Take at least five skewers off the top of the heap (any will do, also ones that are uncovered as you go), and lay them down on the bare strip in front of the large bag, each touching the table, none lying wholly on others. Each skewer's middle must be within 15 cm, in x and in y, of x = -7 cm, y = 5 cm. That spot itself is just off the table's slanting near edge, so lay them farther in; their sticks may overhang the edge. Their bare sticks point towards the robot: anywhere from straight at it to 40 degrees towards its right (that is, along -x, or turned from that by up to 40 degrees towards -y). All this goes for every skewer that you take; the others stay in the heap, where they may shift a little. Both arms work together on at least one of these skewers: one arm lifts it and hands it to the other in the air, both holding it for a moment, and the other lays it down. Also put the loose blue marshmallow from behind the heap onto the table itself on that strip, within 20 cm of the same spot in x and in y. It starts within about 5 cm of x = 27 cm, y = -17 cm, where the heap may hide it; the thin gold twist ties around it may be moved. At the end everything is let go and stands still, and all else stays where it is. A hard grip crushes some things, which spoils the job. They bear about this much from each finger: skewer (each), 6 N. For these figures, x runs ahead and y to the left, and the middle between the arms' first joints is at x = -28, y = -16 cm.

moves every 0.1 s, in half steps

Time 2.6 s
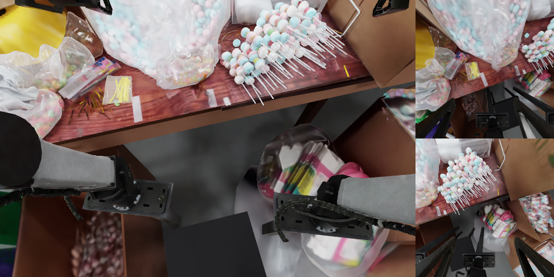C565 R577561331505588547600500490093 L442562344505590544599501489093

R482516519 L516508508497496491500
R466532537 L533518515496494481500
R452546554 L546526521494490472500
R453546563503500499500 L550528526493488467460
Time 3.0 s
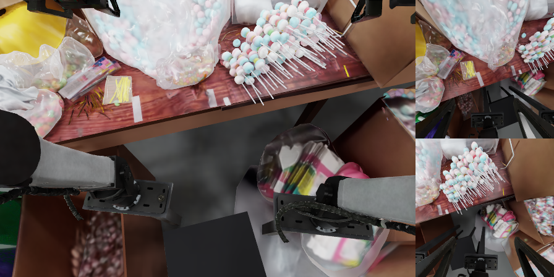C565 R570567334502590545600500494093 L445565344509591541599494491084

R459542569503500499500 L549520530496488463460
R460542572503498499500 L549516530497486462471
R455542571501490498460 L549516528498488460492
R453544570499484497460 L549514528498488460495
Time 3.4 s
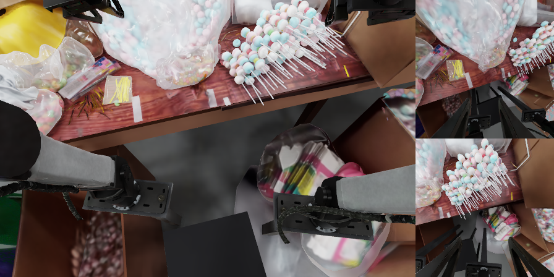C565 R563575344500591543600500500065 L451569347521590539598478498046

R452544569499480497466 L549514528498488460500
R450546568497474498486 L549514530496488459500
R448544567497470498493 L554514531496488459500
R452540562497468498500 L552512530495488461500
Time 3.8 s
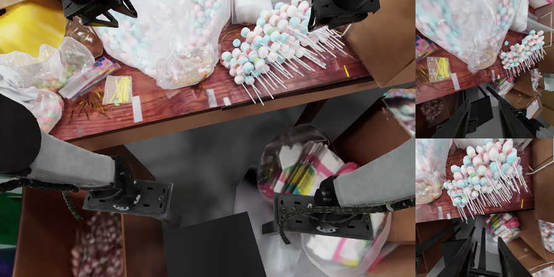C565 R555584353497593537599499512041 L457572350533587537592462506046

R448530564499466497500 L558514532496488459500
R444524566500464500500 L562516534496488459500
R442524565500464500500 L560518535498488460500
R441530564499464502500 L545508530500492471500
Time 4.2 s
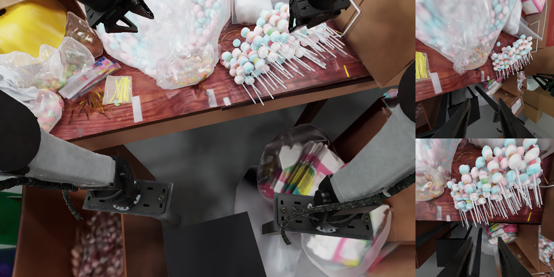C565 R548591362493594532596498527041 L464577353544582536585448513046

R438536560496464502500 L528496523502494479500
R440532558498466503500 L515490517504498486500
R452522543498472503500 L511492512504500491500
R458518534501478503500 L511494509503502492500
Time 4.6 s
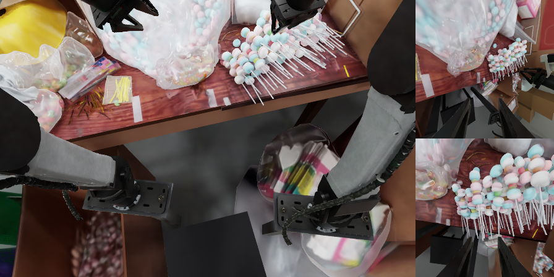C565 R541598370489596528592499540041 L466576354547579538582444515046

R463512531501484503500 L509496508502502494500
R463512531501486503500 L507498504
R465514527499488504500 L505498503
R471514522499490504500
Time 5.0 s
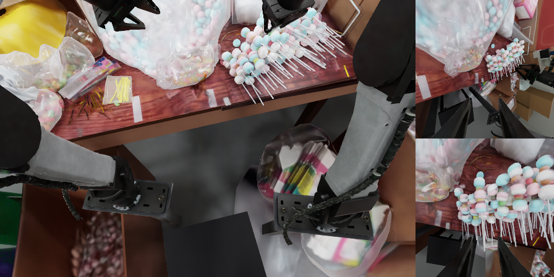C565 R538600374488596527589499545041 L467576355550578538580442514046

R473510518499492504500
R475506519501492503500
R473506518502492504500
R474508517501492503500
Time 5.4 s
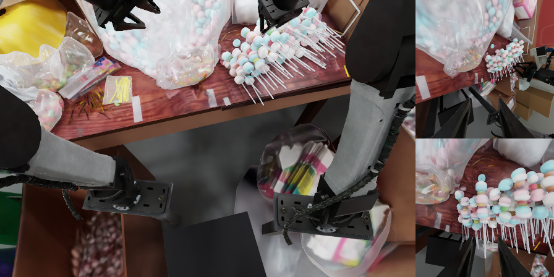C565 R536602376488596526589499546041 L467576355550578538580442514046

R476508515499492504500
R481506514499494504500
R483504508499494504500
R485500504499494504500
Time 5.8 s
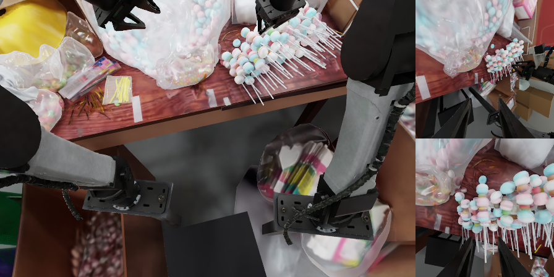C565 R535603377487596526588499547041 L467576355550578538580442514046

R485500504501494503500
R485500504
R486500503
R488500504
R493500503
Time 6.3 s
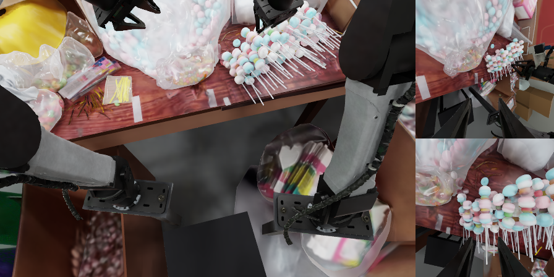C565 R533603378486596526587499549041 L467576355550578538580442514046

hold
hold
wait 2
R496522509
R491540518
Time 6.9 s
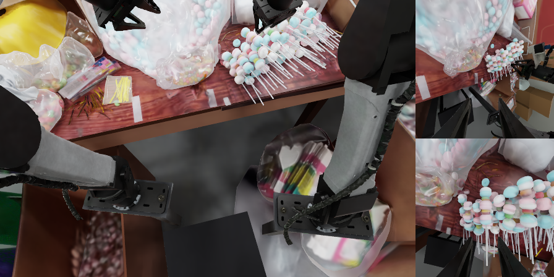C565 R533604378485595526587500550041 L467576355550578538580442514046

R489550524
R491544518
R495538511
R498534506
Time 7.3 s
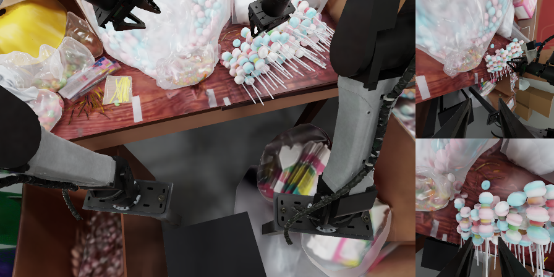C565 R531609381485595526586500550041 L467576355550578538580442514046

R501536503
R502534501
R502532501
R502532501
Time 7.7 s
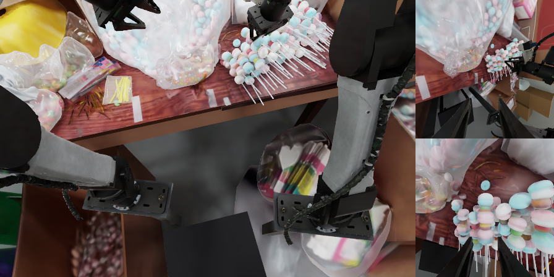C565 R531612382485595527586500550041 L467576355550578538580442514046

R501532498
R502532497
R502530497
R502524497
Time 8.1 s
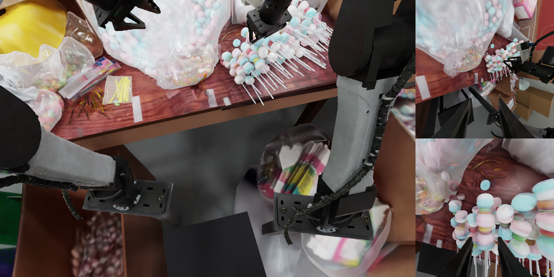C565 R531615382485595527586499550041 L467576355550578538580442514046

R502520497
R502518494
R502516494
R503516492
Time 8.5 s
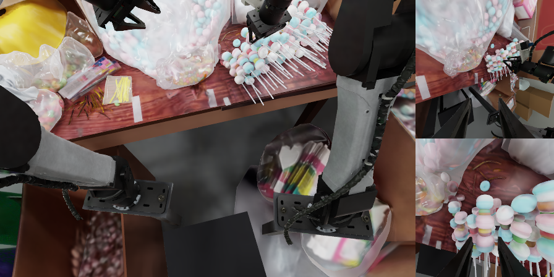C565 R531615383485595527586499550041 L467576355550578538580442514046

R503518492
R503514492
R502508497
hold
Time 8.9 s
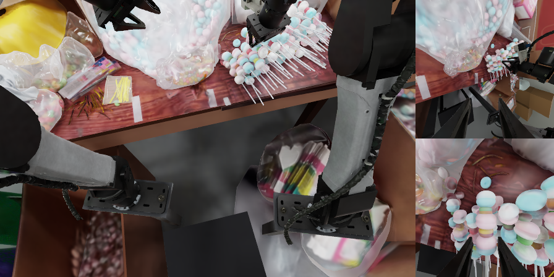C565 R531617381485596526586500550041 L467576355550578538580442514046

hold
hold
hold
hold
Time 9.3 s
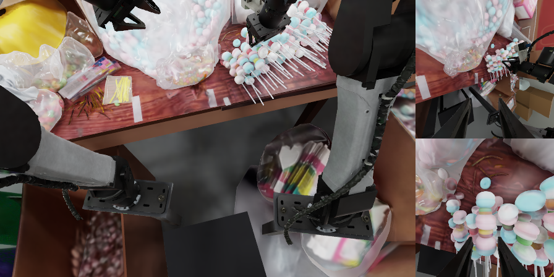C565 R531617382485595526587500550041 L467576355550578538580442514046

R503500499500502500483
R503500499500502500483
R502500501500502500491
hold
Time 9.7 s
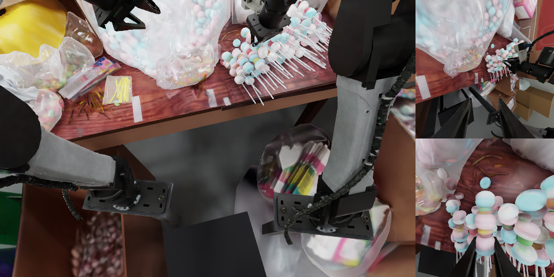C565 R531618382485595526587500549026 L467576355550578538580442514046

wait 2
R501488498
R501476498
R502456497
R502436497
R504412498
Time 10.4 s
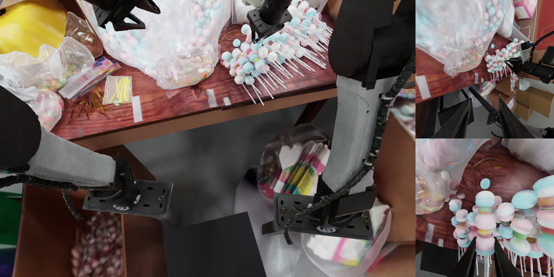C565 R531615381485596525587500549026 L467576355550578538580442514046

R504398493
R506424492
R507458486
R508490481492500497500
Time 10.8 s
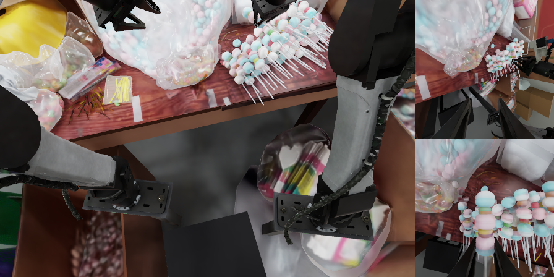C565 R531603382485595528587500549026 L467576355550578538580442514046

R507496486494500498500
R504494493
R504492498
R503492499
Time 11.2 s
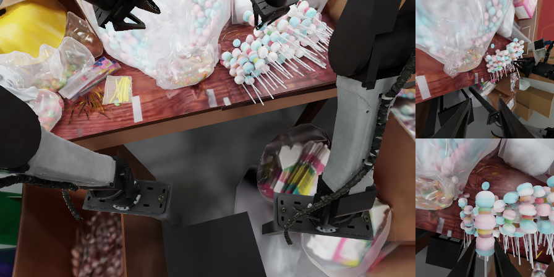C565 R531603381485596525587500549026 L467576355550578538580442514046

R501490503
R501492503
R501494503
hold
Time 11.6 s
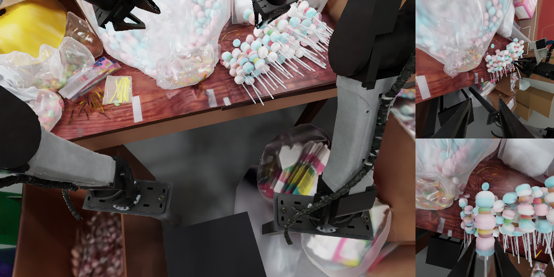C565 R531602381485596525587500549026 L467576355550578538580442514046

hold
R483496496498502511500 L514506514499498494500
R467494488494504523500 L532514528497498486500
R455492484491506535500 L552522544496496473500
R448490480488508543500 L563528557496494463500
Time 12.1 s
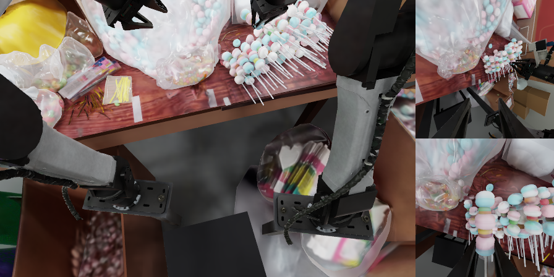C565 R528602380478595524588508547026 L472578359553576537578439515046

R455490482489506538500 L555524547494494465500
R453490481491508539500 L560520550495492461500
R455486482491508542500 L567518552497492455500
R461484483492508540500 L563518547497494457500
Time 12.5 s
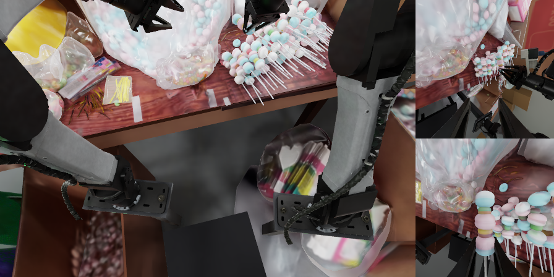C565 R523604378466592518587523544026 L479582364562570536568429519046

R463470487495508540500 L565524546497494462500
R462460492499508540500 L570524547499494466500
R462460489499508540500 L574526547501496467500
R469462489501506534500 L557518538501496474500
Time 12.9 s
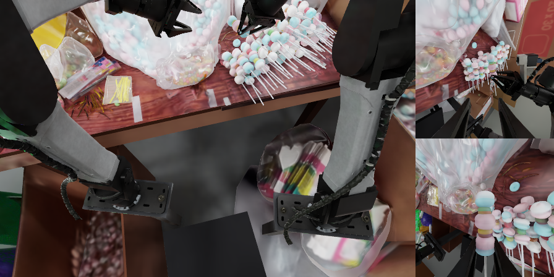C565 R519604376453587515584538538026 L489589370571561535557421523046

R462460489501506539500 L533504527502496479500
R456458487498508547500 L513492516504498486500
R449456483496510553500 L507490507502500489500
R448454484496510553500 L506496502501500491500
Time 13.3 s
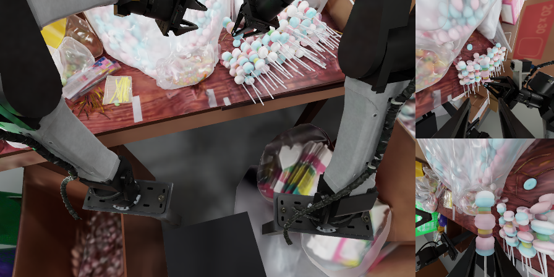C565 R514604373439578514578555531026 L493589373574557537552418523046

R455452489499508545500 L504500501500500493500
R458450494502506540500 L504500501500500493500
R463450494504504534500
R467454492503502531500
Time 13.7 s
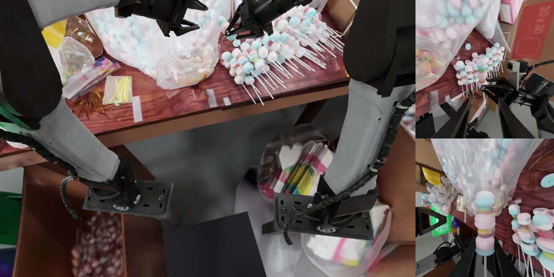C565 R509603373429569515570567525026 L493589374575555537549416523046

R469456492503502528500
R471458490504502527500
R472458488505502525500
R473458489506500523500
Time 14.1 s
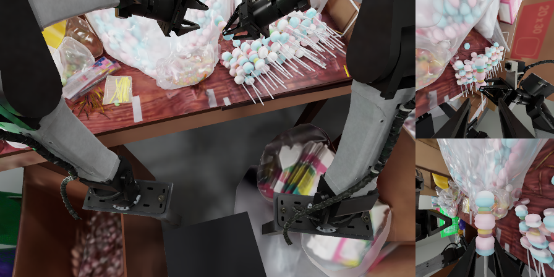C565 R507602372424563516565573521026 L494589374576554537549416523046

R477458492507498519500
R481460492507496514500
R485464490507496512500
R485466490508496510500
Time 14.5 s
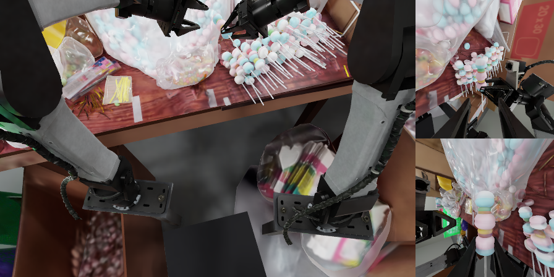C565 R506601373423561517563575520026 L494589374576554537549416523046

R485466490508496510500
R488470489506496509500
R492480494504496505500
R497494498
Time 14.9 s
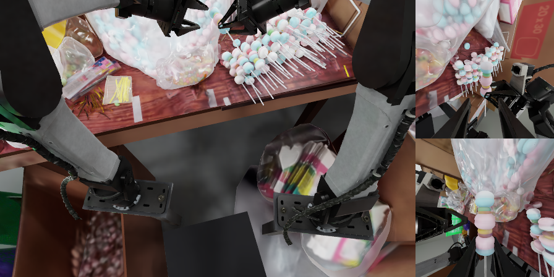C565 R504596371420557517559577524026 L494589374576554537549416523046

R500504500
R500506500
R500506500
R500506500
R502506501
R502506501
R502504501
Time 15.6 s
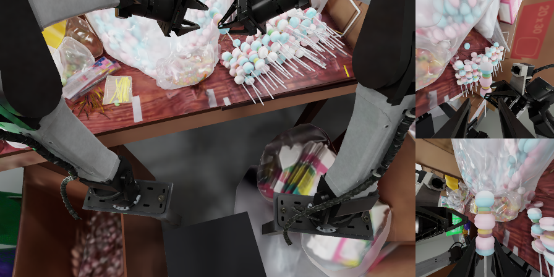C565 R504596371419557517559577524026 L494589374576554537549416523046

R502504501
R501504503
R501502503
R501502503
R501504503
R501504503
R501504503
R501504503 L517510511501502503500
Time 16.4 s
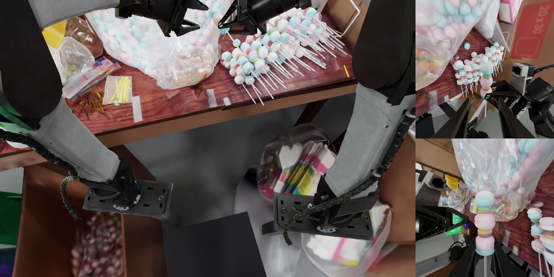C565 R504596371419557517559577525026 L494589373576554537549416523046

R501506503 L530518520503502502500
R502506501 L538522530505504503500
R502504501 L531512530506502502500
L524502533509498501500
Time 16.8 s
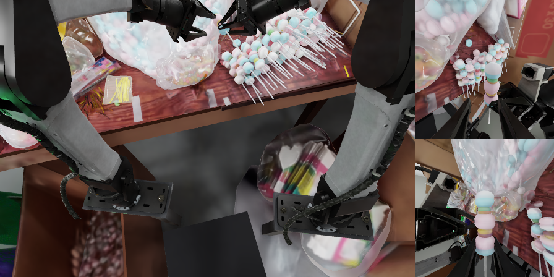C565 R504597371420557516559577524026 L498595374575557533551418524046

L520490535510496499500
L523488534511496498500
L521492533508498498500
L519492529508498498500
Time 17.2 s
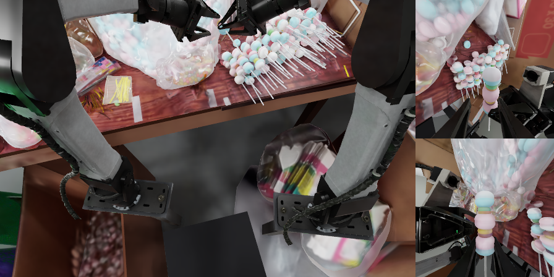C565 R504597371420557516559577524026 L501596376575556534552417523046

L519492529508498498500
L517490528508496498500
L517490528507496497500
L516490527507496497500
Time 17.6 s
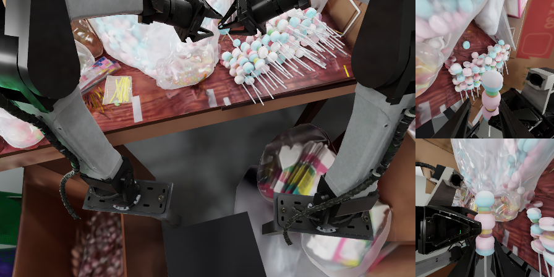C565 R504597371420557516560577524026 L502598377575556534552417522046

L512488525507496497500
L511486524507498497500
L507484522507498497500
L507484522506498499500
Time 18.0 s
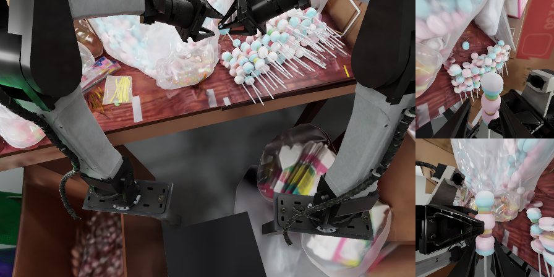C565 R504597371420557517560577524026 L503598377575556534551417523046

L507484519506498499500
L507486519506498499500
L504490515
L503496509
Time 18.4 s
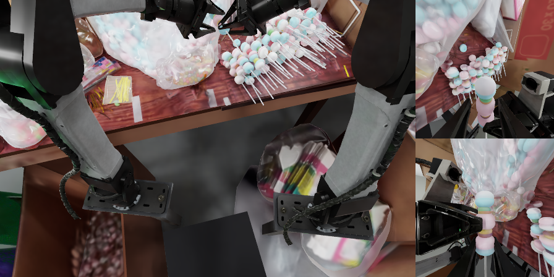C565 R504597371420557517560577524026 L504596379575555536551417521046

L501498506
L501496503
hold
hold
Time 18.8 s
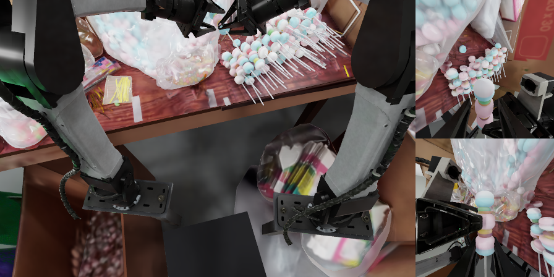C565 R504597371420557517560577524026 L504596380575555536551417521046

hold
hold
hold
L501500498500500500477
L500500500500500500477
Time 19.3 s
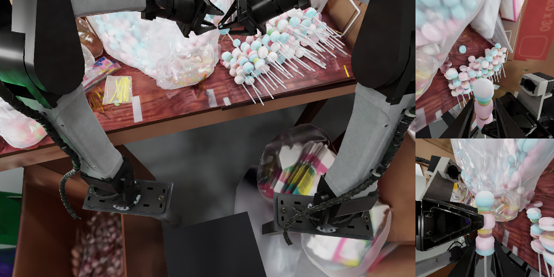C565 R504597371420557517560577524026 L504596380575555537551416521035

L500500500500500500488
hold
hold
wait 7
R500500500500500500514
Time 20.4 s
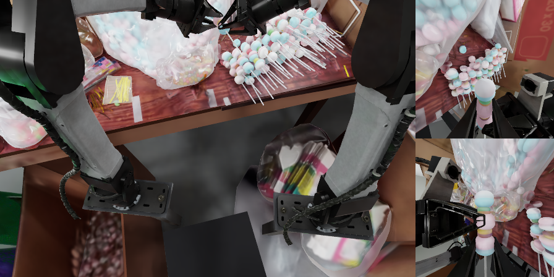C565 R504597371420557517560576524026 L504596380575555537551417521024

R500500500500500500514
R500500500500500500508
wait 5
R509492497
R521486494
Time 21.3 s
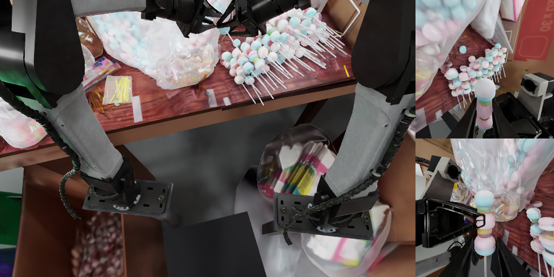C565 R504597371420557517560576524039 L504596380575555537551417521024

R540474493 L490492493
R558462496 L479486488
R574460504507496490500 L459478475
R581466508510492478500 L443472462
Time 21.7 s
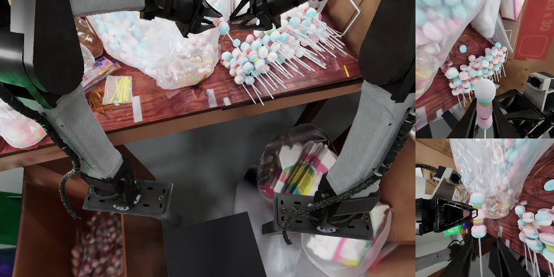C565 R514592373422559519562574526039 L502595379575555536551416521024

R569486508508488469500 L423476446498500511500
R560514504502488461500 L417488433492502519500
R548532496496490463500 L432504433488502521500
R545536497496490463500 L432524426484504528500
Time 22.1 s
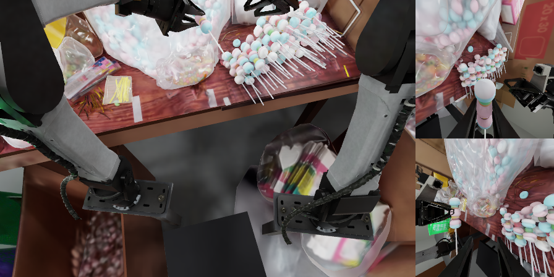C565 R522590377431569520571561534039 L492591374572559537555419521024

R548530501498490463500 L427536422481502533500
R545524504499492466500 L428538428479500534500
R549526509501492462500 L423538425479500539500
R553528511502492458500 L421540421478500543500
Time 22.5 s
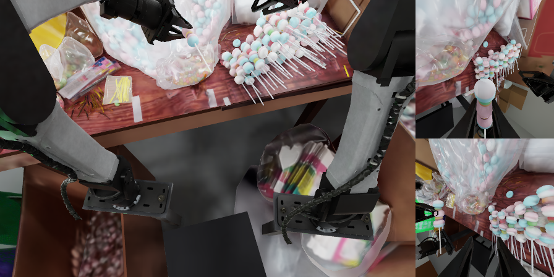C565 R528591380442579520579547540039 L483594366563571532566429526024

R545528508500494464500 L432532433482500538500
R548528511501494462500 L427530430482500541500
R553530511502492458500 L422530426480500544500
R544524510501494467500 L433524438483498537500
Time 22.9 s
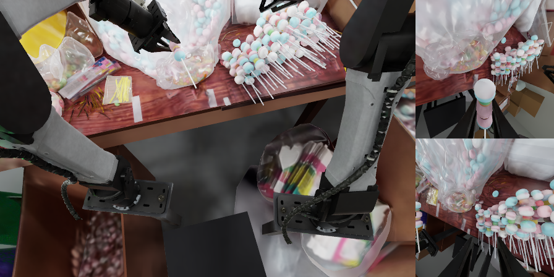C565 R534593383456587522584531545039 L475598359550582526577443530024

R549526513500494464500 L427524432481498540500
R557528516501494460500 L422526426478498543500
R547526512501494467500 L432522436483498537500
R558530517501494467500 L428526431482498538500
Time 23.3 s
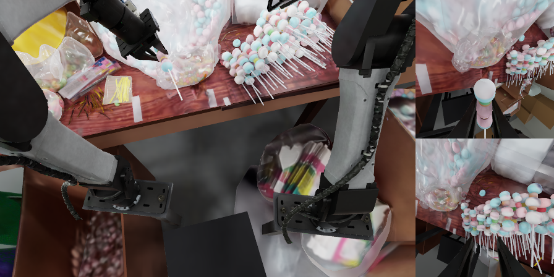C565 R540595387470592524586515549039 L467600353537590522585458533024

R570532525499494468500 L422532426478498541500
R566528527499496473500 L430532429477498538500
R548526511496500481500 L422540429476498539500
R527522489492500487500 L421544431476500539500
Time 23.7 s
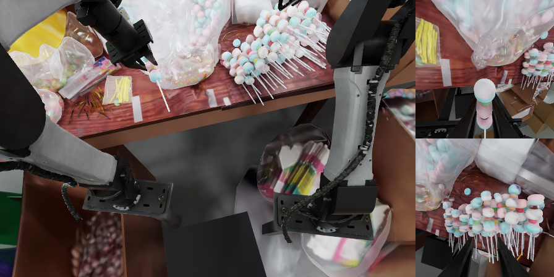C565 R549598392479594527586505550039 L459604348523596516590473535024

R510512485493500493500 L421546431477500538500
R505504489495500497500 L428544442479500534500
R502500489 L440540453483500529500
R502500489 L448536463486500524500
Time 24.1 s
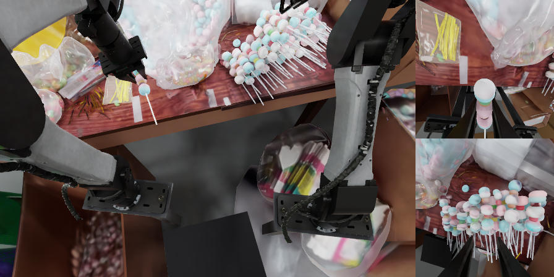C565 R550599391481595525586504550039 L451610343510599510592487536024

R504500491 L454534467488500521500
R503498492 L459532471488498518500
R502498494 L464530471487498516500
R501494496 L466528472487498516500
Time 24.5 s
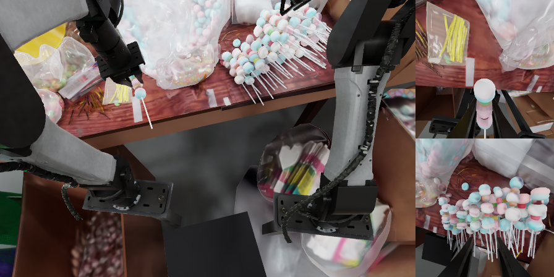C565 R550600391481595524586504550039 L448613343505599510593492536024

R501494498 L467528471486500514500
R500494500 L468530469486500514500
R500492500 L469528470486498514500
R500492500 L474524471487498513500
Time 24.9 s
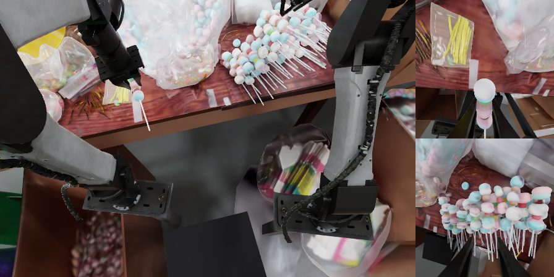C565 R550600390482596523586505550039 L446615343502600509593495536024

R499492502 L477518470486498510500
R499492502 L479516470487498508500
R500492500 L481514468487498508500
R500492500 L481514468487498508500
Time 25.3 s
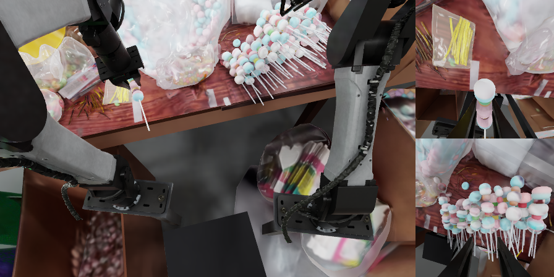C565 R550600390482596523586505550039 L446616343501600509593496536024

R499494502 L481514468487498508500
L486512471488498507500
L490506479491500503500
L496502485494500501500
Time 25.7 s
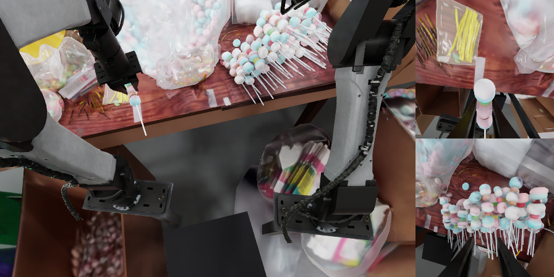C565 R550599390482595524586504550039 L444617340498600505593500537024

L498500492
L501500496
hold
hold
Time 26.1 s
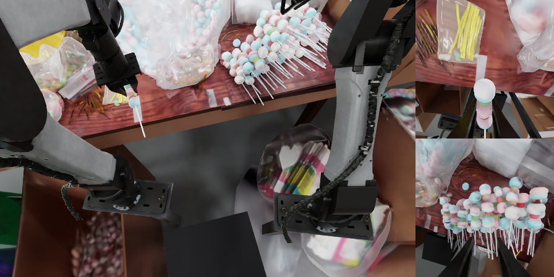C565 R550599390482595524586504550039 L443617339498600503593501537024

hold
R495522511 L501526506
R492540519 L500546507
R490552522 L499560512
R489544519 L499546519
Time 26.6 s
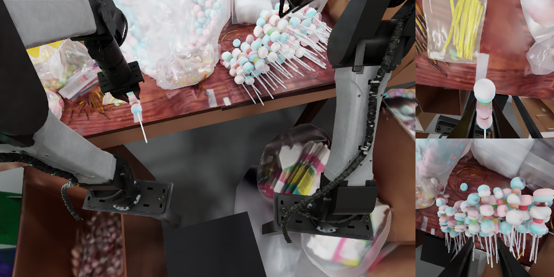C565 R550603392481595524586504550039 L443624337498600500593502537024

R491540518 L499536523507500500500
R494542513 L500530522509500501500
R496548507 L501530517507500500500
R497536505 L500528514
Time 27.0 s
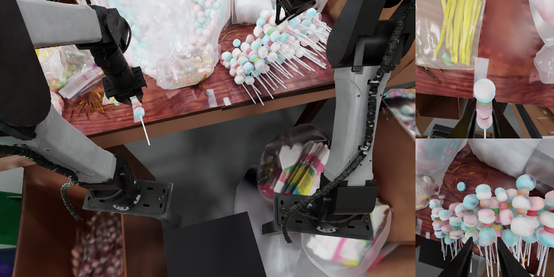C565 R549609392481596522586505551039 L443629338498600502593502537024

R496518509 L501522517
R496508509507502500500 L500520514
R496508507506502499500 L501522513
R496508502 L501522510
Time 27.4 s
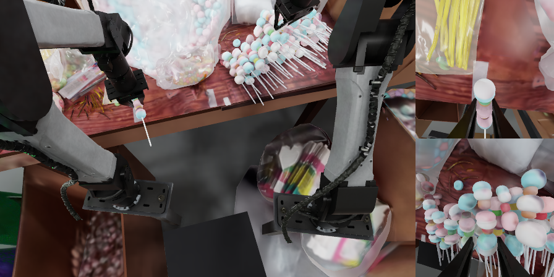C565 R549613393482596522586505551039 L443632339498600503593501537024

R496504507 L501520510
R497502505 L501514510
R498500503 L501508510
R496500502 L501504510
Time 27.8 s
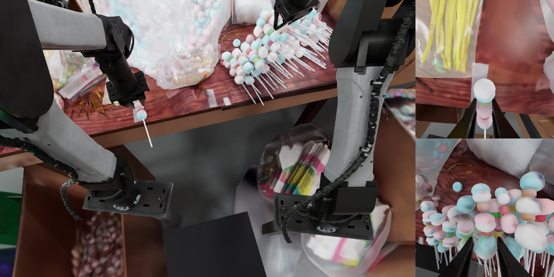C565 R549613393482595524586504551039 L443633339498600503593501537024

L500504507
L500504507
L500504507
L501504506
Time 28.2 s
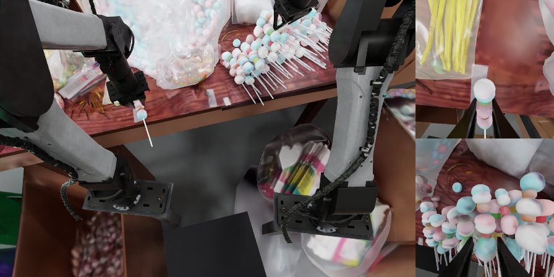C565 R549613394482595524586503550039 L443634340498600504593501537024

L499502504
hold
hold
hold
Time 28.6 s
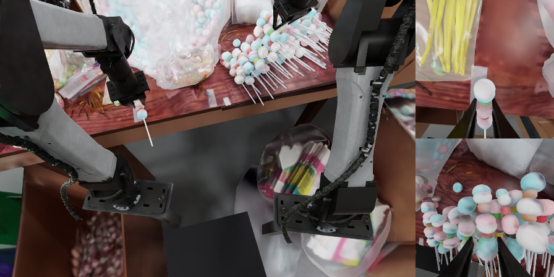C565 R549613394482595525587503550039 L443634340498600504593501537024

hold
hold
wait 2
R501500498499500502485 L502500501500500500514
R501500498500500500485 L502500501500500500514
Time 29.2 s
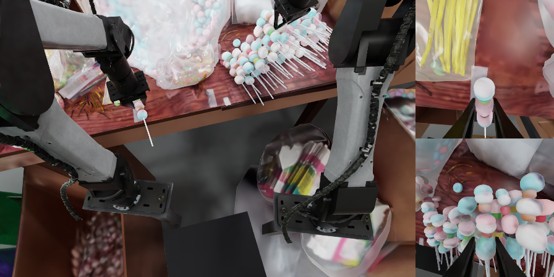C565 R549613394482595525587503550030 L443634340498600504593501537033

R500500500499500502492 L502500501500500500508
hold
hold
hold
R500492500 L502486501
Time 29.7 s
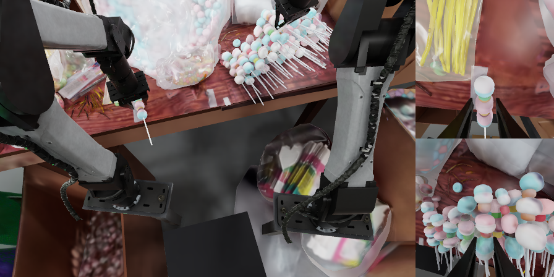C565 R549613393482595525587503550026 L443634340498600504593501537038

R500484500 L502472501
R500470500 L499446502
R501464498 L499424504
R501460496 L495396504509506494500
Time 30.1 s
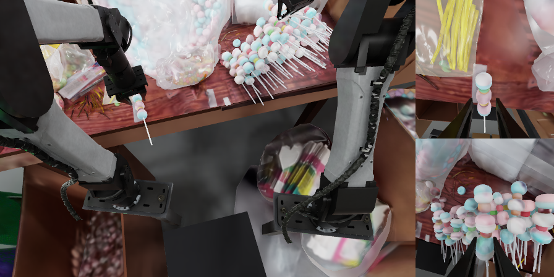C565 R549604394482594528587501550026 L443628341498600504593501537038

R503462492494500501500 L493380500515510488500
R494482487490502501500 L489380495521516483500
R487504477484504502500 L493388493522520478500
R485522476483506501500 L498410492519522479500
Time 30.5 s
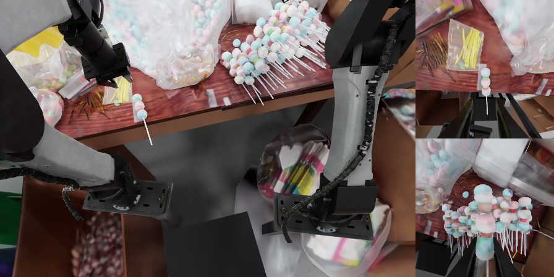C565 R548593393482593531587500549026 L439611343503599516594492533038

R459536471486510500500 L501414496520526477500
R438540466493514500500 L500412500524528475500
R440528472500514500500 L502420501524524478500
R436494491517518499500 L503420502526524479500
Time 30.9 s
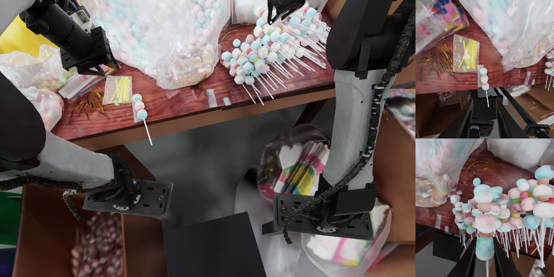C565 R539601383483596520589506546026 L436600343514596524595480524038

R439482505526522501500 L508422503526526479500
R436496496522524500500 L506416506527526477500
R451502501517520499500 L508432506524520482500
R474502514514514500500 L509426504525522481500
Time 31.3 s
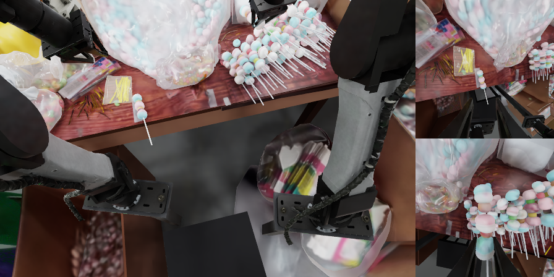C565 R529600379484595526591504541026 L433591345522592532595472515038

R498498525513512499500 L508422503524524478500
R512498522509510497500 L503414507527524477500
R512498518508506496500 L504422508524522478500
R512498515507504497500 L512438503518520481500
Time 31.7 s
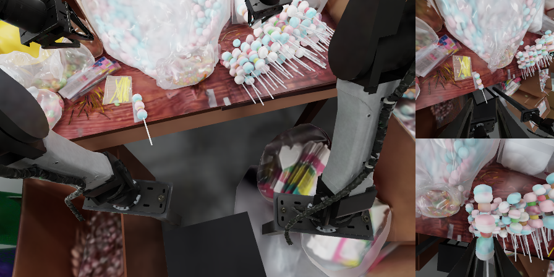C565 R527600380484594529592504538026 L431580346531587539593465505038

R512498515507504497500 L515444503517518482500
R508498513506504499500 L513450502514516486500
R507500507 L514456500513512487500
R503500502 L513462502511510488500
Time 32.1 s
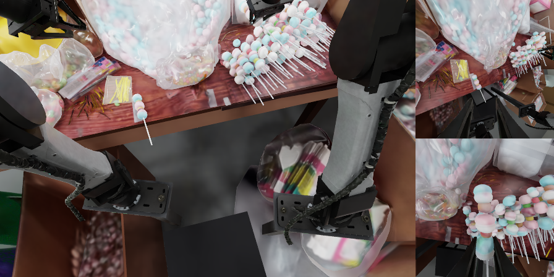C565 R528600382485594532593502537026 L430574346537583541592460498038

L512466501511508488500
L511466502511508488500
L508466503512508489500
L509466504511508491500
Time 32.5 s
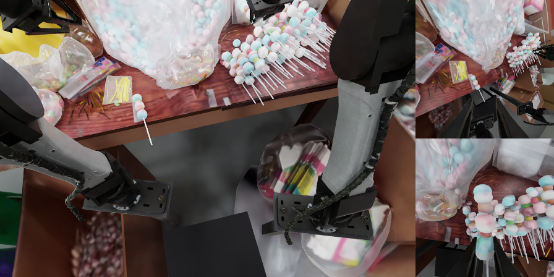C565 R528600382486593532593502537026 L430571346540581542591458495038

L512472503510506492500
L513478502508504491500
L513482502507504493500
L511482502507504493500
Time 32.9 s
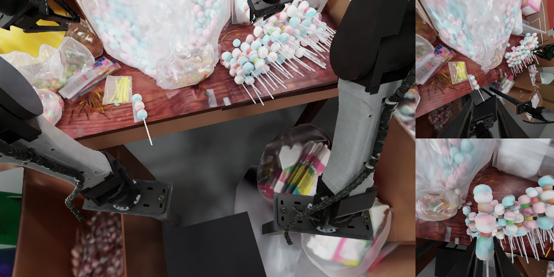C565 R528600382486593533593502537026 L430570346541581542590457494038

L511482502507504493500
L509482504509502494500
L509486504506502494500
L506490502505502496500
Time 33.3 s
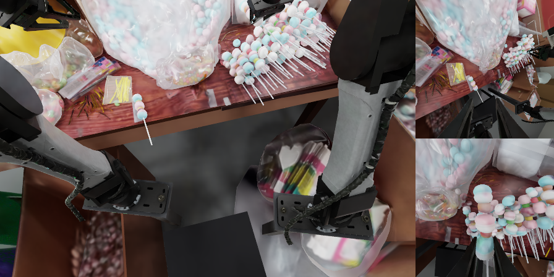C565 R528600382486593533593502537026 L431569347543579543589455492038

L504492501
L503496499
hold
hold
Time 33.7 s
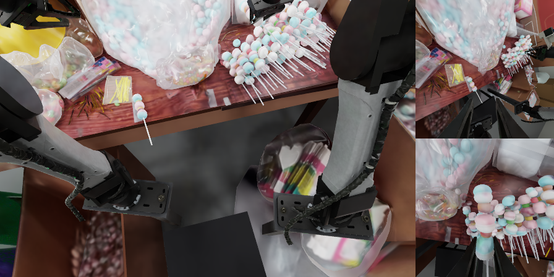C565 R528600382486593533593502537026 L431568347545578544588454491038

hold
R482504488
R465504477
R445504463500504500500
R424498459
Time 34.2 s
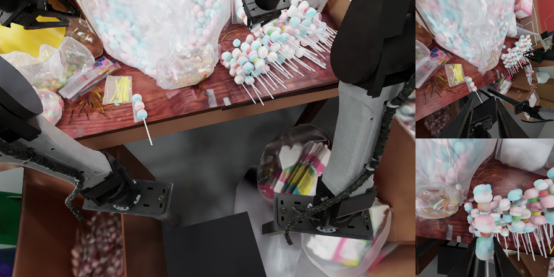C565 R525602377487595530593502535026 L431568347545578544588454491038

R432492469506504502500
R435492471509506501500
R437496472509510501500
R432500465507510500500
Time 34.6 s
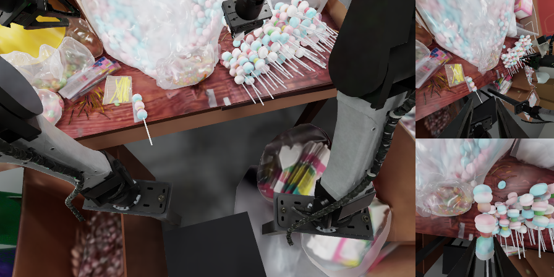C565 R514602370487594531594501535026 L431568347545578544588454491038

R422500462507510500500
R418500460508510503500
R423502461508514503500
R449498476506512502500
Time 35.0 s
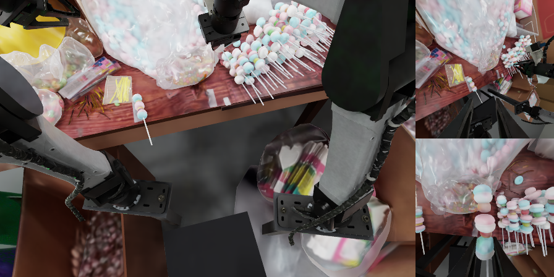C565 R502603363488594532594501533026 L431568347545578544589454491038

R450500478507512500500
R445504475507512500500
R432510465507514500500
R445510471506510499500
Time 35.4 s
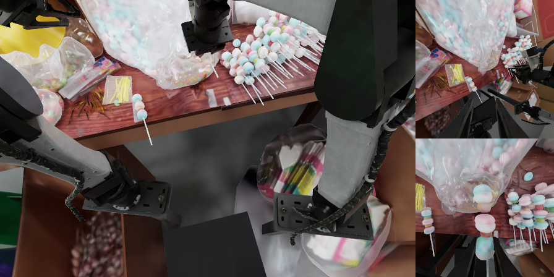C565 R493604358489593534596501529026 L431568347544578544589454491038

R445516471506510499500
R446522473506512499500
R437530468506512499500
R449530476504510498500
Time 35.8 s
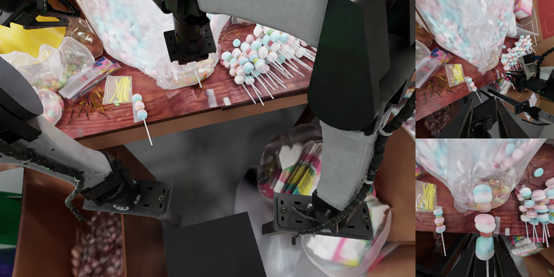C565 R483604351488592537596502526026 L431568347544578544589454491038

R444540472502510497500
R444552472501512496500
R435558468500512493500
R446548476502508494500
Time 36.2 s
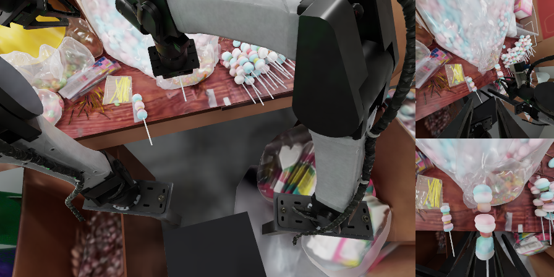C565 R474609344490592537597501524026 L431568347544578544589454491038

R442542476502506497500
R440538479504508498500
R428546474506508499500
R443542481505506496500
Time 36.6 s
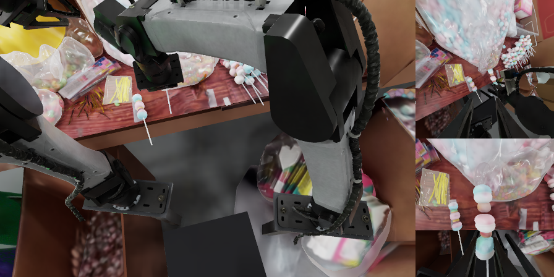C565 R466613339491592538598501522026 L431568347544578544589455491038

R450558481503504495500
R453564491505506496500
R451572494504506498500
R462562499504504498500
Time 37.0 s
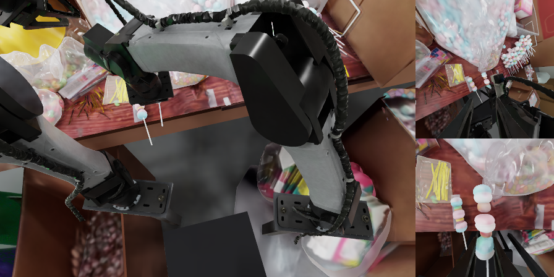C565 R460621335492593537598500521026 L431568347544578544589455491038

R467558499
R475550505
R481554507506502499500
R488562504503502495500
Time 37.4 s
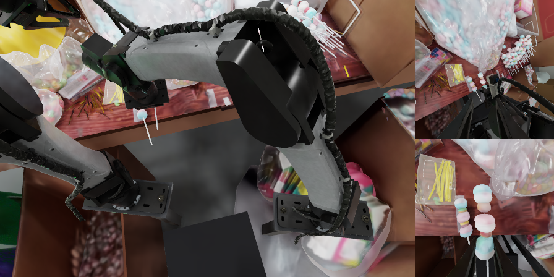C565 R457624336490592539598503520026 L431568347544578544589455491038

R494564501501500491500
R496560499501500491500
R497556501501500491500
R498554499501500491500
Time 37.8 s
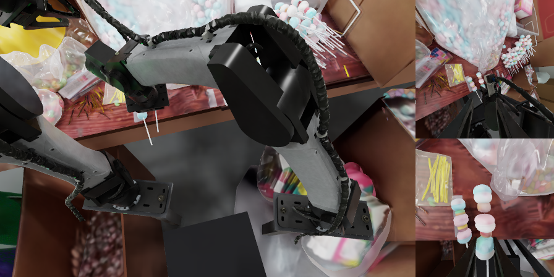C565 R456628336490592539598503520026 L431568347544578544589455491038

R498554499501500491500
R501556498501500491500
R501550498501500491500
R503544499501500491500
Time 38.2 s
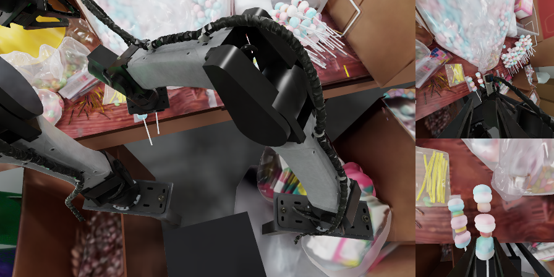C565 R456630336490592539598503520026 L431568347544578544589455491038

R501540498501500491500
R504538498501500491500
R504538498501500491500
R504538498501500491500
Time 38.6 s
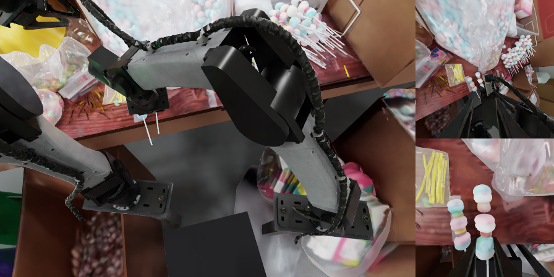C565 R456631336490592539598502519026 L431568347544578544589455491038

R505534496501500491500
R502522497500498493500
R501506498
hold
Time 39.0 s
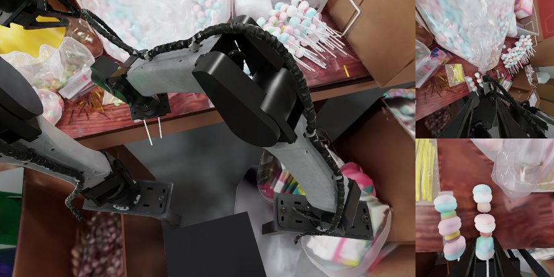C565 R456636336493592539598499520026 L431568347544578544589455491038

R499496502
R499496502
R499496502
R499496502
R499496502
R499496502
R499496502
R497496501
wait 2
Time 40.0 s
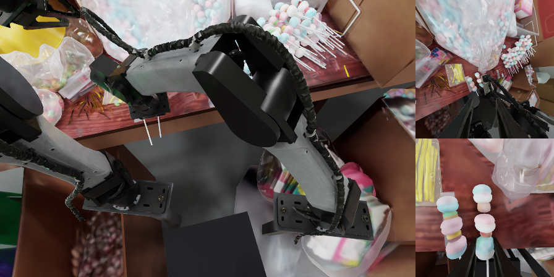C565 R456635336493592539598499520026 L431568347544578544589455491038

hold
hold
R500502500500500500513
R500502500500500500513
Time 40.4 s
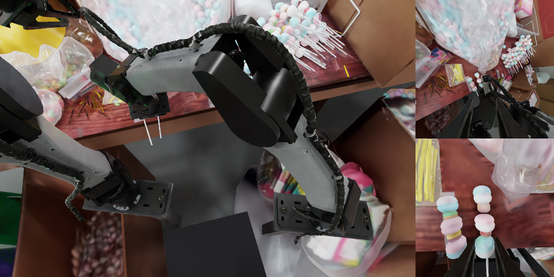C565 R456635336493592539598499520035 L431568347544578544589455491038

R500502500500500500508
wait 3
R501488498
R502474497
R503448495
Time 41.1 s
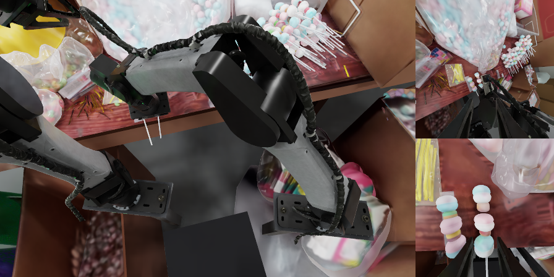C565 R456634336494592539598498520039 L431568347544578544589455491038

R502426494
R516396498
R529376500
R562368515503498502500
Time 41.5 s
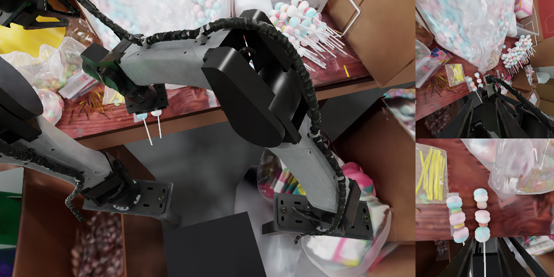C565 R458626335495592538598496521039 L431568347544578544589455491038

R585368530503496502500
R601396543501494498500
R605434541497490493500
R595466527495486489500
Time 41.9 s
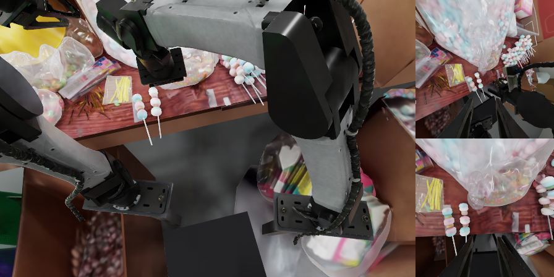C565 R472611345496591541598495520039 L431568347544578544589455491038

R586480519493482488500
R582474521494480491500
R578464523496480492500
R580458527497478493500
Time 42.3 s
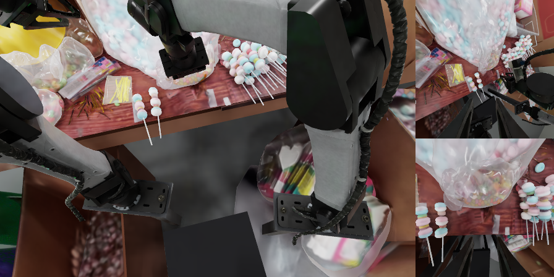C565 R485611350501593538595487527039 L431568347544578544589455491038

R582460528497478493500
R580464524496478492500
R580466524496478492500
R579468522496476492500
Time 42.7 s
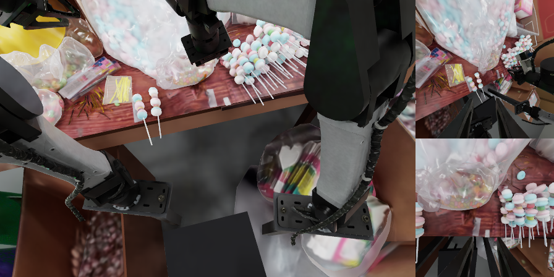C565 R496608357504593537593482533039 L431568347544578544589455491038

R578466523498476492500
R578468523498476492500
R578470523498476492500
R577472522497478493500
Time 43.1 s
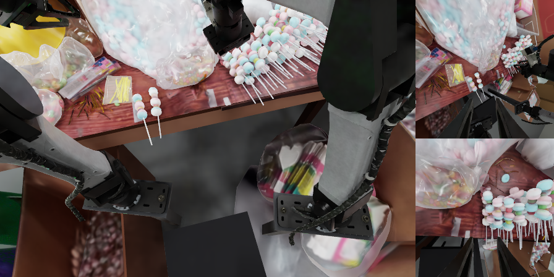C565 R512607364509593536587476542039 L431568347544578544589455491038

R577472525497478493500
R576472527499478494500
R572470529499478494500
R570470532501478496500
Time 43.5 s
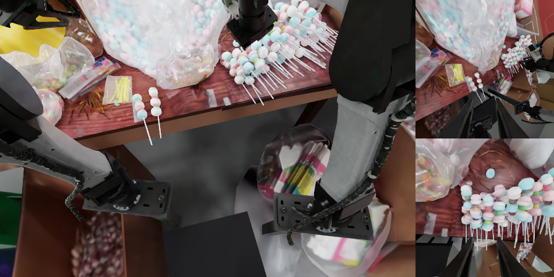C565 R524607369512593533583472548039 L431568347544578544589455491038

R566470534502480497500
R562478534501480498500
R542484523500484500500
R532490521501486503500
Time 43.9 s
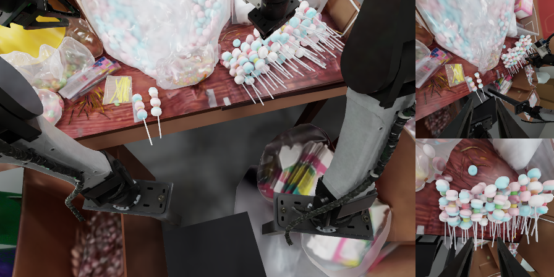C565 R538603375515592535578467553039 L431568347544578544589455491038

R524496518499490504500
R521498519499492504500
R516496520501492506500
R515494517501494506500
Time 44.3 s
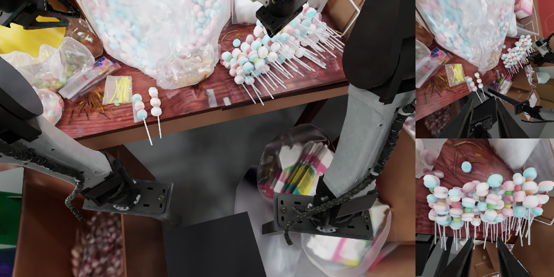C565 R542604377515593535576467556039 L431568347544578544589455491038

R510494514501494506500
R507494514500496507500
R507496512500496507500
R508496510500498507500
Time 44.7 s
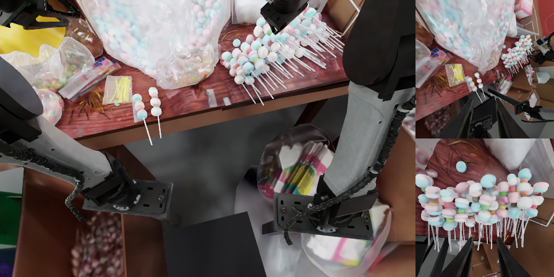C565 R545603379515592535575466556039 L431568347544578544589455491038

R508498506500498507500
R502496504500498507500
R496496502500498507500
R493496503502498508500
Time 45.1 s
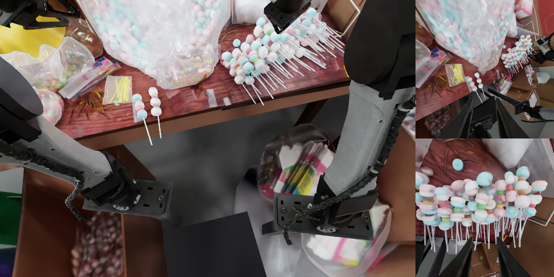C565 R547603380515592535575466557039 L431568347544578544589455491038

R492498502500498507500
R492498502500498507500
R493498500500498507500
R493496500500498507500
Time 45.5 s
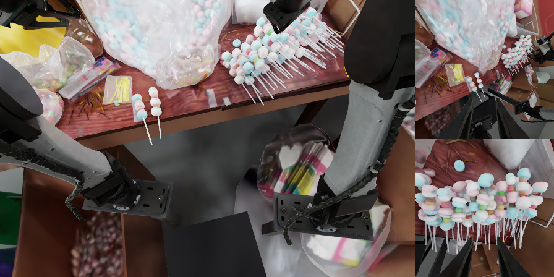C565 R546604380514593535575467557039 L431568347544578544589455491038

R496496499
R497496501
R500496500
R500496500
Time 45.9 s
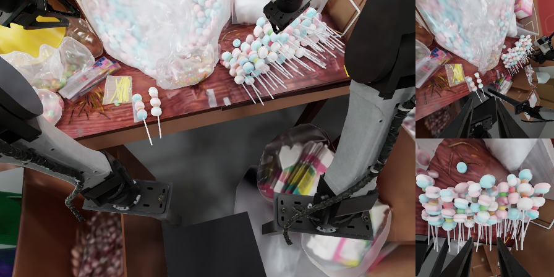C565 R546604380512593535576469558039 L431568347544578544589455491038

hold
R500496500
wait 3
R501520506500502500500
R501538510497504501500
R501552513
R502556508494504498500
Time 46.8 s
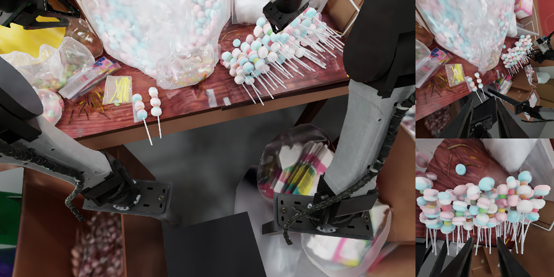C565 R546605382511593535576469557039 L431568347544578544589455491038

R502558508494504498500
R501550510
R499548512
R501544510
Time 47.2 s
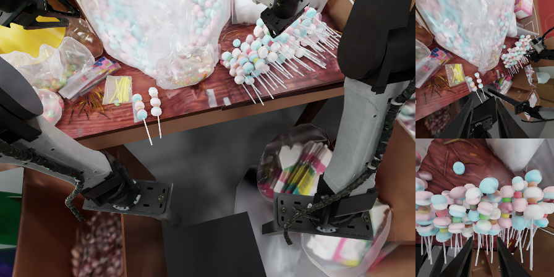C565 R545609383512593534576469558039 L431568347544578544589455491038

R500540507
R500538507
R500536507
R500536507
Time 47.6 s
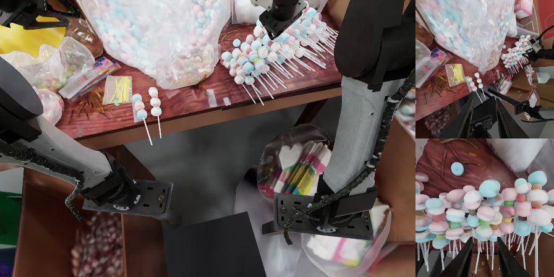C565 R545612385512593534576469558039 L431568347544578544589455491038

R500536507
R501530506
R502524504
R501518503
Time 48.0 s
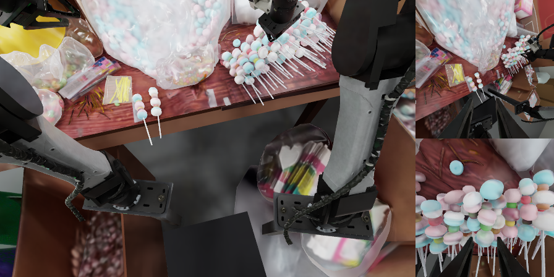C565 R545614385512594533576470558039 L431568347544578544589455491038

R502518501
R502518501
R502518501
R503518499
R501516498
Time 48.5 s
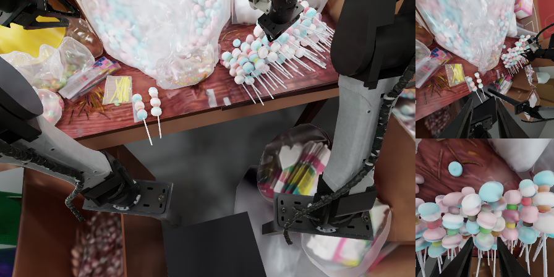C565 R545615386512593534576470557039 L431568347544578544589455491038

R501512496
R501506496
R501504496
R501502496
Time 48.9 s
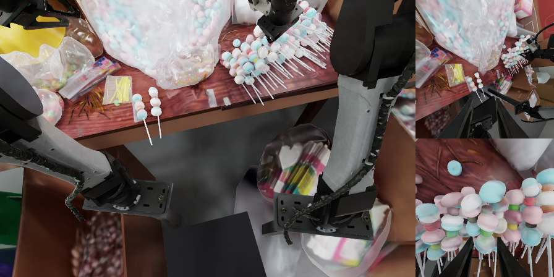C565 R545616386512594533577470557039 L431568347544578544589455491038

R501502496
hold
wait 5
R501498498500500500486
R501498498500500500486
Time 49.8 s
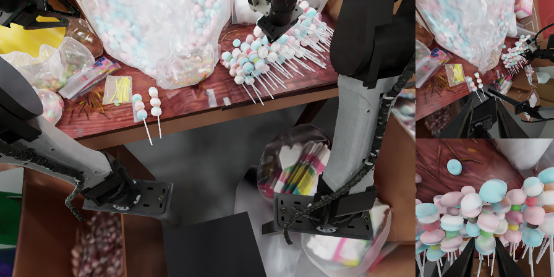C565 R545617386512594533577470557030 L431568347544578544589455491038

R501498498500500500492
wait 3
R499488497
R499480497
R499464497
R499448497
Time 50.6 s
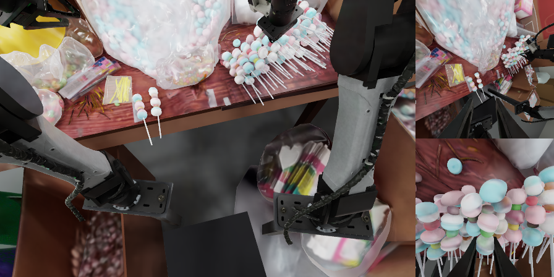C565 R545616385512594532577471557026 L431568347544578544589455491038

R499426497
R498412499
R488412497505502503500
R478418490503504507500
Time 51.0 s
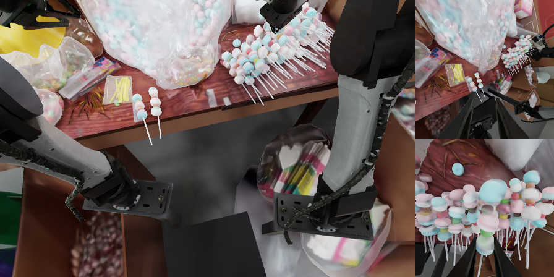C565 R545607384512594531577471557026 L431568347544578544589455491038

R456446476502508511500
R434468466500510514500
R430480465501510513500
R433478467504510515500
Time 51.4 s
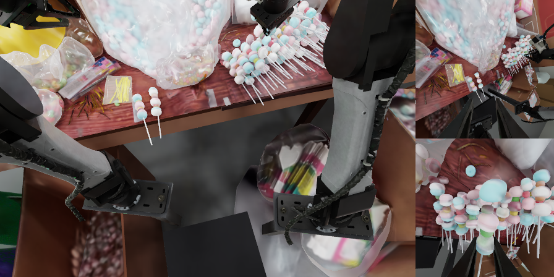C565 R537607379511596526580475555026 L431568347544578544589455491038

R446472476507510514500
R455468482510510514500
R459466489510508514500
R462470492510506514500
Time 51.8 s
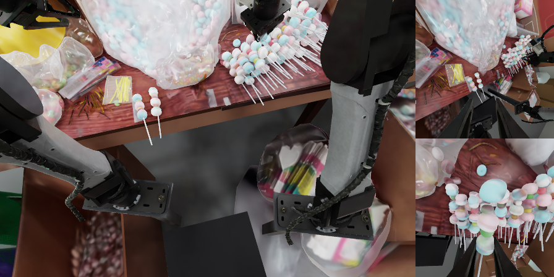C565 R532607375510596525582478552026 L431568347544578544589455491038

R466470497511506512500
R469470499511504512500
R468468501512504511500
R469466503512502511500
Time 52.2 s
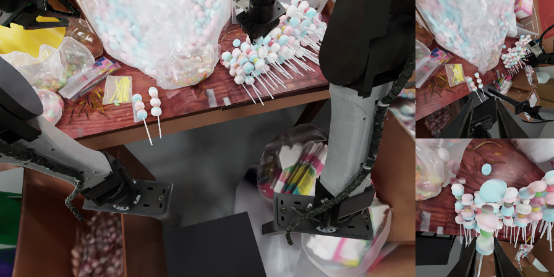C565 R529608373509597523584480550026 L431568347544578544589455491038

R469466503512502511500
R473466504512502511500
R479466506512500511500
R483466508513500509500
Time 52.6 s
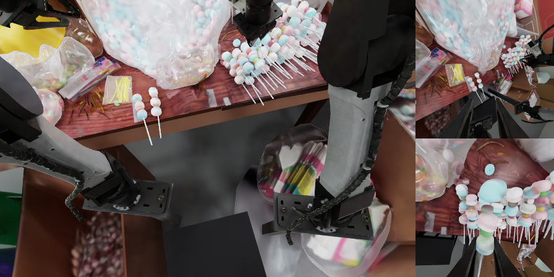C565 R527608372508597523585481549026 L431568347544578544589455491038

R485464512513500509500
R485464512513500509500
R485464512513498509500
R486466510512498508500
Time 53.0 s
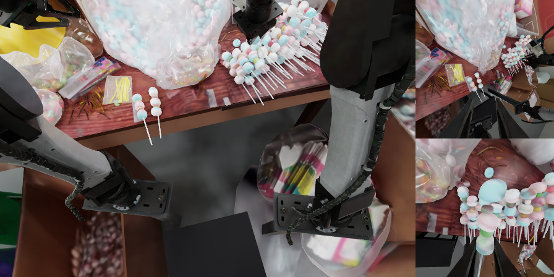C565 R527607372507597525585481549026 L431568347544578544589455491038

R489476509508498506500
R494490506
R497500505
R498500503
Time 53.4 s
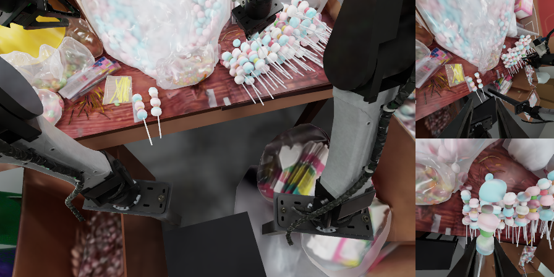C565 R525604373505596529585481549026 L431568347544578544589455491038

R499500504
hold
hold
R499504502
R500506500
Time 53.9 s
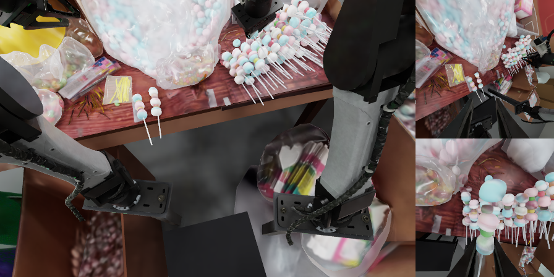C565 R525603373504595530585481548026 L431568347544578544589455491038

R501508498
R501508498
R501508498
R486510486497502501500
R469512475
R448514456495504504500
R438514442497506505500
R454506453498508506500
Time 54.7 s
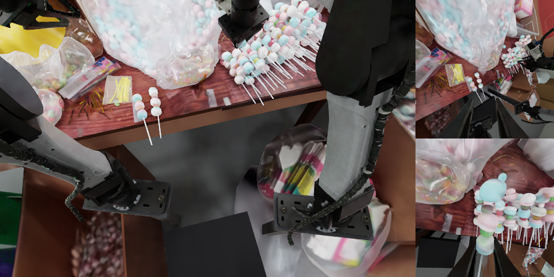C565 R516607367503596526585484550026 L431568347544578544589455491038

R456496454502510508500
R453488455503512509500
R445492446502514511500
R436498441501512513500
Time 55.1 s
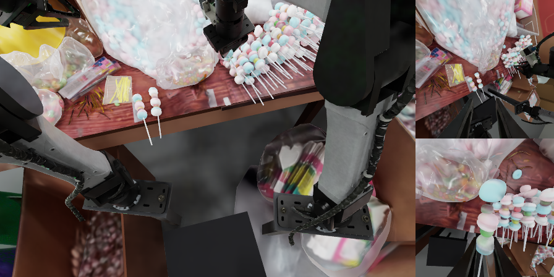C565 R507607360501597526587486548026 L431568347544578544589455491038

R436504441501514513500
R441506441498516513500
R462500463501514510500
R461502462501514510500
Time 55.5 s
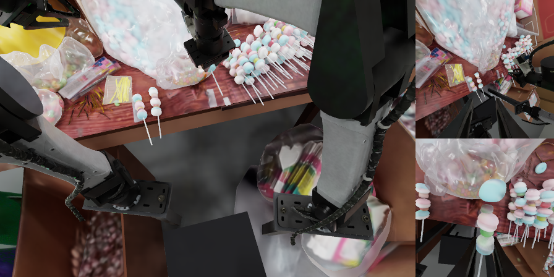C565 R496610351497597524588491546026 L431568347544578544589455491038

R458506458502514511500
R449512447499514512500
R458504458501510510500
R458506462502510511500
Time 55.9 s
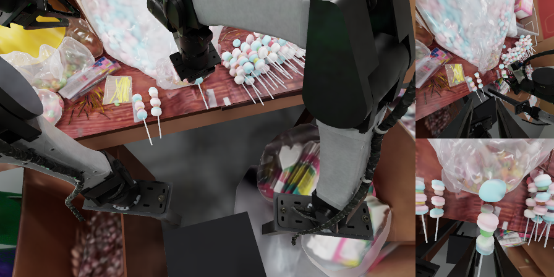C565 R487613344494597524590495544026 L431568347544578544589455491038

R457516464501512510500
R451526455501512510500
R463518466500510507500
R467538471499508504500
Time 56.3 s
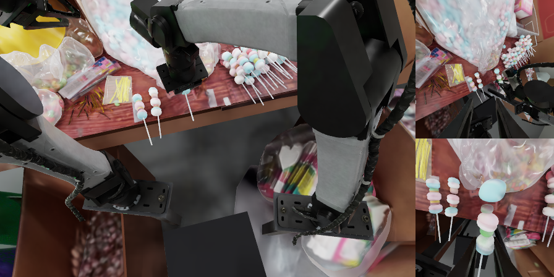C565 R479615337490597524591499542026 L431568347544578544589455491038

R473554479499508502500
R474572478498508499500
R482566483499506497500
R491564489499506497500
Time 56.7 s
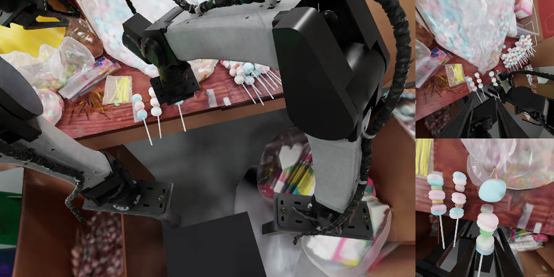C565 R474622334489597524591501541026 L431568347544578544589455491038

R500556500501506498500
R503554507502506497500
R506554506501504496500
R508550506501504496500
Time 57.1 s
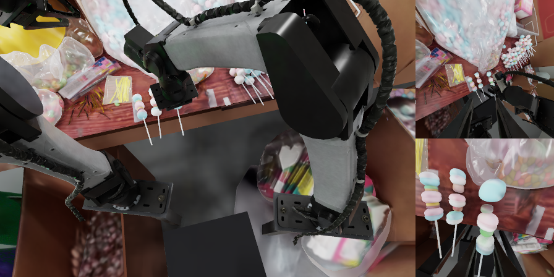C565 R473627334488596524592502540026 L431568347544578544589455491038

R511544502501504496500
R512540503500504493500
R512538503500504493500
R513540502500504493500
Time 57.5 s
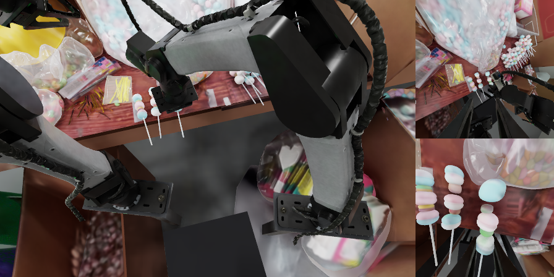C565 R472630335488596524592502540026 L431568347544578544589455491038

R515538503500504493500
R516534501500502493500
R516530501500502493500
R517526499500502493500
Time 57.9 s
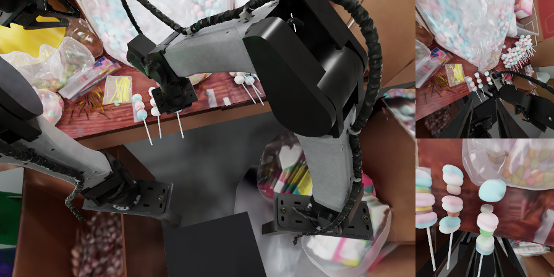C565 R472632335487596525592502539026 L431568347544578544589455491038

R517526499500502493500
R520526499498502492500
R520524499498502492500
R517520499500502493500
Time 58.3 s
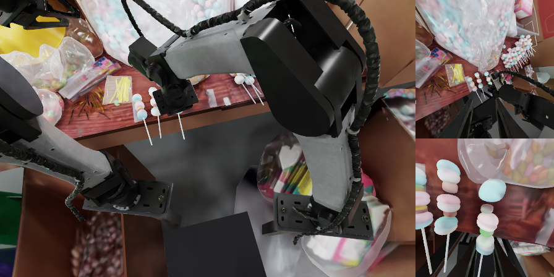C565 R473634335489596524592501539026 L431568347544578544589455491038

R512512501
R508506503
R502500504
hold
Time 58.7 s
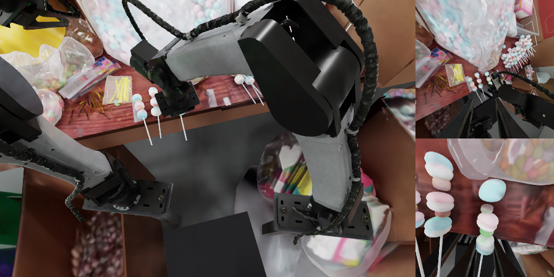C565 R474635335490596525592499539026 L431568347544578544589455491038

hold
hold
R501500498498500499512
R501500498498500499512
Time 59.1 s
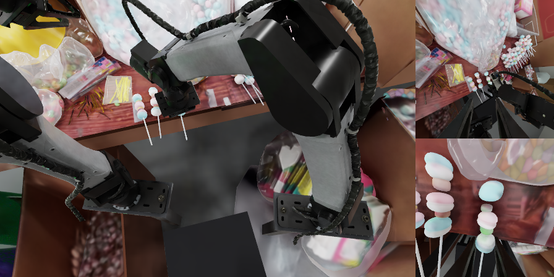C565 R474635335490596525592499539034 L431568347544578544589455491038

R501500498500500500507
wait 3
R501486498
R501472496
R503444495
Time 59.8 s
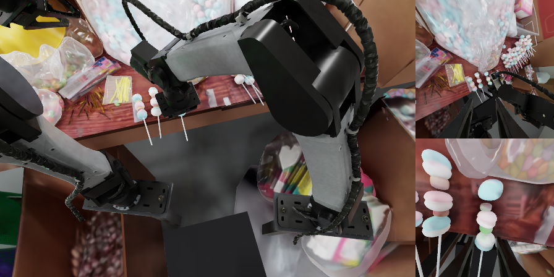C565 R475635334492597524592498539037 L431568347544578544589455491038

R502418497
R511382509
R520354521504502508500
R538362533506498509500
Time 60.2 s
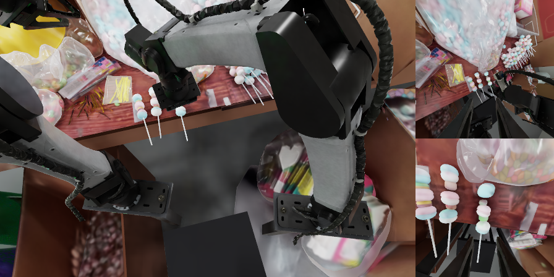C565 R476624335492597524592498538037 L431568347544578544589455491038

R554386545506494509500
R564414545506488506500
R560436547506482509500
R554442548509478511500
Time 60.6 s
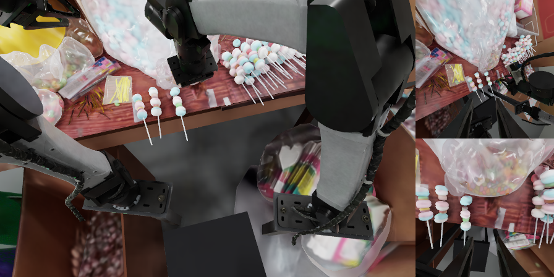C565 R485615344491596526593498538037 L431568347544578544589455491038

R552446552510476514500
R530456534508478513500
R528458538512476515500
R530458542513474516500
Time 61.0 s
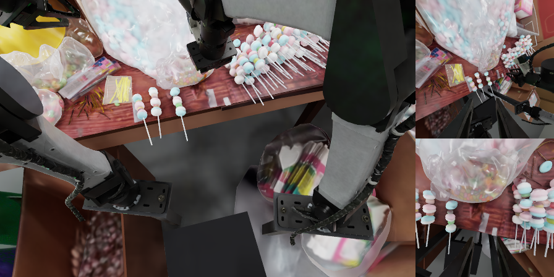C565 R496612352489595528591499542037 L431568347544578544589455491038

R539454550515474517500
R526450544515478517500
R527452547517478518500
R528454548517474518500
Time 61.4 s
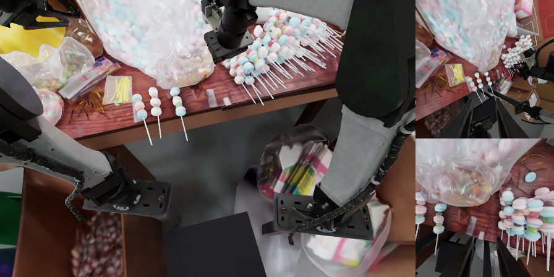C565 R504611360484594530588500547037 L431568347544578544589455491038

R536452555518472519500
R524454543516478516500
R524454547518478517500
R523454552518474517500
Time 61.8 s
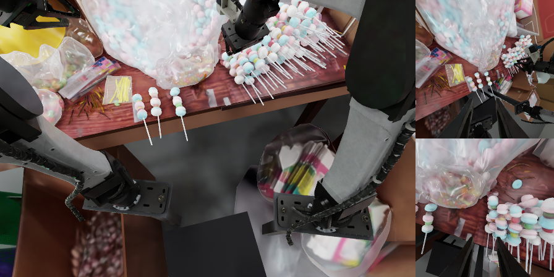C565 R513610367477592531584503554037 L431568347544578544589455491038

R530452563520472521500
R521458555518478517500
R523470556516478516500
R523480556513476513500
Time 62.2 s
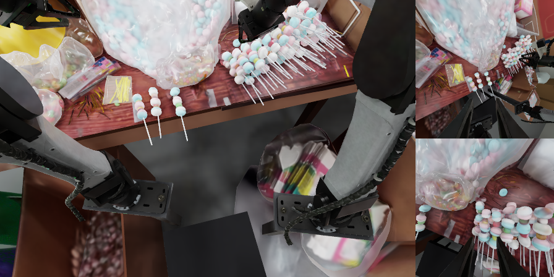C565 R521607375471589535581503559038 L431568347544578544589455491038

R526478563514476514500
R522476553513480513500
R518476541511482512500
R509476533509482511500
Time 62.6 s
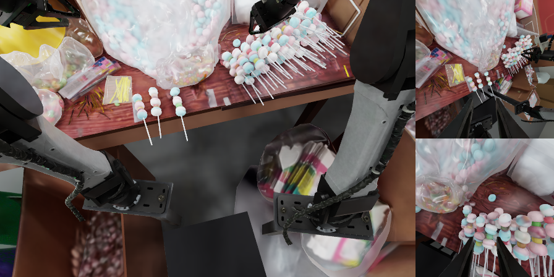C565 R529607383467587537578503562038 L431568347544578544589455491038

R504478529507484512500
R504480527505486511500
R504482522503488509500
R503482517504490508500
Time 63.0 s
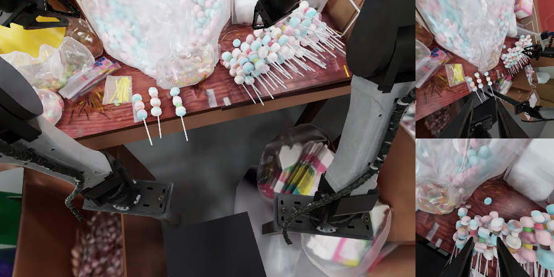C565 R531606387465586537576503565038 L431568347544578544589455491038

R498482513504490508500
R497482512503490509500
R499482516503490509500
R502482516503490509500
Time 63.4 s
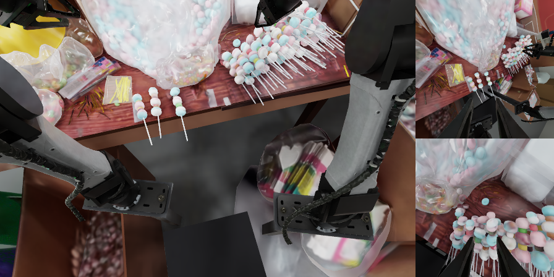C565 R533606389464586537575503566038 L431568347544578544589455491038

R498484511504492508500
R492482504504492508500
R486482503504492508500
R484482502503492509500
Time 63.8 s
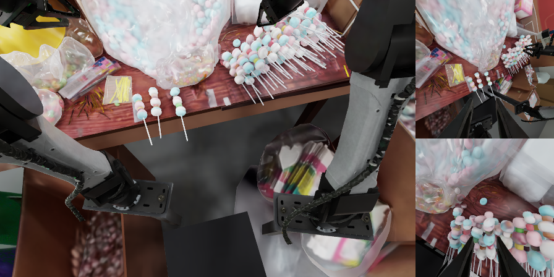C565 R534606390464586537575503566038 L431568347544578544589455491038

R484482502503492509500
R484482502503492509500
R489484502503494507500
R493486503502496504500
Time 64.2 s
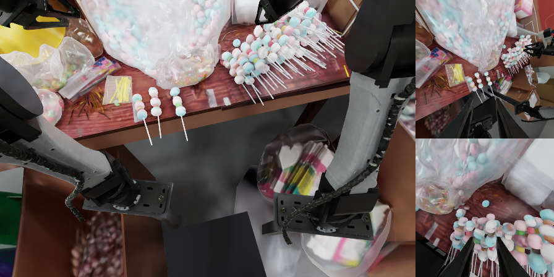C565 R533604390460584537573504568038 L431568347544578544589455491038

R496494502
hold
R501504498
R503506499
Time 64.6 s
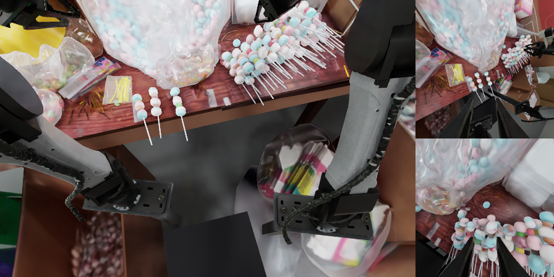C565 R532604390459584537572505569038 L431568347544578544589455491038

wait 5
R501520513503500499500
R501538524
R501550532506498499500
R499542526
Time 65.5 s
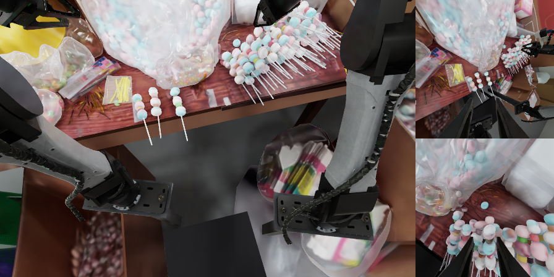C565 R532609393460584536572505569038 L431568347544578544589455491038

R501534517
R499526512
R500528507
R501526506
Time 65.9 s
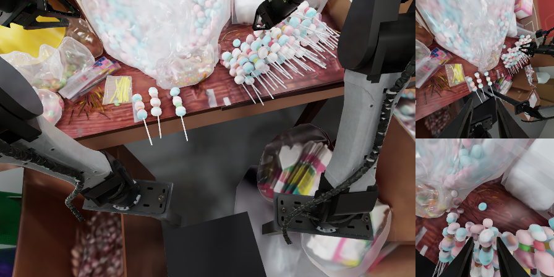C565 R532613394460583538572504569038 L431568347544578544589455491038

R501526506
R501528503
R501528503
R500528500
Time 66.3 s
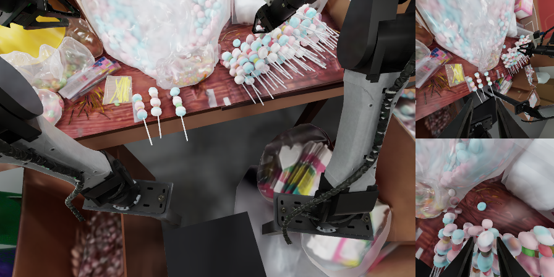C565 R532616395460583538572503569038 L431568347544578544589455491038

R499524502
R500518500
R500514500
R500512500
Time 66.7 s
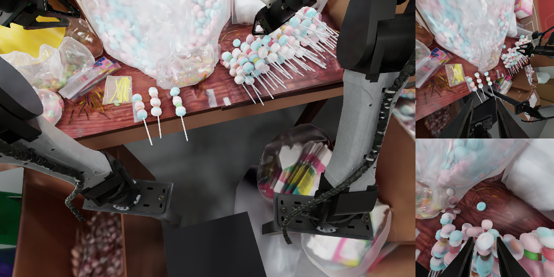C565 R532617395459583538572503569038 L431568347544578544589455491038

R500512500
R501512498
R499510497
R500506500
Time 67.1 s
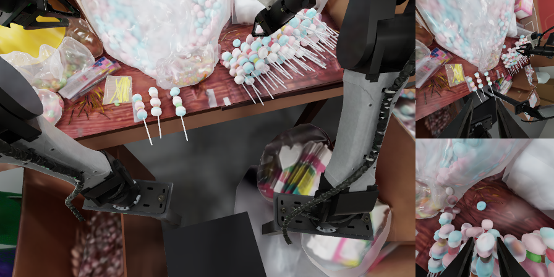C565 R532618395460583538572503569038 L431568347544578544589455491038

hold
hold
hold
hold
hold
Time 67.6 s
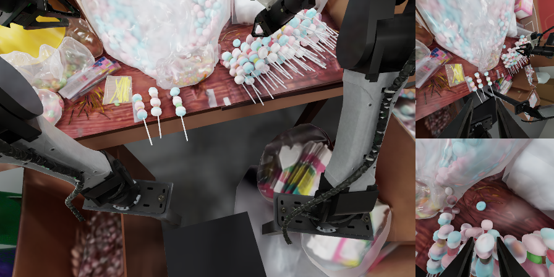C565 R532618395459583538572503569038 L431568347544578544589455491038

R500500500500500500484
R500500500500500500484
R500500500500500500492
hold
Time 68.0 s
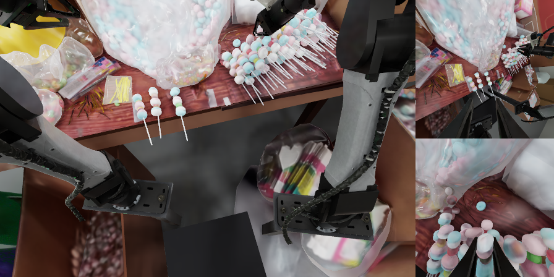C565 R532618395459583538572503569023 L431568347544578544589455491038

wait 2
R501490498
R501480498
R503462495
R503446495
R506422494
R507404493
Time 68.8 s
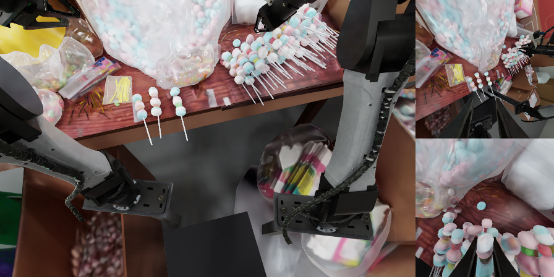C565 R533614395460584537572504569023 L431568347544578544589455491038

R509386489
R508376484
R499386473498504499500
R488406461494508498500
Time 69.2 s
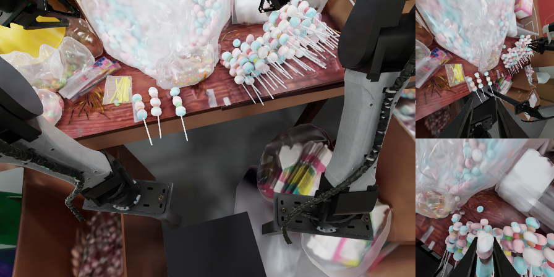C565 R534601396460583540572502569023 L431568347544578544589455491038

R467446437488516497500
R454460428487524494500
R448460434493524493500
R453460447497524493500
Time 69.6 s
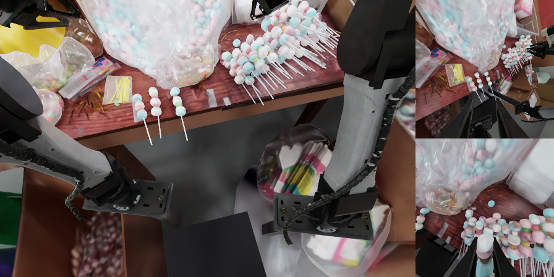C565 R526599386465587534576506565023 L431568347544578544589455491038

R469466463501524496500
R479472470501524496500
R485470476503522495500
R484464480507518497500
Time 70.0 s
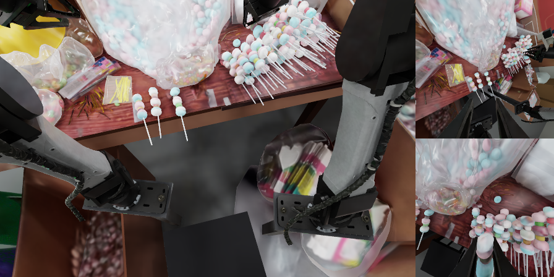C565 R523601382469590532581507559023 L431568347544578544589455491038

R485460483508514498500
R490458486508512498500
R491458489508512498500
R490460486508512498500
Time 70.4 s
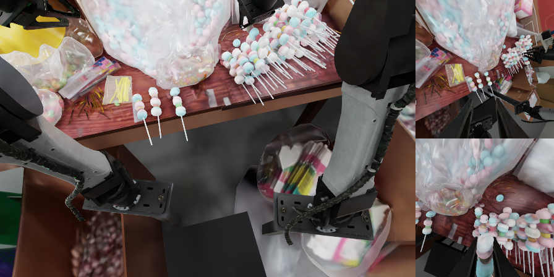C565 R520601380472591532583506555023 L431568347544578544589455491038

R487462484508512498500
R492460487508510498500
R496458492510508499500
R502458497511506502500
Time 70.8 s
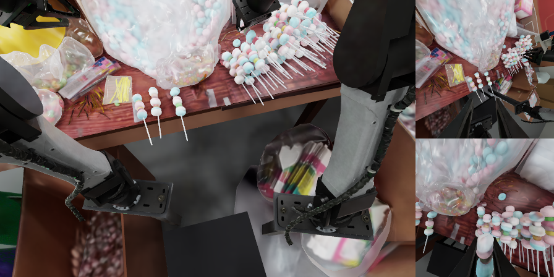C565 R518602378474591532584506553023 L431568347544578544589455491038

R502458497511506502500
R502458497511506502500
R502456497511506502500
R501462498509504501500
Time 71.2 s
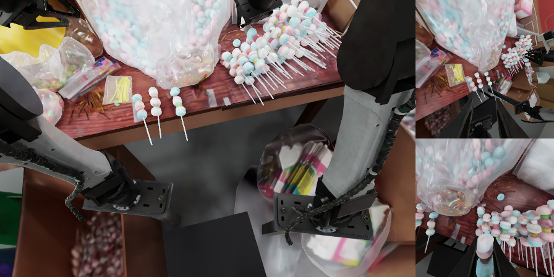C565 R519598378474590535585505552023 L431568347544578544589455491038

R500476500507502500500
R497494501
R497506501
R498506499
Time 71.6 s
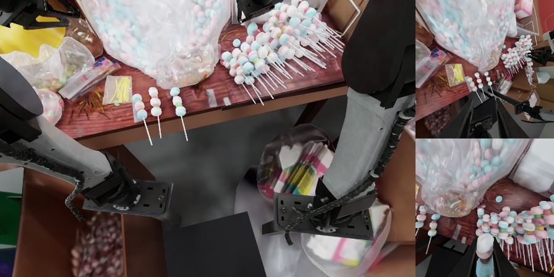C565 R519595378474589538586503551023 L431568347544578544589455491038

R500506500
R500506500
R500506500
R500506500
R500506500
R500504500
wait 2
R482506491497502498500
R466510479497504498500
R443514467493508496500
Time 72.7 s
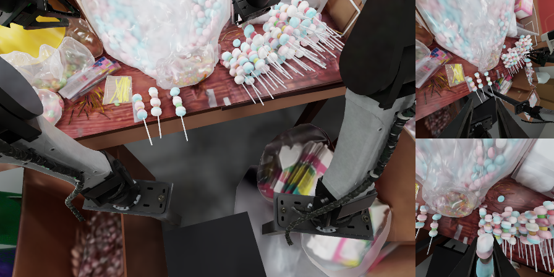C565 R515597376475590537586503551023 L431568347544578544589455491038

R432516457491512496500
R451506470495514497500
R456514468493518496500
R456524466490522493500
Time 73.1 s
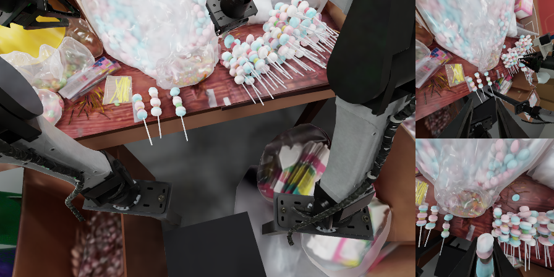C565 R503598370477591535587503549023 L431568347544578544589455491038

R449528461488524492500
R441540458487524491500
R443554460485524490500
R447560465486526488500
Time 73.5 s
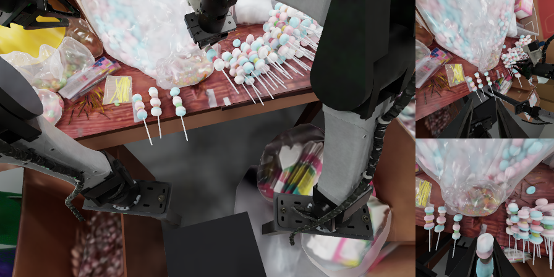C565 R492603362482593532591503542023 L431568347544578544589455491038

R469540482491522492500
R471540486493522493500
R470544487494522494500
R459558482493522493500
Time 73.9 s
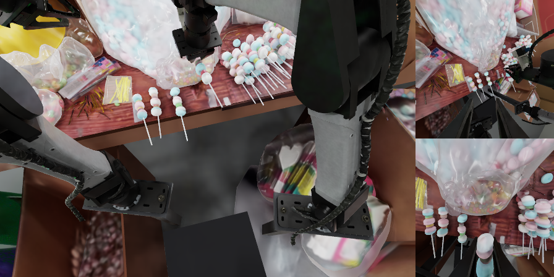C565 R486610358488595529594502535023 L431568347544578544589455491038

R467548488496516492500
R468556493498512496500
R476556503501512498500
R477564506501510498500
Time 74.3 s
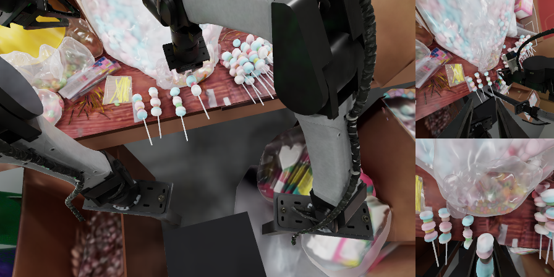C565 R480618355489596528595502531023 L431568347544578544589455491038

R489566502499510494500
R491566499497506493500
R496558502499504494500
R500552507
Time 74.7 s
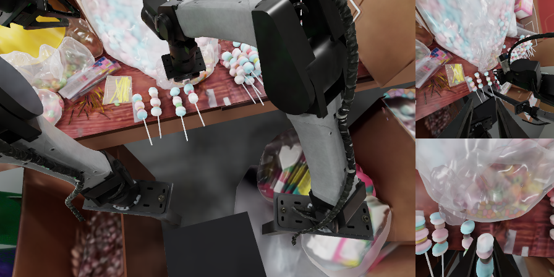C565 R478625355490596527596501529023 L431568347544578544589455491038

R503550507
R504546505501504496500
R504540505
R504538505
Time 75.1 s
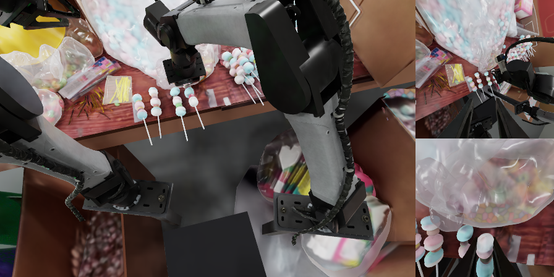C565 R478629356490596528596502529023 L431568347544578544589455491038

R504536505499502494500
R507538504499502494500
R508540503497502493500
R509534501497502493500
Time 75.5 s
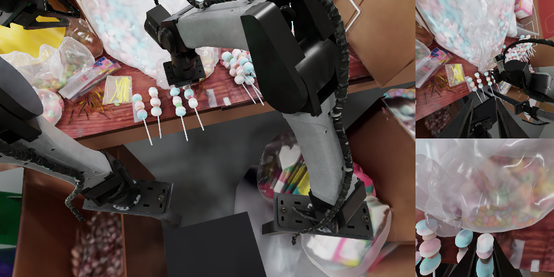C565 R477632356490595528596502528023 L431568347544578544589455491038

R509528501497502493500
R509524501497502493500
R510522499497502493500
R510522499497502493500
R510522499497502493500
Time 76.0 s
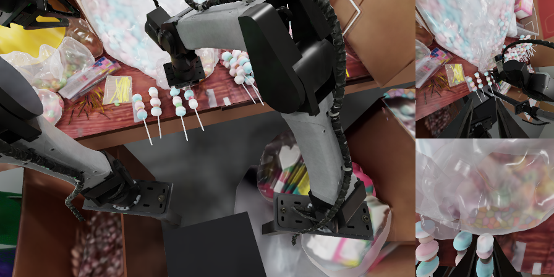C565 R477633356490596528596501528023 L431568347544578544589455491038

R510518499499502494500
R507512500
R504502501
hold
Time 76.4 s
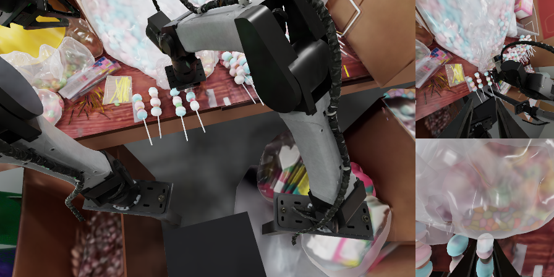C565 R478635356493596527596500528023 L431568347544578544589455491038

hold
R500500500500500500517
R500500500500500500517
R500500500500500500509
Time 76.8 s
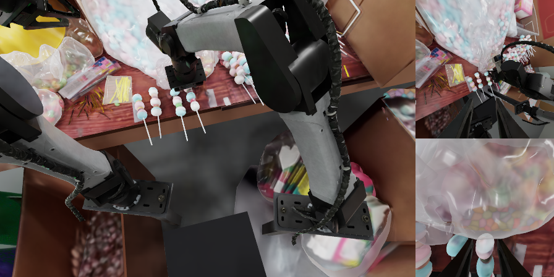C565 R478635356493596528596499528040 L431568347544578544589455491038

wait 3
R501486498
R502470497
R503444495
R503418495
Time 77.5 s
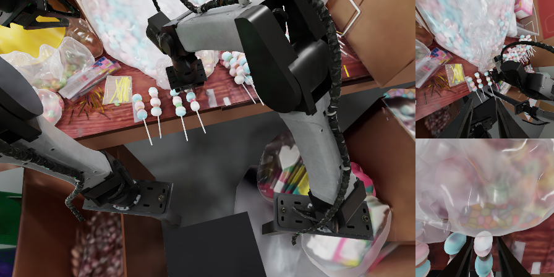C565 R479635355495596526596498528040 L431568347544578544589455491038

R514382507
R528356516504498505500
R549362528504494505500
R564380538502490504500
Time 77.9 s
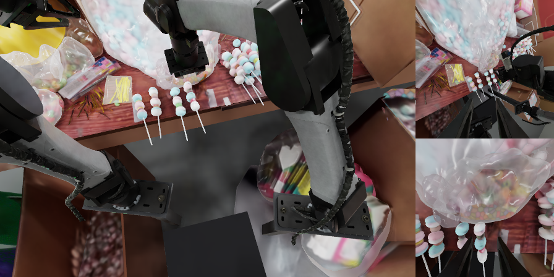C565 R483621359494596527596498527040 L431568347544578544589455491038

R575406538498488503500
R550436519496486502500
R544446517496482502500
R547450524497482505500
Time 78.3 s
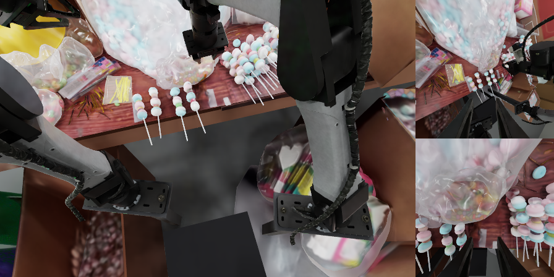C565 R494616365496597525596497528040 L431568347544578544589455491038

R554448538498480506500
R542456530500484507500
R547466534498484506500
R547478531495480504500
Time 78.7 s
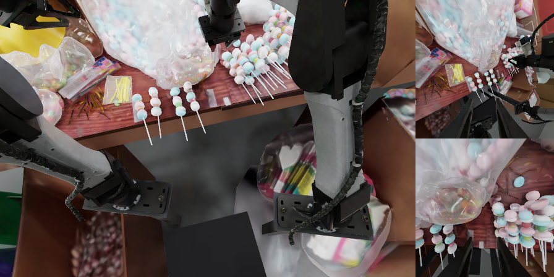C565 R504611372494597525595498531040 L431568347544578544589455491038

R551476539497478505500
R536484529497480505500
R546494528493482503500
R547496531493482503500
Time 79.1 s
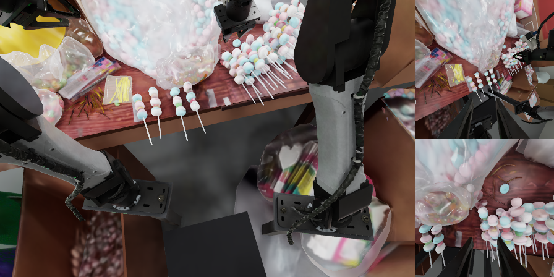C565 R512610378493597524594498534040 L431568347544578544589455491038

R549494538493480503500
R537494524495482504500
R536494519495484504500
R528494512494486506500
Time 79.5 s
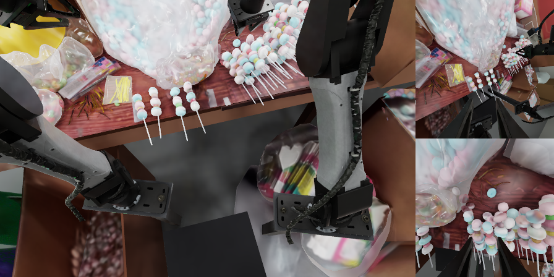C565 R522610385493597523592498538040 L431568347544578544589455491038

R521494516496488507500
R516494513496488507500
R513496506494488506500
R512496503495490504500
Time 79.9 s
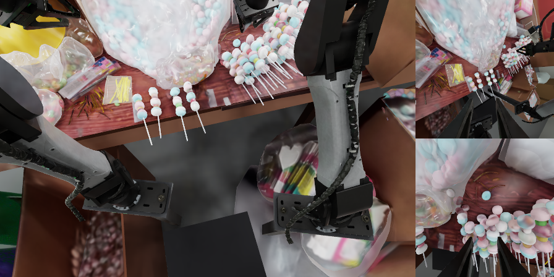C565 R524610388491597522591499541040 L431568347544578544589455491038

R509494501497492505500
R507494500497492505500
R507494504497492505500
R507494507498492506500
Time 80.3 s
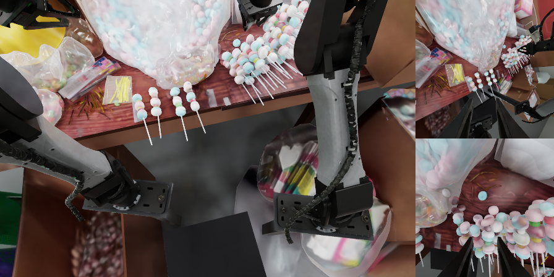C565 R527610390492597522591498542040 L431568347544578544589455491038

R503496502496492507500
R499496494496492507500
R494494494496494507500
R492494490497494505500
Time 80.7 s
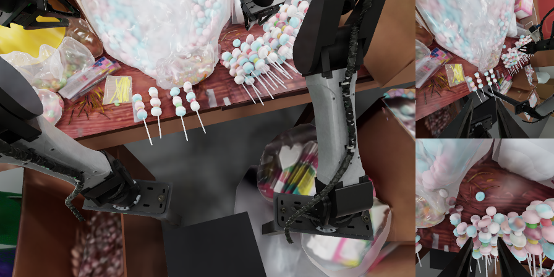C565 R528611391492597521591499542040 L431568347544578544589455491038

R491494492498494506500
R492494494498494506500
R493494493498494506500
R496492495
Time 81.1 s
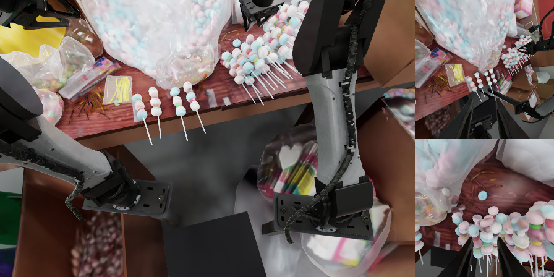C565 R528611390490598520590501544040 L431568347544578544589455491038

R498492499
R501492498
R502492501
R501492503
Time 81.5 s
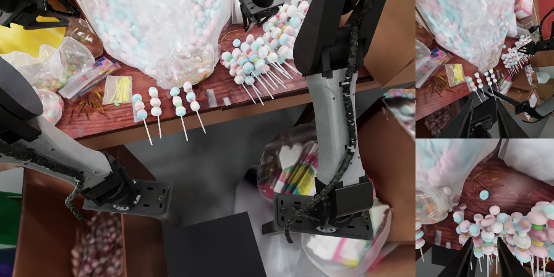C565 R527611390488598518589502545040 L431568347544578544589455491038

R501492503
R501494503
R499494502
R499496502
R501494503
R501496503
R499496502
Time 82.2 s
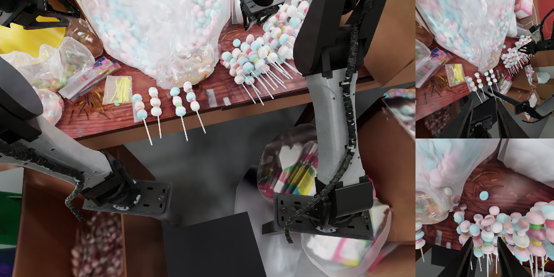C565 R527610390488597519589502545040 L431568347544578544589455491038

R500498500
hold
R500522507
R501538513
R502552516
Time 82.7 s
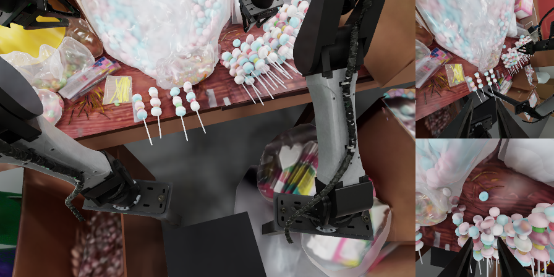C565 R527613391488597519589502545040 L431568347544578544589455491038

R500542514
R500538514
R499536512
R501542506
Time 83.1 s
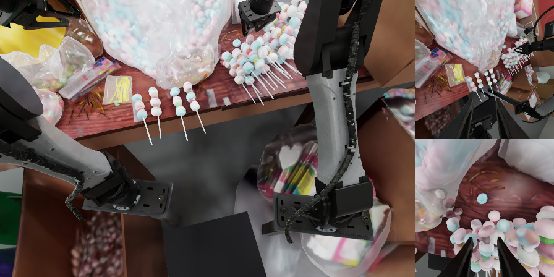C565 R527618392488597519589502545040 L431568347544578544589455491038

R501532506
R501526506
R500520507
R501524503
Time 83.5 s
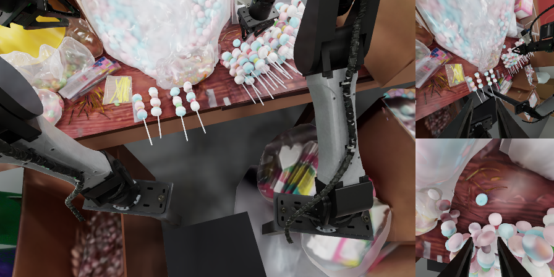C565 R527622392488597519589502545040 L431568347544578544589455491038

R501520503
R501518503
R502512501
R503508499
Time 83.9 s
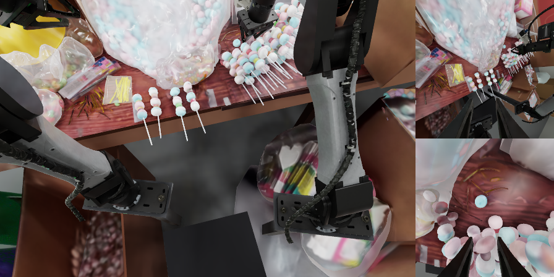C565 R527624393488597520589502545040 L431568347544578544589455491038

R502506497
R502504497
R503504495
R503504495
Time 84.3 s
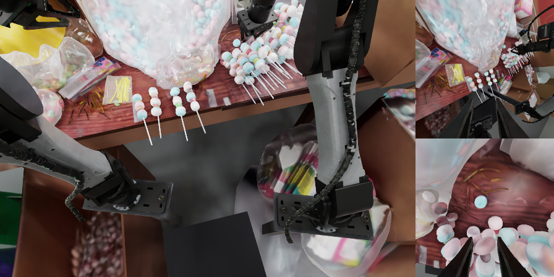C565 R527624393488597520589502545040 L431568347544578544589455491038

R503502495
R503500495
R503500495
R503500495
R503500495
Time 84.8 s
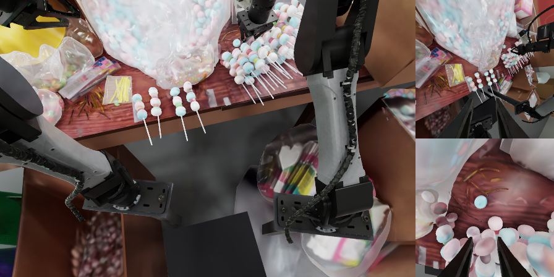C565 R527624393488597520589502545040 L431568347544578544589455491038

R503500495
R502500497
hold
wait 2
R501500498498500499487
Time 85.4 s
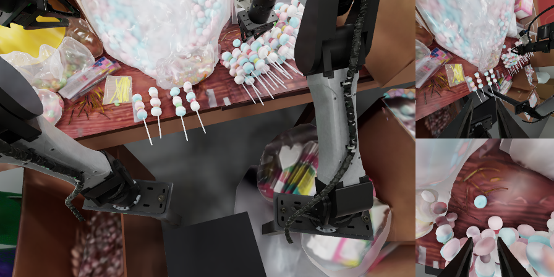C565 R527624393488597520589502545040 L431568347544578544589455491038

R500500500500500500487
R500500500501500498493
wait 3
R501492498
R499482497
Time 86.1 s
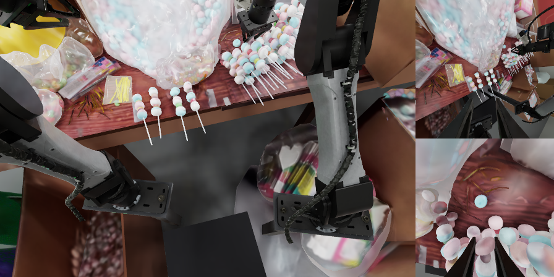C565 R527624393488597520589502545030 L431568347544578544589455491038

R499466497
R500450500
R498434503
R498430506
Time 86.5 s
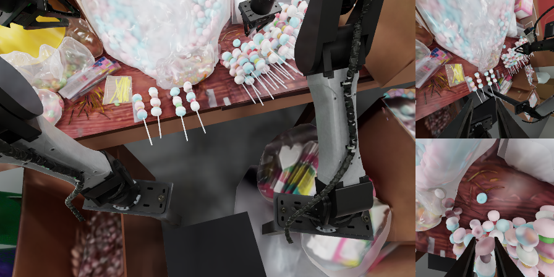C565 R528617392488597520589502545030 L431568347544578544589455491038

R492446494500502500500
R486472481494504498500
R468514455487508498500
R454526446489512498500
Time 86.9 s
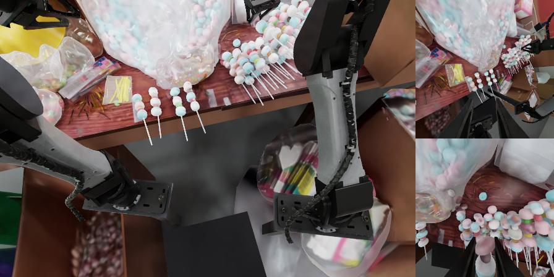C565 R527608388490598518590501543030 L431568347544578544589455491038

R444520451496512499500
R438484478514512504500
R444468501523512508500
R457474503520514506500
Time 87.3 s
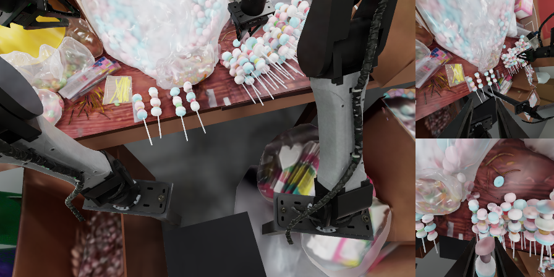C565 R520610378491599514591502542030 L431568347544578544589455491038

R463484504516512506500
R467492507514510504500
R471494504511510505500
R472492506512508503500
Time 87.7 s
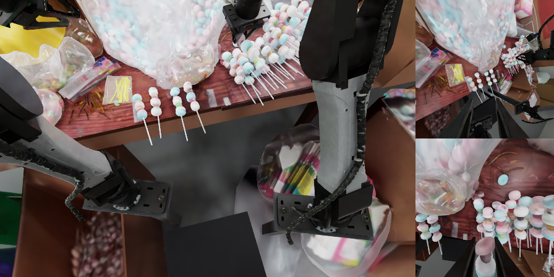C565 R517609375492598516592501538030 L431568347544578544589455491038

R471486507514508504500
R471486507514506504500
R471486507511506505500
R476488511511506505500
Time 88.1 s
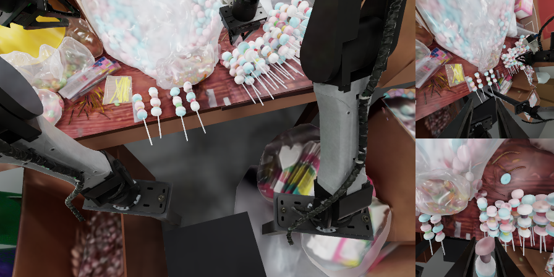C565 R515609374492598517593501537030 L431568347544578544589455491038

R479490513511506505500
R483490515511504505500
R484488516511504505500
R483488518511504505500
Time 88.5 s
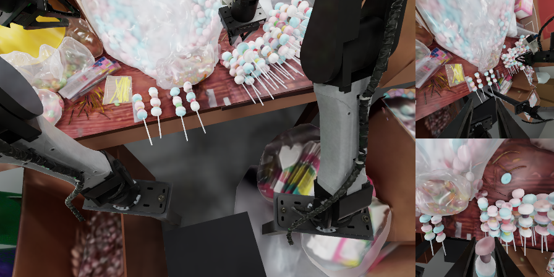C565 R515609373492598518593501537030 L431568347544578544589455491038

R484488516509504504500
R486490514509502504500
R489492509506502502500
R494494508
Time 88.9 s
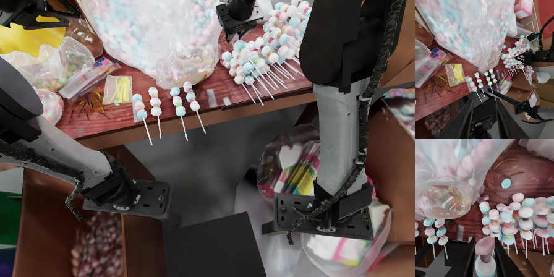C565 R513608375491597521594501535030 L431568347544578544589455491038

R499496504
hold
hold
R483502489
R467506478502504501500
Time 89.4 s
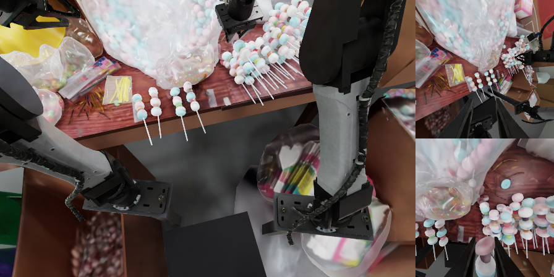C565 R513608375491597522594500535030 L431568347544578544589455491038

R446514462502506501500
R432522450500510500500
R447522460500510500500
R451530465500514500500
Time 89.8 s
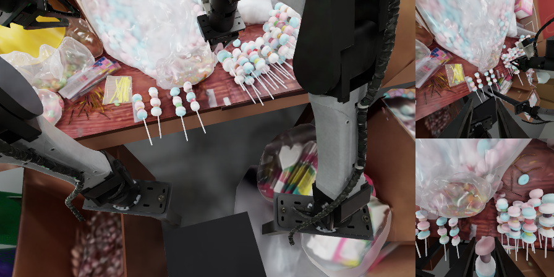C565 R502609368491597523594500534030 L431568347544578544589455491038

R454536465500518500500
R447540457501520498500
R450556464503518499500
R454568472503516499500
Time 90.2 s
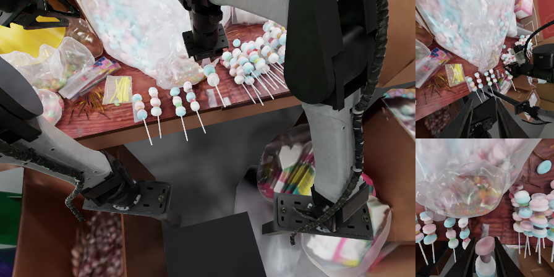C565 R493615362493597524596500528030 L431568347544578544589455491038

R469572484503516499500
R484556499503514499500
R494560506501510498500
R501566506499508497500
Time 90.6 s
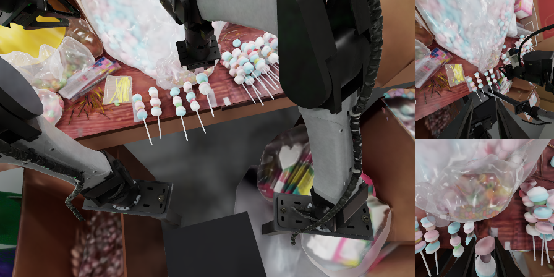C565 R488620360492596527597502522030 L431568347544578544589455491038

R504576501496504495500
R504578498494502494500
R504574498493500493500
R505572496493500493500
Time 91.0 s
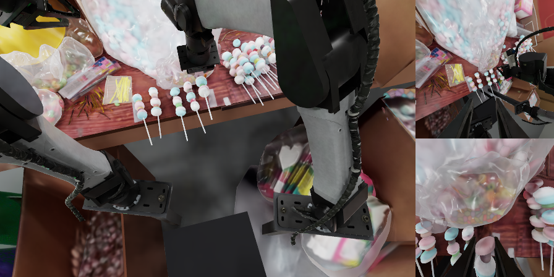C565 R488624361492595529598502521030 L431568347544578544589455491038

R508572496491500492500
R510570492491500492500
R510570492491500492500
R511570491492500490500
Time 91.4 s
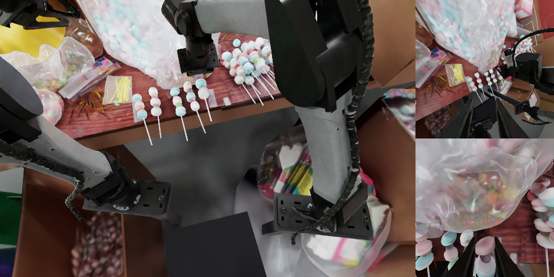C565 R487627361491595529598503521030 L431568347544578544589455491038

R511564491492500490500
R511560491491500492500
R511554491491500492500
R512554489491500492500
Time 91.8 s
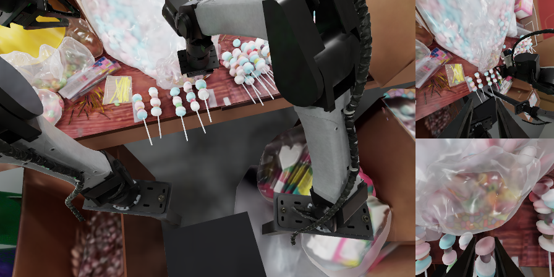C565 R487628362491595530598503521030 L431568347544578544589455491038

R513554487489500491500
R513554487489500491500
R513548487489500491500
R510530492494500494500
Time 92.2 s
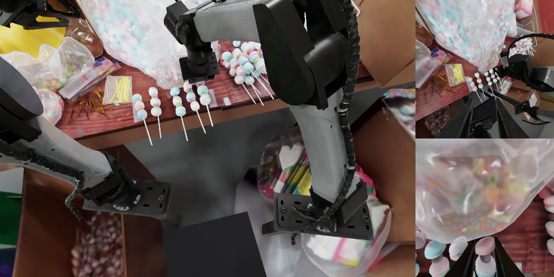C565 R488634361494596526598500521030 L431568347544578544589455491038

R504508498
hold
hold
R503498499501500498509
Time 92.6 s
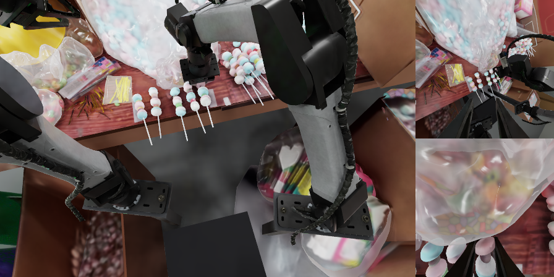C565 R488635360495597525598500521030 L431568347544578544589455491038

R503498499501500498509
R502498501500500500506
R497496501
R497494501
R497494501
R498480499
R499466497
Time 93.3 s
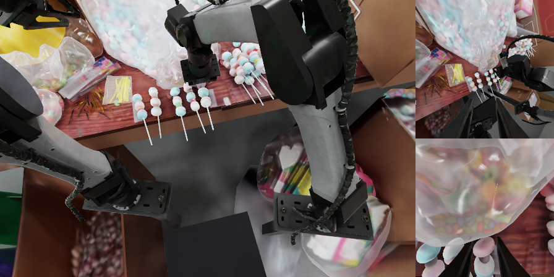C565 R489636360496597525598499521038 L431568347544578544589455491038

R499450494502502501500 L524510514502504504500
R498432496 L549520528502508508500
R497416498507502504500 L567528537502510511500
R494418501508502506500 L547518531504506512500
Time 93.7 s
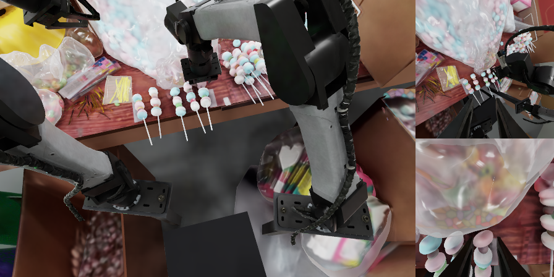C565 R490632359498597523598498520038 L440572350546579540588456485038

R503408495508502506500 L538518537506502516500
R512404489508504506500 L540522541508504517500
R521396483507504504500 L555528547508508520500
R519410486507504504500 L541520537508504517500
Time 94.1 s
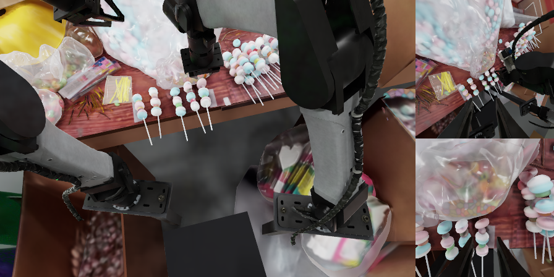C565 R491622357496597525598499520038 L450576354544581537590462477038

R533418479508506503500 L537518542509504518500
R548426472506506502500 L539520545510504521500
R562426462504508501500 L552528552509510523500
R550436471504506501500 L541528544507506519500
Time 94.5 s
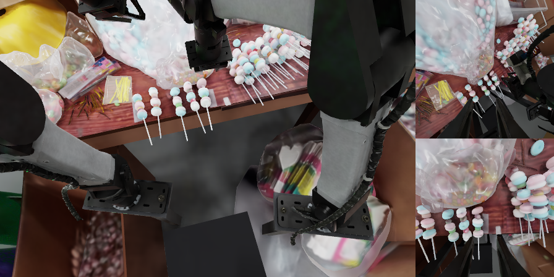C565 R496613352496596527598499519038 L460578359541583537590470469038

R557442473506506502500 L536534548505506518500
R564454468504506501500 L541534551506506521500
R578456458504506501500 L552536556508510524500
R559456472506504502500 L543526548508508520500
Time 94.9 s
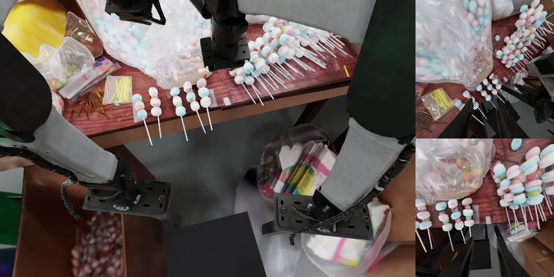C565 R505608348497596528599499515038 L468584363537586534590476463038

R558452474508504503500 L539518553511508519500
R561456473506502502500 L542512559514508519500
R577458464504502501500 L557516567514512522500
R561462473 L547516553512510518500
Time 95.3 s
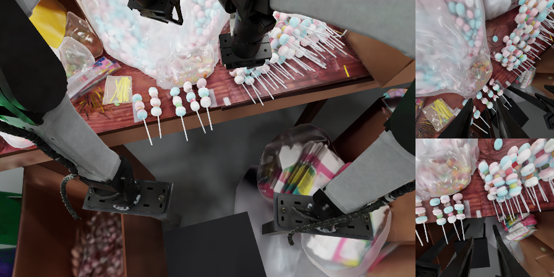C565 R515603344497595531599499512038 L476588368532589533588485455038

R558460474506500502500 L545518552512508518500
R561464473 L546516554512508518500
R575464466503500499500 L558518565514512519500
R561466473 L549518552512510515500
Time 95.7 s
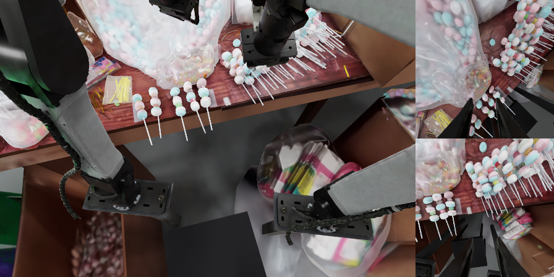C565 R527597341499594534600499508038 L487592375528590532584493447038

R557466473503498502500 L549522549511510517500
R560468475 L548520551512510518500
R572468471501496503500 L561520560512512518500
R556470477 L548520547509508516500
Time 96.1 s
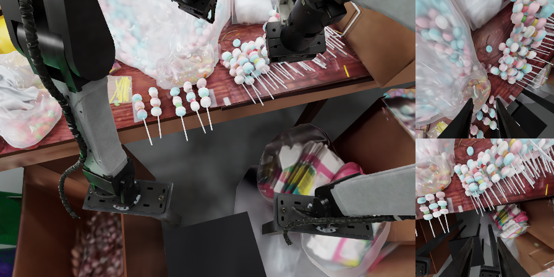C565 R538592339500593536600498505038 L497596381525591533581500441038

R554470473501494503500 L545530544508506513500
R557472473501494503500 L542536545507502512500
R567468472501494503500 L554542553507504512500
R552472477502494504500 L542534545506502509500
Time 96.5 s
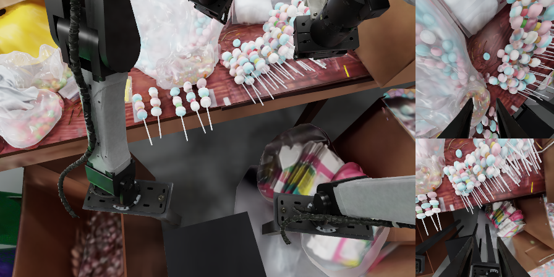C565 R549588336501593536600498502038 L505601386522592533578504438038

R521480480501490503500 L538546540504500508500
R497488486499488504500 L533552541504498505500
R489490491499490504500 L538556552508496503500
R492490494501492506500 L531550547506496502500
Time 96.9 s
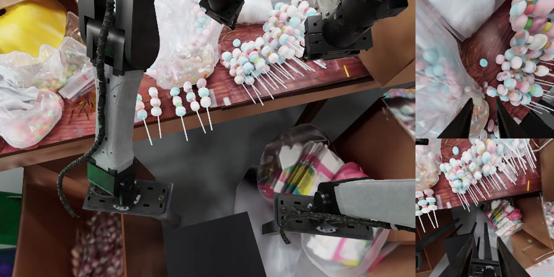C565 R552588335501594535600497504038 L511610391521592532577504436038

R492488497504494505500 L527548539506496502500
R492488497504494505500 L521538538507496500500
R492488497504496505500 L516532537510496499500
R495488497 L514532536509496501500
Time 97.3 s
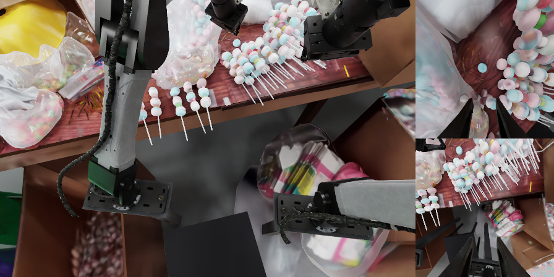C565 R551588334499594535600499506038 L513615393521593532577504436038

R498492499 L512530532509496501500
R499494502 L512528529506496502500
L509524526506496502500
L511522524506496502500
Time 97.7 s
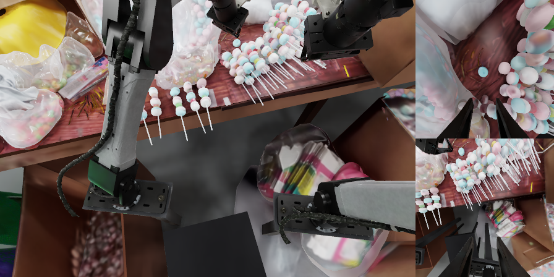C565 R550587334497593536600500507038 L514619395521592532577505436038

L509522523506496502500
L511522524506496502500
L510518521506496502500
L507512519506496502500
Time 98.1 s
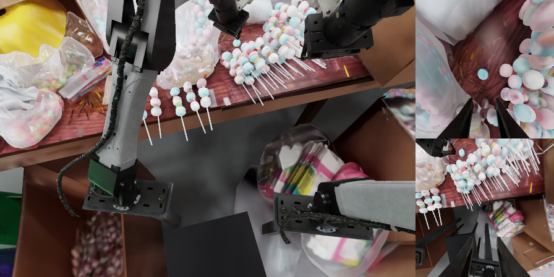C565 R550586334497593537600500507038 L515622396521592532577505437038

L506508516506496502500
L506506516506496502500
L504506515506496502500
L504506515506496502500
L503506514
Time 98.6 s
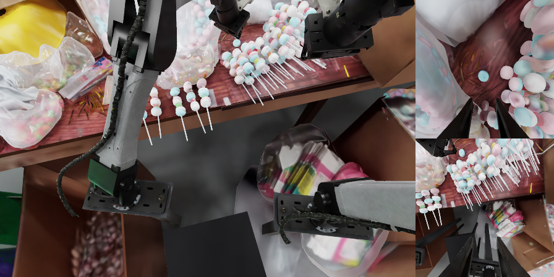C565 R550586334497593537600500507038 L515622397520592534578506437038

L501506510
L501502506
hold
hold
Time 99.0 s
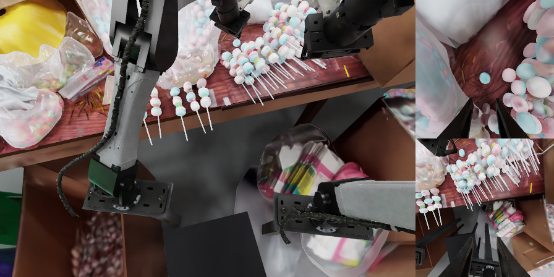C565 R550586334497593537600500507038 L515623398519592535578507438038

hold
hold
L508522510
L512538518
L517550521
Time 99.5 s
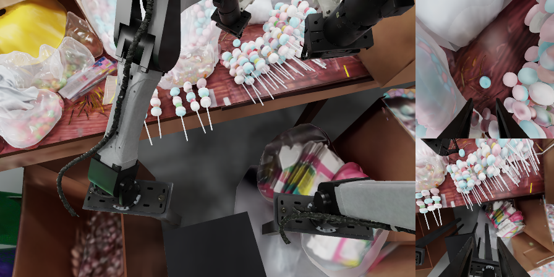C565 R550586334497593537600500507038 L517626401520591536578507438038

L511544512
L509534508
L508520510
L508516513
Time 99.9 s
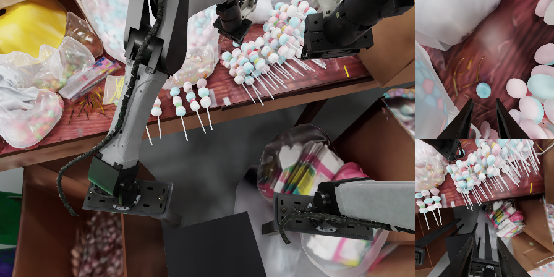C565 R550586334497593537600500507038 L518632402519592535578507438038

L507516512
L504518508
L503518507
L503518507
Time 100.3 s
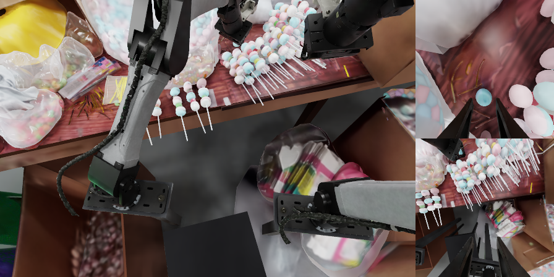C565 R550586334497593536600500507038 L519634403519592535578507438038

L503516507
L504516505
L502510504
L502506501
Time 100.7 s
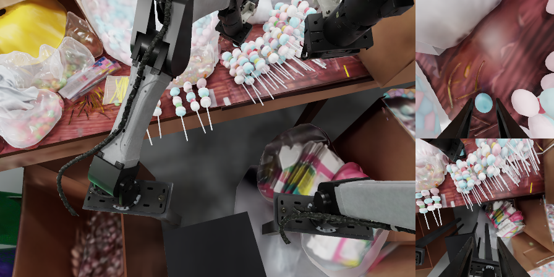C565 R550586334497593536600500507038 L519636404519592535578507438038

hold
hold
hold
L498502499500500500483
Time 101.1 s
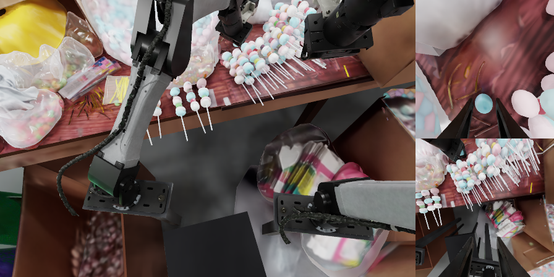C565 R550586334497593536600500507038 L519636404519592535578507438038

L498502499500500500483
L498502499500500500491
L499504497
L498504496
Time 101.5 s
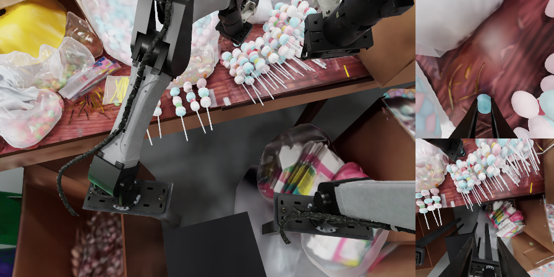C565 R550586334497593536600500507038 L520636405520591536578507438021

L498504496
L496494492
L495482489
L491464484
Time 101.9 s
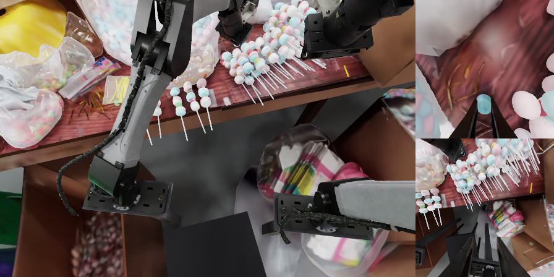C565 R550586334497593536600500507038 L519637404520591536578507438021

L487446477
L481420468
L478394464
L478364461
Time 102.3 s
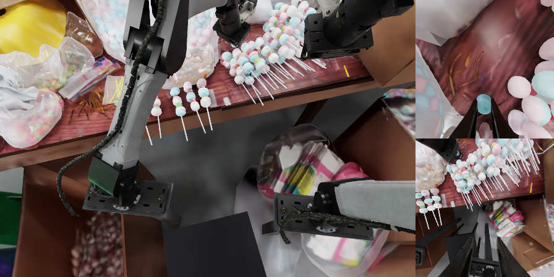C565 R550586334497593536600500507038 L517632400518593533578507438021

L474348459505500496500
L481382468
L485426476
L489468483
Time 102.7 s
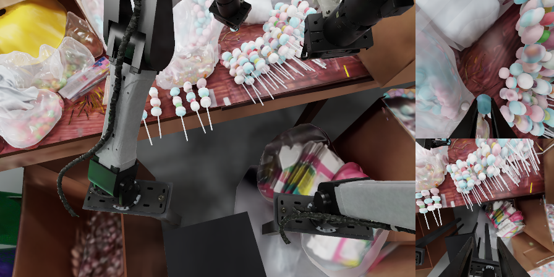C565 R550586334497593536600500507038 L515616397520591537578507438021

L491488484
L493486488
L494484491
L494484494
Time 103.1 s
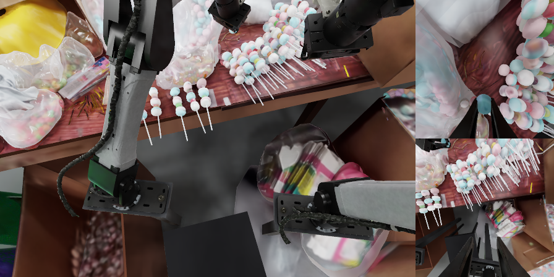C565 R550586334497593536600500507038 L515617396519592535578507438021

L498482496
L498482499
L499482502
L499484502
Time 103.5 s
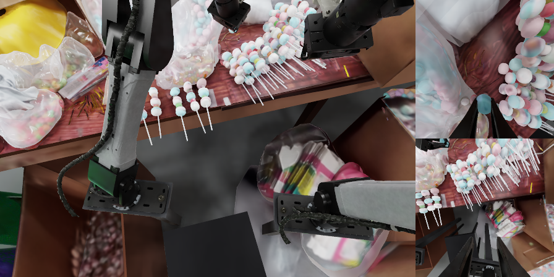C565 R550586334497593536600500507038 L514616395519592534578507438021

L499492502
hold
L500504500
L502506501
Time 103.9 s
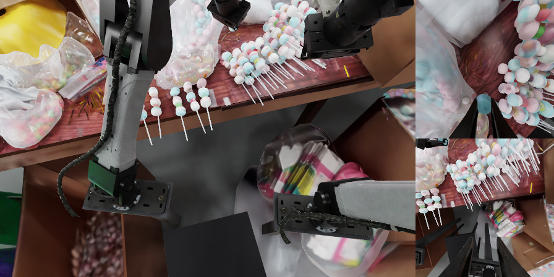C565 R550586334497593536600500507038 L514614395519592535578507438021

L502504501
L501504503
L501504503
L501504503
L502504501
L502504501
L501504503
L496492485500494500500
L493482467500486500500
L486472442500474500500
L487452429504464498500
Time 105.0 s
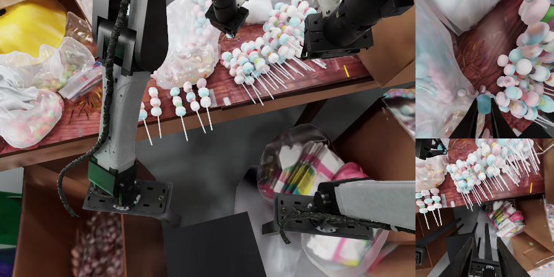C565 R550586334497593536600500507038 L512615388515593533582506444021

L494448448509470497500
L490456450509462497500
L483474446508454498500
L474492430503446499500
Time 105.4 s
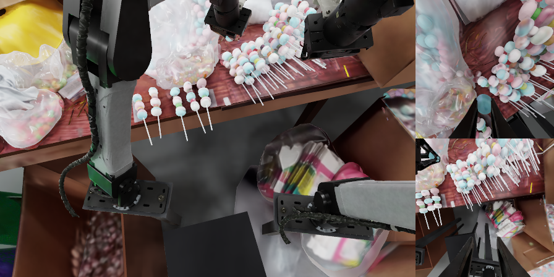C565 R550586334497593537600500507038 L511610378509592537591507459021

L474492423504442501500
L476492424507440497500
L472496426508438498500
L470516430507438500500
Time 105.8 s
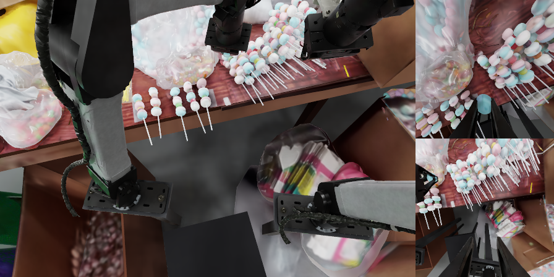C565 R550586334497593537600500507038 L508611364500592538598508483021

L470532437507440500500
L473532453506452502500
L477546470506462502500
L483552486507470500500
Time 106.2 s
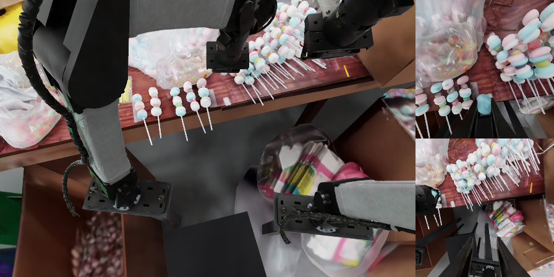C565 R550586334497593537600500507038 L505618355491592537600508504021

L484562487507476500500
L490546493507482500500
L494544501506488502500
L497542508505494503500
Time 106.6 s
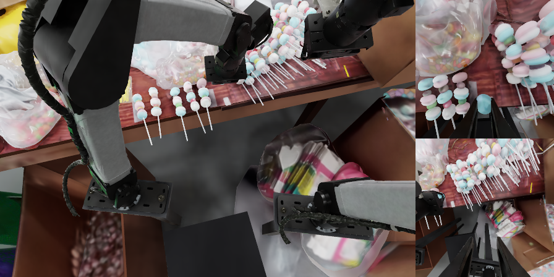C565 R550586334497593537600500507038 L505624354490592538599506512021

L494548506504496505500
L490552501500498507500
L488548499499498509500
L490540501500498507500
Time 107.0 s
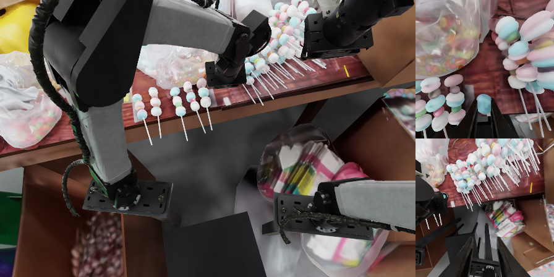C565 R550586334497593537600500507038 L505629354490591539599505513021

L490538501500498507500
L488536499499498509500
L488538499499498509500
L487538498498498511500
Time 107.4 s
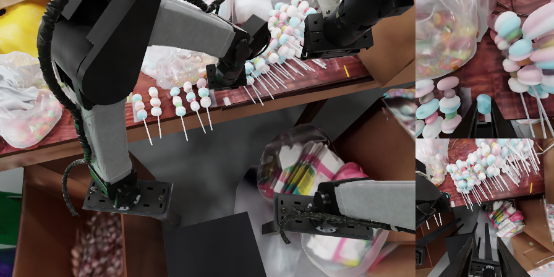C565 R550586334497593537600500507038 L505632355491591540599504513021

L485532497498498511500
L485526497498498511500
L483522496499498509500
L483520496498498511500
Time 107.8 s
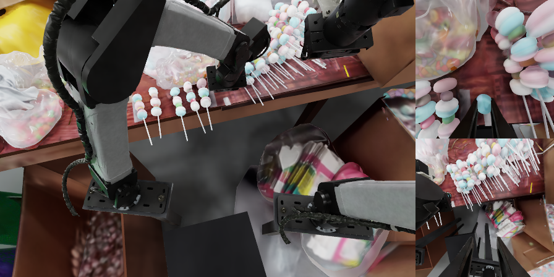C565 R550586334497593537600500507038 L505634355490591540599505513021

L484520494497500508500
L489512495498500506500
L492504497
hold
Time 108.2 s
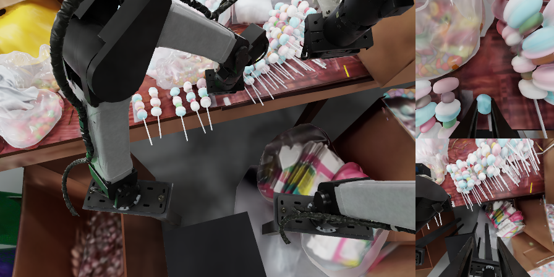C565 R550586334497593537600500507038 L504636354487591539599508514021

hold
L501498498500500500519
L501498498500500500519
L501498498500500500511
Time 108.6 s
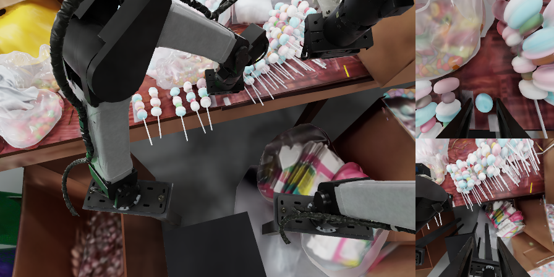C565 R550586334497593537600500507038 L503636354487591539599508514040

hold
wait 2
L501486498
L501474498
L502450497
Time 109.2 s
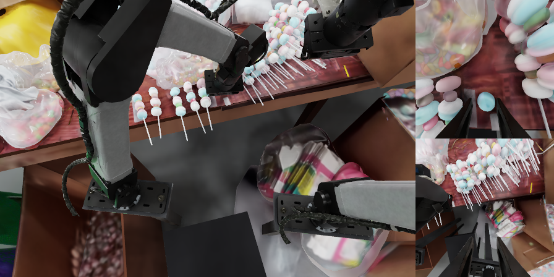C565 R550586334497593537600500507038 L503636353486591538599510514040

L508424498
L507392500503502495500
L504372498504504493500
L479362491504506493500
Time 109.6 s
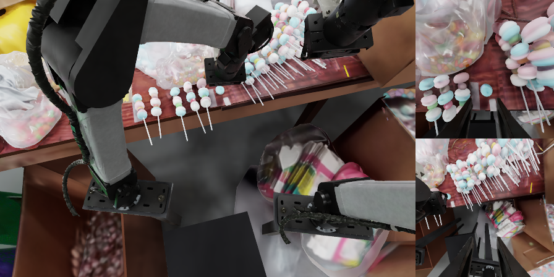C565 R550586334497593537600500507038 L503623353487591539599509513040

L461362483503510492500
L432376476500514493500
L415386477498516492500
L403400476497518493500
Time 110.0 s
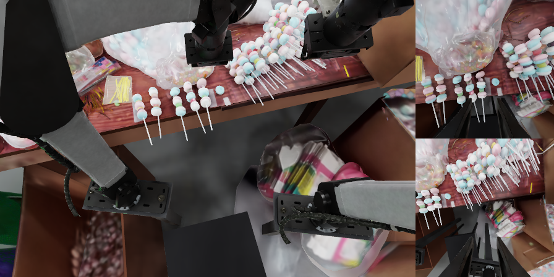C565 R550586334497593537600500507038 L495606352491590542599505510040

L400418467494522494500
L401428465493524496500
L403430465493524496500
L441452473493522496500
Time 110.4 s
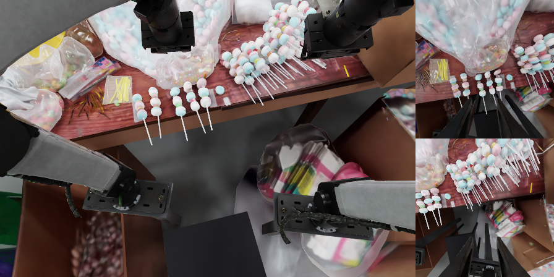C565 R550586334497593537600500507038 L475591349495590543600503506040

L477476477493518496500
L506490487496516495500
L513492494499512494500
L513490499500508493500
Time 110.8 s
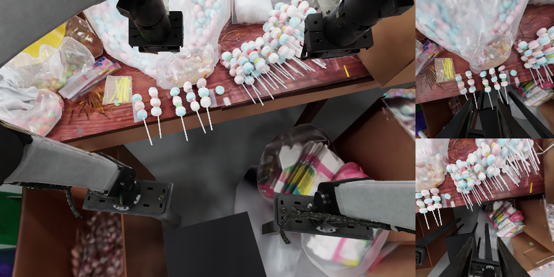C565 R550586334497593537600500507038 L472590347495591540600504501040

L512490501503506492500
L510488499503504492500
L509488501503502495500
L505488503505502496500
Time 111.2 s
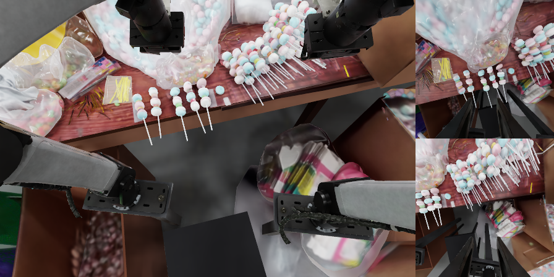C565 R550586334497593537600500507038 L474590346499592539600502498040

L502490504
L501490506
L501494506
L501496506
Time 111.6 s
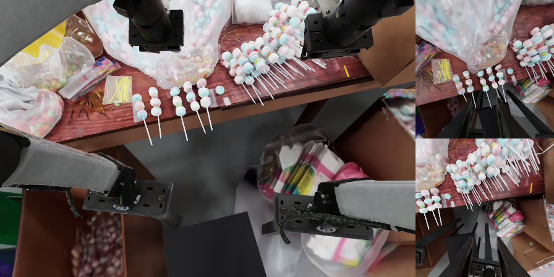C565 R550586334497593537600500507038 L474589346500591541600501498040

L502498504
L501500503
hold
hold
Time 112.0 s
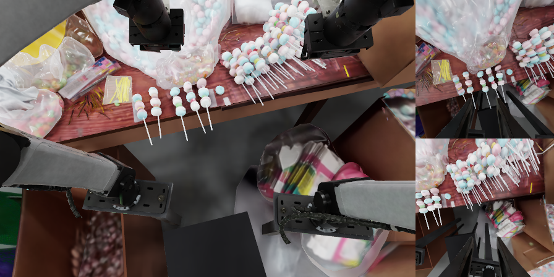C565 R550586334497593537600500507038 L474589347500591541600501498040

hold
hold
hold
hold
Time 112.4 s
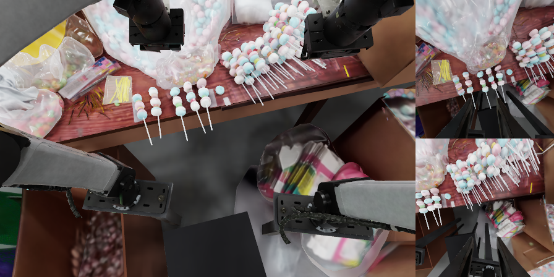C565 R550586334497593537600500507038 L474589347500591541600501498040

hold
hold
hold
hold
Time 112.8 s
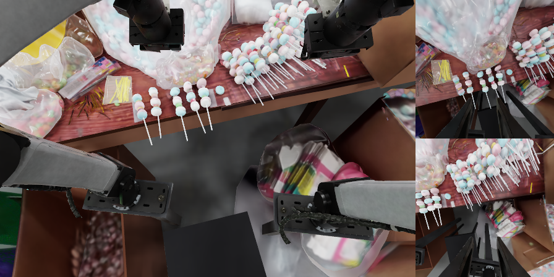C565 R550586334497593537600500507038 L474589347500591541600501498040

hold
hold
hold
hold
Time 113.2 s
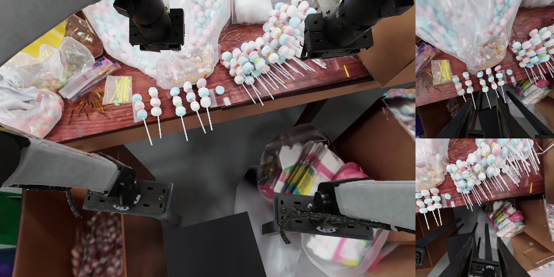C565 R550586334497593537600500507038 L474589347500591541600501498040

done
